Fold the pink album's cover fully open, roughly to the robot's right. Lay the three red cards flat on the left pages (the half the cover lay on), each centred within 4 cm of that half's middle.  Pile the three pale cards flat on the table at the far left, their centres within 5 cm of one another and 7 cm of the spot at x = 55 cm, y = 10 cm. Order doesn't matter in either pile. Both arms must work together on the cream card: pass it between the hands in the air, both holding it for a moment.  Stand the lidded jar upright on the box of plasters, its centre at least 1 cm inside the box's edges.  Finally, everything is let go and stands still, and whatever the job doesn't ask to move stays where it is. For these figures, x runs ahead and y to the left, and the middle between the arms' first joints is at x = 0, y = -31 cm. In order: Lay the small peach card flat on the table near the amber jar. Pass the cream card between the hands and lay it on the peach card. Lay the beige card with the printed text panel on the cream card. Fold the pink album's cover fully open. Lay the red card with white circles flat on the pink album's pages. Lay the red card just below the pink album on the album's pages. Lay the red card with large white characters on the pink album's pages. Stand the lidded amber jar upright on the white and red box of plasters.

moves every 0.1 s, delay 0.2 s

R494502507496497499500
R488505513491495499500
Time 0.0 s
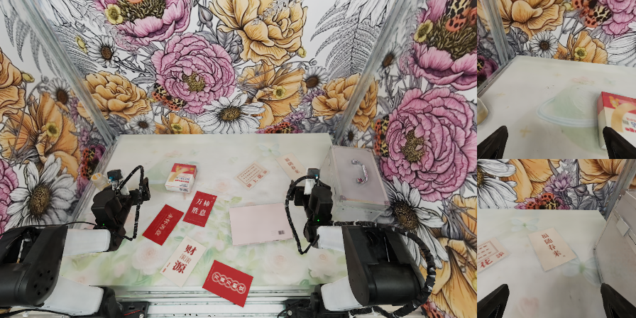C550 R566675368505532595600496496096 L404671364489524596599495513095

R478509528482489497500
R469513539474484496500
R472523544466479495500
R480533541459476494500
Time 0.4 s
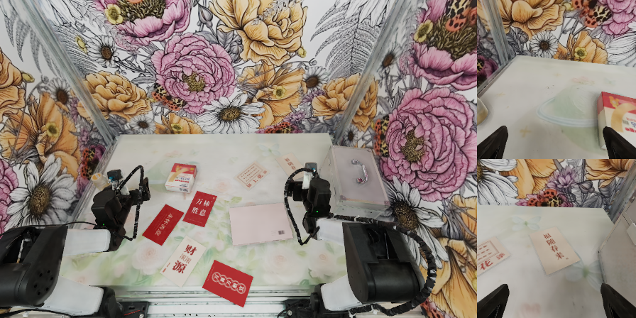C550 R562673377500540591600494502096 L404671364489524596599495513095

R503542533455475494500
R522545525453475494500
R528546509459479495500
R520545495466481497500
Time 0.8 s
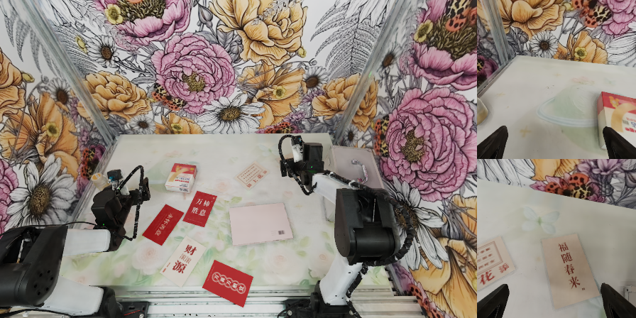C550 R561677398487568573596491525096 L404671364489524596599495513095

R505545481475485500500
R497541482483489501500
R496532486490493502500
R497524494495495502500
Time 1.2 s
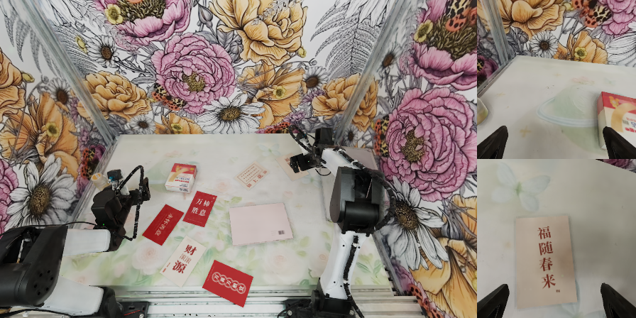C550 R569689399483584551593496537096 L404671364489524596599495513095

R497515496497496502500
R498511497498497502500
R498508497498498502500
R499508497498498502500
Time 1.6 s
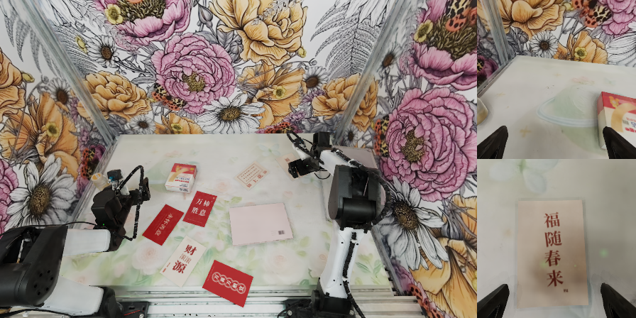C550 R568693398482586548591497540096 L404671364489524596599495513095

R499508497498498502500
R499508497498498502500
R499507497
R498504498
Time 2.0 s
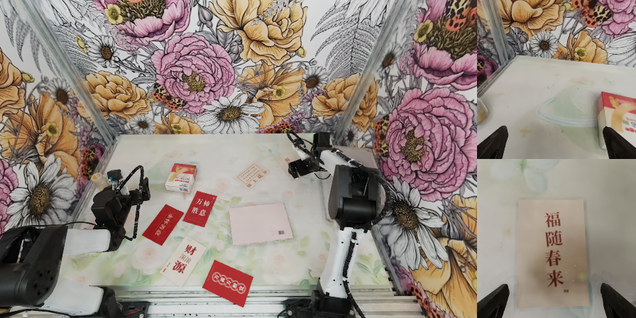C550 R569694398481586548591498541096 L404671364489524596599495513095

R498502499
hold
hold
hold
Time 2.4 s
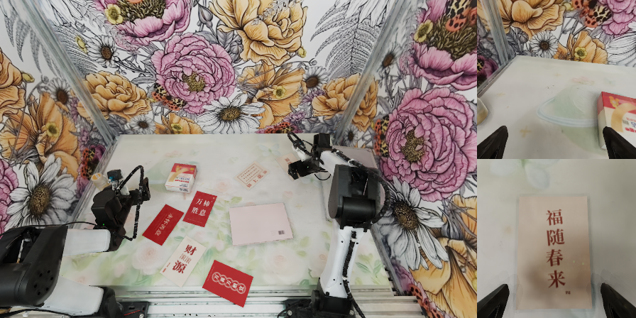C550 R568695398479586547591499542096 L404671364489524596599495513095

hold
hold
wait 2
R500501500 L509499499499508502500
R501503499 L518498498497517504500
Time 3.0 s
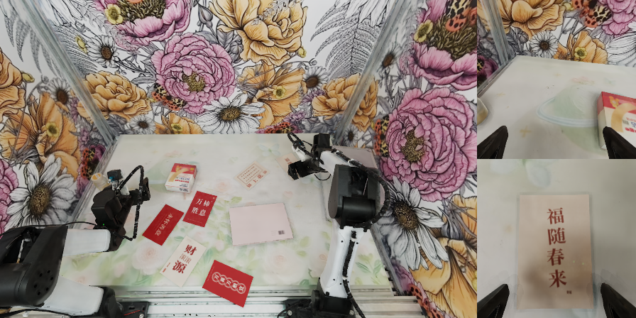C550 R568695398479586546591500542096 L404671364489524596599495513095

R501506499499500500500 L532496496495528507500
R502508498 L540492495494537508500
R502510498499499500500 L546490495494542510500
R503509498 L550490495494545510500
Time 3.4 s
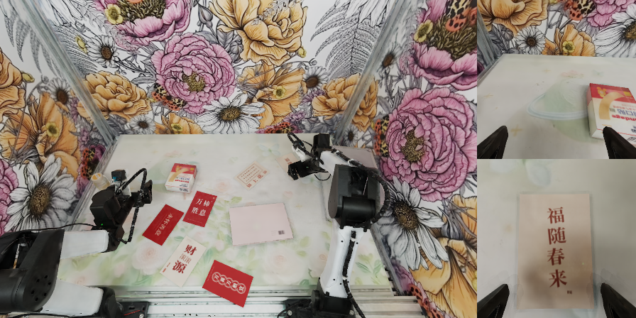C550 R568696397479587545591500542096 L410672363506529596600499494095

R503506499 L552493492493547510500
R502504499 L552495489492548510500
R501503499 L551496487491548510500
R501502500 L550499484490548510500
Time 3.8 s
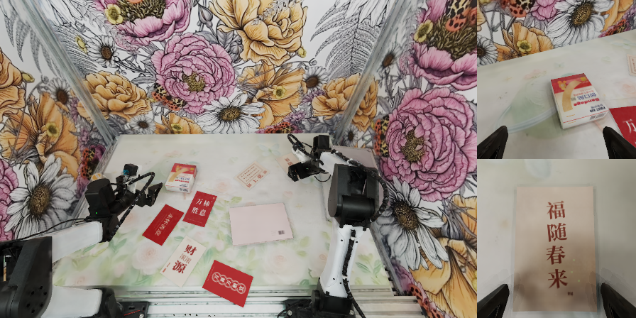C550 R569698397479587544590500543096 L424667364542536584588506453095

L551505480488548509500
L551507476487548509500
L551506473487548508500
L549504471487548508500
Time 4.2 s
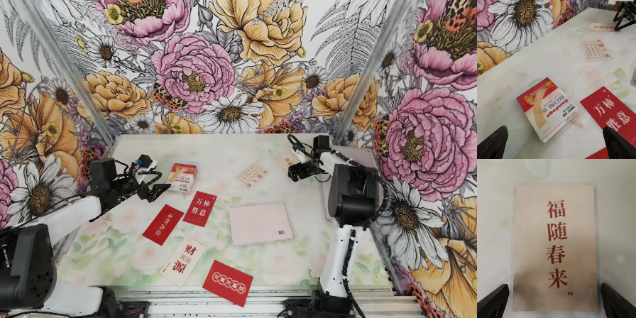C550 R569698397479587544590500543096 L437665365567548556559511420095

L546502469487547507500
L544501466486546507500
L534501465486538505500
L525500465487530503500
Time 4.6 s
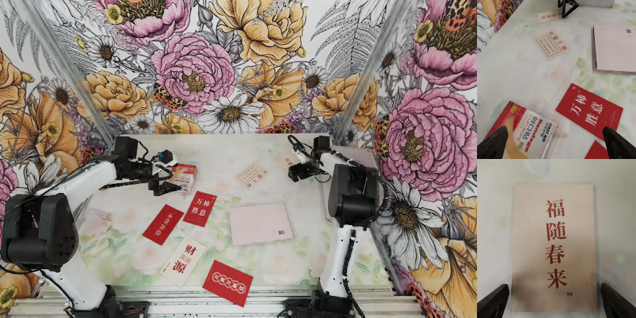C550 R569699397479587545590500543096 L452664364578560519516509402095

L512499468488519501500
L505498475490511500500
L500498482492505499500
L500498488494503498500
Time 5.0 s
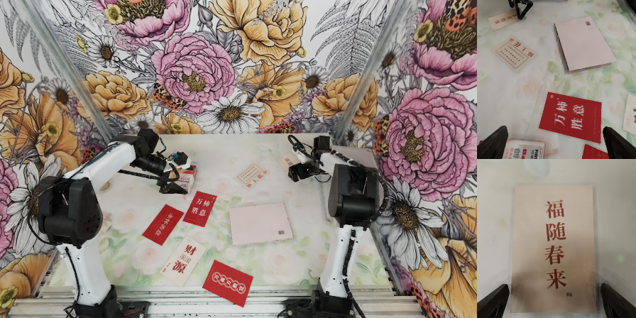C550 R569699397479587545590500543096 L459665359577564496491504400095

L501498492495502498500
L501498493495501498500
L501498495496500498500
L501498496497500498500
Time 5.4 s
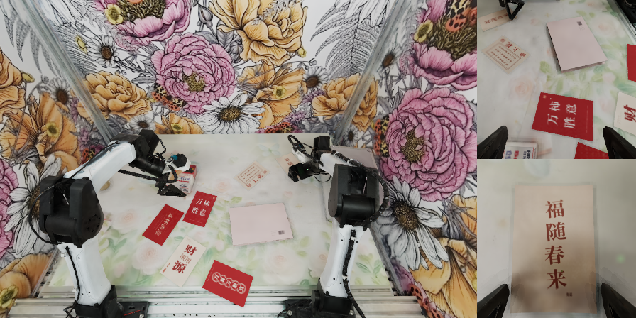C550 R569699397479587545590500543096 L458665357577564492489501401095

L502498498
L501498500
hold
hold
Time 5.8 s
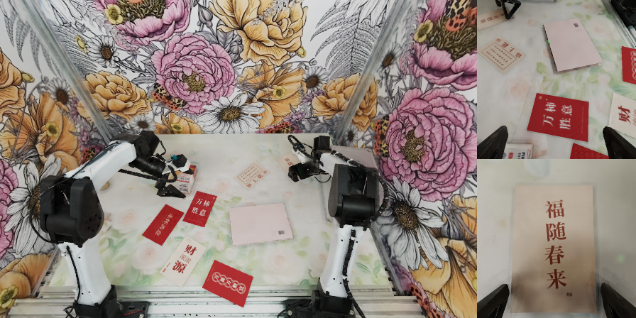C550 R569699397479587545590500543096 L459664356577563490489499401095

hold
hold
hold
R500503499499500500500
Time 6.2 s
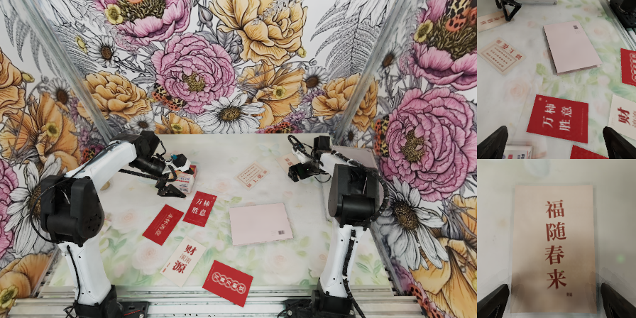C550 R569699397479587545590500543096 L459664356578562490489499401095

R499505498498500500500
R499508498
R499511497497500500500
R500510497497500500500
R500507498
R499505498
R499505498
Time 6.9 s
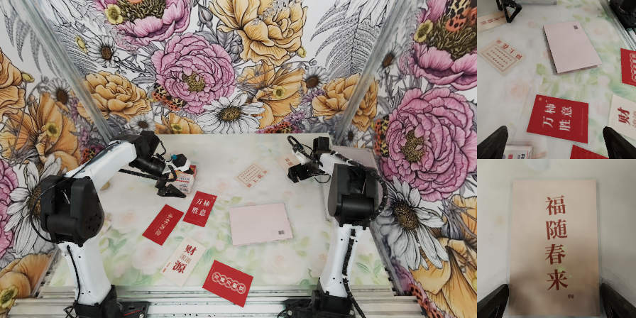C550 R569700397478587544590501543096 L459664356578562490489499401095

R500505498
R500505498
R500504498
R500505498
R500504498
R500504498
R500504498
R499504498498500500484
R500504498498500500484
R499504497498500500491
R499504496498500500492
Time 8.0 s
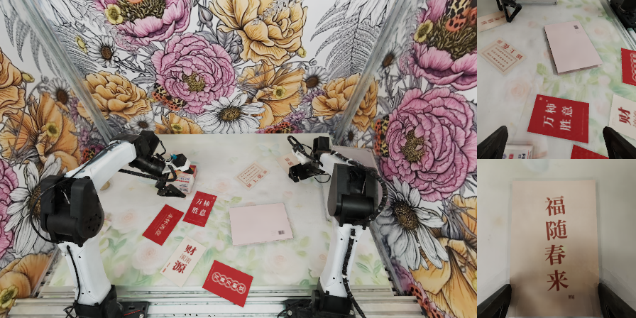C550 R569700397479587544590500543089 L459664356578562491489499401095

R499503497498500500492
R499503497
R500503498
R500503498
R500494497
R500485497
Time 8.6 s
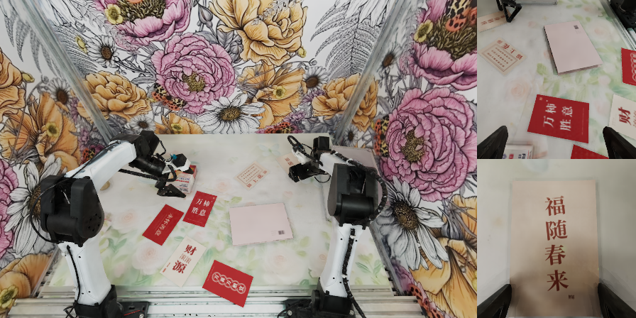C550 R569700397479587544590500543089 L459664356578562491489499401095

R500465497
R499444498
R486429491502495500490
R472416485505490500490
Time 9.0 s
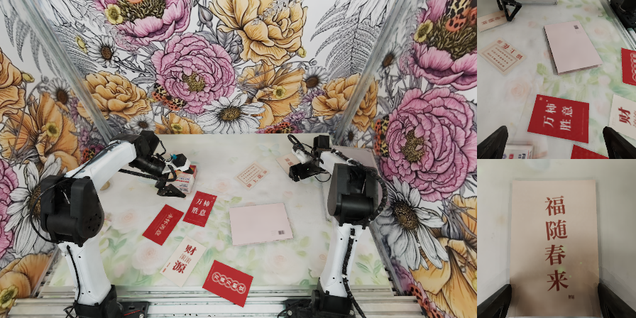C550 R569698395478590538590504543089 L459664356578562491489499401095

R452425474508481500490
R434437469510473500490
R425455463510469501490
R424471458507468502490
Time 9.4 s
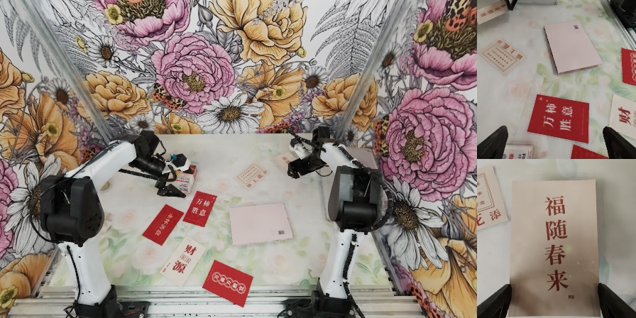C550 R559683388474590534584504554089 L459664356578562491489499401095

R427475459508469503490
R429472461509469503490
R428469462511469504490
R427468463511469505490
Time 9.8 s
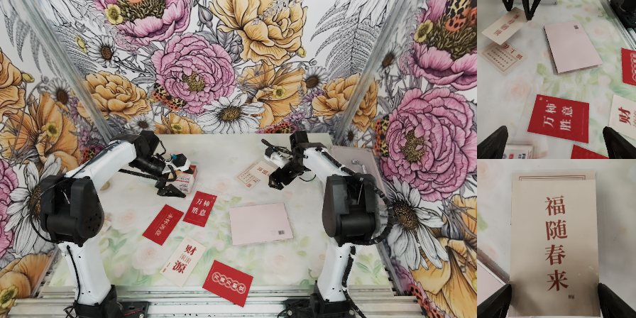C550 R535684372464591520563508578089 L459664356578562491489499401095

R427470462510469505490 L508502497
R428472461509470506490 L515504495501500500500
R436473465509473506490 L527508491502500499500
R444473469508476506490 L536510486503501499500
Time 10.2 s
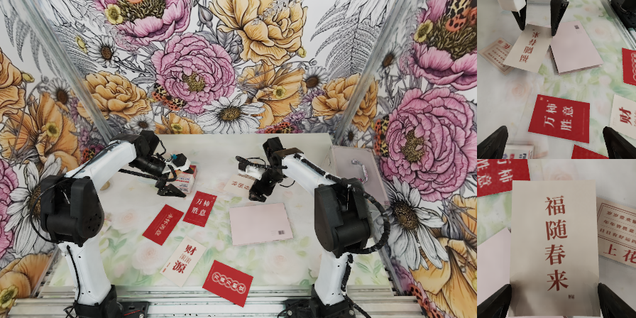C550 R512682359458590509535507594089 L459665357578562492490500400095

R461473479508483506490 L534509486504501499500
R472473488508488507490 L527507491505500499500
R482473498508493507490 L517506495504498499500
R488473503508496507490 L510506497503498500500
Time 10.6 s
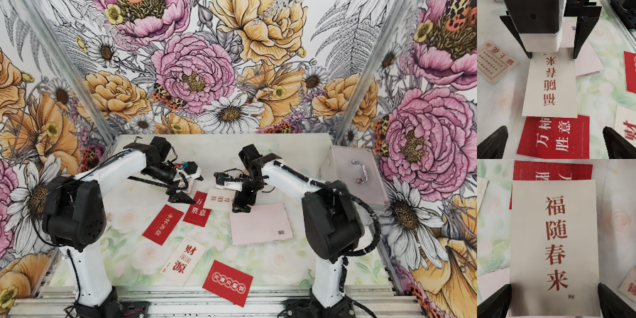C550 R499682348457590500515507599089 L469670351578562489487499401095

R489473504508497507490 L507502498503499500500
R490473505508497507490 L505498498503499500500
R490473505508497507490 L504497497503500500500
R490473505507498507490 L503497495
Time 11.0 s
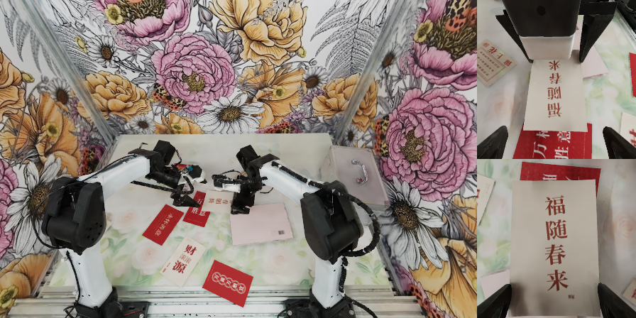C550 R499682348457590500514507599089 L470673352579561492490499401095

R490474504507498506490 L503496494
R492477505506499505490 L503496494
R495486504504499503490 L502496495
R498497503 L501498498
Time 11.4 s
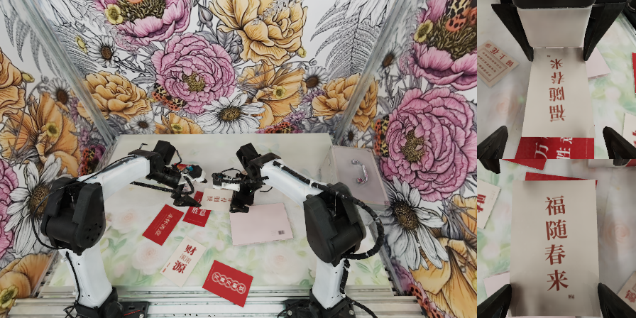C550 R497676348453588503511503599089 L471672351579561492490500401095

R500504501
R501504501 L499502499
R501504501
R501504500
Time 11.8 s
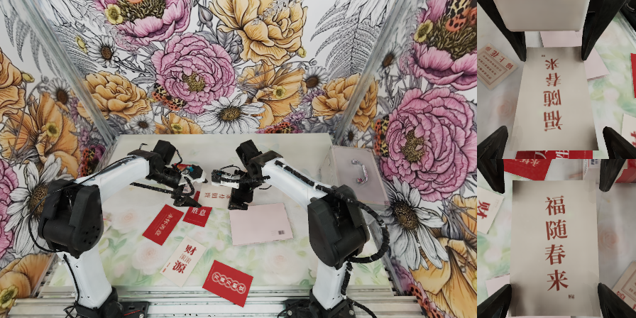C550 R496674349451587504511501599089 L471672351578562493489502401095

R501504500
R501504500
R501504500
R501504500
R501504500
R501504500
R501504500
R501504500
R501503500
hold
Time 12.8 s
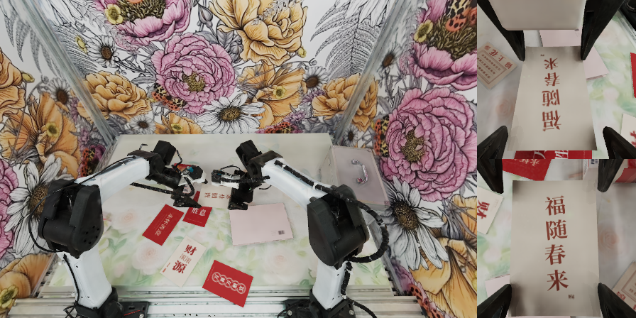C550 R496675349451587504511502599089 L471672351578562493489501401095

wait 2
L499501503500499501500
L498502505499498501500
L498502505
L499502504
L500502504
L500502504
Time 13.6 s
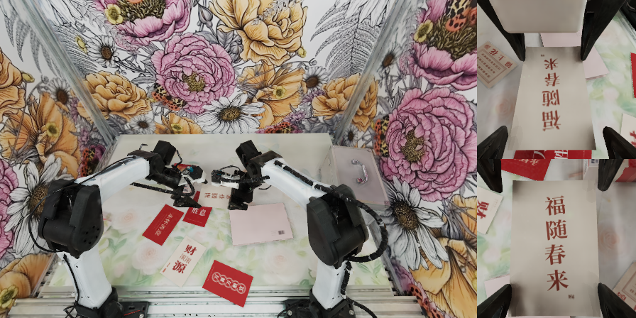C550 R496675349451587504511502599089 L471672351578562493490501401095

L501502504
L501502504
L501502504
L500502503
L500502503
L500503501
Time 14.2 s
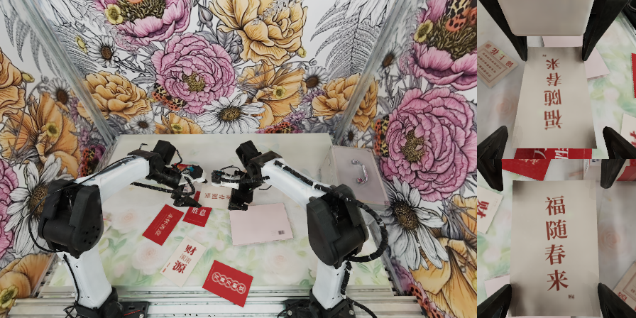C550 R496676349451587504511502599089 L471672351578562493491501400095

L500503501
L500503500
L500502500
hold
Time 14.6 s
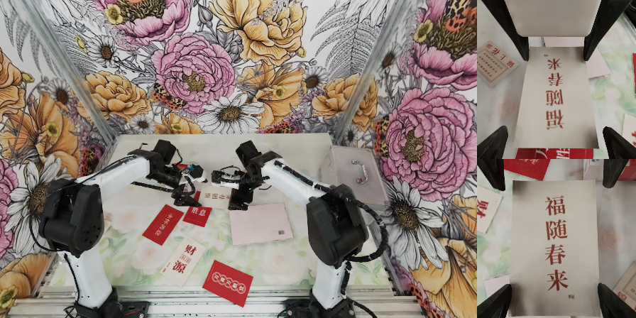C550 R496676349452587504511502599089 L471672352578562493491501400095

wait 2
L500502500
L500504500
L500507500499500500500
L500509499498500500500
L500511498497500501500
L500510498497500501500
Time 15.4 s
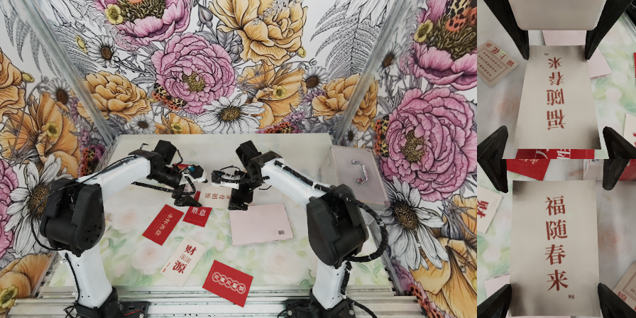C550 R496676349452587504511502599089 L471673352578562493491500400095

L500507498
L499505498
L499503498
L500502498
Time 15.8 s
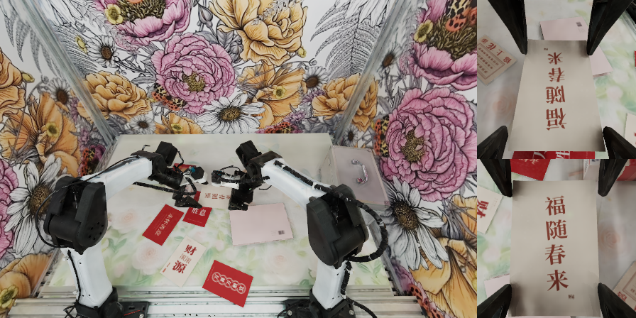C550 R496676349452587504511502599089 L471675352577563492491498400095

L500502498
L500502498
L499502498
L499502498
L500502498
L500502498
L500502498
L499502499
L499502499
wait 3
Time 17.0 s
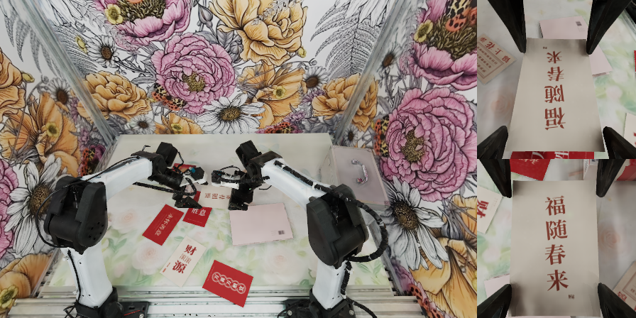C550 R496676349452587504511502599089 L471676352577563491491497400095

hold
L500500500500500500485
L500500500500500500485
L500500500500500500491
L500500500500500500492
L500500500500500500492
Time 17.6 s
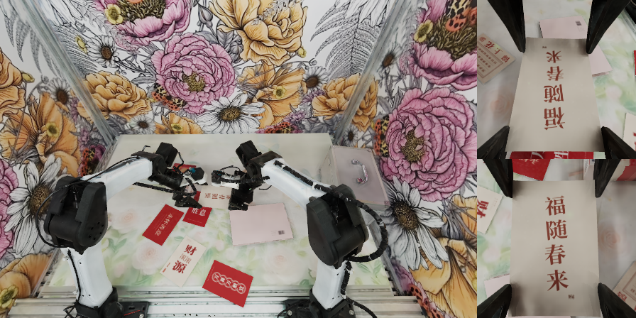C550 R496676349452587504511502599089 L471676352577563491491497400089

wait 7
R500500500500500500514
R500500500500500500508
R500500500500500500506
hold
hold
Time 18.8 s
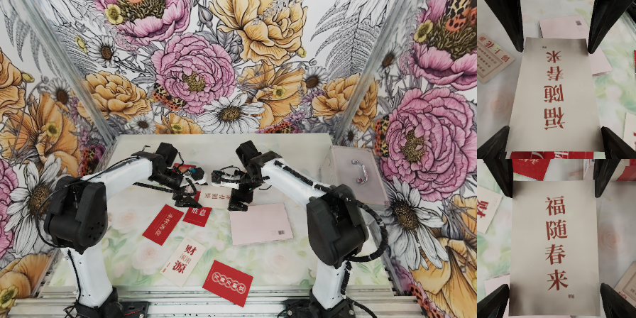C550 R496676349452587504511502599095 L471676352577563491491497400089

hold
R508496499 L491500501
R515493498 L482499502
R509494485500490502500 L463500510500490499490
R500493474500480504500 L447500517500481499490
R479496461499467507500 L437498524500469499490
R462500453498460509500 L436488533504461500490
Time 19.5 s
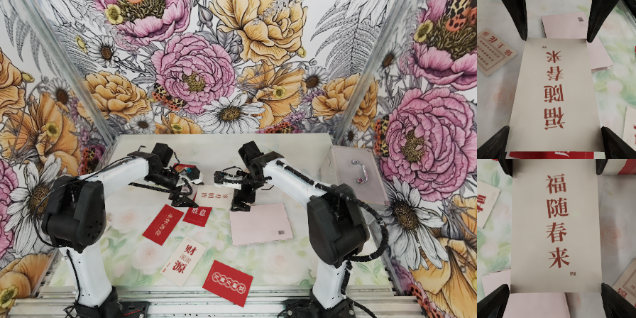C550 R499677348452588501506502600095 L463680352577563494498494400089

R449505448498454510500 L439480538508458500490
R445510448497453510500 L439480543508456501490
R448510450497453510500 L436484546508454501490
R450508451496454511500 L433486547507452501490
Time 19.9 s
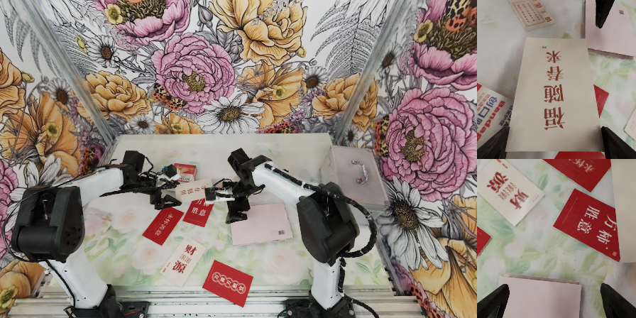C550 R486681335452585480466503594095 L443680359573564524538492408089

R452507451496455511500 L431485546507451502490
R454508450495455510500 L429482547508451502490
R465510458495463508500 L426479547508450503490
R476511466494471506500 L424479545508449503490
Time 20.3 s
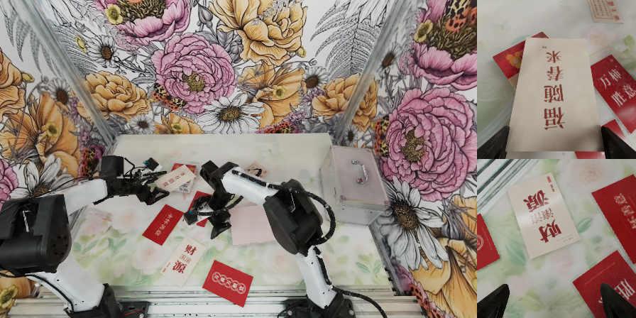C550 R469688322460582458428500569095 L423683368552567553575493434089

R490513477494482504500 L426483542508449503490
R494513485495490502500 L427488539508448503490
R497511491495495502500 L436500533507454503490
R496509494496498502500 L442510528506459503490
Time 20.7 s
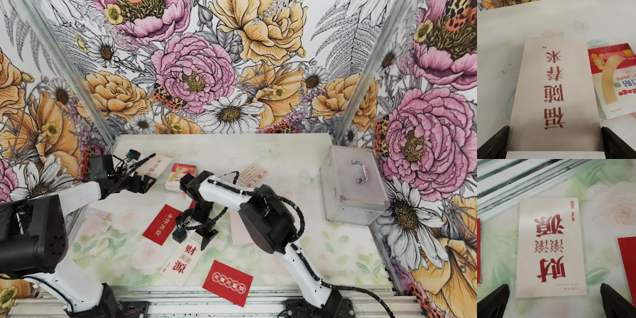C550 R462695315468580448413498550095 L405682378520567571597497475089

R496504496496499502500 L454515523507472503490
R496500496497499502500 L463515521508482503490
R497498495496499502500 L472515518509489503490
R497497495496499502500 L478517514509493503490
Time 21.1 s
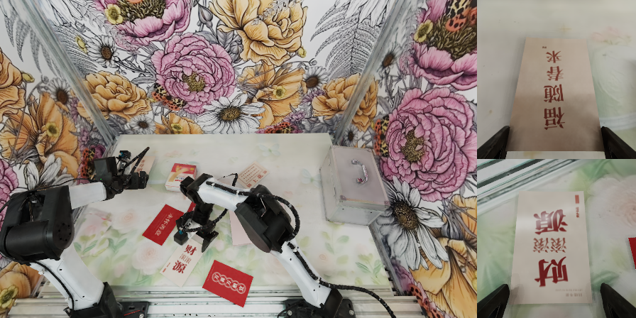C550 R462698315469579448413498549095 L394692383499570572600498504089

R498497495496499502500 L484510511509495503490
R498497495496499502500 L487502511509496503490
R498496496497499501500 L489498507506496502490
R499496497 L489497505504497502490
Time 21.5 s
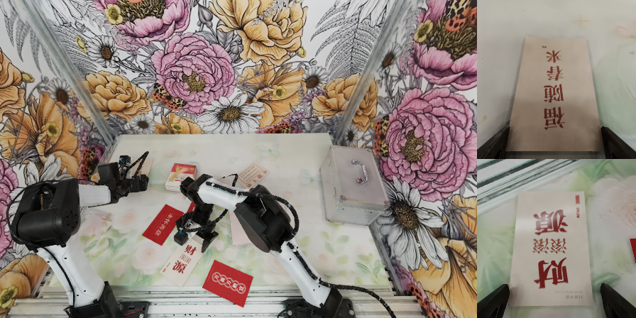C550 R462698314468578446413498549095 L391699385496567575600498507089

R500497497 L490496503503497502490
R502499497 L490496503503497502490
R502500497 L490496503503497502490
R501500498 L490497503503497502490
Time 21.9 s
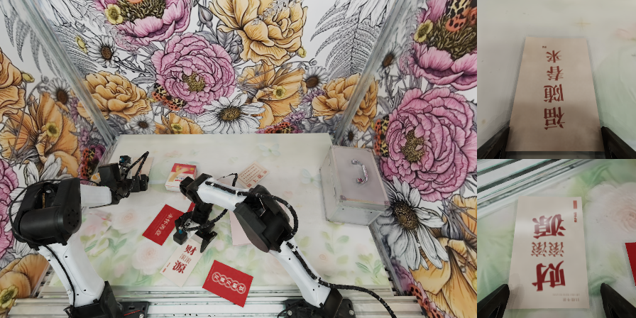C550 R461697314468577445412498548095 L391699385496566575600498507089

L491496503503497502490
L494497502502498501490
L497496502
L499497502
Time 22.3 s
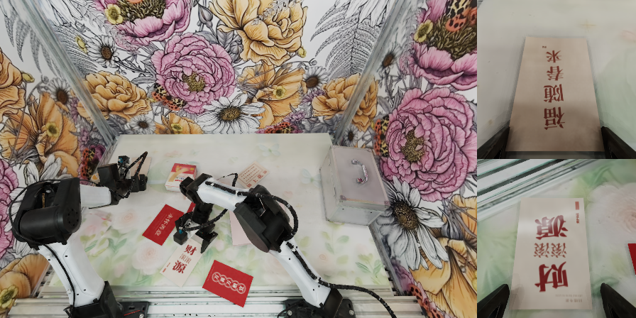C550 R461697314468577445412499548095 L389699386493565576600500509089

L499497502
L500497501
L500498501
L500498501
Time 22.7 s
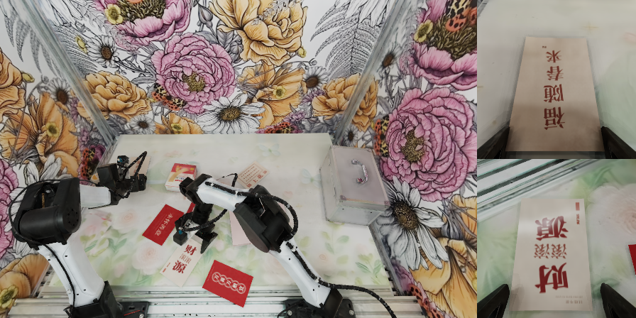C550 R461697313469577444412499548095 L388699386493564576600500510089

hold
hold
L500498501
L500498501
hold
L500498501
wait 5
R501502500
R502505500500500499500
R502507500
R502509499499500498500
R503511499
R503513499498500497500
R503513499498500497500
R503512499
R502508500
R502505500
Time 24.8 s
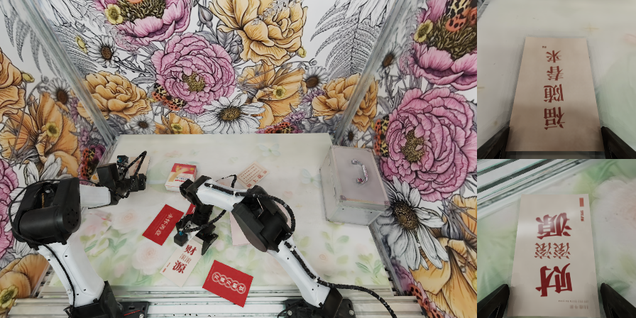C550 R462700313470576443412502548095 L388699386493564577600500510089

R502505500
R502505500
R502505500
R502505500
R502505500
R502505500
R502505500
R502505500
R502505500
R502505500
R502505500 L500503500
R502505500500500500500 L500505500
R502505500 L500505500500500500514
R502505500 L500505500500500500508
R502505500 L500505500500500500506
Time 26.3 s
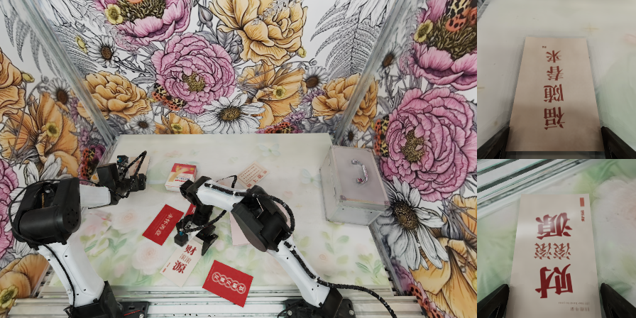C550 R462700313469575442412501548095 L388699386493564577600500510090

R502505500 L500505500
R502505500 L500505500
R503505500 L501505500
R503505500502500498485 L501497499
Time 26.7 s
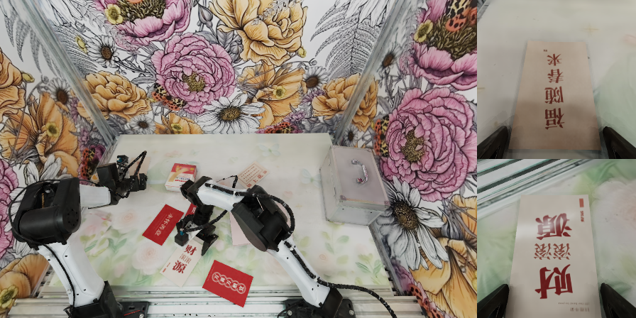C550 R462700313469575442412501548095 L388698386492563577600500510095

R503505500502500498485 L501488498
R503504501502500498491 L507470496500502500500
R503504501503500497491 L513452494500504500500
R503495502503499497491 L534444487502517501500
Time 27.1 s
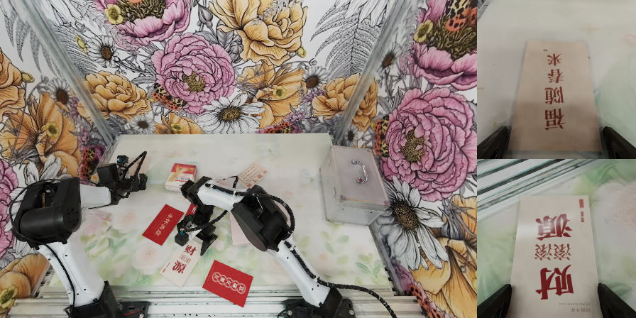C550 R461700312468574441413501548089 L388699386493565576600500510095

R503487501503500497490 L555449480502530501500
R503466501503500498490 L574467470500541501500
R503446501502500498490 L587486460496546500500
R510430510502505498490 L591494455495549500500
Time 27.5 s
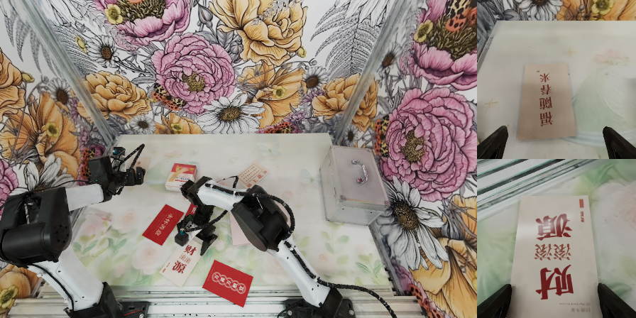C550 R462700312469575442412501548089 L396680384505559581600502493095

R516417518502510500490 L591491454496549500500
R530427529502522501490 L590486453497550500500
R540439541502533502490 L589484451498550500500
R547456550502540502490 L587481452499550499500
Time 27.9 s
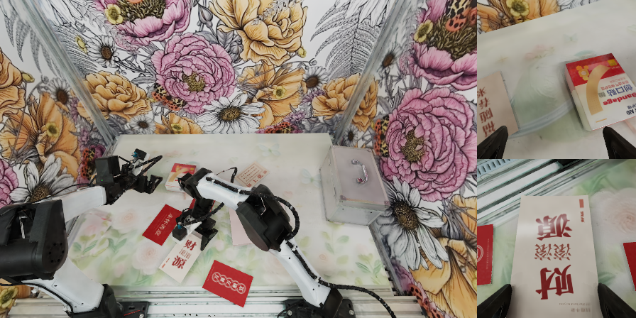C550 R465687316468577444416504554089 L422678374538562569586502450095

R543468557504543504490 L585477453500549499500
R538474561505543505490 L583475452500548498500
R536475563506543505490 L581477450499548498500
R531472560508539505490 L570484452497543498500
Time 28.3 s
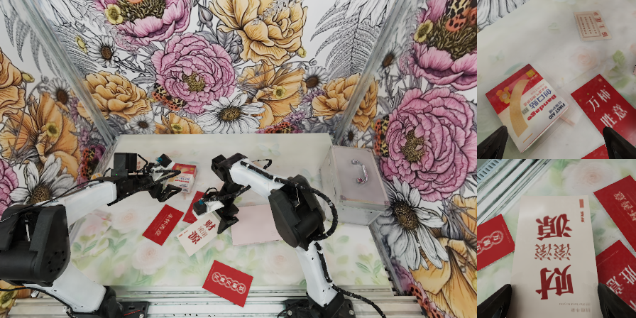C550 R484682331451578460446509584089 L447672365564562545554504416095

R528471555509535505490 L560493454495539499500
R517471542509526505490 L543506459493527499500
R510472532508519505490 L531512465493517499500
R502472521508511505490 L520513471494510499500
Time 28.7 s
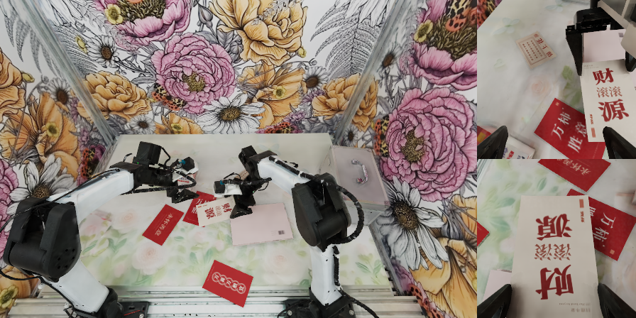C550 R496682346441579482481508598089 L468668357576562519519507402095

R499473514507506505490 L515514477494506498500
R497472510507503504490 L510511482495504498500
R497471508508502504490 L507507486495503498500
R497471508508502505490 L505504488495503498500
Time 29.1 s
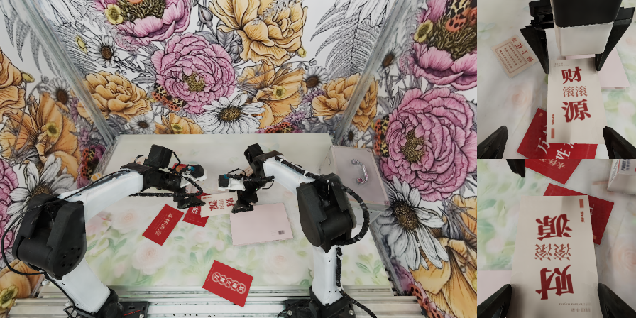C550 R496682349440579486488508599089 L472671353577563514513506401095

R497471508508502505490 L505503487495503498500
R497474507507501504490 L505503487495503498500
R498482505505501503490 L505503487495503498500
R499492503 L504503488495503498500
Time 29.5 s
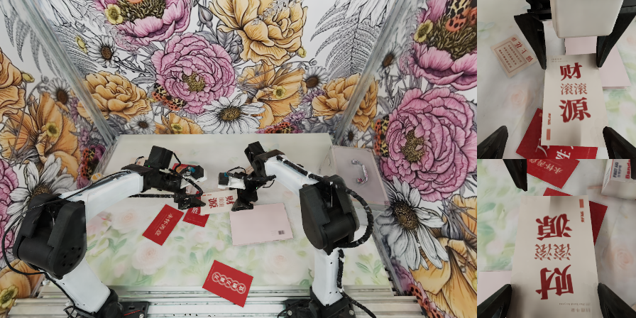C550 R496677350438578491489503599089 L472671353577562514513506401095

R499497503 L503503490496502499500
R499498502 L502502492497501499500
R499498502 L500502495
R499498501 L500501497
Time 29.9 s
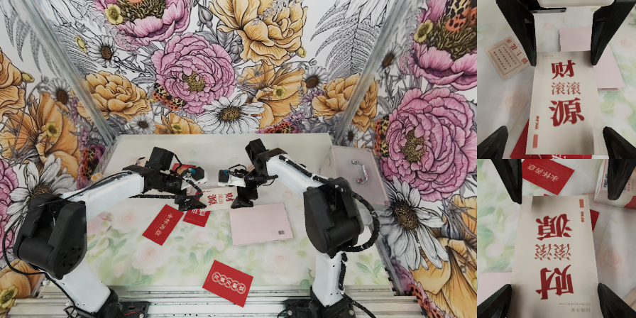C550 R496676351438578492490502599089 L473672350578561510511503401095

R500498501
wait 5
L500498501
L500498501
L500498501
L500498501
L500498501
L500498501
L500498501
L500498501
L500498500
L500498499
L500501499500500501500
L500504499499500501500
L499508500498500501500
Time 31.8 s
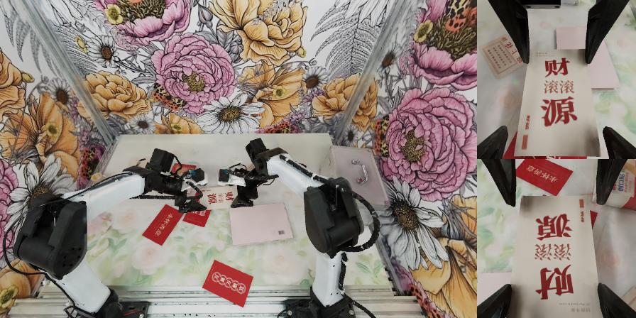C550 R496675351437577493490501599089 L473673349578561509511501401095

L499510500497500502500
L499513500496500502500
L499516500496500502500
L499515500496500502500
L499514500496500502500
L499512500497500502500
L499512500497500502500
L499512500497500502500
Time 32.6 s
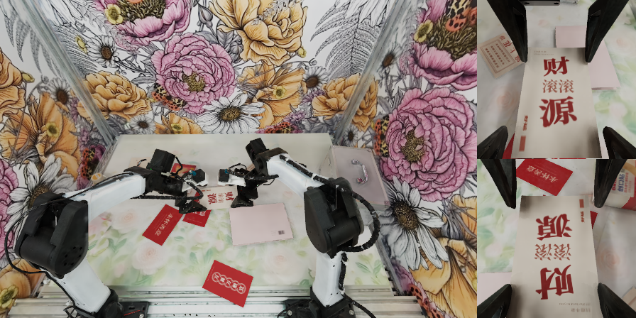C550 R496675351437577493490501599089 L473673349578562509511500401095

L499512500497500502500
L499510500497500501500
L499505500
hold
hold
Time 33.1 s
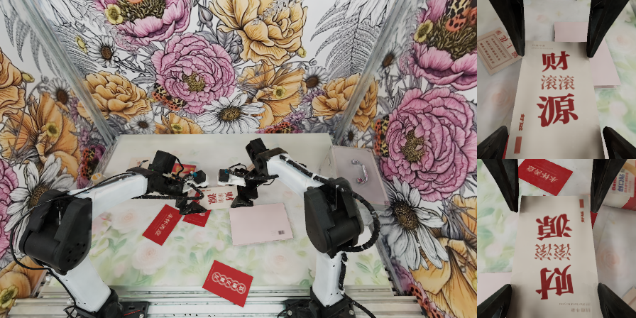C550 R496675351437577493490501599089 L473677349578563506511497401095

hold
hold
L500499501501500500485
L500499501501500500485
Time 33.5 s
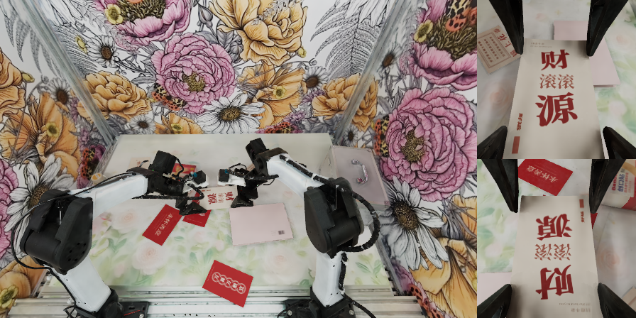C550 R496675351437577493490501599089 L473677349578563506511496401095

L500499501501500500491
L500499501501500500492
L500499501501500500492
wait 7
R500500500500500500514
R500500500500500500508
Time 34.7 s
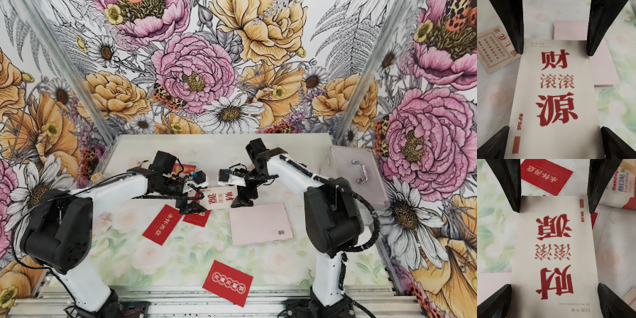C550 R496675351437577493490501599089 L473677349577563506511496401089

R500500500500500500506
hold
hold
hold
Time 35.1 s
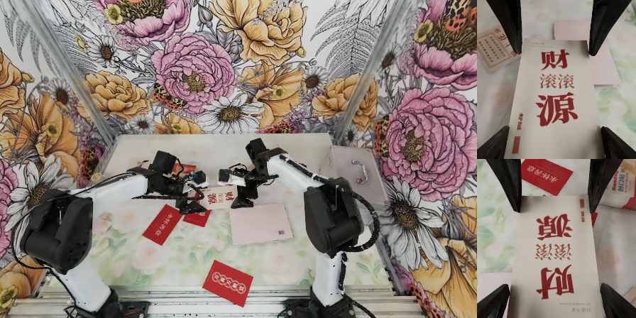C550 R496675351437577493490501599095 L473677349577563507511497401089

R508497501 L492499499
R516493502 L484499499
R521493508500509500500 L467499504500493500490
R523494512500518500500 L450499509499485500490
R517501514499529501500 L437499517498474499490
R512509517498538500500 L433497526499466499490
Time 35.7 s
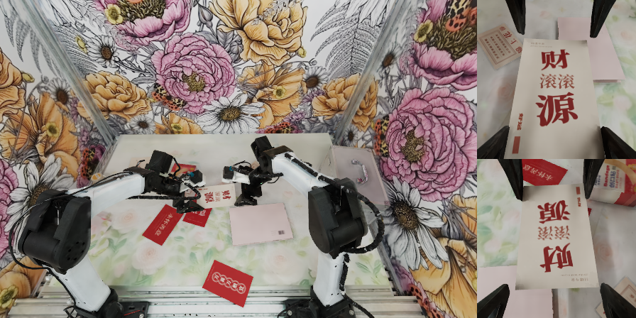C550 R501672353436577498497500600095 L465677351576564512516498401089

R508515524498544499500 L432497533500461499490
R506515532500548499500 L431497538500458499490
R504514535501550499500 L430497541501456499490
R504512536502552499500 L428497542501455499490
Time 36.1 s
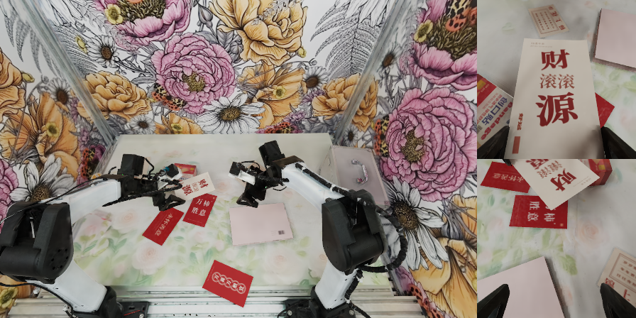C550 R505674356439577518533504594095 L444677359567564537550498413089

R506511537503553500500 L426497542501454499490
R509510537504554500500 L424496542502454499490
R511510536504554500500 L423497541502453499490
R513511535504555500500 L422500541501452499490
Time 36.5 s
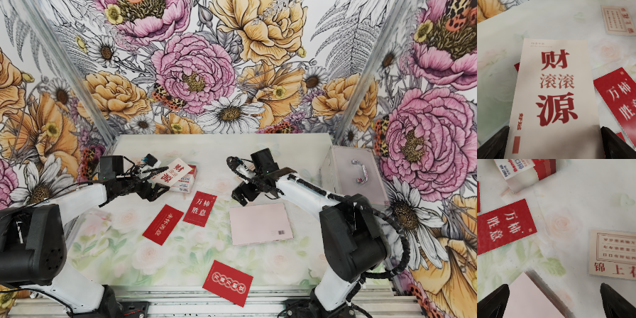C550 R505678362454579541570503571095 L422677371544564563582499443089

R514516533503555499500 L425508539500452499490
R514517534503556499500 L427510539501451499490
R515515533503556499500 L438515531503460499490
R518514530503556498500 L448519525503468500490
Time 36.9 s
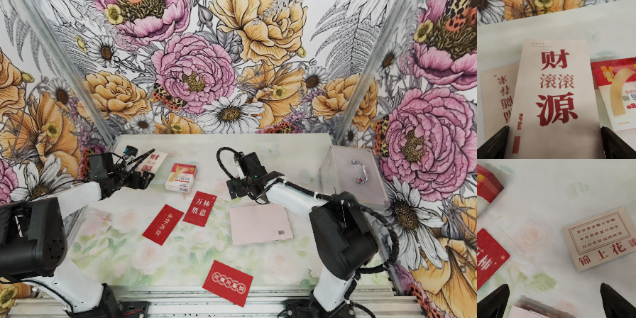C550 R505680370478579557595503532095 L402680381513566574598500483089

R520516525502555497500 L461525517503479500490
R522520520501555496500 L470527515504487500490
R523523515500554494500 L479527512505492500490
R524524511499554493500 L484527509505494500490
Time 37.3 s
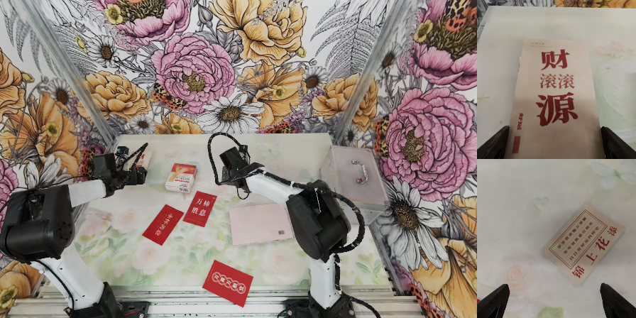C550 R505681380505578562598507483095 L392689386496567575600500505089

R524527506499548492500 L489522505504496500490
R524529501499542491500 L491517502503496500490
R523534495498529490500 L491510501502496500490
R520537495499518489500 L491506500502496500490
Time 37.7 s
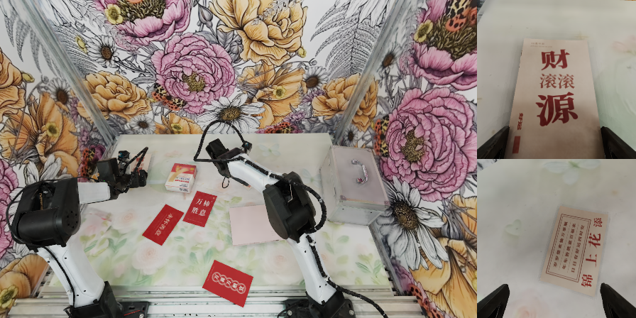C550 R505685386529580552581509442095 L390696388495565576600500507089

R517534494499510489500 L492506499501496500490
R513530499500506490500 L492508498501496500490
R511523500501504491500 L492508497500497500490
R510518501501503491500 L493509496500497500490
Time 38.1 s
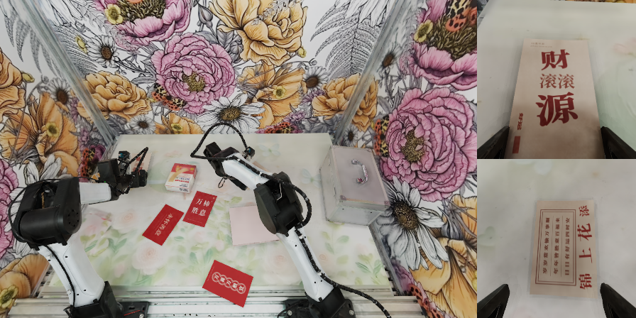C550 R507692386537581546572506431095 L390695389494563577600500507089

R510514501502502491500 L494509496499497499490
R510513501502502491500 L496506497
R510513501502502491500 L498501500
R510513501502502491500
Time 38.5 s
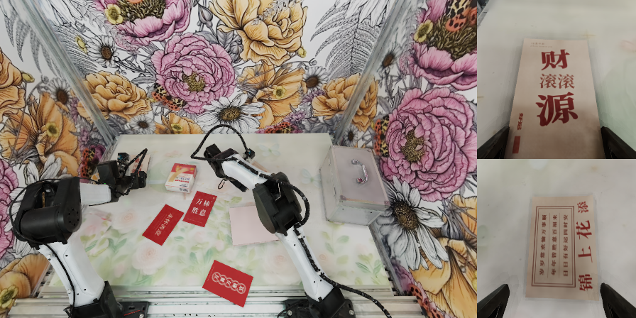C550 R507694385537581545572506431095 L388698388493564577600500509089

R509513501501501492500
R507509500501501493500
R504503500501500496500
hold
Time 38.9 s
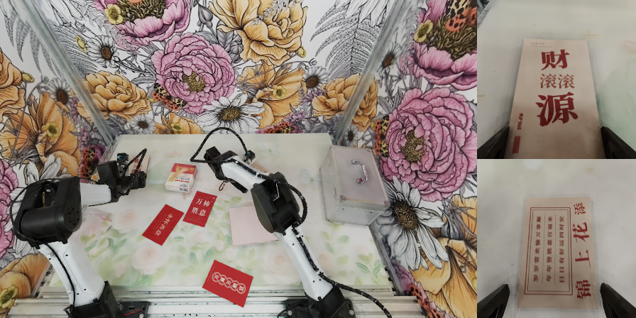C550 R509697386543578545571501430095 L388698388492563577599500510089

hold
hold
R499499500
R499499499
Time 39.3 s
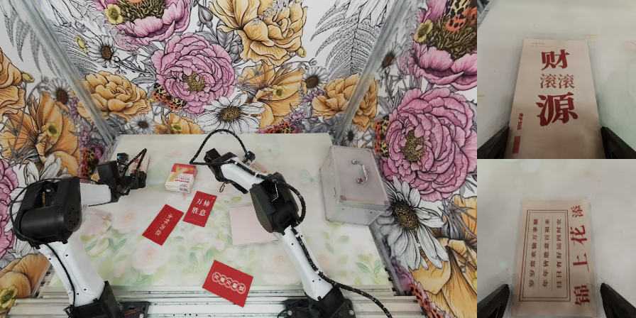C550 R510697386545577546571501430095 L388698388492563577599500510089

hold
R499498500
R498497500
R498497501
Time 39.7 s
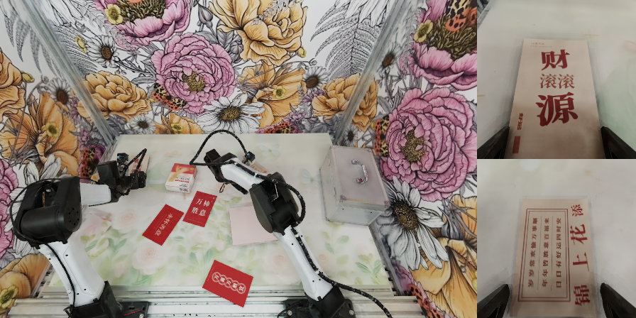C550 R510698386545577546571501430095 L388698388492563577599500510089

R499497501
R499497501
R499497501
R499497501
R499497501
R499497501
R499497501
R497499500
R494501498
R495501499
R495501499
R497501499
R498502499
R499502499
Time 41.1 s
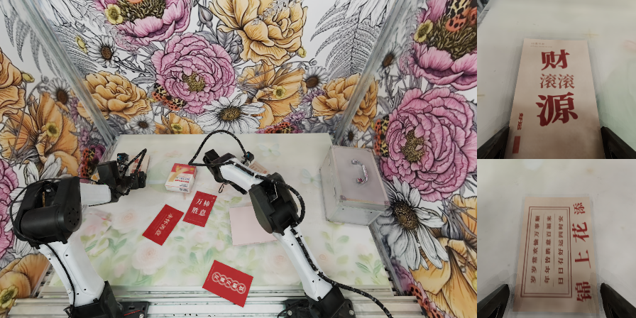C550 R509697385544577546572501430095 L388698388492564577599500510089

R499502499
R499502499
R499502499
R499502499
R500503499
R500503499
R501503499
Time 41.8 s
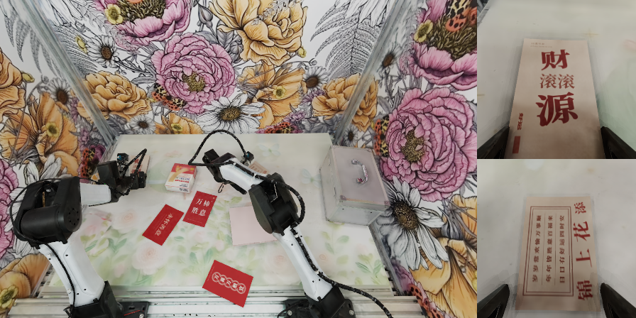C550 R508697385544577547571502430095 L388698388492564577599500510089

R501502499
R501502499
R501502499
R501502500
R501502500
R500502500
R500502500
R501502500
R501502500
R501503500
R501503500
R501502500
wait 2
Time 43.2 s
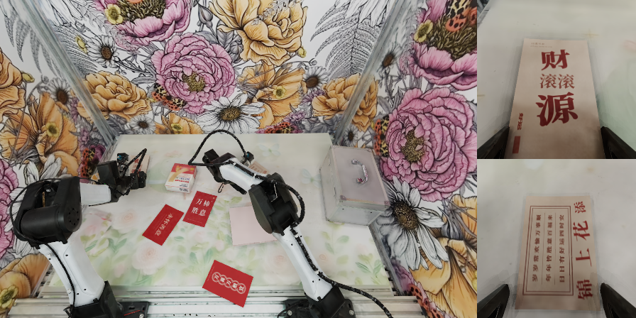C550 R508698385544577546571501430095 L388698388492563577599500510089

hold
R501503499
R502506498499499499500
R502508498
R502510498498500498500
R502510498
R502510499
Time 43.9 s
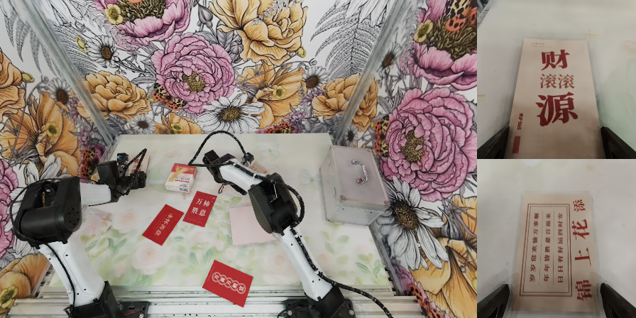C550 R509699385544577546571501430095 L388698388492563577599500510089

R501506499
R501506499
R501506499
R501506499
R501506499
R501506499
R501505498
R502505498
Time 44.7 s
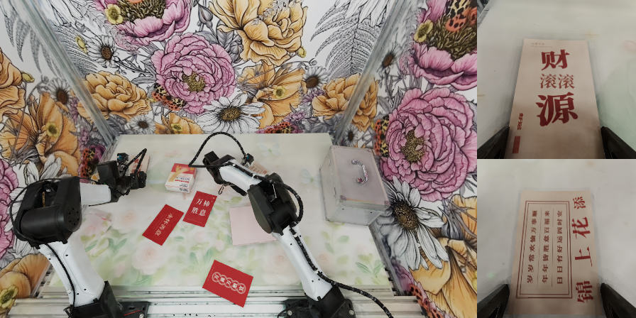C550 R509700385545577546571500430095 L388698388492563577599500510089

R502505498
R501505498498499499485 L500503500
R502505498498499499485 L500507500
R501505497497500500491 L500507500500500501514
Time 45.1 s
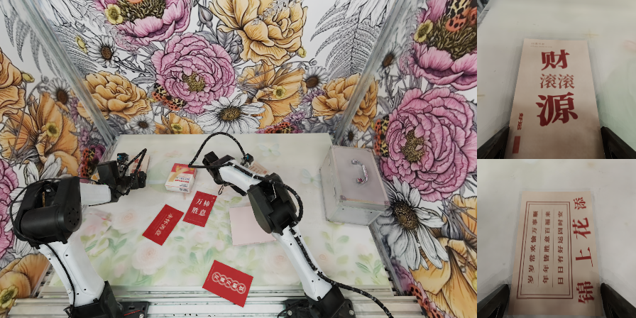C550 R509700385545576546571500430089 L388698388492563577599500510089

R501505497497500500492 L500506500500500501508
R501505497497500500492 L500506500500500500506
R501505497 L500507500
R501505497 L500507500
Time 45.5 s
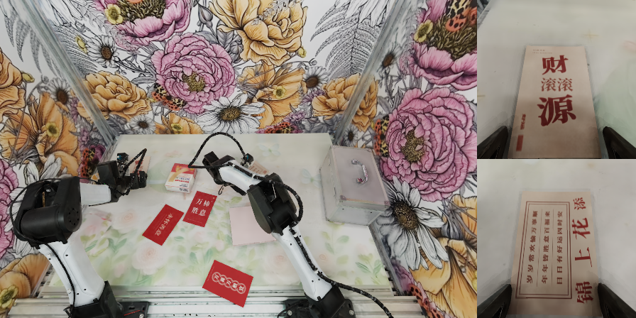C550 R509700385545576546571500430089 L388698388492563577599500510095

R501505497 L500507500
R501495497 L500507499
R501486497 L501507498
R501463497 L501497498
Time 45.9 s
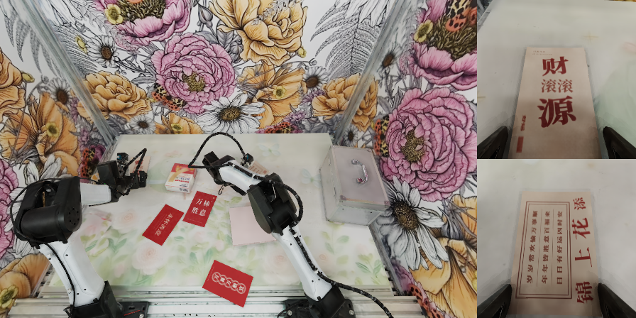C550 R509700385545576546571500430089 L388698389492563578599500510095

R500441496 L501487498
R498431490500492500490 L506470496499502500500
R497431483501485500490 L512452494499504500500
R498444477500472499490 L530445489501517501500
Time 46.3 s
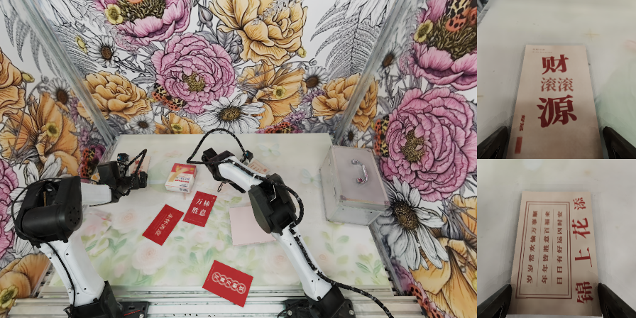C550 R508692385545577545572499431089 L388699388493564576599500510095

R488447485504462504490 L547448485503529501500
R482453493506455507490 L564466476501539501500
R476457499508452508490 L576483468497545500500
R472461502509450509490 L583491462496548500500
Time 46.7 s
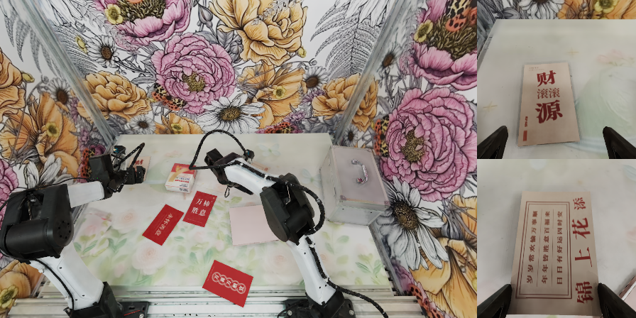C550 R512686373535581548589489455089 L394682387504560580600502494095

R472463500509449509490 L584489460496550500500
R471462498510448509490 L583486458498550499500
R473461497510448510490 L582482457498550499500
R472460495510448510490 L581477459500549498500
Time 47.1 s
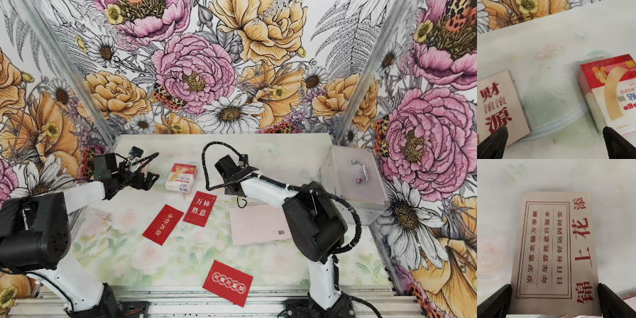C550 R509686366506584554600492501089 L416680378536563568588502452095

R472461493510448510490 L579473460501549498500
R472462490510447510490 L578474457501549498500
R473464486510447510490 L576477454499549498500
R475464483509447510490 L574483452496548498500
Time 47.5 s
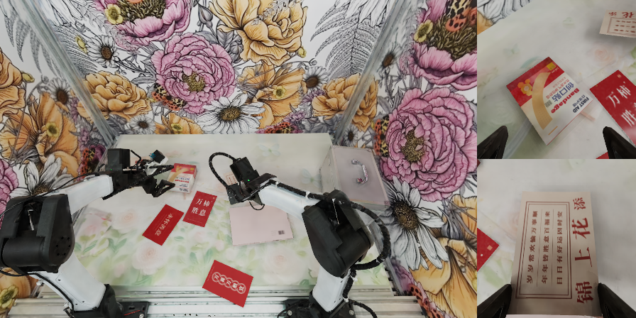C550 R506685362477585548589498546089 L438674371562563547557505418095

R475464481509446510490 L572490449494548498500
R477465478508446510490 L563493449492544498500
R479466475507446509490 L555493449492540498500
R479466478507450509490 L539499455492527498500
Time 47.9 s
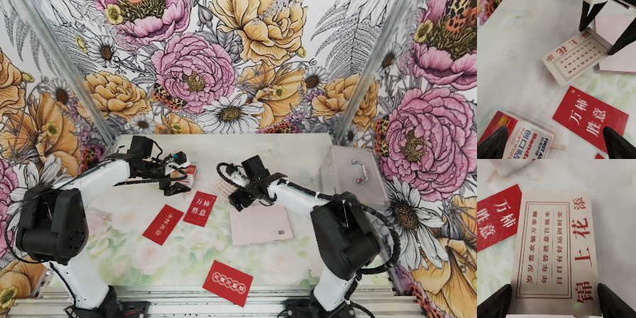C550 R502684355454583530558503581089 L461669364575564516514508401095

R482471479506455508490 L528505459492517497500
R487477483505469507490 L517508466492509497500
R492479488504481507490 L513510472492505497500
R494478494504489507490 L509504480494503497500
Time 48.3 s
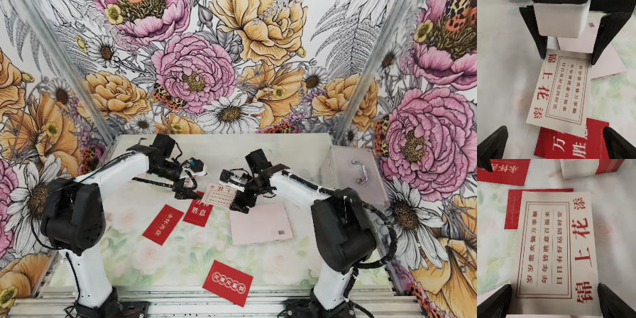C550 R498681350442581509520503598089 L471671356576565498492506401095

R494477499504494506490 L508498484495503496500
R494477502504496506490 L506494486495502496500
R494477503503497506490 L506494485495502496500
R495478504504498505490 L506494485494502497500
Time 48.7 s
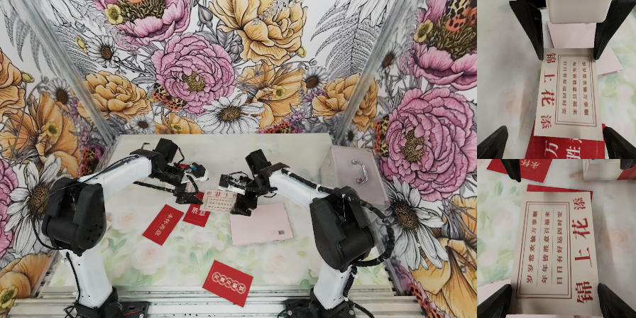C550 R498681348441581504512504599089 L472673355576565497492506401095

R496482503503499504490 L506494484494502497500
R498488501502500503490 L505494486495502497500
R499491500 L503494489496502498500
R500494501 L500495492497501499500
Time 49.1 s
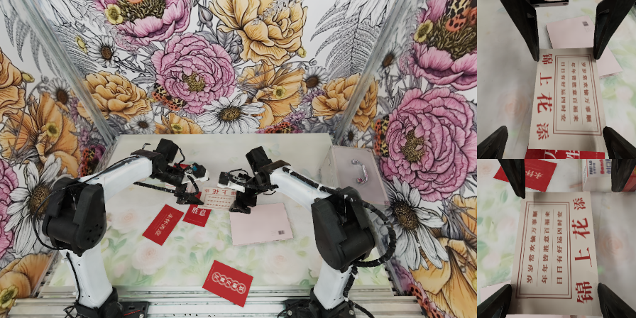C550 R497677348438578504510503599089 L473673354577563495490504401095

R500497501 L500494496
L500495499
L500496501
L500497502
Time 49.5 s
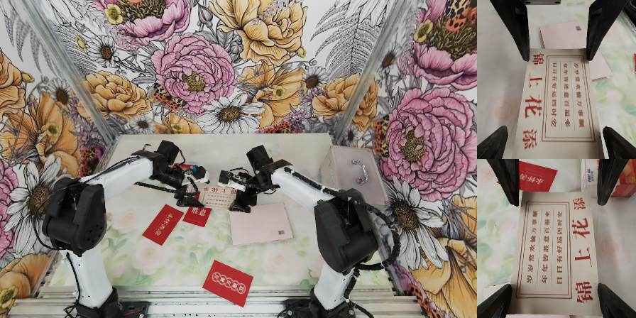C550 R496675348437577505510502599089 L473673351578562492490501401095

L500499502
L500499502
L500499502
L500499502
L500499502
L500499502
L500499502
L500499502
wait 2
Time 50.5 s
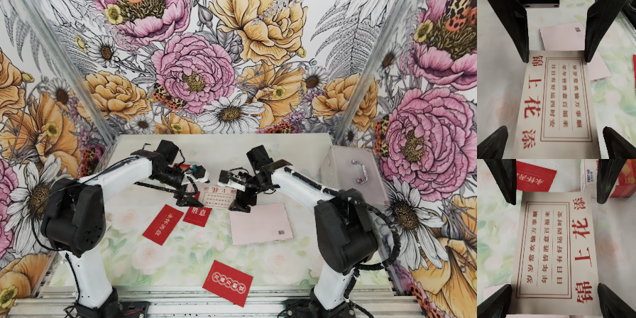C550 R496675349436577505510502599089 L473672352578562493490501401095

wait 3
L500501499
L500504499
L500506499499500500500
L499509498497500501500
L499512498497500501500
L499514498496500501500
L499517498495499501500
L499517498495499501500
L499517498495499501500
L499517498495500501500
L499517497495500502500
L499516497495500501500
L499511497496500501500
L500506498
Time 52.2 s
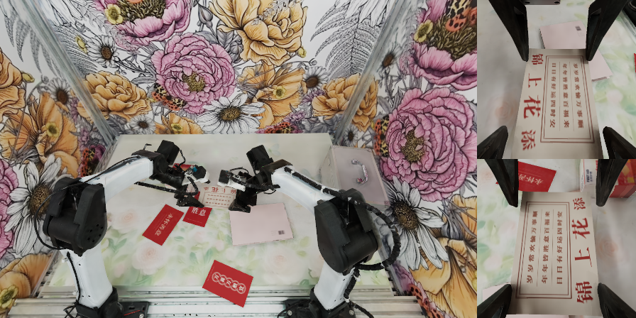C550 R496675349437577506511501599089 L473675352578562491490499401095

hold
hold
hold
L500500500500500500485
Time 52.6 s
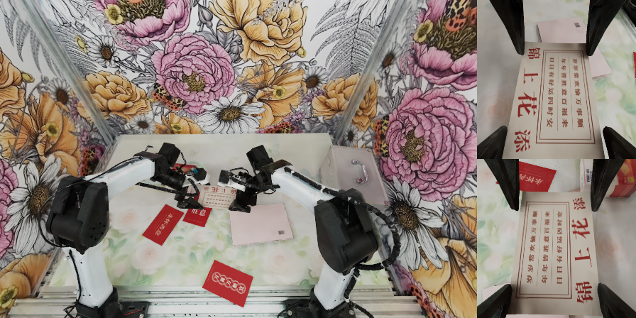C550 R496675349437577506511502599089 L473676351577563490490497401095

L500500500500500500485
L500500500500500500491
L500499500500500500491
L500500500500500500491
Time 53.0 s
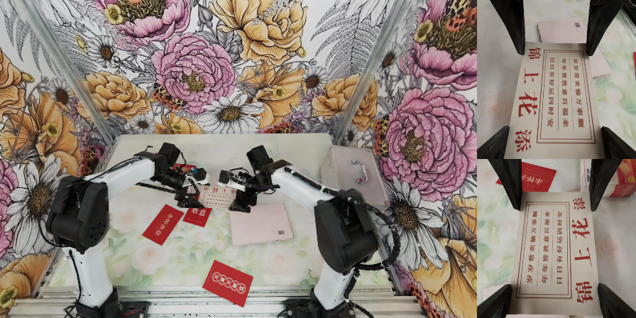C550 R496675349437577505511502599089 L473676351577563490490498401089

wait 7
R500500500500500499514
R500500500500500499508
R500500500500500500506
hold
hold
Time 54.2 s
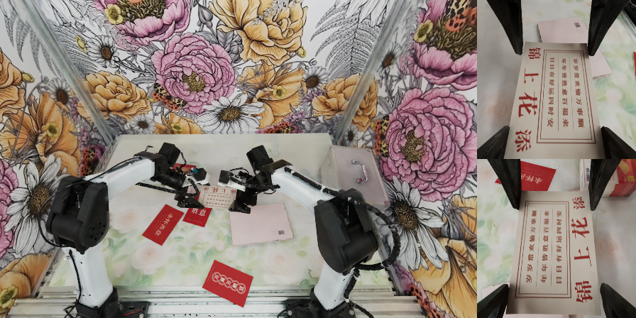C550 R497675349437577506511501599095 L473676351577563490490498401089

hold
R508496499 L492499501
R516493498 L484499502
R535495502500498496460 L468499508500493500490
R551498506500497493460 L452499514500485500490
R568510515500495487460 L438501521500473501490
R590527523500495478460 L419501530500462505490
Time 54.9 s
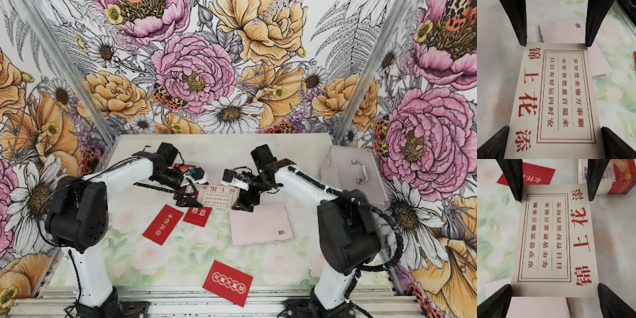C550 R499672350433574504509503600089 L472675352582556492492498400089

R611546527499496469460 L401506539498452510490
R634562528496501459490 L385514547494445513490
R644574521494506453490 L370521552490437515490
R654584515492511447490 L354526556486429516490
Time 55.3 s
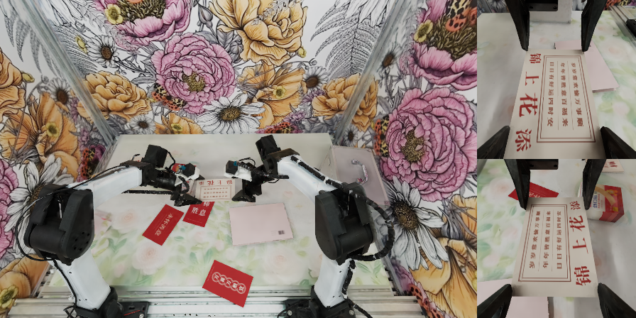C550 R497668356424565499493494600089 L469669355588547508507505400089

R657594507490515445490 L337528561482420517490
R659603507489517445490 L319527571479410516490
R660610506487519444490 L300529581476400516490
R660612504486520444490 L302531579474403516490
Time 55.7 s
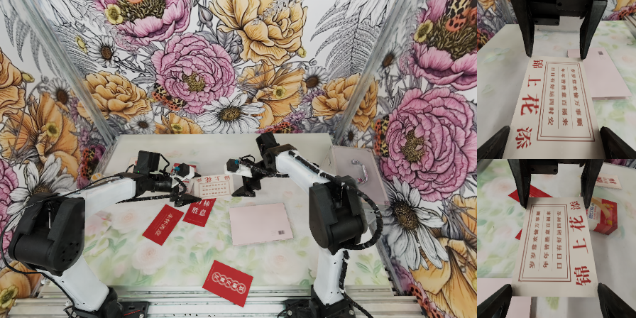C550 R496667359422563498486487598089 L468668356590540519516509402089

R660614503485520444490 L303533577473404517490
R660614502484521444490 L303533576472405517490
R660614502484521444490 L303533576472405517490
R660614501484520444490 L303533575472405517490
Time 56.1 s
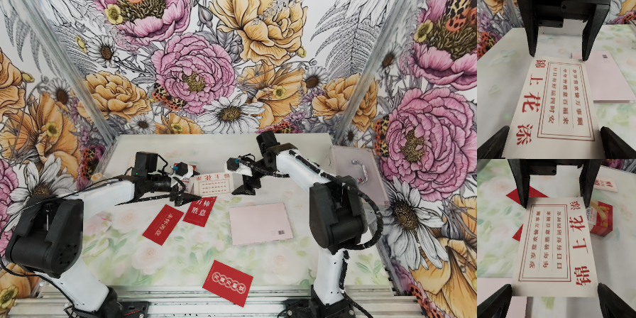C550 R496667360422562499487485598089 L468667357590539520518510402090

R660615501484520444490 L303533575472405517490
R660615501484520444490 L303534575472405518490
R660615501484520444490 L303534575472405518490
R660615501484520444490 L303533575472405518490
R660615501484520444490 L303533575472405518490
R660615501484520444490 L303533575473405518490
R660615501484520444490 L303533575473405518490
R660615501484520444490 L303533575473405518490
R500500500500500500490 L500500500500500500490
hold
R500502503 L500501503
R503503506500503498490 L498501506499497502490
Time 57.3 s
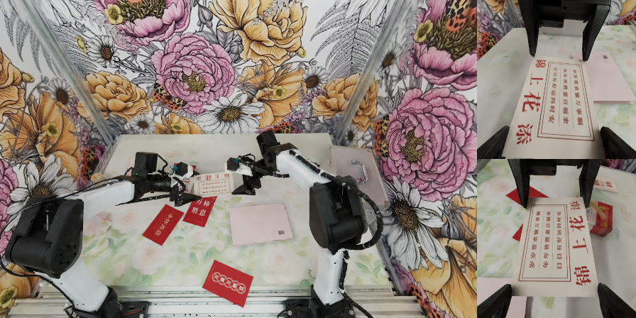C550 R496667360422563498486486598089 L468667356590539521519509402090

R504504506500503497490 L497502507499496502490
R504504506500503497490 L496502507499496502490
R504504506500503497490 L496502507499496502490
R504504506500503497490 L496502507499496502490
R504504506500503498490 L496501507499496502490
R504504506500503498490 L496501507499496502490
R504503505500502498490 L496501506499496502490
R503503505 L497500506499496502490
R503502505 L497500505499497502490
R503502505 L497500505499497501490
R503502504 L497500505499497501490
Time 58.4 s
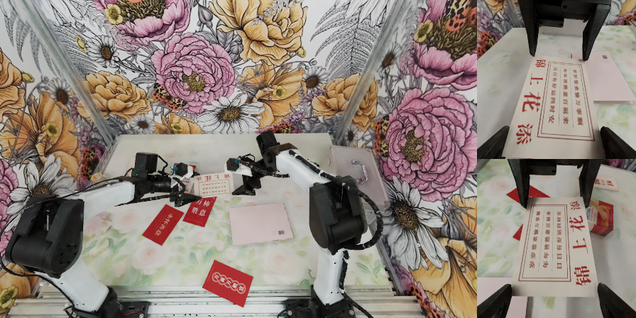C550 R496667360422563498486486598089 L468668356590539521519509402090

R503503503 L497501504498497501490
R503503503 L497501504498497501490
R503503502 L497501503498497501490
R503503502 L497501503498497501490
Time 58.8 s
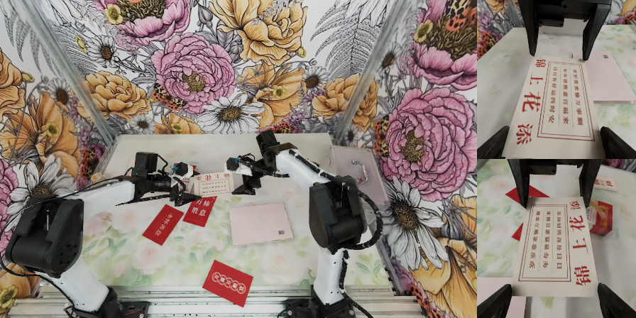C550 R496667360422563499486485598089 L468667357590539521519510402090

R503502502 L498501503498497500490
R503502501 L498501503499497500490
R503502501499502499514 L498500503
R502502501499502499508 L497500502
R502501501499502499507 L497500502
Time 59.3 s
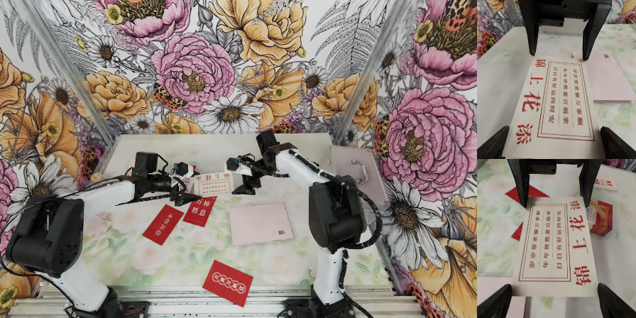C550 R496667361422563499486485598089 L468668357589540521519510402090

R494497493500496503500 L504495495505505498490
R485494487501492505500 L512492488508511497490
R483494486501491506500 L513492487509512497490
R485494487500492506500 L511492488509512497490
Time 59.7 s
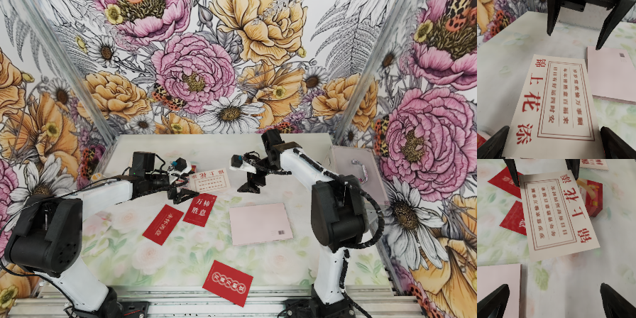C550 R501669365427568506496487599095 L463670361584545530532501405090

R490494490500494506500 L510492489508511497490
R504493495500496504500 L500494489506509497490
R515492498500497503500 L489495491505506498490
R535500499498501495500 L469500498502496499490
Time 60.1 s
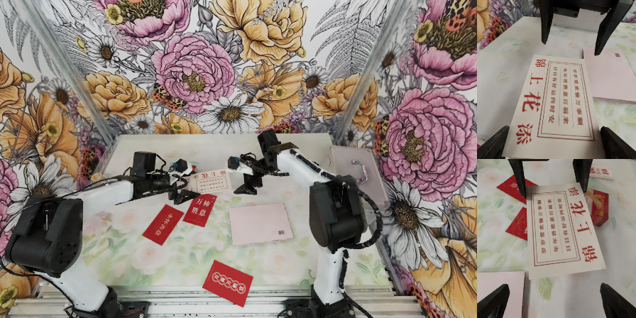C550 R498668362424566502490486598095 L465669359587542526526506404090

R553508500496505489500 L452503505500487499490
R567521500494508480500 L437505515499475499490
R575533498492510472500 L434505525500467499490
R577541495491511467460 L432505532499461500490
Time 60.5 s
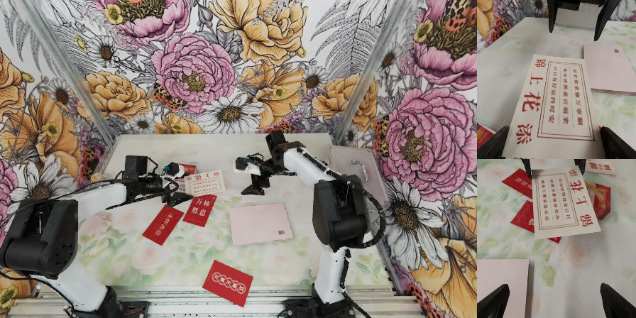C550 R509670363428569502492489599095 L454671359585541533535505406090

R578546493490511465460 L429505538500458500490
R567548491490509469460 L426504541500455500490
R555548490490508474460 L423504541500454500490
R538546491492505482461 L421505541500453501490
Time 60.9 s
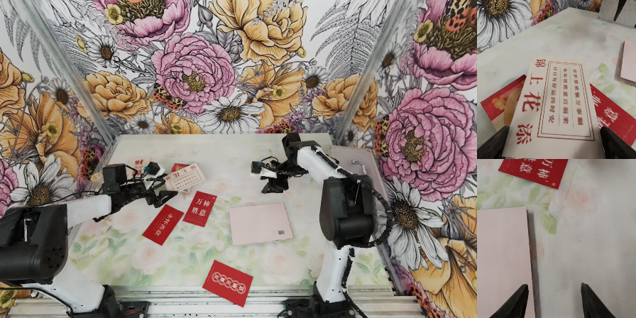C550 R531683363452588503502497600038 L432676367564543564570501429090

R525542494495503488481 L419508540499452501490
R518534498498502492500 L417514538497451500490
R514527501500501494500 L415517536496451499490
R511517503501501495500 L418518533497451500490
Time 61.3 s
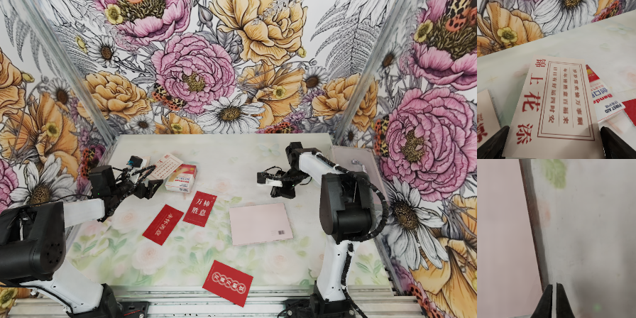C550 R536693361460592499504503600007 L414678376536545582591500459090

R511510503501502496500 L421515533499451501490
R510507501500502496500 L437517525501463502490
R510506499499502496500 L450521518502474502490
R510505498498502496500 L465524511503484502490
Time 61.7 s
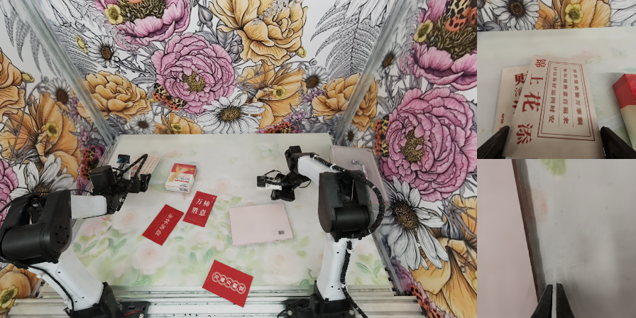C550 R537696362461592501503501600007 L395687383502550586600499499090

R510505498498502496500 L473524509504489502490
R509505498498502497500 L479514509505492503490
R506504497498501497500 L483508507505494503490
R503503497 L484505504502494502490
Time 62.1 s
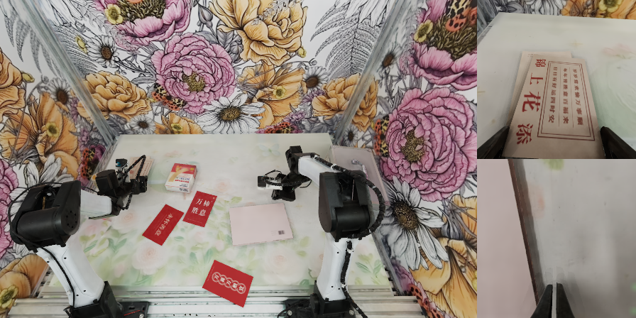C550 R539697362463593501504500600007 L391696385495550587600498507090

R501501497 L484504502501494502490
R499500497 L485504501500494502490
R499499498 L485504501500494502490
R499499499 L485504501500494502490
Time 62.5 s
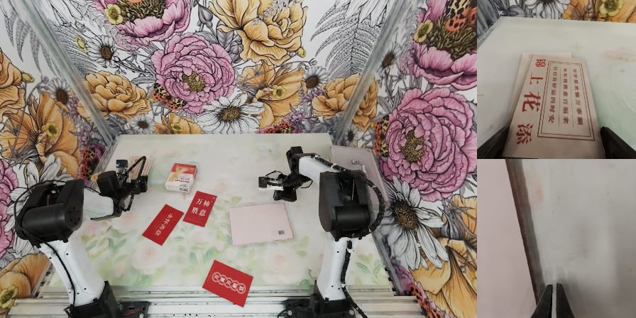C550 R540698362465593501505501600007 L390696386494548587600499507090

L486504501500495502490
L487503501500495501490
L491503501499496501490
L495503500
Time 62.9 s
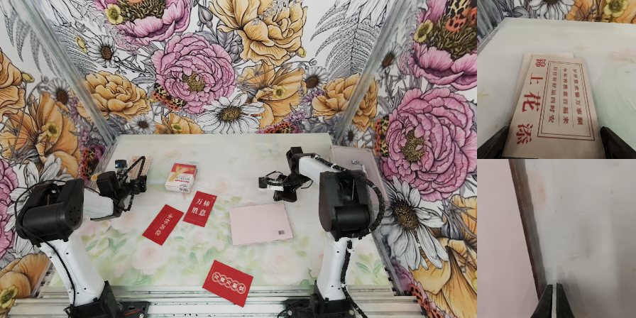C550 R540698361465594500505502600007 L388697386491547588599500510090

L498503500
L500503499
R499499502 L501503499
R499499502 L502503499
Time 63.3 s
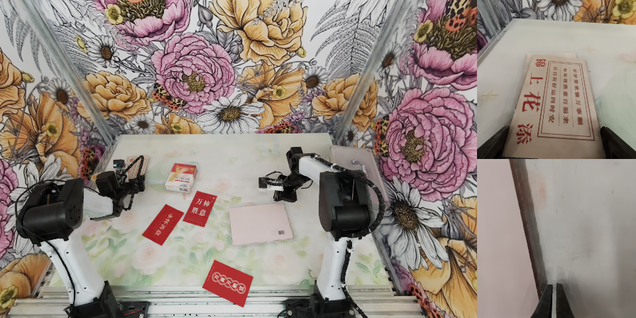C550 R540698361465594499505502600007 L386696387488547588599501513090

R499499502 L502503499
R500499502 L502503499
R500499502 L502503499
L502503498
L502502498
L502502499
L501502499
L502502499
L501502499
L501502498
L501502499
L501502499
L502504499500503500490
L501506499500504500490
L501507499500504500490
L501509499500503500490
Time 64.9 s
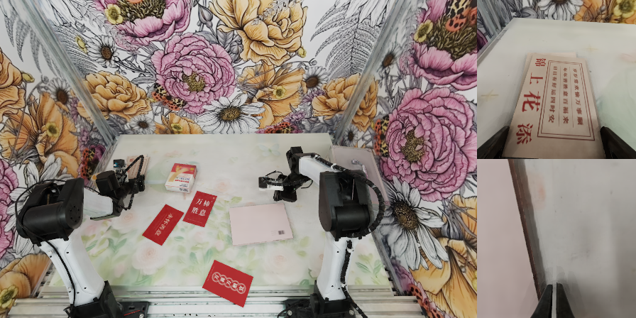C550 R540698361465594500505502600007 L386697387489547587599500513090

L501508499
L502507498
L502507498499502500514
L501507498499502500507
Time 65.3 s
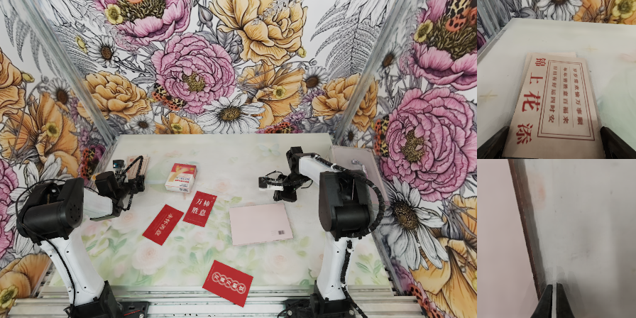C550 R540698361465594500505502600007 L386697387490547588599500512090

L501506498500502500505
hold
hold
hold
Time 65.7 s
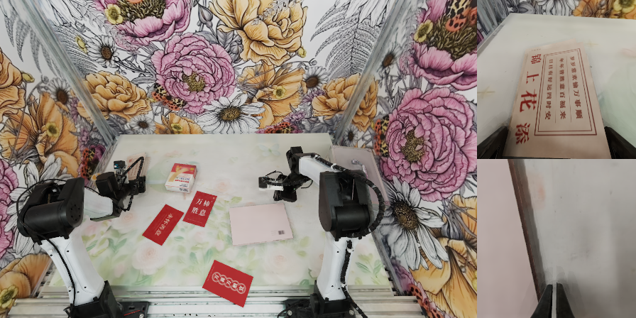C550 R540698361465594500505502600007 L386699386490548587599500511095

L501492499
L501483499
L509466494499503501500
L517449489498505501500
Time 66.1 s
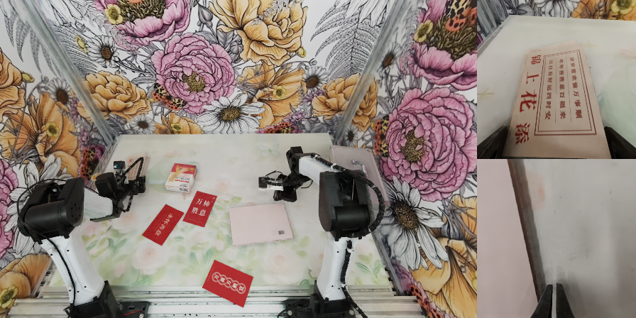C550 R540698361465594500505502600007 L386699386491547588599500510095

L538450478498512504500
L556458471498518506500
L571479462495523507500
L575491458493525507500
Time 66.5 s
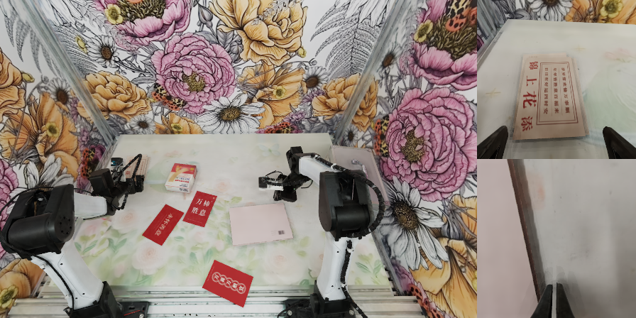C550 R540698361465594500505502600007 L397688378500553585600502499095

L572490458494524508500
L570485459495524508500
L570483460496524508500
L568486459496523508500
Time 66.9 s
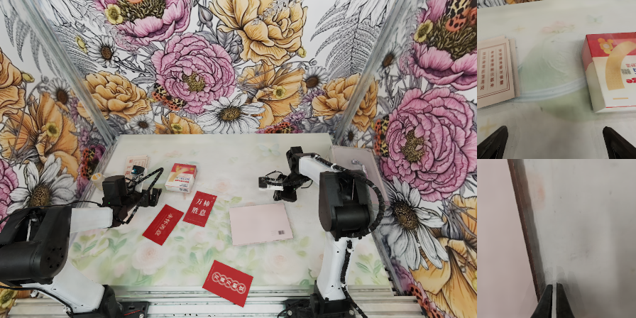C550 R540698361465593500505502600007 L418689365517562577597505475095

L567490456495522508500
L564493455494521508500
L562492456495520508500
L561491457495520508500
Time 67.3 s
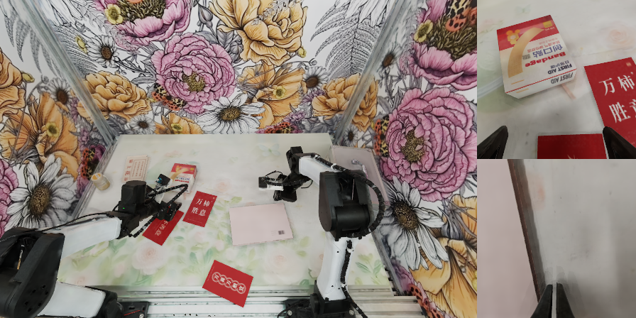C550 R540698361464593500505502600007 L442688351534569564585507448095

L562489459496519508500
L563484464497519507500
L564481466498518505500
L564485466497517505500
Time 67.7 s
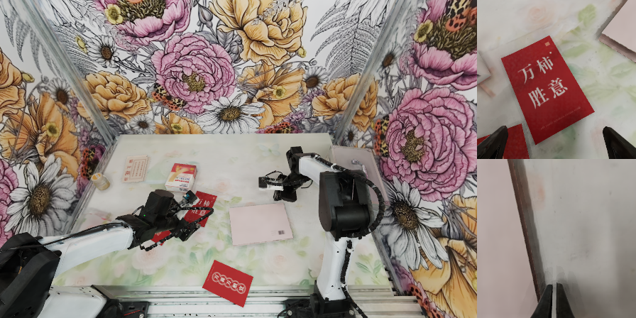C550 R540698361464593500505502600007 L464690334543578546567506426095

L564490463495517506500
L564491462495517506500
L564488464495517505460
L563487464495517504460
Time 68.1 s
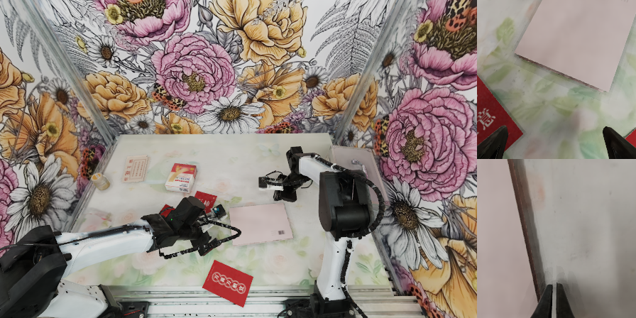C550 R540698361464593500505502600007 L486690321547584528547503412095

L552493471496514503460
L541499476497512503460
L524509485498506501461
L515514493500503499481
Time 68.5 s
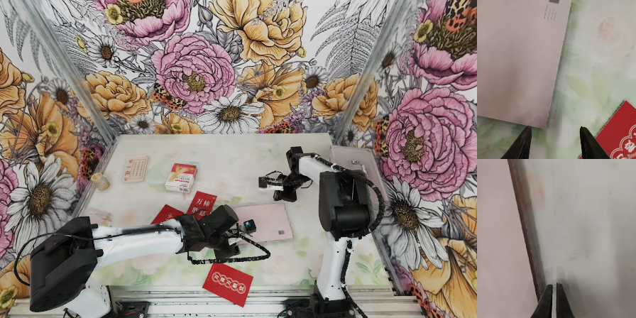C550 R540698361464593500505502600007 L504691310545588514529500404028

L510510499502501497500
L511506501503500495500
L511499502503500495500
L512492503504500494500
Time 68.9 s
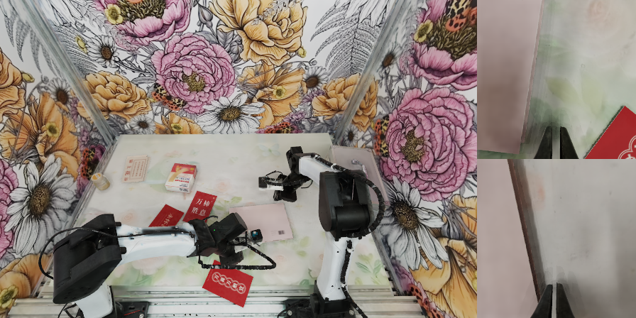C550 R540698361464593500505502600007 L505699308542590510527498404007

L511489503504500495500
L510489502503500495500
L509489502503500496500
L509489502503500496500
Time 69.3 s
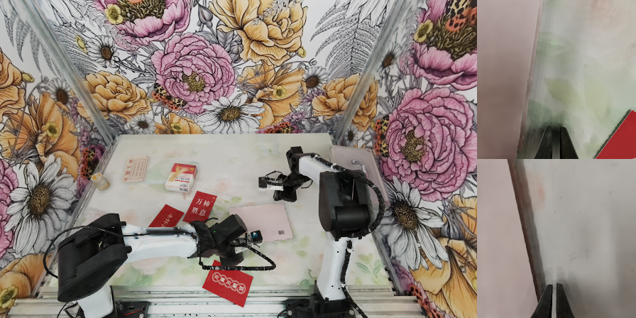C550 R540698361464593500505502600007 L505700308543590511527498404007

L508490502503500496500
L507490502502500497500
L505491502502500497500
L503492502
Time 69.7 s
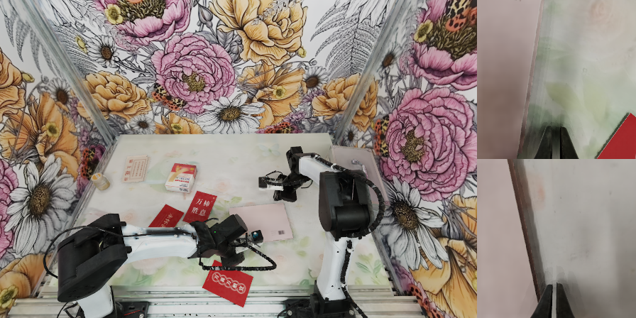C550 R540698361464593500505502600007 L507699308545589511527499404007

L503492502
L502493502
L501495502
L501497501
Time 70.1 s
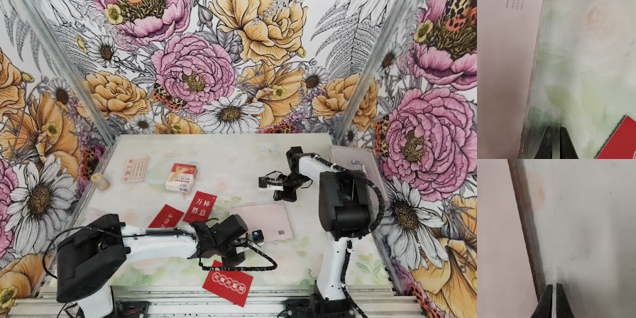C550 R540698361464593500505502600007 L507698308546588512527499404007

L500499501
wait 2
R498502499501499501500 L503502505500499500500
R496504498502499502500 L506504509501498501500
R497505496 L505505513
R498506492 L503509514
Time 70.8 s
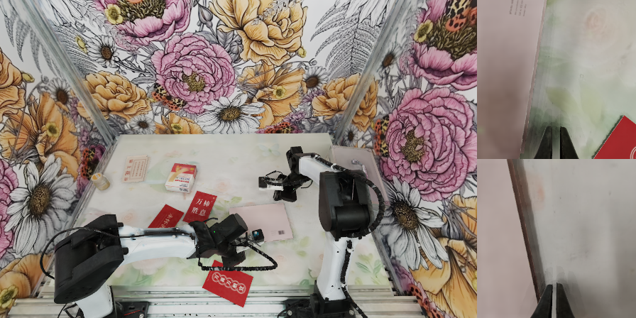C550 R539698362464593501505501600007 L508697309547587513527499404007

R500504491 L497515511498501503500
R502500490501501501500 L493516511498502503500
R504498489501505501500 L491514510499505503500
R505496487501508500500 L491512505499509502500
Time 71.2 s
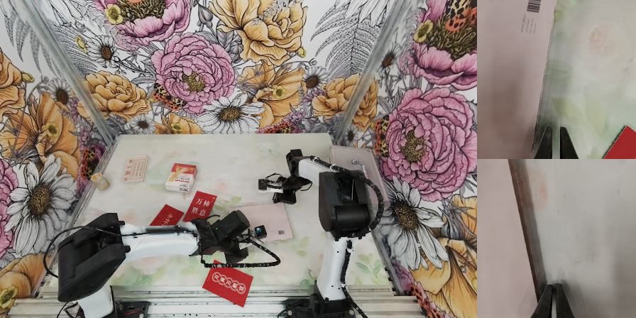C550 R539700360463593500505501600007 L509696312548587515528501404007

R507496484500511500500 L490512501498512502500
R509497484500513500500 L488512500497514502500
R510497484500514500500 L487513499497515503500
R510496485500515499500 L485513497496516503500
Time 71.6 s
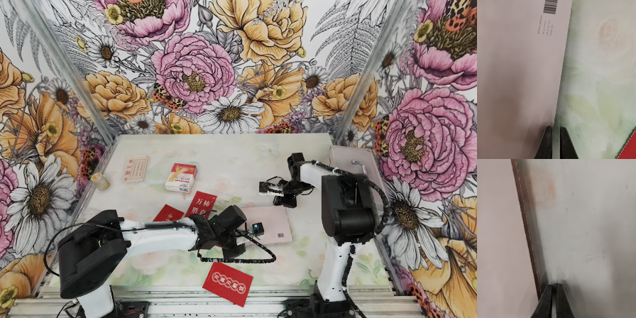C550 R540700356462593504512501599007 L508696315549586513521503402007

R510496486500514499500 L485514495496516504500
R510496487500514499500 L486513495496515503500
R510497489501513498500 L488513494496514503500
R509497491501512498500 L490512495496513503500
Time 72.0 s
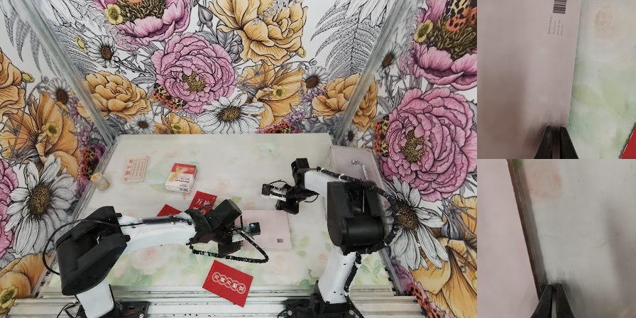C550 R542700352462592507524502597007 L505696316550586507509503400007

R508497493501509498500 L491512494495510503500
R507497496502507498500 L493511495495508503500
R507498497502505497500 L494512495495506503500
R507498497501504497500 L494513495495504503500
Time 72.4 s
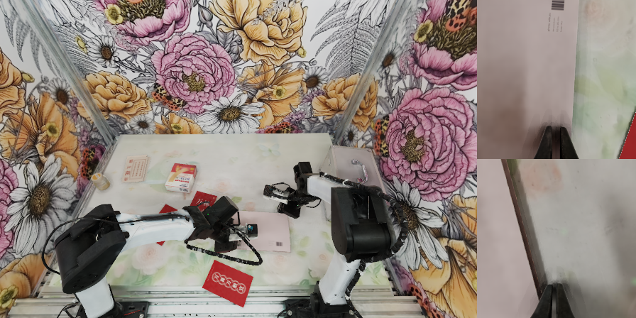C550 R543700350462592510532503595007 L503696316550587503500504400007

R506498498501503497500 L494513495494503503500
R506497498501502497500 L494513495494502503500
R506497498501502497500 L495512496495501503500
R505498498501501498500 L496508496497501502500
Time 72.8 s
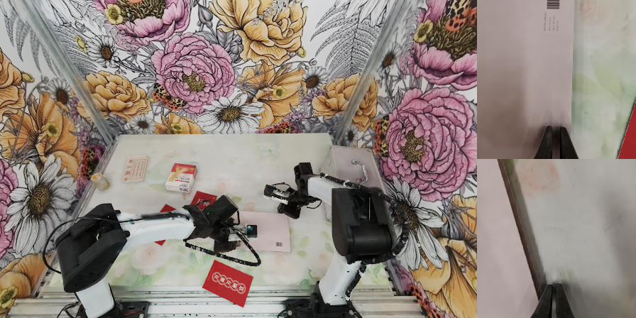C550 R543700349463592511533502594007 L503697316550587500497502400007

R504498499 L496508496498501502500
R502500499 L496508496498500503500
R501500500 L496508496498500503500
L496508496498500503500
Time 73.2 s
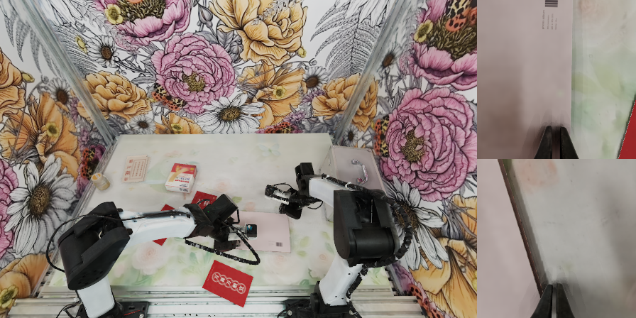C550 R545699349464593512534501594007 L503697316550587499496501400007

L495508496498500503500
L495508496499500503500
L496500497499499503500
L497492498499499503500
L499481498
L501471500
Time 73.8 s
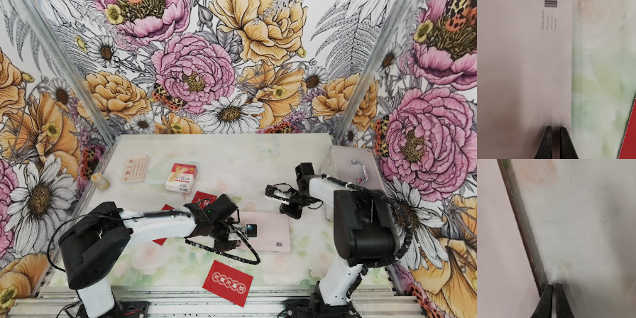C550 R545699349465593512535501594007 L503697316549587498496500400007

L505471491501495499500
L506473482503491498500
L504481477503489497500
L505487477504488497500
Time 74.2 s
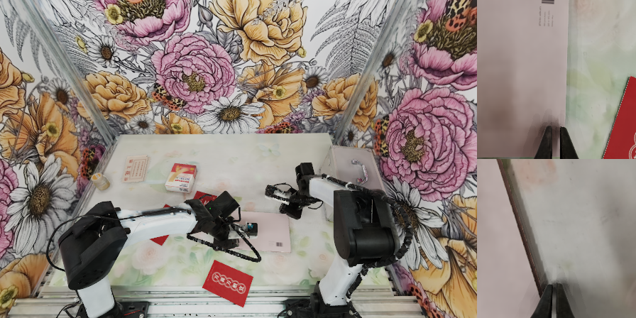C550 R545699349465593512535501594007 L502694313545589496499496400007

L506495492505489496500
L508500502506491494500
L508501510506493493500
L509504510506495493500
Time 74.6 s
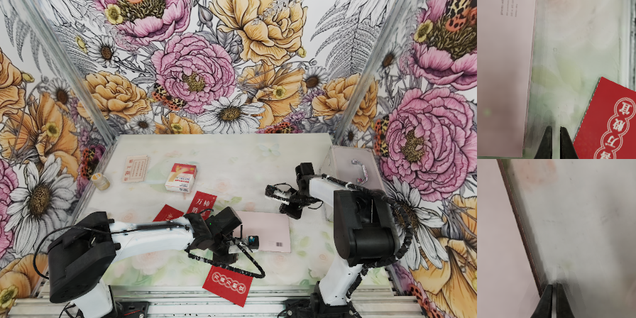C550 R545699349465593512535501594007 L501697304543590497504495400007

L510504510506497494500
L509506509505497495500
L508501508505497495500
L506499507505497496500
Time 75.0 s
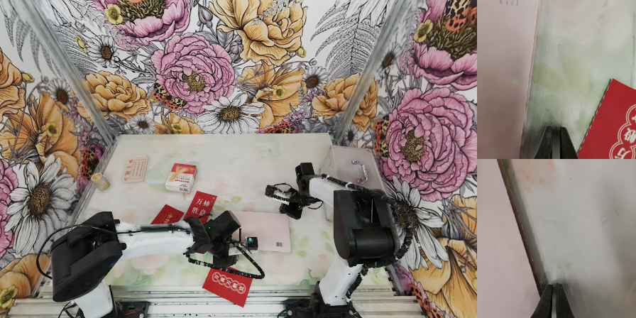C550 R545699349465593512535501594007 L502700305545589499506496400007

L504499505504497497500
L503499504503497498500
L502499504503498498500
L502499504503498499500
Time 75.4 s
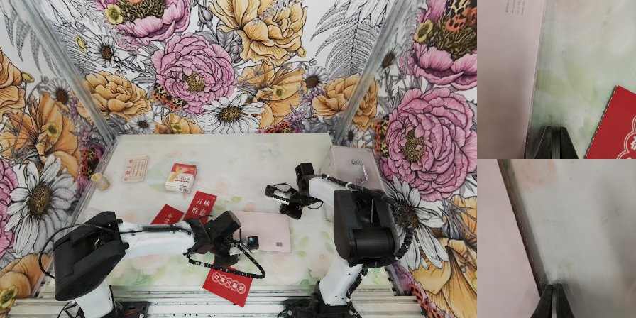C550 R545699349465593512535501594007 L503700306547588501506497400007

L501499503503498499500
L500499502
L500499502
L499499501
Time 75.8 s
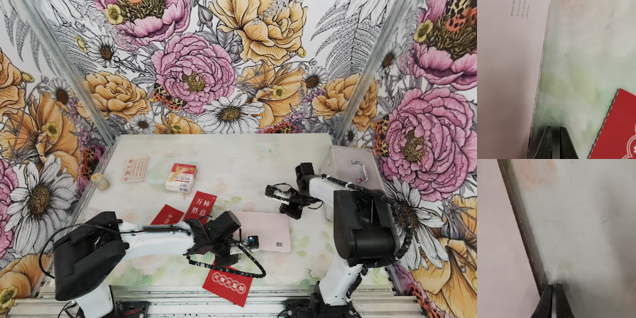C550 R545699349465593512535501594007 L504700307548587503508498400007

L498499501
L498499500
L498499500
L497499503
L496499506500498501500
L496499508
L495499510500497501500
L494499513500496501500
L493499516500495501500
L494499516500496501500
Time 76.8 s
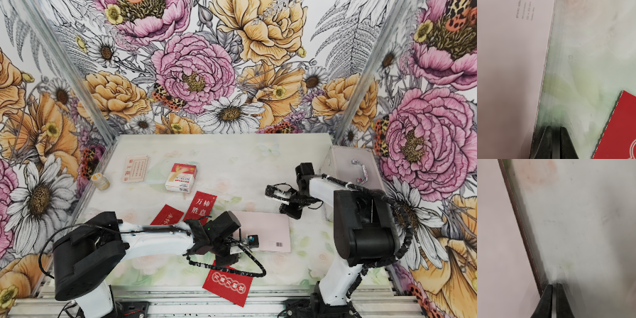C550 R545699349464593512534501594007 L503700308549587504510499400007

L495499515500496501500
L495499514500497501500
L495499515500496501500
L496499515500496501500
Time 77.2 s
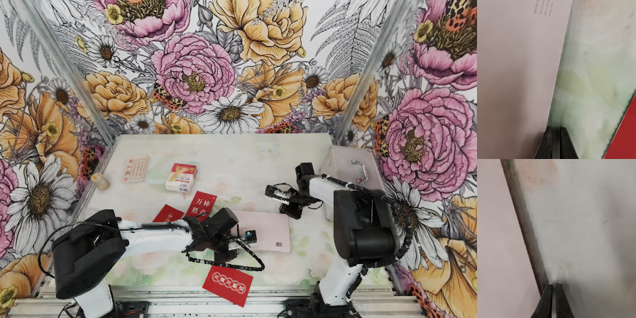C550 R545699349464593512534501594007 L502700311548587506513499401007

L496499514500497501500
L497499512
L497499511
L498499510
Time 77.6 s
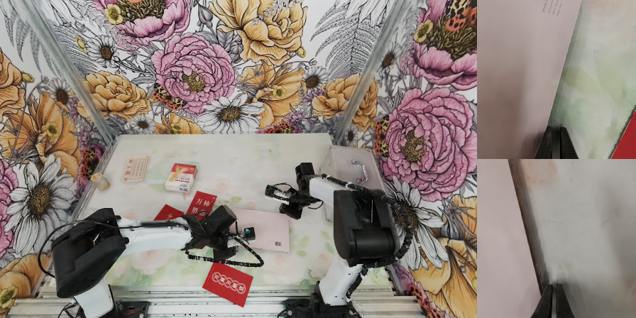C550 R545699349464593512534501594007 L501700313548587507515499401007

L499499509
L499499508
L499499507
L499499507
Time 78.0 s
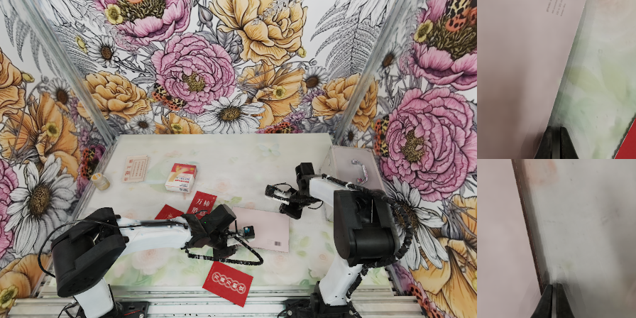C550 R545699349464593512534501594007 L501700313548587507516499401007

L499499506
L500499504
L500499502
hold
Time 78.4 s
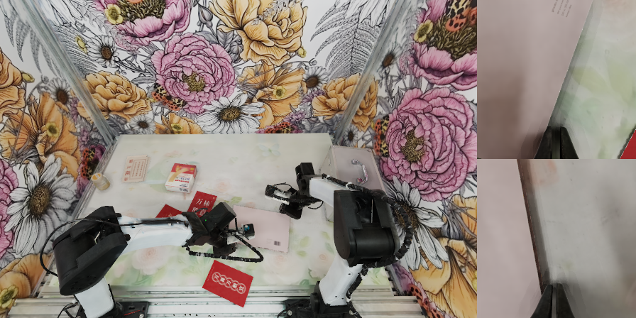C550 R545699349464593512534501594007 L500700315547588507517499401007

hold
hold
R501495506 L500493494
R502490511 L499487488
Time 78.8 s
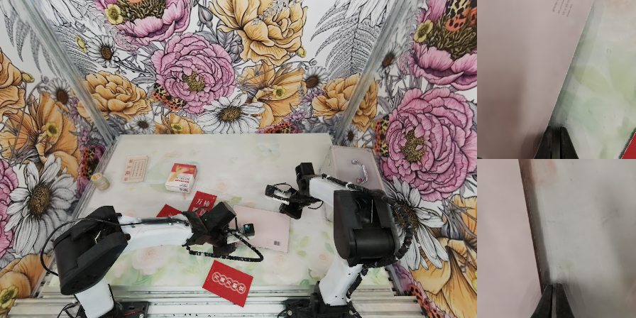C550 R545699349464593512534501594007 L500700315547588507517499401007

R502472511 L498467488
R502461505 L499448488
R498455484497500500500 L500431496497496495500
R493450467497500500500 L501424502494492491500
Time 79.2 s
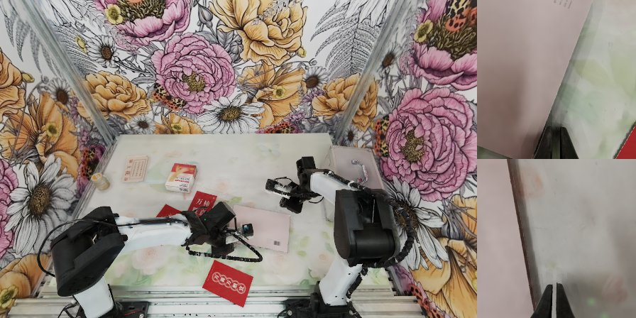C550 R545692354464592515535498594007 L498697315543590507518500402007

R487464447497501501500 L495443503484484487500
R482481437496501501500 L488465503474478484500
R477500428494501502540 L486482504468473482540
R477507430494502502540 L490487503467472479540
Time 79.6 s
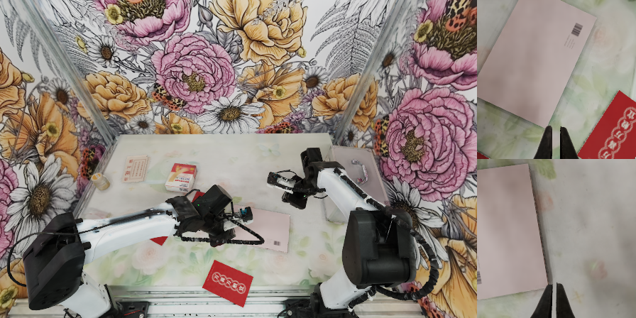C550 R542677345463591518534495594007 L497679320551586508531491405007

R474506437496503502540 L495487502467472476540
R471505442497504502540 L501483506469472474540
R467509447498505501540 L505480511468473473540
R466513451497507501521 L507479514467475472521
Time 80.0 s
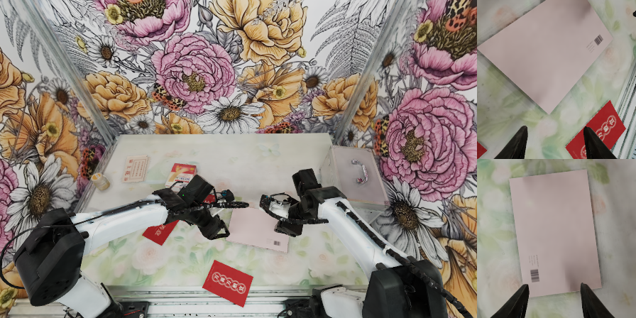C550 R533678322459590514530499595074 L490682324560580501557458429074

R463515459498509500506 L507482515466477472506
R460515466500511501500 L506489514464478473500
R457516471501512501500 L508495510463480474500
R456515474502513502500 L512496509465481474500
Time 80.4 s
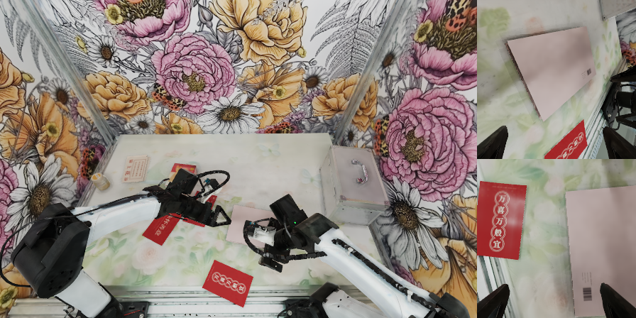C550 R519681303458590509525503597095 L488680331576565500561428467095

R455514478504514503500 L519501505476488479500
R454514479504514504500 L523505502487495484500
R462517486504514504500 L525504499496500488500
R469518493504514505500 L524503496500502491500
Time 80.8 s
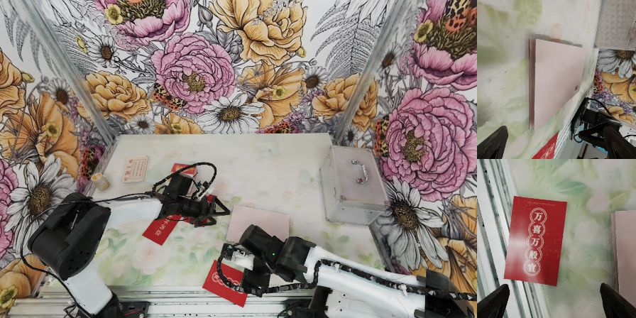C550 R505686289459591508525503597095 L489686335585553499553415502095

R480520500504513505500 L519497493501503492500
R485522503505510504500 L514493492502503493500
R489519504504508504500 L509491493502503494500
R491516505504506504500 L508491492501503495500
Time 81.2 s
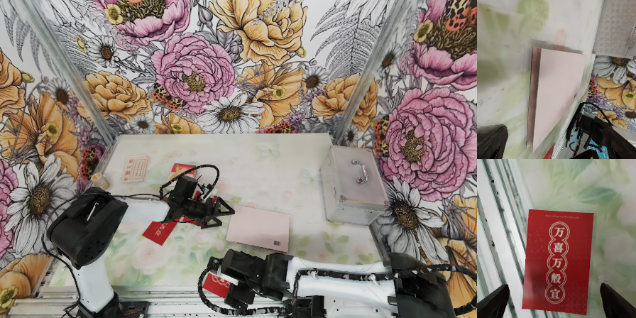C550 R499693284459591510531503595095 L493690336587550500550413504095

R492509506504505505500 L507492492501504495500
R494504506504504504500 L507493491501504496500
R495502506504504503500 L506493492501503496500
R497502505504503502500 L505494493500503497500
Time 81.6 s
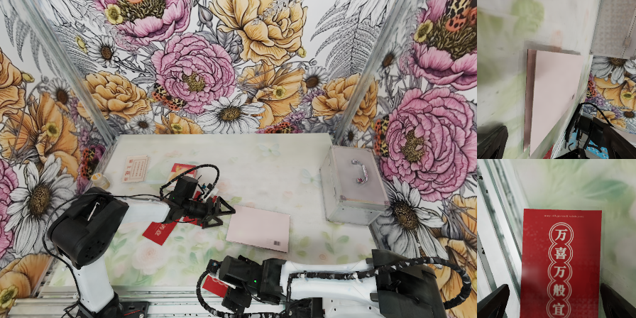C550 R498697284458590511534504594095 L494689336588548500548412503095

R498502505504503502500 L503495496
R499502505504503501500 L501495500
R499502504503503501500 L500496501
R499501503 L500497501
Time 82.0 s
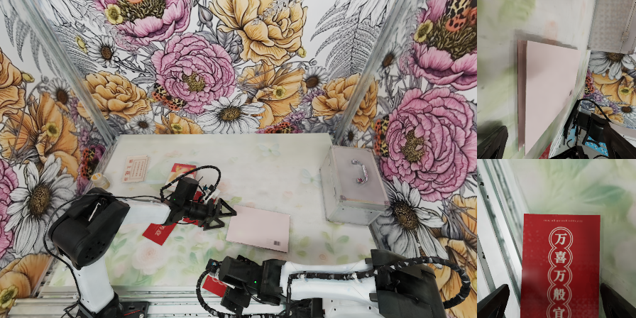C550 R497697285457589514535502594095 L495688334589546498546411502095

R500501502 L500497501
L500497501
L500497501
L500497501
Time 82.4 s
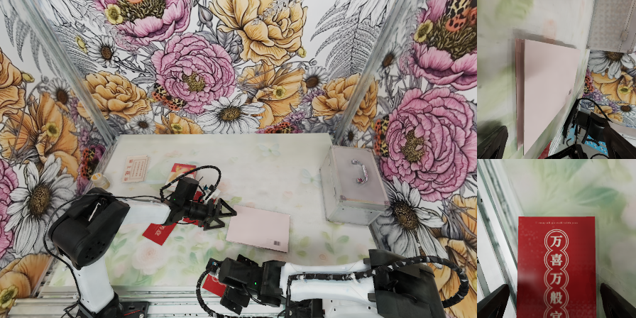C550 R497697286457589516537501593095 L495688334589546497546411502095

L500497501
L500498501
hold
hold
hold
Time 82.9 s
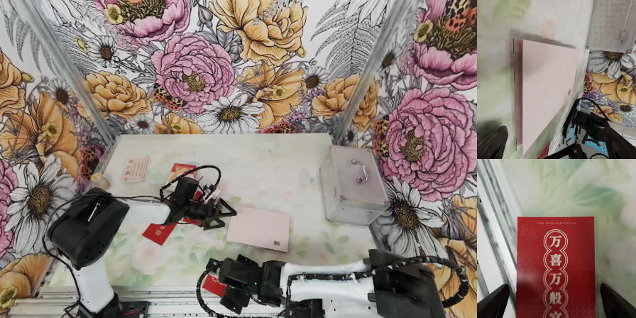C550 R497697286457589516537501593095 L495688334589545498546411502095

hold
R501503499500499499500
R502505500499499498500 L500501501
R503507499499499497500
R503508499499500496500 L500502500
R503508499499500496500
R503507499499500497500
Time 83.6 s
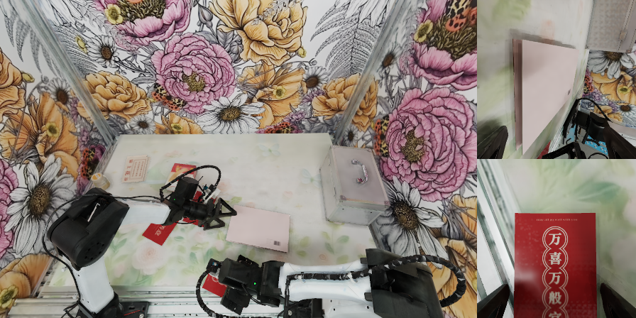C550 R498699285460590516537500593095 L495688334589545498546411502095

R503506499499499497500
R503506499499499497500
R502505500
R502505499
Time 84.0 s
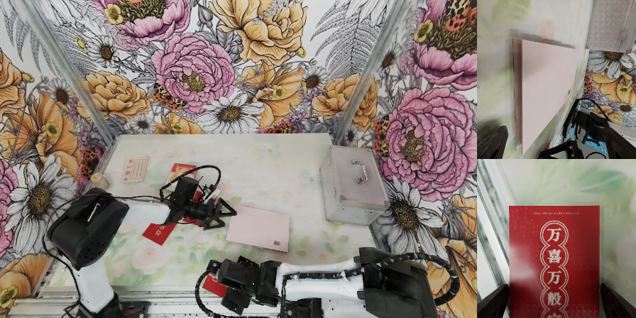C550 R498700285462591515537500593095 L495688334589545498546411502095

R502505499
R503504499
R504504499499500497500
R504504499499500497500
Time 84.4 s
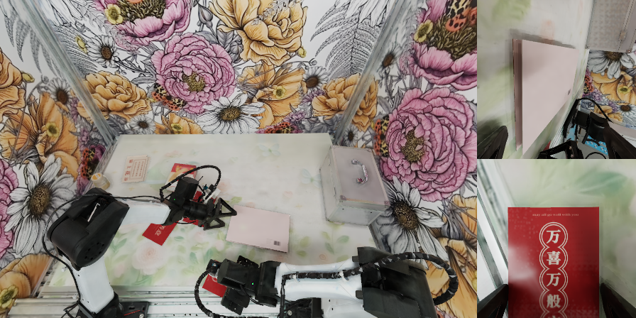C550 R498700286461591516537499593095 L495688334589545498546411501095

R504504499499499497500
R504504498499499497500
R504504498498499497500
R504504498499499497485 L500502500
R504504498499499497485 L500503500
R504504499499500497491 L499503500
R504504499499500497491 L499504500
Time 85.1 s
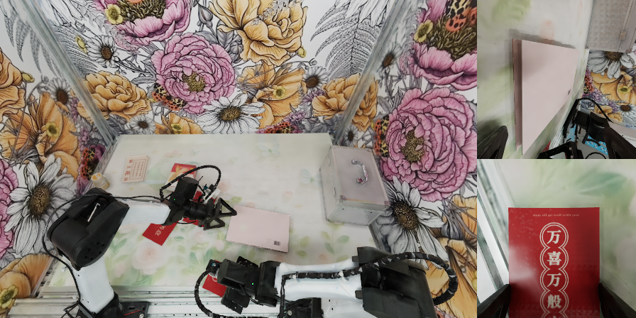C550 R498700286461591516537499593089 L495687334589545498545411501095

R505498499499500497491 L499504500
R506491499 L499504499
R508477499499502498490 L499504499
R509462499499504500490 L500505499
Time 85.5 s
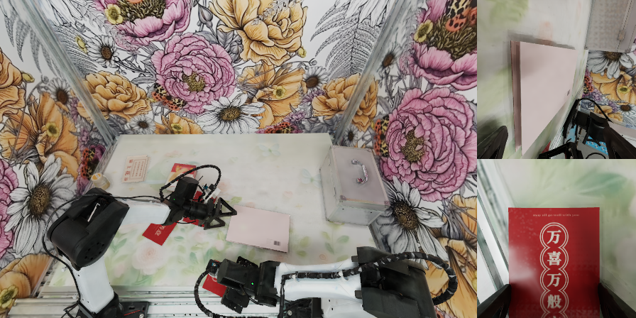C550 R499700286463591516537499593089 L495687335589545498545411500095

R507454500500505502490 L500504498
R505453500500505502490 L499504499
R506466500500504500490 L499502499
R508477500500504499490 L499502499
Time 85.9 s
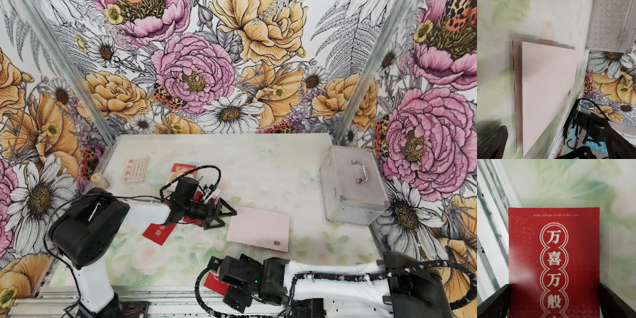C550 R500689285461591516539501592089 L495688335589545498545411501095

R507487501500503499490 L500502499
R503489501
R499489502
R496488503502502503490
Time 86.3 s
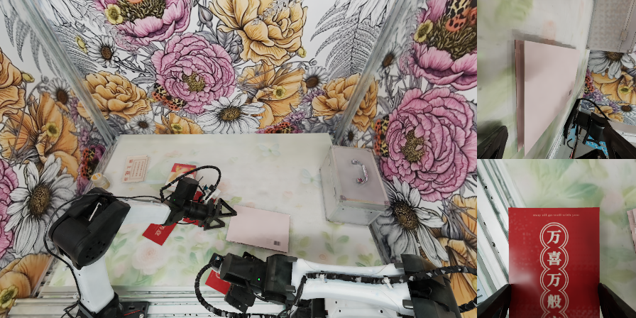C550 R503686285465592516541500591089 L495689334589546498546411501095

R495487503502502504490
R494487503502501504490
R495488503502501503490
R496493502
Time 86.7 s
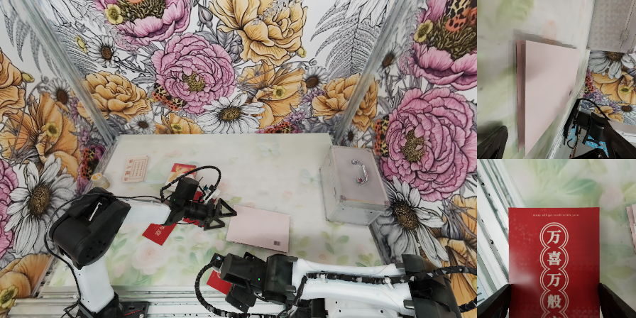C550 R502685285464592516542500591089 L495689334589546498546411501095

R499498501
hold
hold
hold
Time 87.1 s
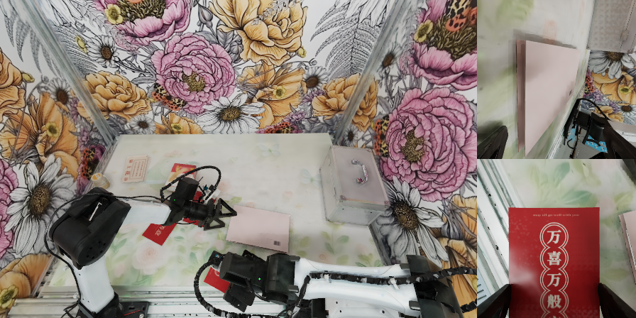C550 R501683285462591518542500591089 L495689334589546498546411501095

hold
L504498495500501500500
L509497489500503500500
L513497485500505500500
L514497482500506500500
L512497485500505500500
L509497487500504500500
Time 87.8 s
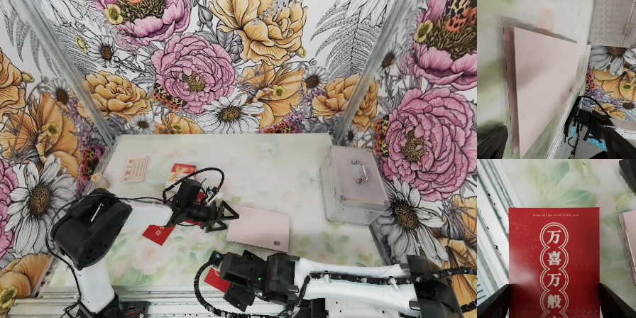C550 R501683285463591518542500591089 L498689331589546494546411499095

L506497491
L505497494
L504490496499501500500
L504482497
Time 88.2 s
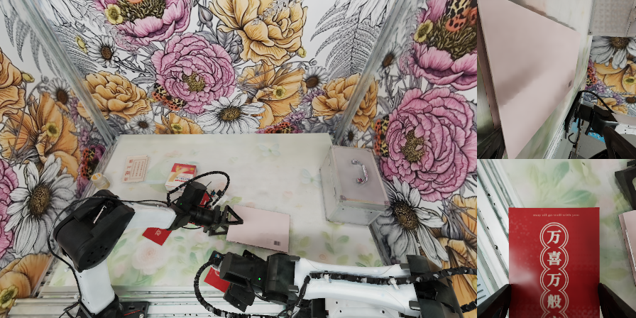C550 R501683285463591518542500591089 L501689327588546491546411497095

L506469498
L508457499
L512447502501499498500
L514445502501497498500
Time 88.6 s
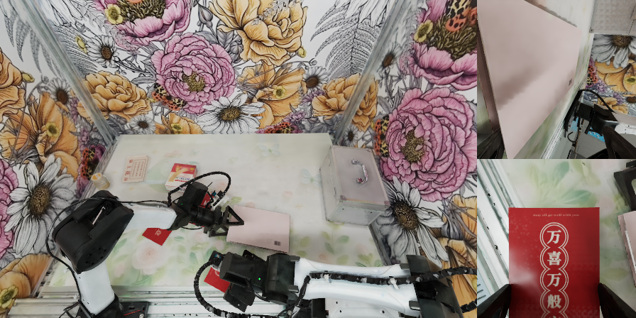C550 R501683285463591518542500591089 L502686326588547489547412499095

L515448501500495499500
L517452500499494500500
L523447500499492499500
L529442500499491499500
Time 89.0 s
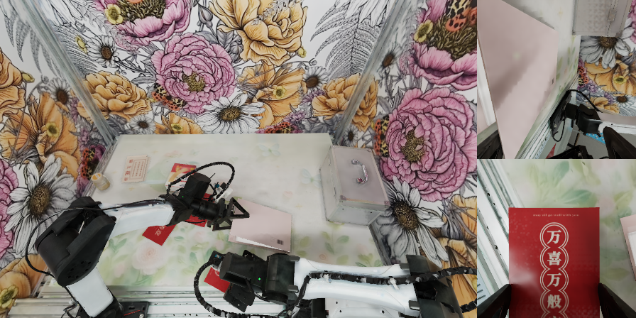C550 R501683285463591518542500591089 L507673327588546492546411498095

L537438498499489498500
L542437497499487498500
L546442495499486498500
L548448495499485499500
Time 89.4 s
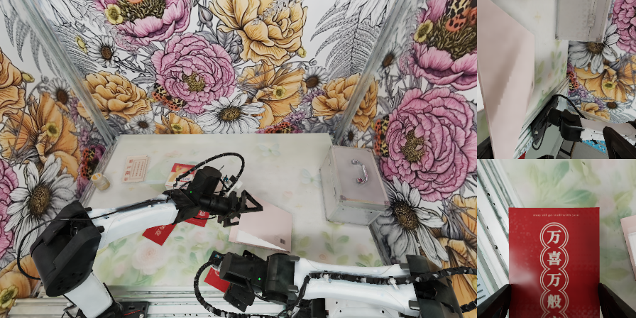C550 R501683285463591518542500591089 L519659326589545498545411500095

L552458496499484499500
L555471498498484500500
L557486499496485502500
L557493499496486502500
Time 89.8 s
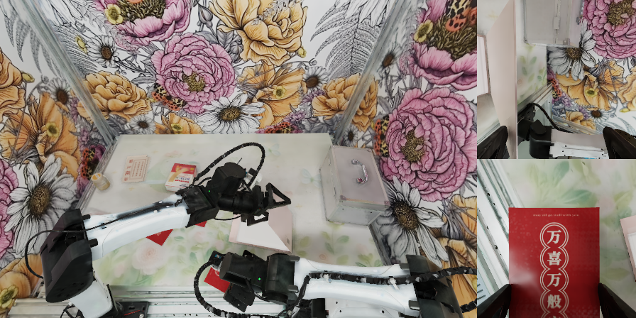C550 R501683285463591518542500591089 L538643321591541508541409501095

L553498499497488502500
L549501498498491502500
L542504499498493502500
L537506500498495501500
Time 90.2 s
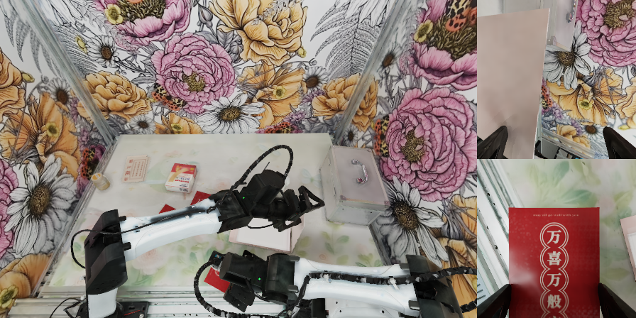C550 R501683285463591518542500591089 L557642318590542514542409506095

L532509499498495501500
L531510498499496501500
L525508497499497501500
L519506498
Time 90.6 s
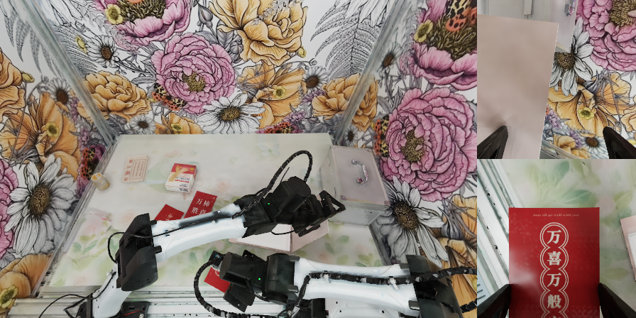C550 R501683285463591518542500591089 L570646317589543516542410508095

L509502501499497501500
L503497502
L500495503
L500494503
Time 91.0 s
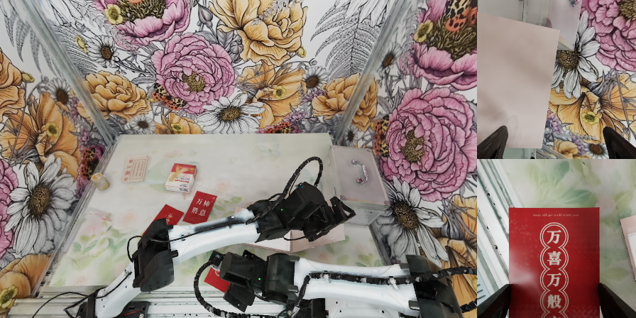C550 R501683285463591518542500591089 L575649316588544516543410508095

L500494503
L500494502
L500495502
L500498501
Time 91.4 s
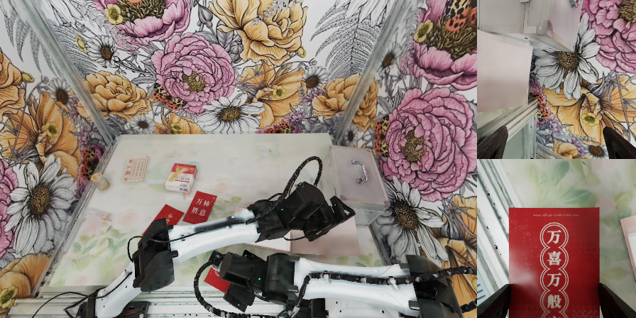C550 R501683285463591518542500591089 L575648316588544517543410509095

hold
hold
hold
hold
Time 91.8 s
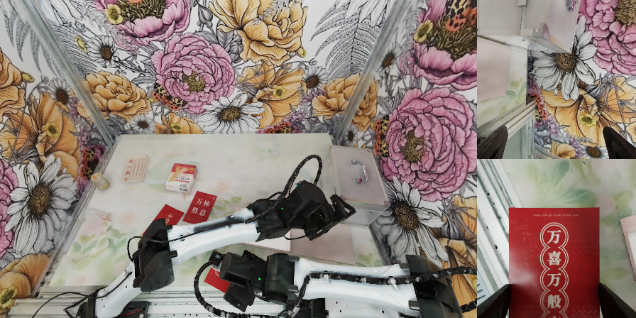C550 R502683285463591518542499591089 L575647317588544518543410509095

L492504501501501502500
L483506502502502504500
L464513503504503508500
L447507504507504510500
L431492509510505509500
L425481513513506508500
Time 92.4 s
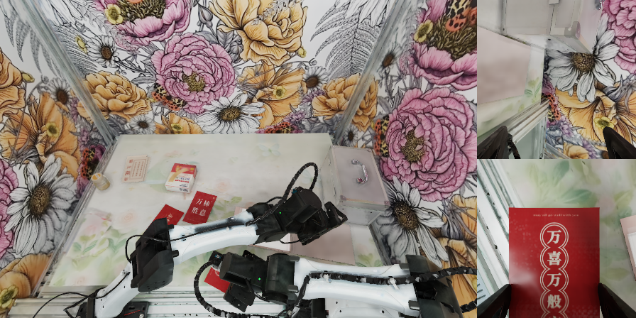C550 R502683285463591518542499591089 L567661315581556516555417510095

L421485511514508509500
L420498508513509512500
L420510505512510515500
L419516504512510517500
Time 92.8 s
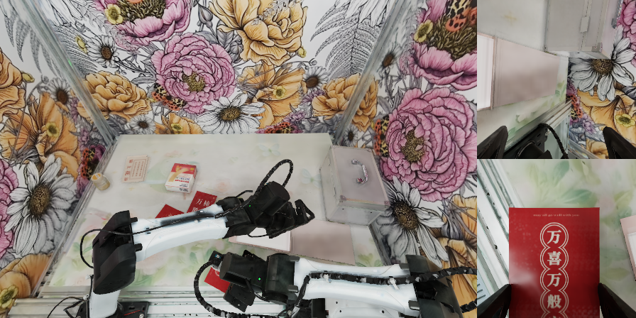C550 R502683285463591518542499591089 L543659320575563520564423500095

L418517504512510517500
L417515503512510517500
L417515503511510517500
L417516504511510517500
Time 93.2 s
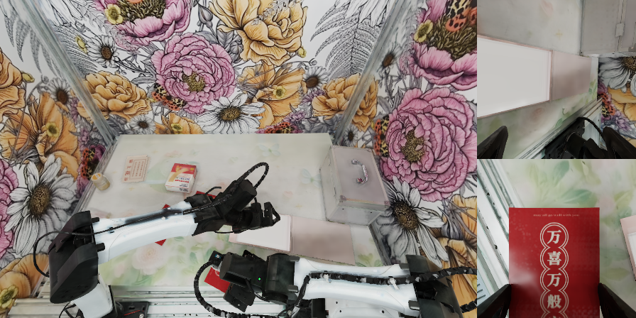C550 R502683285463591518542499591089 L518666323563574522577437489095

L417518503511510518500
L417520502511510519500
L417521501511510519500
L416522502511510519500
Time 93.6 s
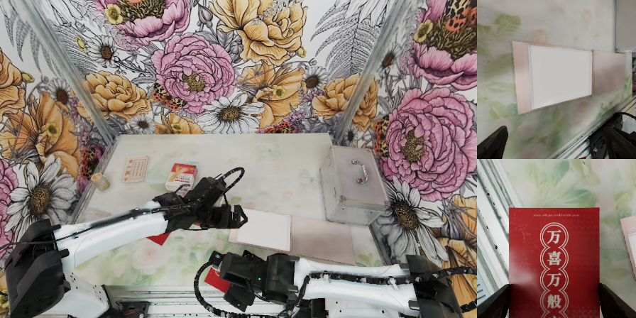C550 R501683285463591518542500591089 L493672326552582525586452480095

L415522503511510520500
L416522503511510520500
R505500508 L418522502511511520500
R510501515 L418523501511511520500
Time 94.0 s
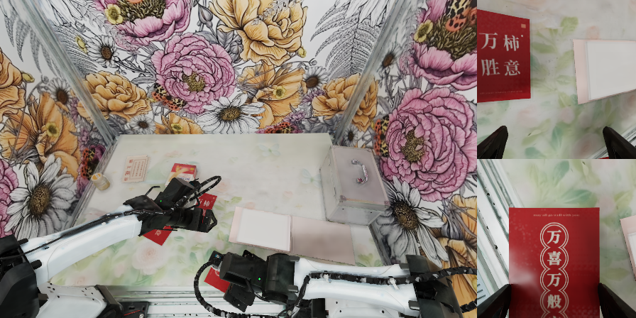C550 R501683285463591518542500591089 L467678329538587531591471472095

R521503533 L424522501510511520500
R528502546 L430521501510511519500
R534502557500496502490 L449520501509511515500
R535502560500493502490 L463520502508510511500
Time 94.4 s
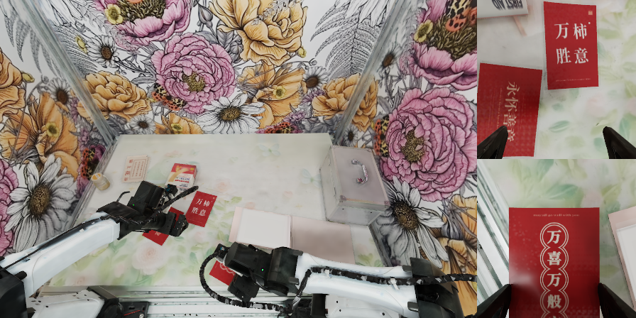C550 R510685298466592520549499587089 L439687330521591536594492466095

R535503561501490502490 L479520503506508506500
R533504561501487502490 L487520504505506503500
R524501556502486504490 L493520503504504501500
R516500553504486505490 L495518501503503500500
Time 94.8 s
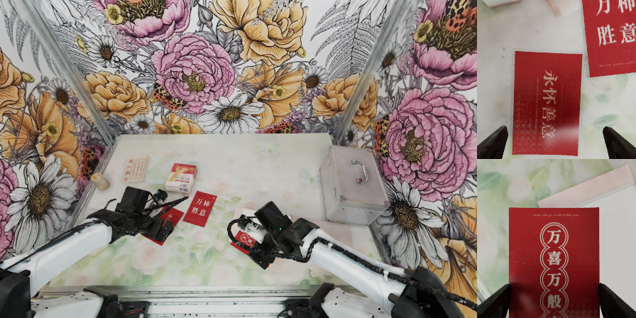C550 R523689316469593518553502585089 L432693331516591538592500461095

R506508535505487505490 L497510501503502499500
R499517520504489505490 L498505501503502499500
R496515510504492504490 L499502499503502499500
R496513504502495504490 L499502497
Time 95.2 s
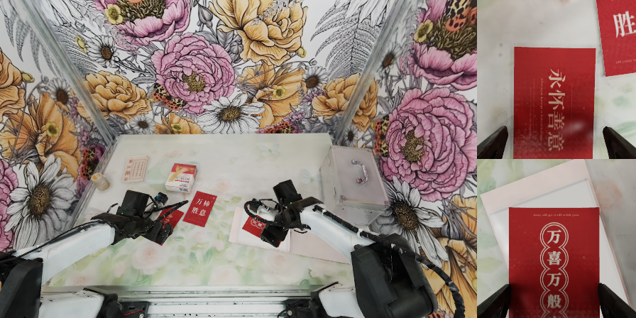C550 R529693329466593517547501588089 L431696332516590540591502459095

R497505503502497503490 L499503495
R497501503501498503490 L499503495
R498499501500498503490 L499502495
L501499498
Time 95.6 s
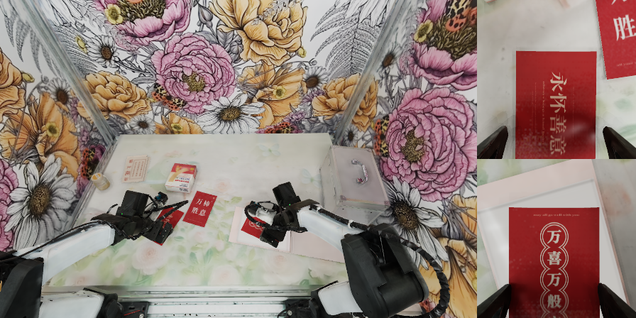C550 R528697330464592518543499590089 L430697331516590540591502459095

R499500498 L502497500
R500500498 L502497501
R500500498
hold
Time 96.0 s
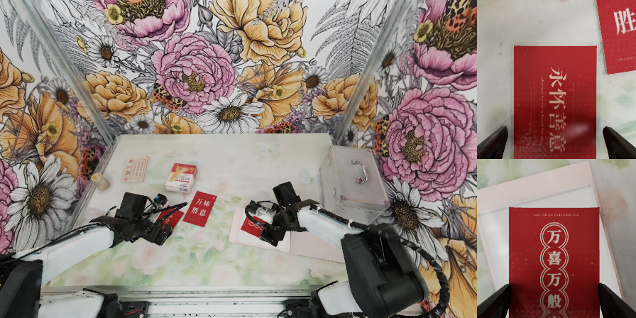C550 R528697331463591518542499591089 L430697331517590541591502458095

R499500498
hold
hold
hold
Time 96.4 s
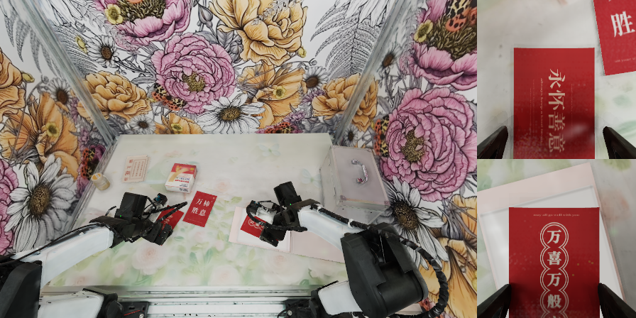C550 R528697331461591517542501591089 L431697331517590541591502458095

hold
hold
hold
hold
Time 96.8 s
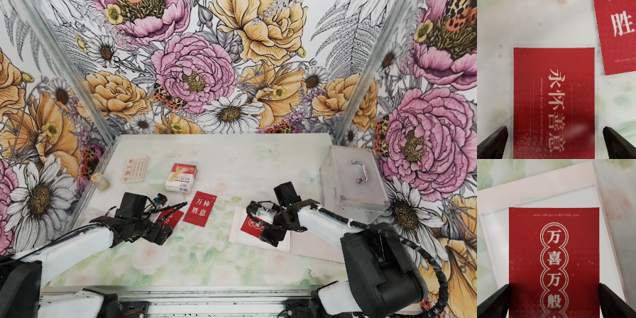C550 R528697330462591516542501591089 L431697331517590541591502458095

hold
R500502501 L499500500
R500504501 L498500500
R500504501501501499514 L498503499498500500500
R500502502501501499508 L498506498497500501500
R500493502501501500506 L499509497496500501500
R501486502 L499511496495500501500
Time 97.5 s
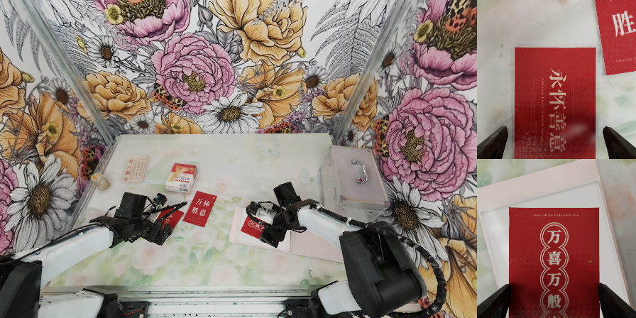C550 R528697330462591516542502591095 L430697331517590541591502458095

R505470507502504500500 L499512495494500501500
R508455513503506501500 L499512495494500501500
R521454530506518502500 L499509496495500501500
R534464541505529503500 L499506497497500501500
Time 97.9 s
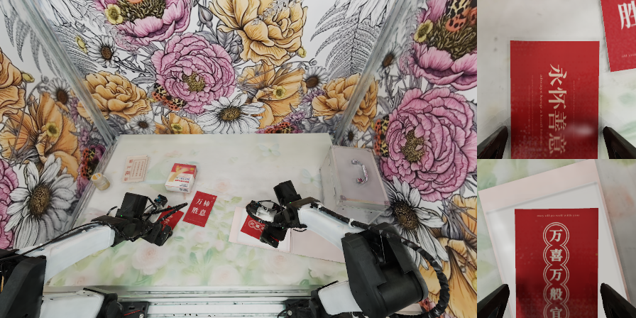C550 R528692331462591516543502590095 L430700330517591538591501458095

R544476547504537504500 L499504498
R546479552504540504500 L499504498
R546478557506541504500 L499504498
R546477562508541504500 L499504498
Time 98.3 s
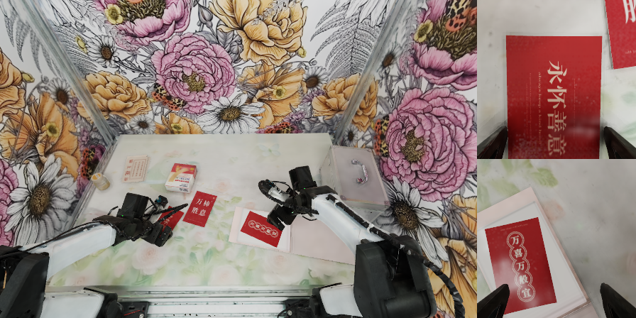C550 R540682344465588531568501573095 L430700330516592537591500458095

R542477558509538504500 L499504498
R538478553509535503500 L499504498
R528482540508527502500 L499504498
R521485531507520501500 L499504498
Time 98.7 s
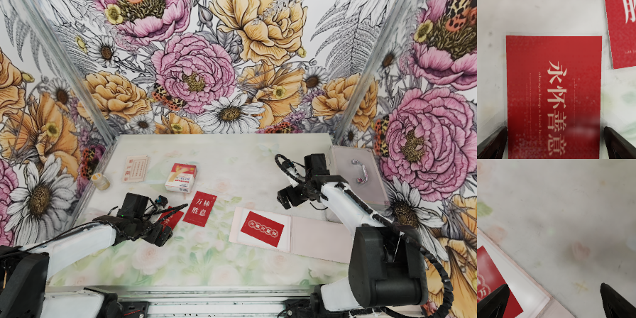C550 R552678360476586545590502544095 L430700330516592537591501458095

R514489521506513500500 L499504498
R511490516505509499500 L499504498
R509491513505506499500 L499504498
R508491512505505498500 L499504498
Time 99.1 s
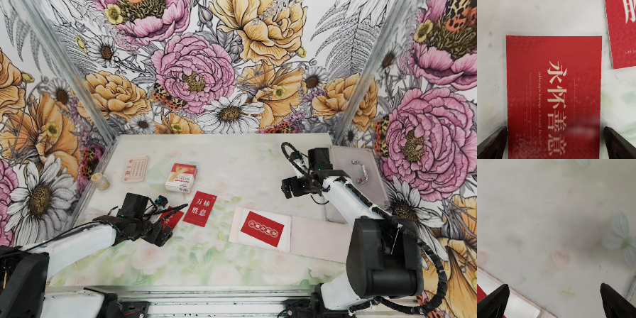C550 R555676364481585549595503532095 L430700330516592537591501458095

R507491511505505498500 L499504498
R507491511505504498500 L499504498
R505492510505503499500 L499504498
R503494508504502499500 L499504498
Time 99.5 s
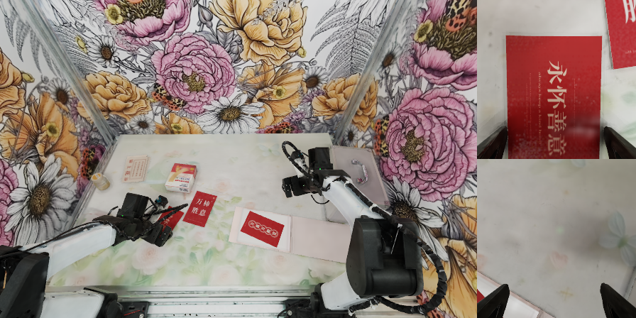C550 R556676365483584551596502529095 L430700330516592537591501458095

R502497504 L500504498
R501498502 L499504498
L499504498
L499504498
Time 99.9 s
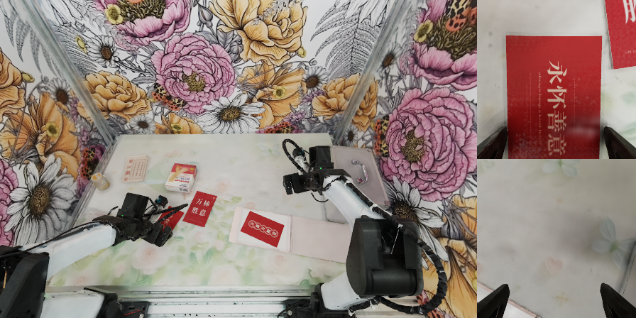C550 R557674367485583554596500528095 L430700330516592537591501458095

L499504498
L499504498
L499504498498500500484
L499504498498500500484
L499503497497500500491
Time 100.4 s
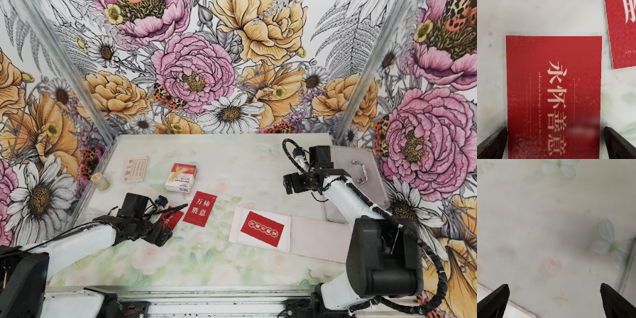C550 R557674367485583554596500528095 L430700330516591537591501458089

L499503498498500500492
L499503497498500500492
L499503497
L499503498
L499503498
L499494497
L499486497
L500465497
L501446499
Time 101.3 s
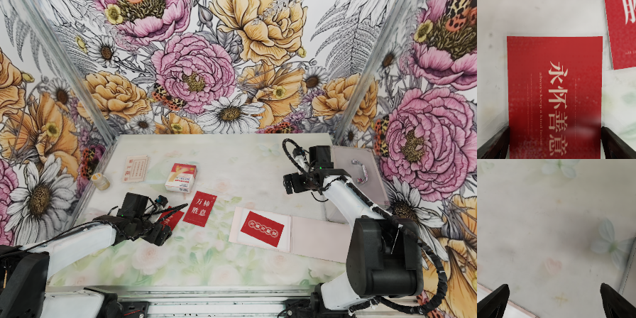C550 R557674368485583554596500528095 L430700330516592536591500458089

L521437502501507500490
L540442499501515500490
L562467492498523501490
L571485490496527501490
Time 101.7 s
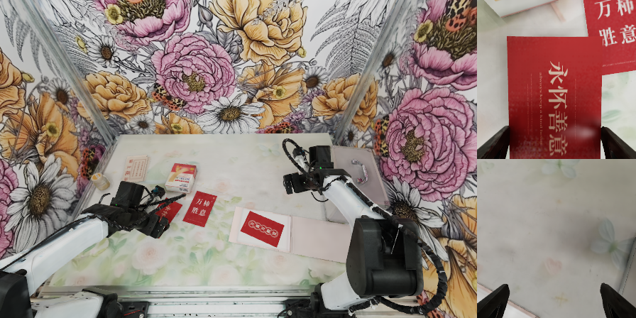C550 R557674368485583554596500528095 L435683333519591537588501453089

L575495493497528501490
L577494497499529500490
L581489501502530498490
L583487503503531497490
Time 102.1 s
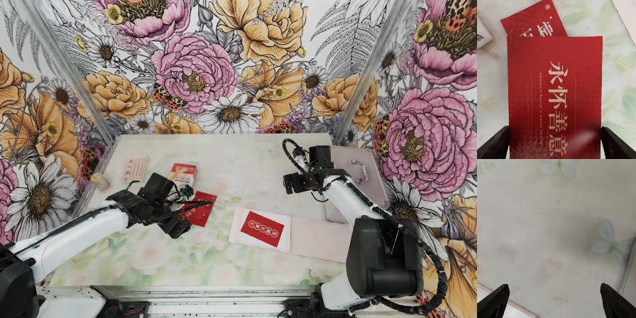C550 R557674368485583554596500528095 L458682330526593524569499428089

L583488502503532497490
L583489499502532497490
L583489497502533497490
L582489496501534498490
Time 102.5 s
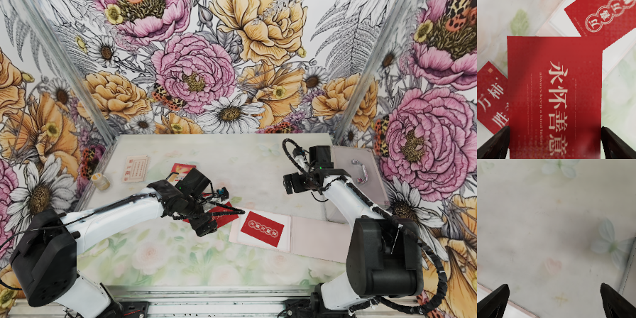C550 R557674368485583554596500528095 L484681332534593515543499410089

L576494494501533498490
L569499492500533499490
L548511489499525500490
L533519489499518500490
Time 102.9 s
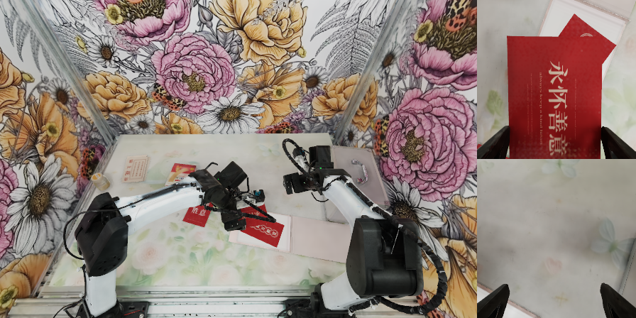C550 R557674367485583554596500528095 L511680334540592505511500401089

L516525488498511500490
L512525492499507499490
L511517496500504498490
L509514496501503497490
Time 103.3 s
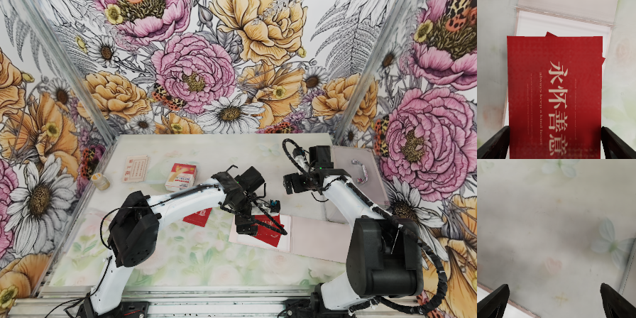C550 R557674367485583554596500528095 L517688332538593497497498400089

L509508496501502497490
L508503496500502497490
L509499497501502497490
L508498496500502497490
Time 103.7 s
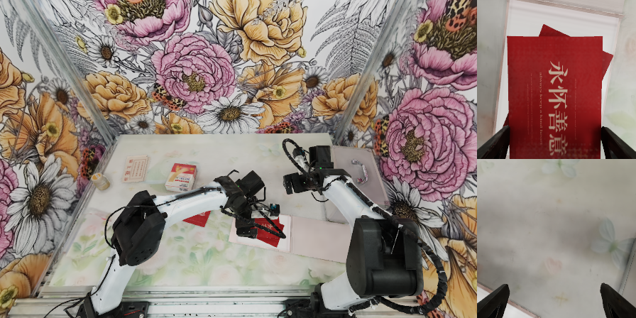C550 R557674367485583554596500528095 L518692332538593497497498400089

L508499496
L507499496
L506499496
L504500498
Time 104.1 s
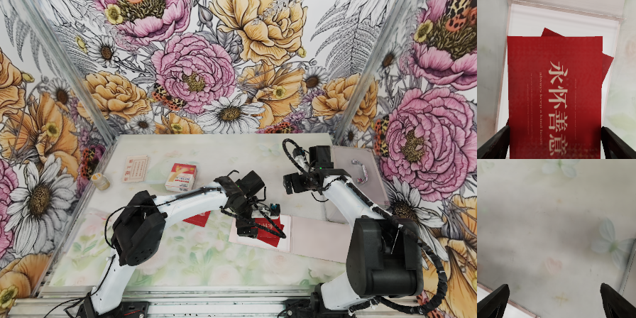C550 R557674367485583554596500528095 L518692332539592497496499400089

L502500498
L501501498
L501501499
hold
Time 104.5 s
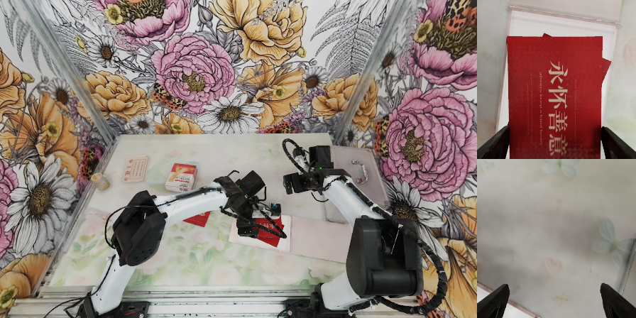C550 R557674367485583554596500528095 L519692331541591497496499400089

hold
hold
hold
hold
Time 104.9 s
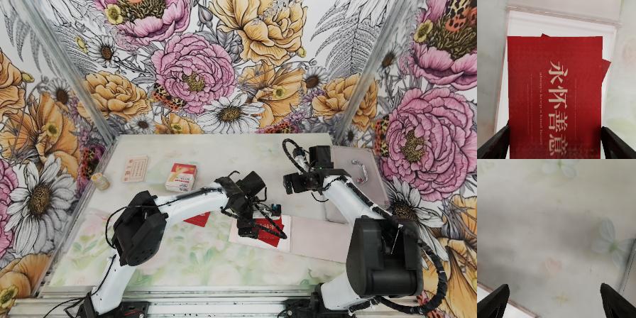C550 R557674367485583554596500528095 L519692331540591497495498400089

L499503500
L499507500
L499510500
L499512500
L500512500
L500510501
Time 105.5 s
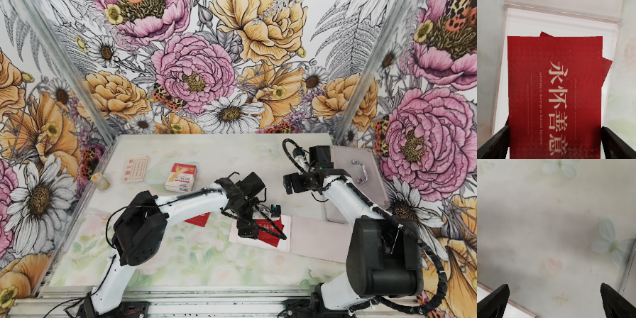C550 R557674367485583554596500528095 L519694331540591497495498400089

L500507501
L500504500
L500502500501500500514
L499502500501500501508
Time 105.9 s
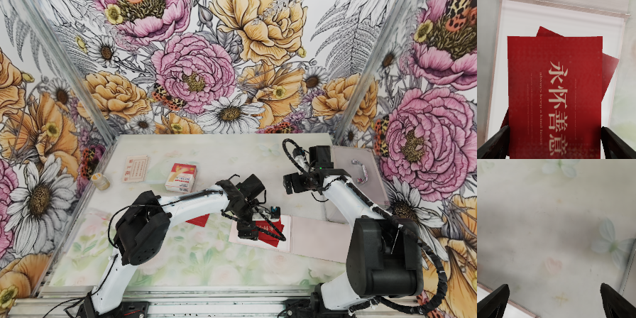C550 R557674367485583554596500528095 L519696331540591497495498400089

L499502500501500501506
L499502500
L498502501
L498501501
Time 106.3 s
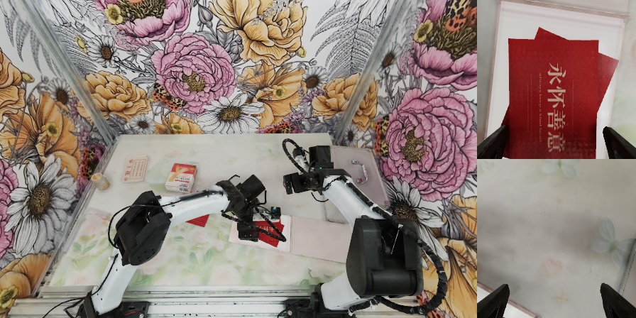C550 R557674367485583554596500528095 L520696331540591497495499400095

L499491501
L499482502
L494461503
L490440505
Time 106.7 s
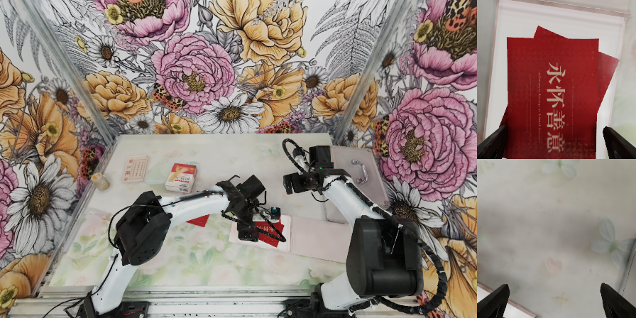C550 R557674367485583554596500528095 L519697331540592496495498400095

L468434511501491499491
L446433515502482498491
L423447522501474499495
L414464527501471499500
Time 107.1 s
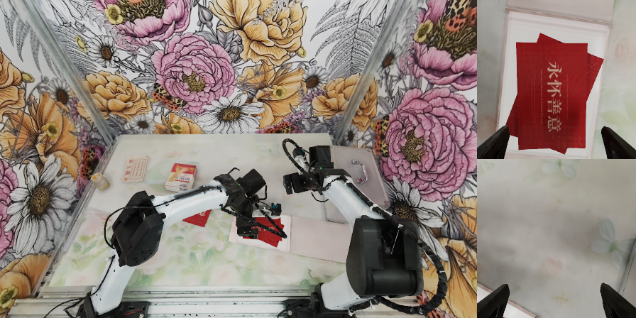C550 R557674367485583554596500528095 L514685331539592497498498400087

L414480527501470500500
L418488525501471500500
R492502498499502500500 L422485527503472499500
R483503496499503500500 L423481529505472497500
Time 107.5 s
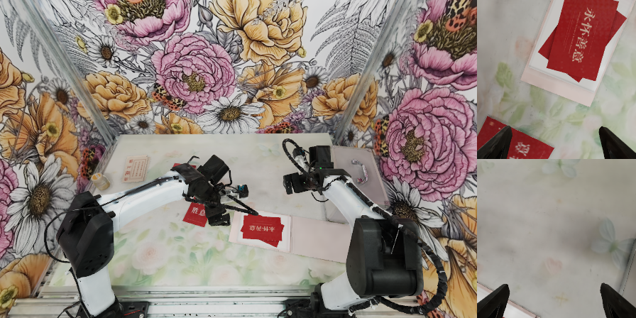C550 R557674367485583554596500528095 L485679338536593507528496404087

R466506493498507500500 L422479529506472497500
R452508489497510500500 L421481527505473498500
R440512486496514500500 L421482526504473499500
R438515484495519499500 L421484525504474499500
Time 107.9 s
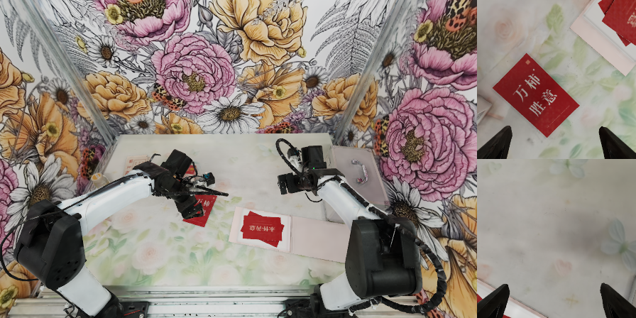C550 R546674366484583553596501527095 L459677346533593518554497416087

R438518485495522499500 L420486523503474500500
R439520487494524498500 L419486521503474500500
R440519489495526498500 L419486520503474500500
R441518488496526498500 L419485519503475500500
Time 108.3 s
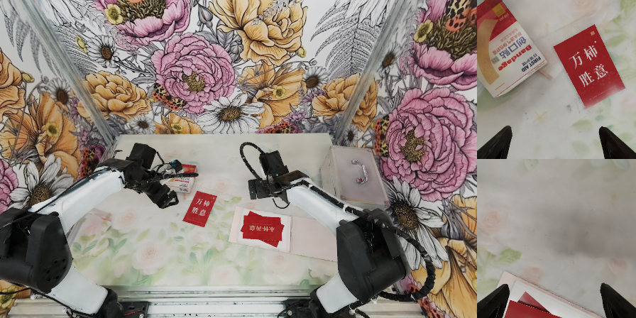C550 R517678359488586549598504517095 L430676355525592529578498438087

R442518487496526497500 L420485521503475500500
R443519486496526496500 L420485523502475501500
R443519485495525496500 L420488523501475501500
R445521483495524495500 L419490521500474500500
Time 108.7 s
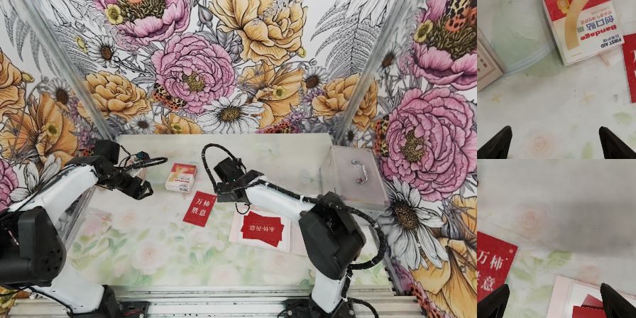C550 R494681356493588547600506502095 L407674360517592536591499458087

R450521483495523494500 L418490520500473500500
R456522483495522493500 L417489519500473500500
R473526485496518492500 L422490518500474500500
R489530488497515490500 L426491515500475500500
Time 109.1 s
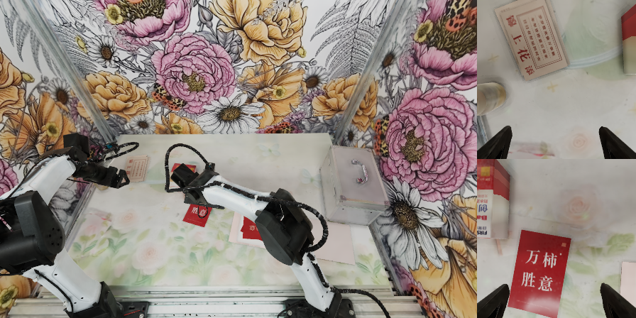C550 R468684352497590544598510486095 L381673368507592540599500484087

R505534492498511489500 L445501509499480500500
R508535497499508490500 L461509505499485500500
R510533499500505491500 L479513500499491500500
R507528500501503492500 L487511502501494500500
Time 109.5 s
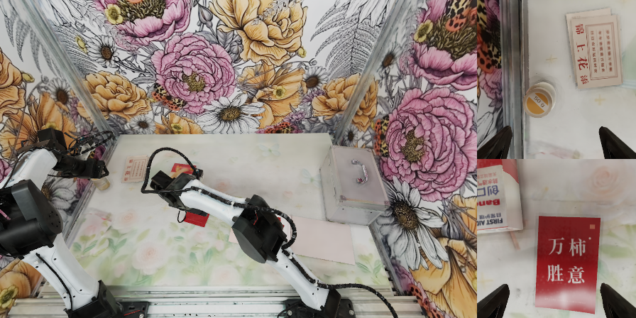C550 R462690349503592540597508475095 L362675372499592539600500504087

R506521500502502493500 L489503502502495501500
R507516500502502493500 L491500500502496501500
R506513501503502494500 L491498500501496501500
R506513501503501494500 L491498499501496501500
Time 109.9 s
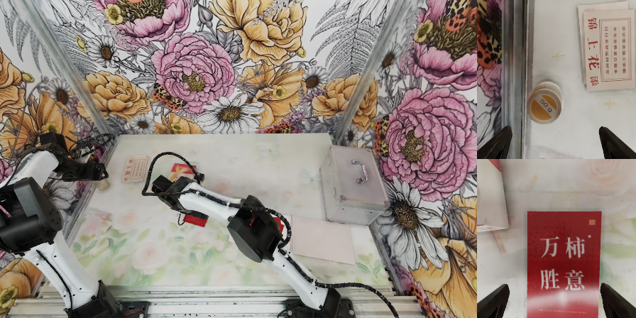C550 R462694349506592538596505473095 L361678373498592539600499506087

R507513501503501494500 L491498498501496501500
R507513501503501493500 L492498498501496501500
R507512500502501494500 L493498498500497500500
R506511499501501495500 L496497499
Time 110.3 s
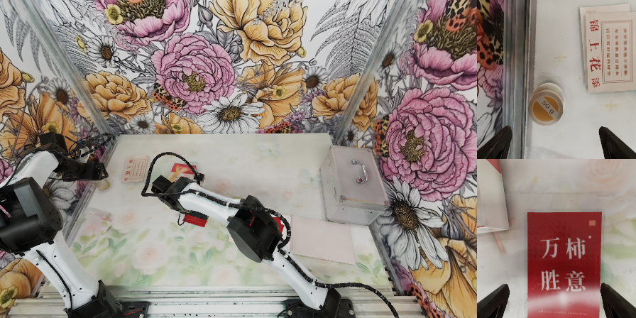C550 R462695349507591540596505473095 L360678373497592540600500507087

R505505499500500497500 L498497500
R504501500 L499497501
R503500499 L500497501
L500497501
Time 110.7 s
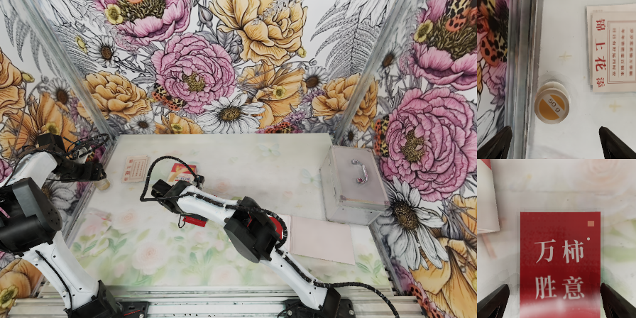C550 R463698349510591541596502472095 L359678372497592539600500509087

L500497501
hold
R499498500
R499498500 L501502499
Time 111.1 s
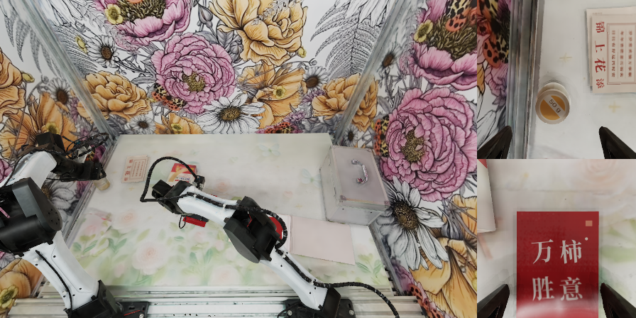C550 R464698349511591541596501472095 L359677373496592540600500509087

R499498500 L501502499
R499498500
R499498500
R499498500
R499498500
R499498500
hold
R499498500
hold
R500501500 L499507502500500500486
R501503500500500500500 L498513505500500500486
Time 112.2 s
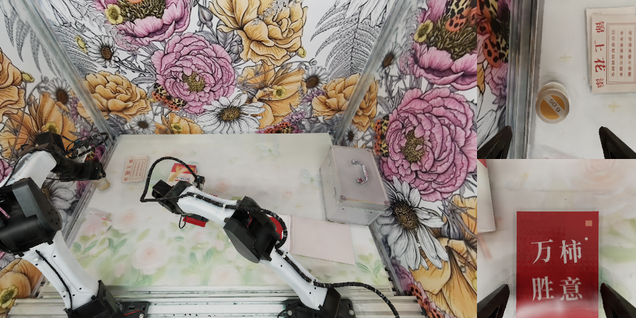C550 R464698349511591541596501472095 L359677373497592539600500509087

R501506499499500499500 L497523508501500501492
R502508499 L496530511
R502510499 L497533511
R503512498498500498500 L497533512
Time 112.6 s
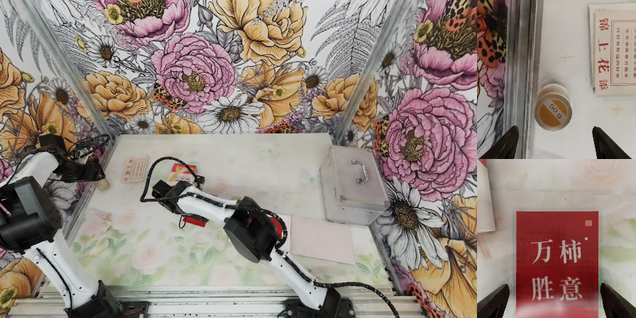C550 R464698349511591541596501472095 L358683374497592539600499509073

R503512498 L498525510
R503512499 L499517510
R503512498 L500509508
R503512498 L500506506
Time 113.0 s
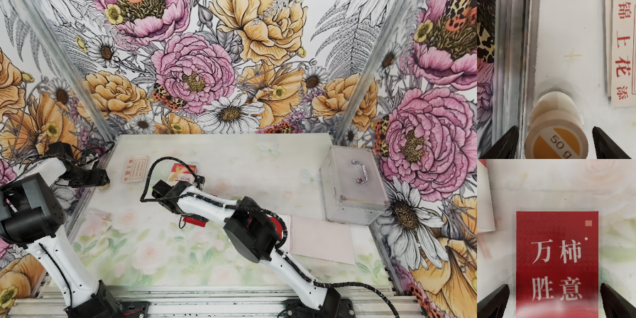C550 R464698349511591541596501472095 L357693375497592538600499509073

R502512498 L501506504
R503512498 L502505503
R502511498 L503505502
R502509498 L503504502
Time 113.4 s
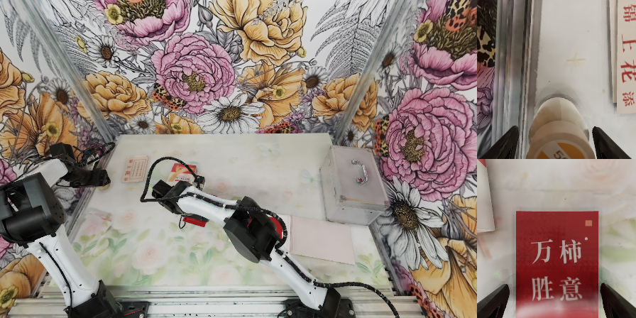C550 R464699349511591541596500472095 L357693376496592540600500509073

R501506499 L503504501
R501503499 L503504501
R501503499 L502503501
R501503499 L501502501
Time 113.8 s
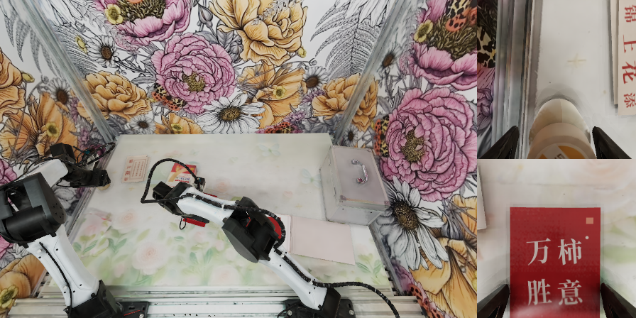C550 R464700349512591540596499472095 L357694376496592540600500510073

R501503499
R501503499
R501503499
R501503499
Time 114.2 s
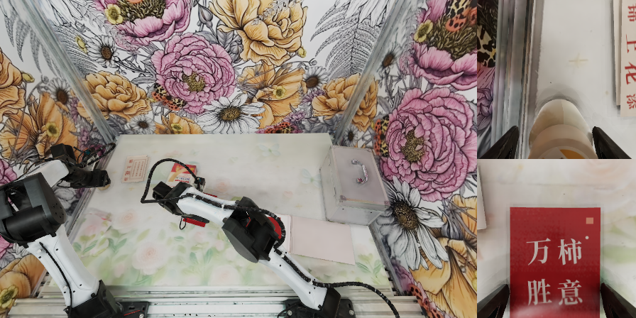C550 R464700349512591540596499472095 L356694376495591540599501510073

R501503499
R501503499
R501503499
R501503499500500499485 L500500499499500499469
R501503499500500499485 L500500499499500499469
R502502499500500499491 L500499500500500500484
R503502499499500499492 L500499500500500500492
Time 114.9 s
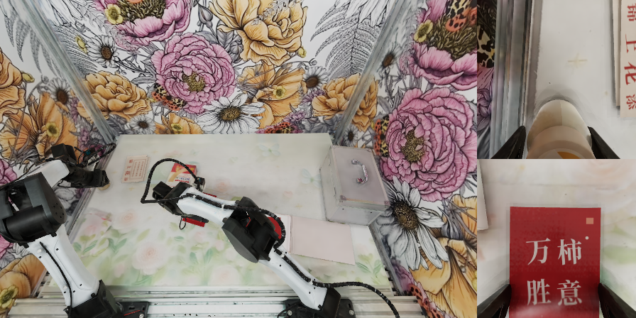C550 R464700349512591540596500473089 L357694376496591540600500510051

R502502499499500499492 L500499500500500500492
R502502499 L500499500500500500492
R502502498
R502502498
R502493498
R502484498
R503462498 L500491500
R503441498 L500482500
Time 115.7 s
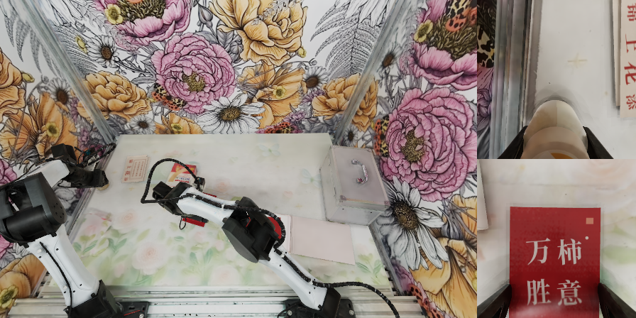C550 R464700349512591540596499473089 L357694376496591540600500510051

R514435496501491501490 L504463500
R530440491501481500490 L507445503
R552458484500470499490 L527438507
R551458491503462506490 L548435508503500502490
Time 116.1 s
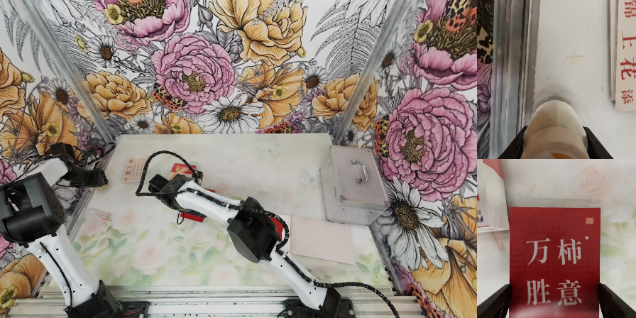C550 R469690345514592537598493480089 L358691376497593537599499510051

R546463496505456511490 L568448507504500501490
R539467499506453513490 L575460508504500501490
R534472499507450513490 L574473507505498501490
R534474497507448512490 L571484504503496501490
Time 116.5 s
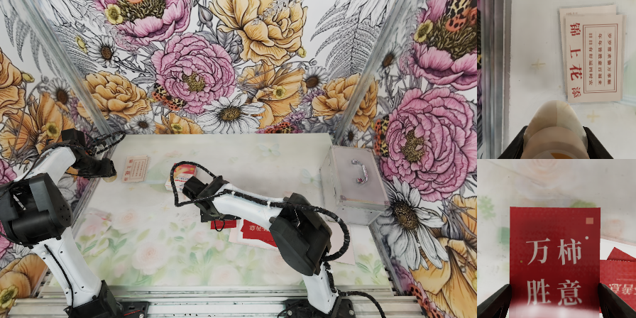C550 R495685338503594533598491515089 L377679380498593537600499506051

R536475494507447512490 L568487505504494502490
R538474493507446511490 L567483509506494502490
R537478491507446510490 L567479511507494502490
R536483489507445509490 L567477513508493501490
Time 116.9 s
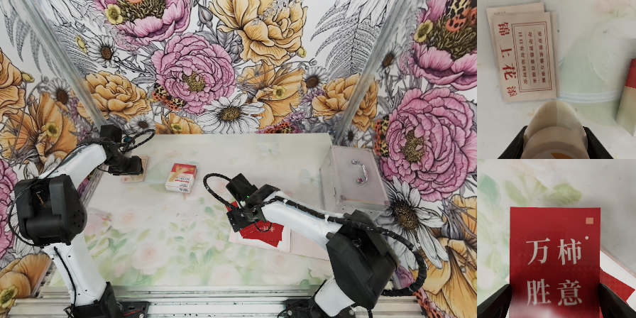C550 R515684334484595527583498555089 L404681380499594533600500504051

R525496488506453508490 L565477515509493501490
R516507487505462507490 L564480516508493501490
R503515491505474506490 L551492513505493501490
R495517497506483507490 L539503510503493501490
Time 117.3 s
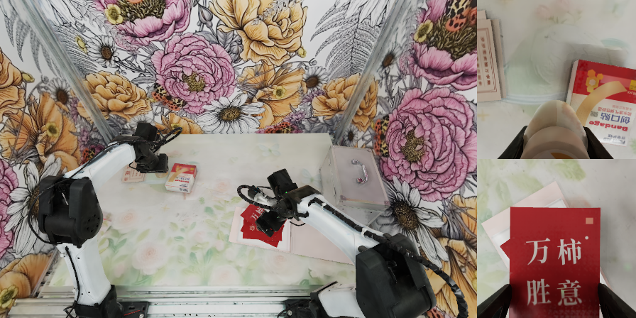C550 R530686331470594517556502583089 L429676383498593538600500503051

R490510506507490507490 L519512506502494501490
R490504511508495506490 L503514506503494501490
R489494514508497506490 L495509508504495501490
R490490513507498506490 L495506508505496501490
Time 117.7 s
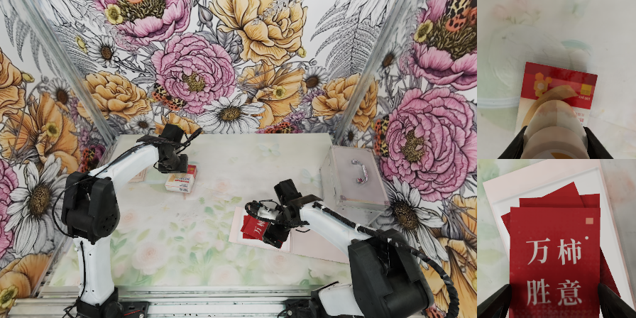C550 R530694327468594511544504590089 L442681384498593536600501505051

R491489511506498506490 L496502508505497501490
R491489509505498505490 L496499508505498501490
R492489508504499505490 L496497508504498501490
R492489508504499505490 L496497507504499501490
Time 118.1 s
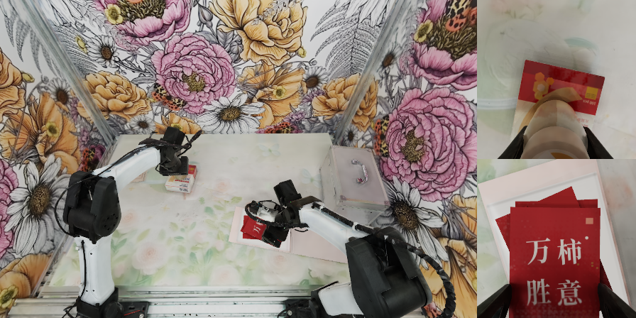C550 R530694328466593514543502590089 L441684384497593537600501507051

R493490507504499504490 L496497506504499501490
R495490507504500504490 L496497506504499501490
R497491506503500503490 L496497505503499501490
R498492505503500502490 L496497504
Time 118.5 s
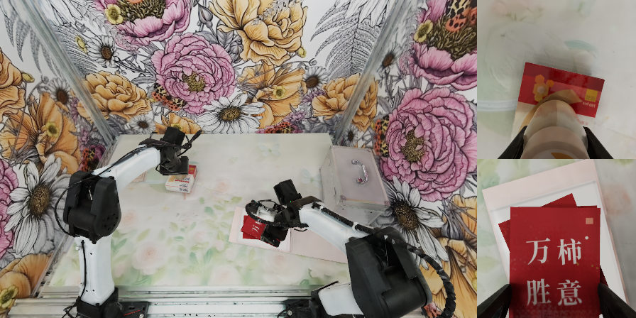C550 R528694329464592514542502591089 L441684385496592538600501508051

R499494504 L497497502
R499496503 L498498501
R500498502 L498498500
L499498500
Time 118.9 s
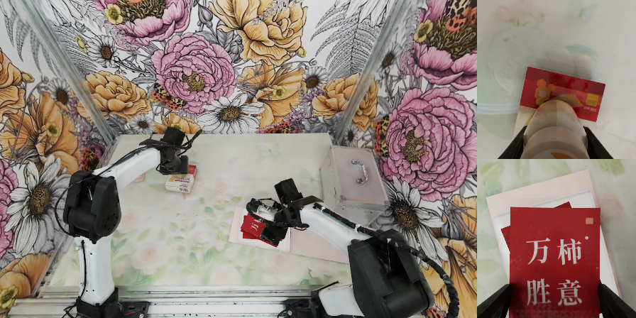C550 R528692330462591516542501591089 L441684386495592540600501508051

L499498500
L499498500
L500498500
L500498499
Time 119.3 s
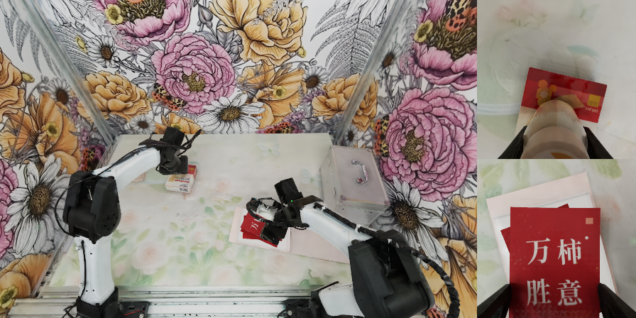C550 R528692330462591517542501591089 L440684386495592540600501509051

L501498499
L501498499
L501498499
L501498500
L501498500
L501498500
L501498499
L501498500
L500498500
R500504500 L500500500
R500508500 L500502500
R501512500 L500502500
R501516498 L500502500
R502519495497500498490 L500502500500500500535
R503520493496500498490 L500502500500500500535
R503517493496500498490 L501502500500500500523
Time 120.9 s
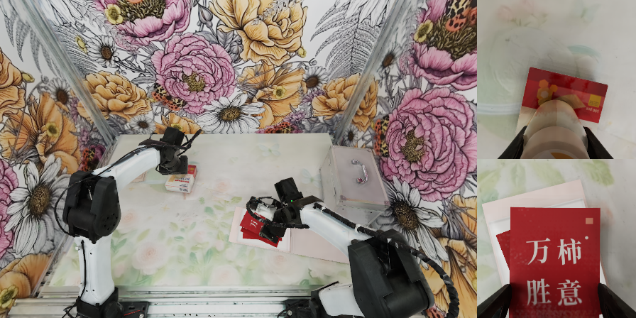C550 R527692332461590519542499591089 L440684386495592540600501509061

R503515493497500498490
R503513492497500498514 L501493499
R503513492496500498508 L500485498
R503505491496500498506 L501466497
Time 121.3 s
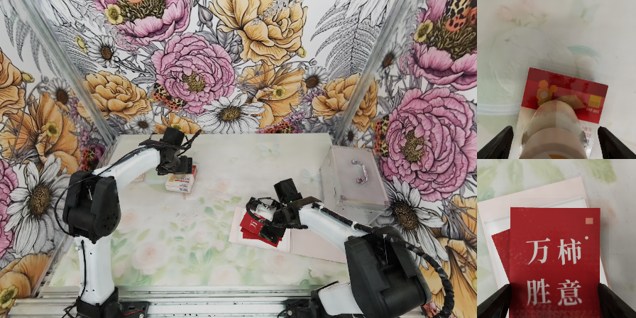C550 R527693332461590520542498591089 L440684386495592540600501509084

R503497492496500498500 L501447497
R504478491496500498500 L498437480501500500511
R504458493497500499500 L493441459500500500511
R505447495 L489459444497500501506
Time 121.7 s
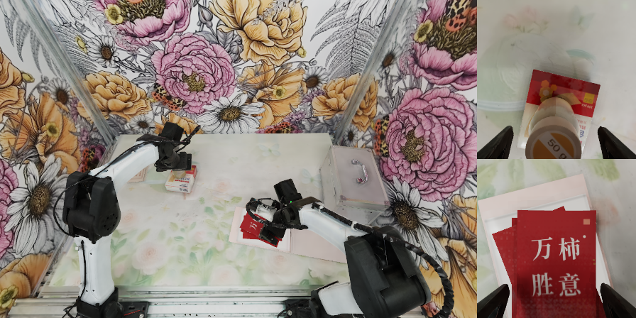C550 R527693331462591517542501591095 L440673387496591542600501509089

R508448491 L489476443496500501500
R510468485494500498500 L493493458495500502500
R509483482492500497500 L495503471495499502500
R506495484493500497500 L499505485496500501500
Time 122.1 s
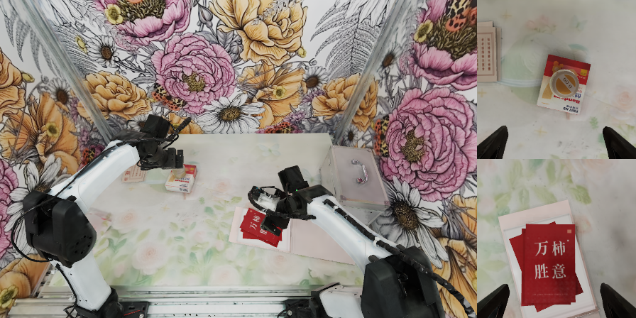C550 R528675334460589522542496591095 L436659371496590543600500509095

R504499488494500498500 L501506490496500501500
R503499492497500499500 L502503494
R502498495 L502502495
R501497497 L502501495
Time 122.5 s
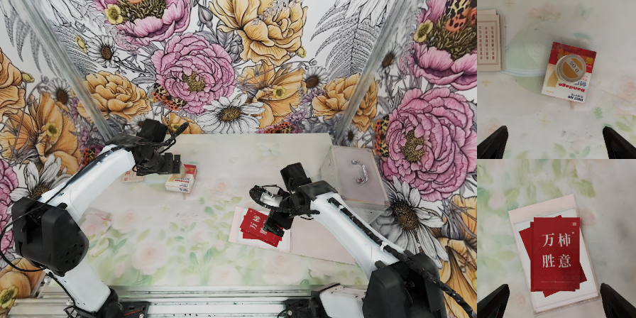C550 R529674330462591517542500591095 L435660368495591541600501509095

R501497497 L502502495
R501497498 L502501496
R501498499 L502500498
hold
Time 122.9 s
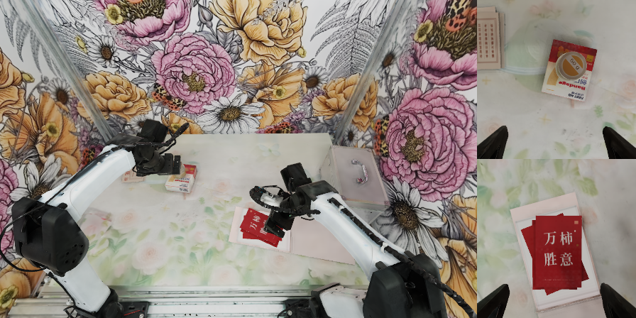C550 R530674330462591517542501591095 L436661367495592540600501509095

hold
L500499502
L500498502
L500498502
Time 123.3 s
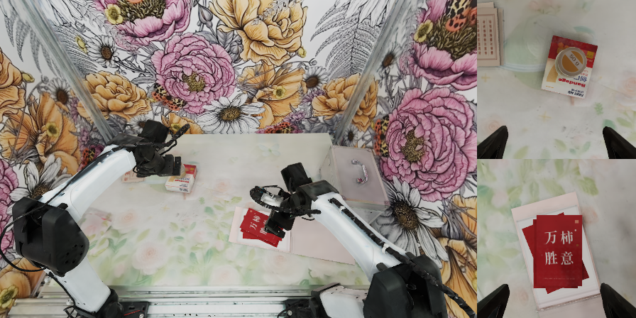C550 R530673329462591517542501591095 L436661367495592539600502509095

L500498502
hold
hold
hold
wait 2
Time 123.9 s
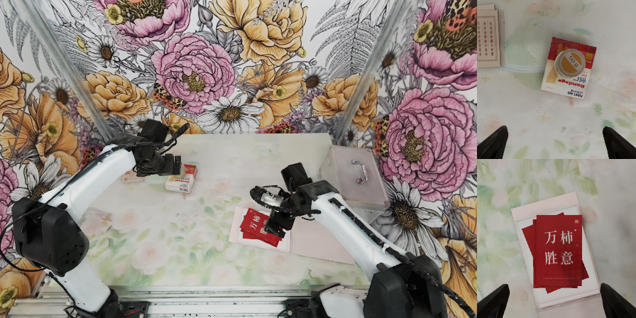C550 R530673329462591517542501591095 L436660367495592539600501509095

hold
hold
hold
hold
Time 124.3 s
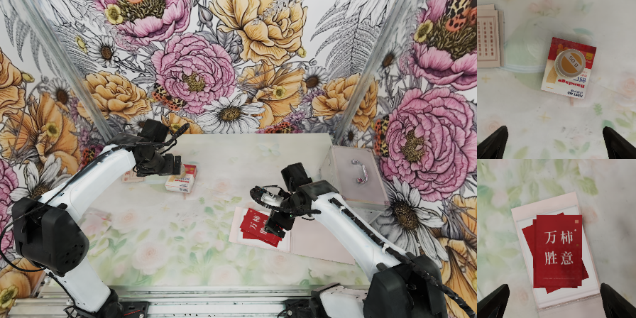C550 R530673330462591517542501591095 L436660367495592539600501509095

hold
hold
hold
hold
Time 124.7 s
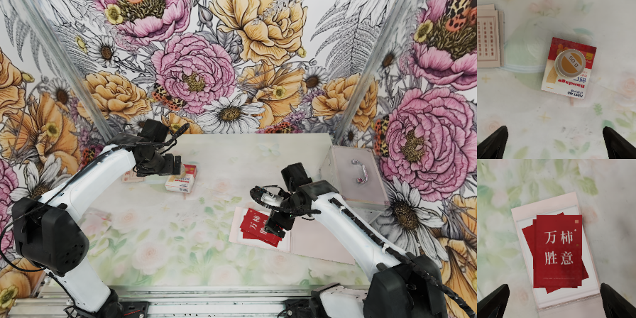C550 R530673330462591517542501591095 L436660367495592540600501509095

hold
hold
hold
hold
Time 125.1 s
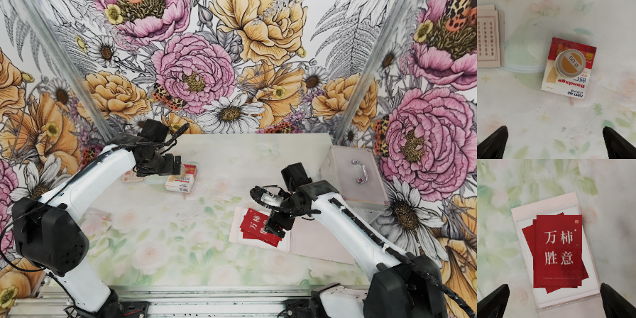C550 R530673330462591517542501591095 L436660367495592540600502509095

done
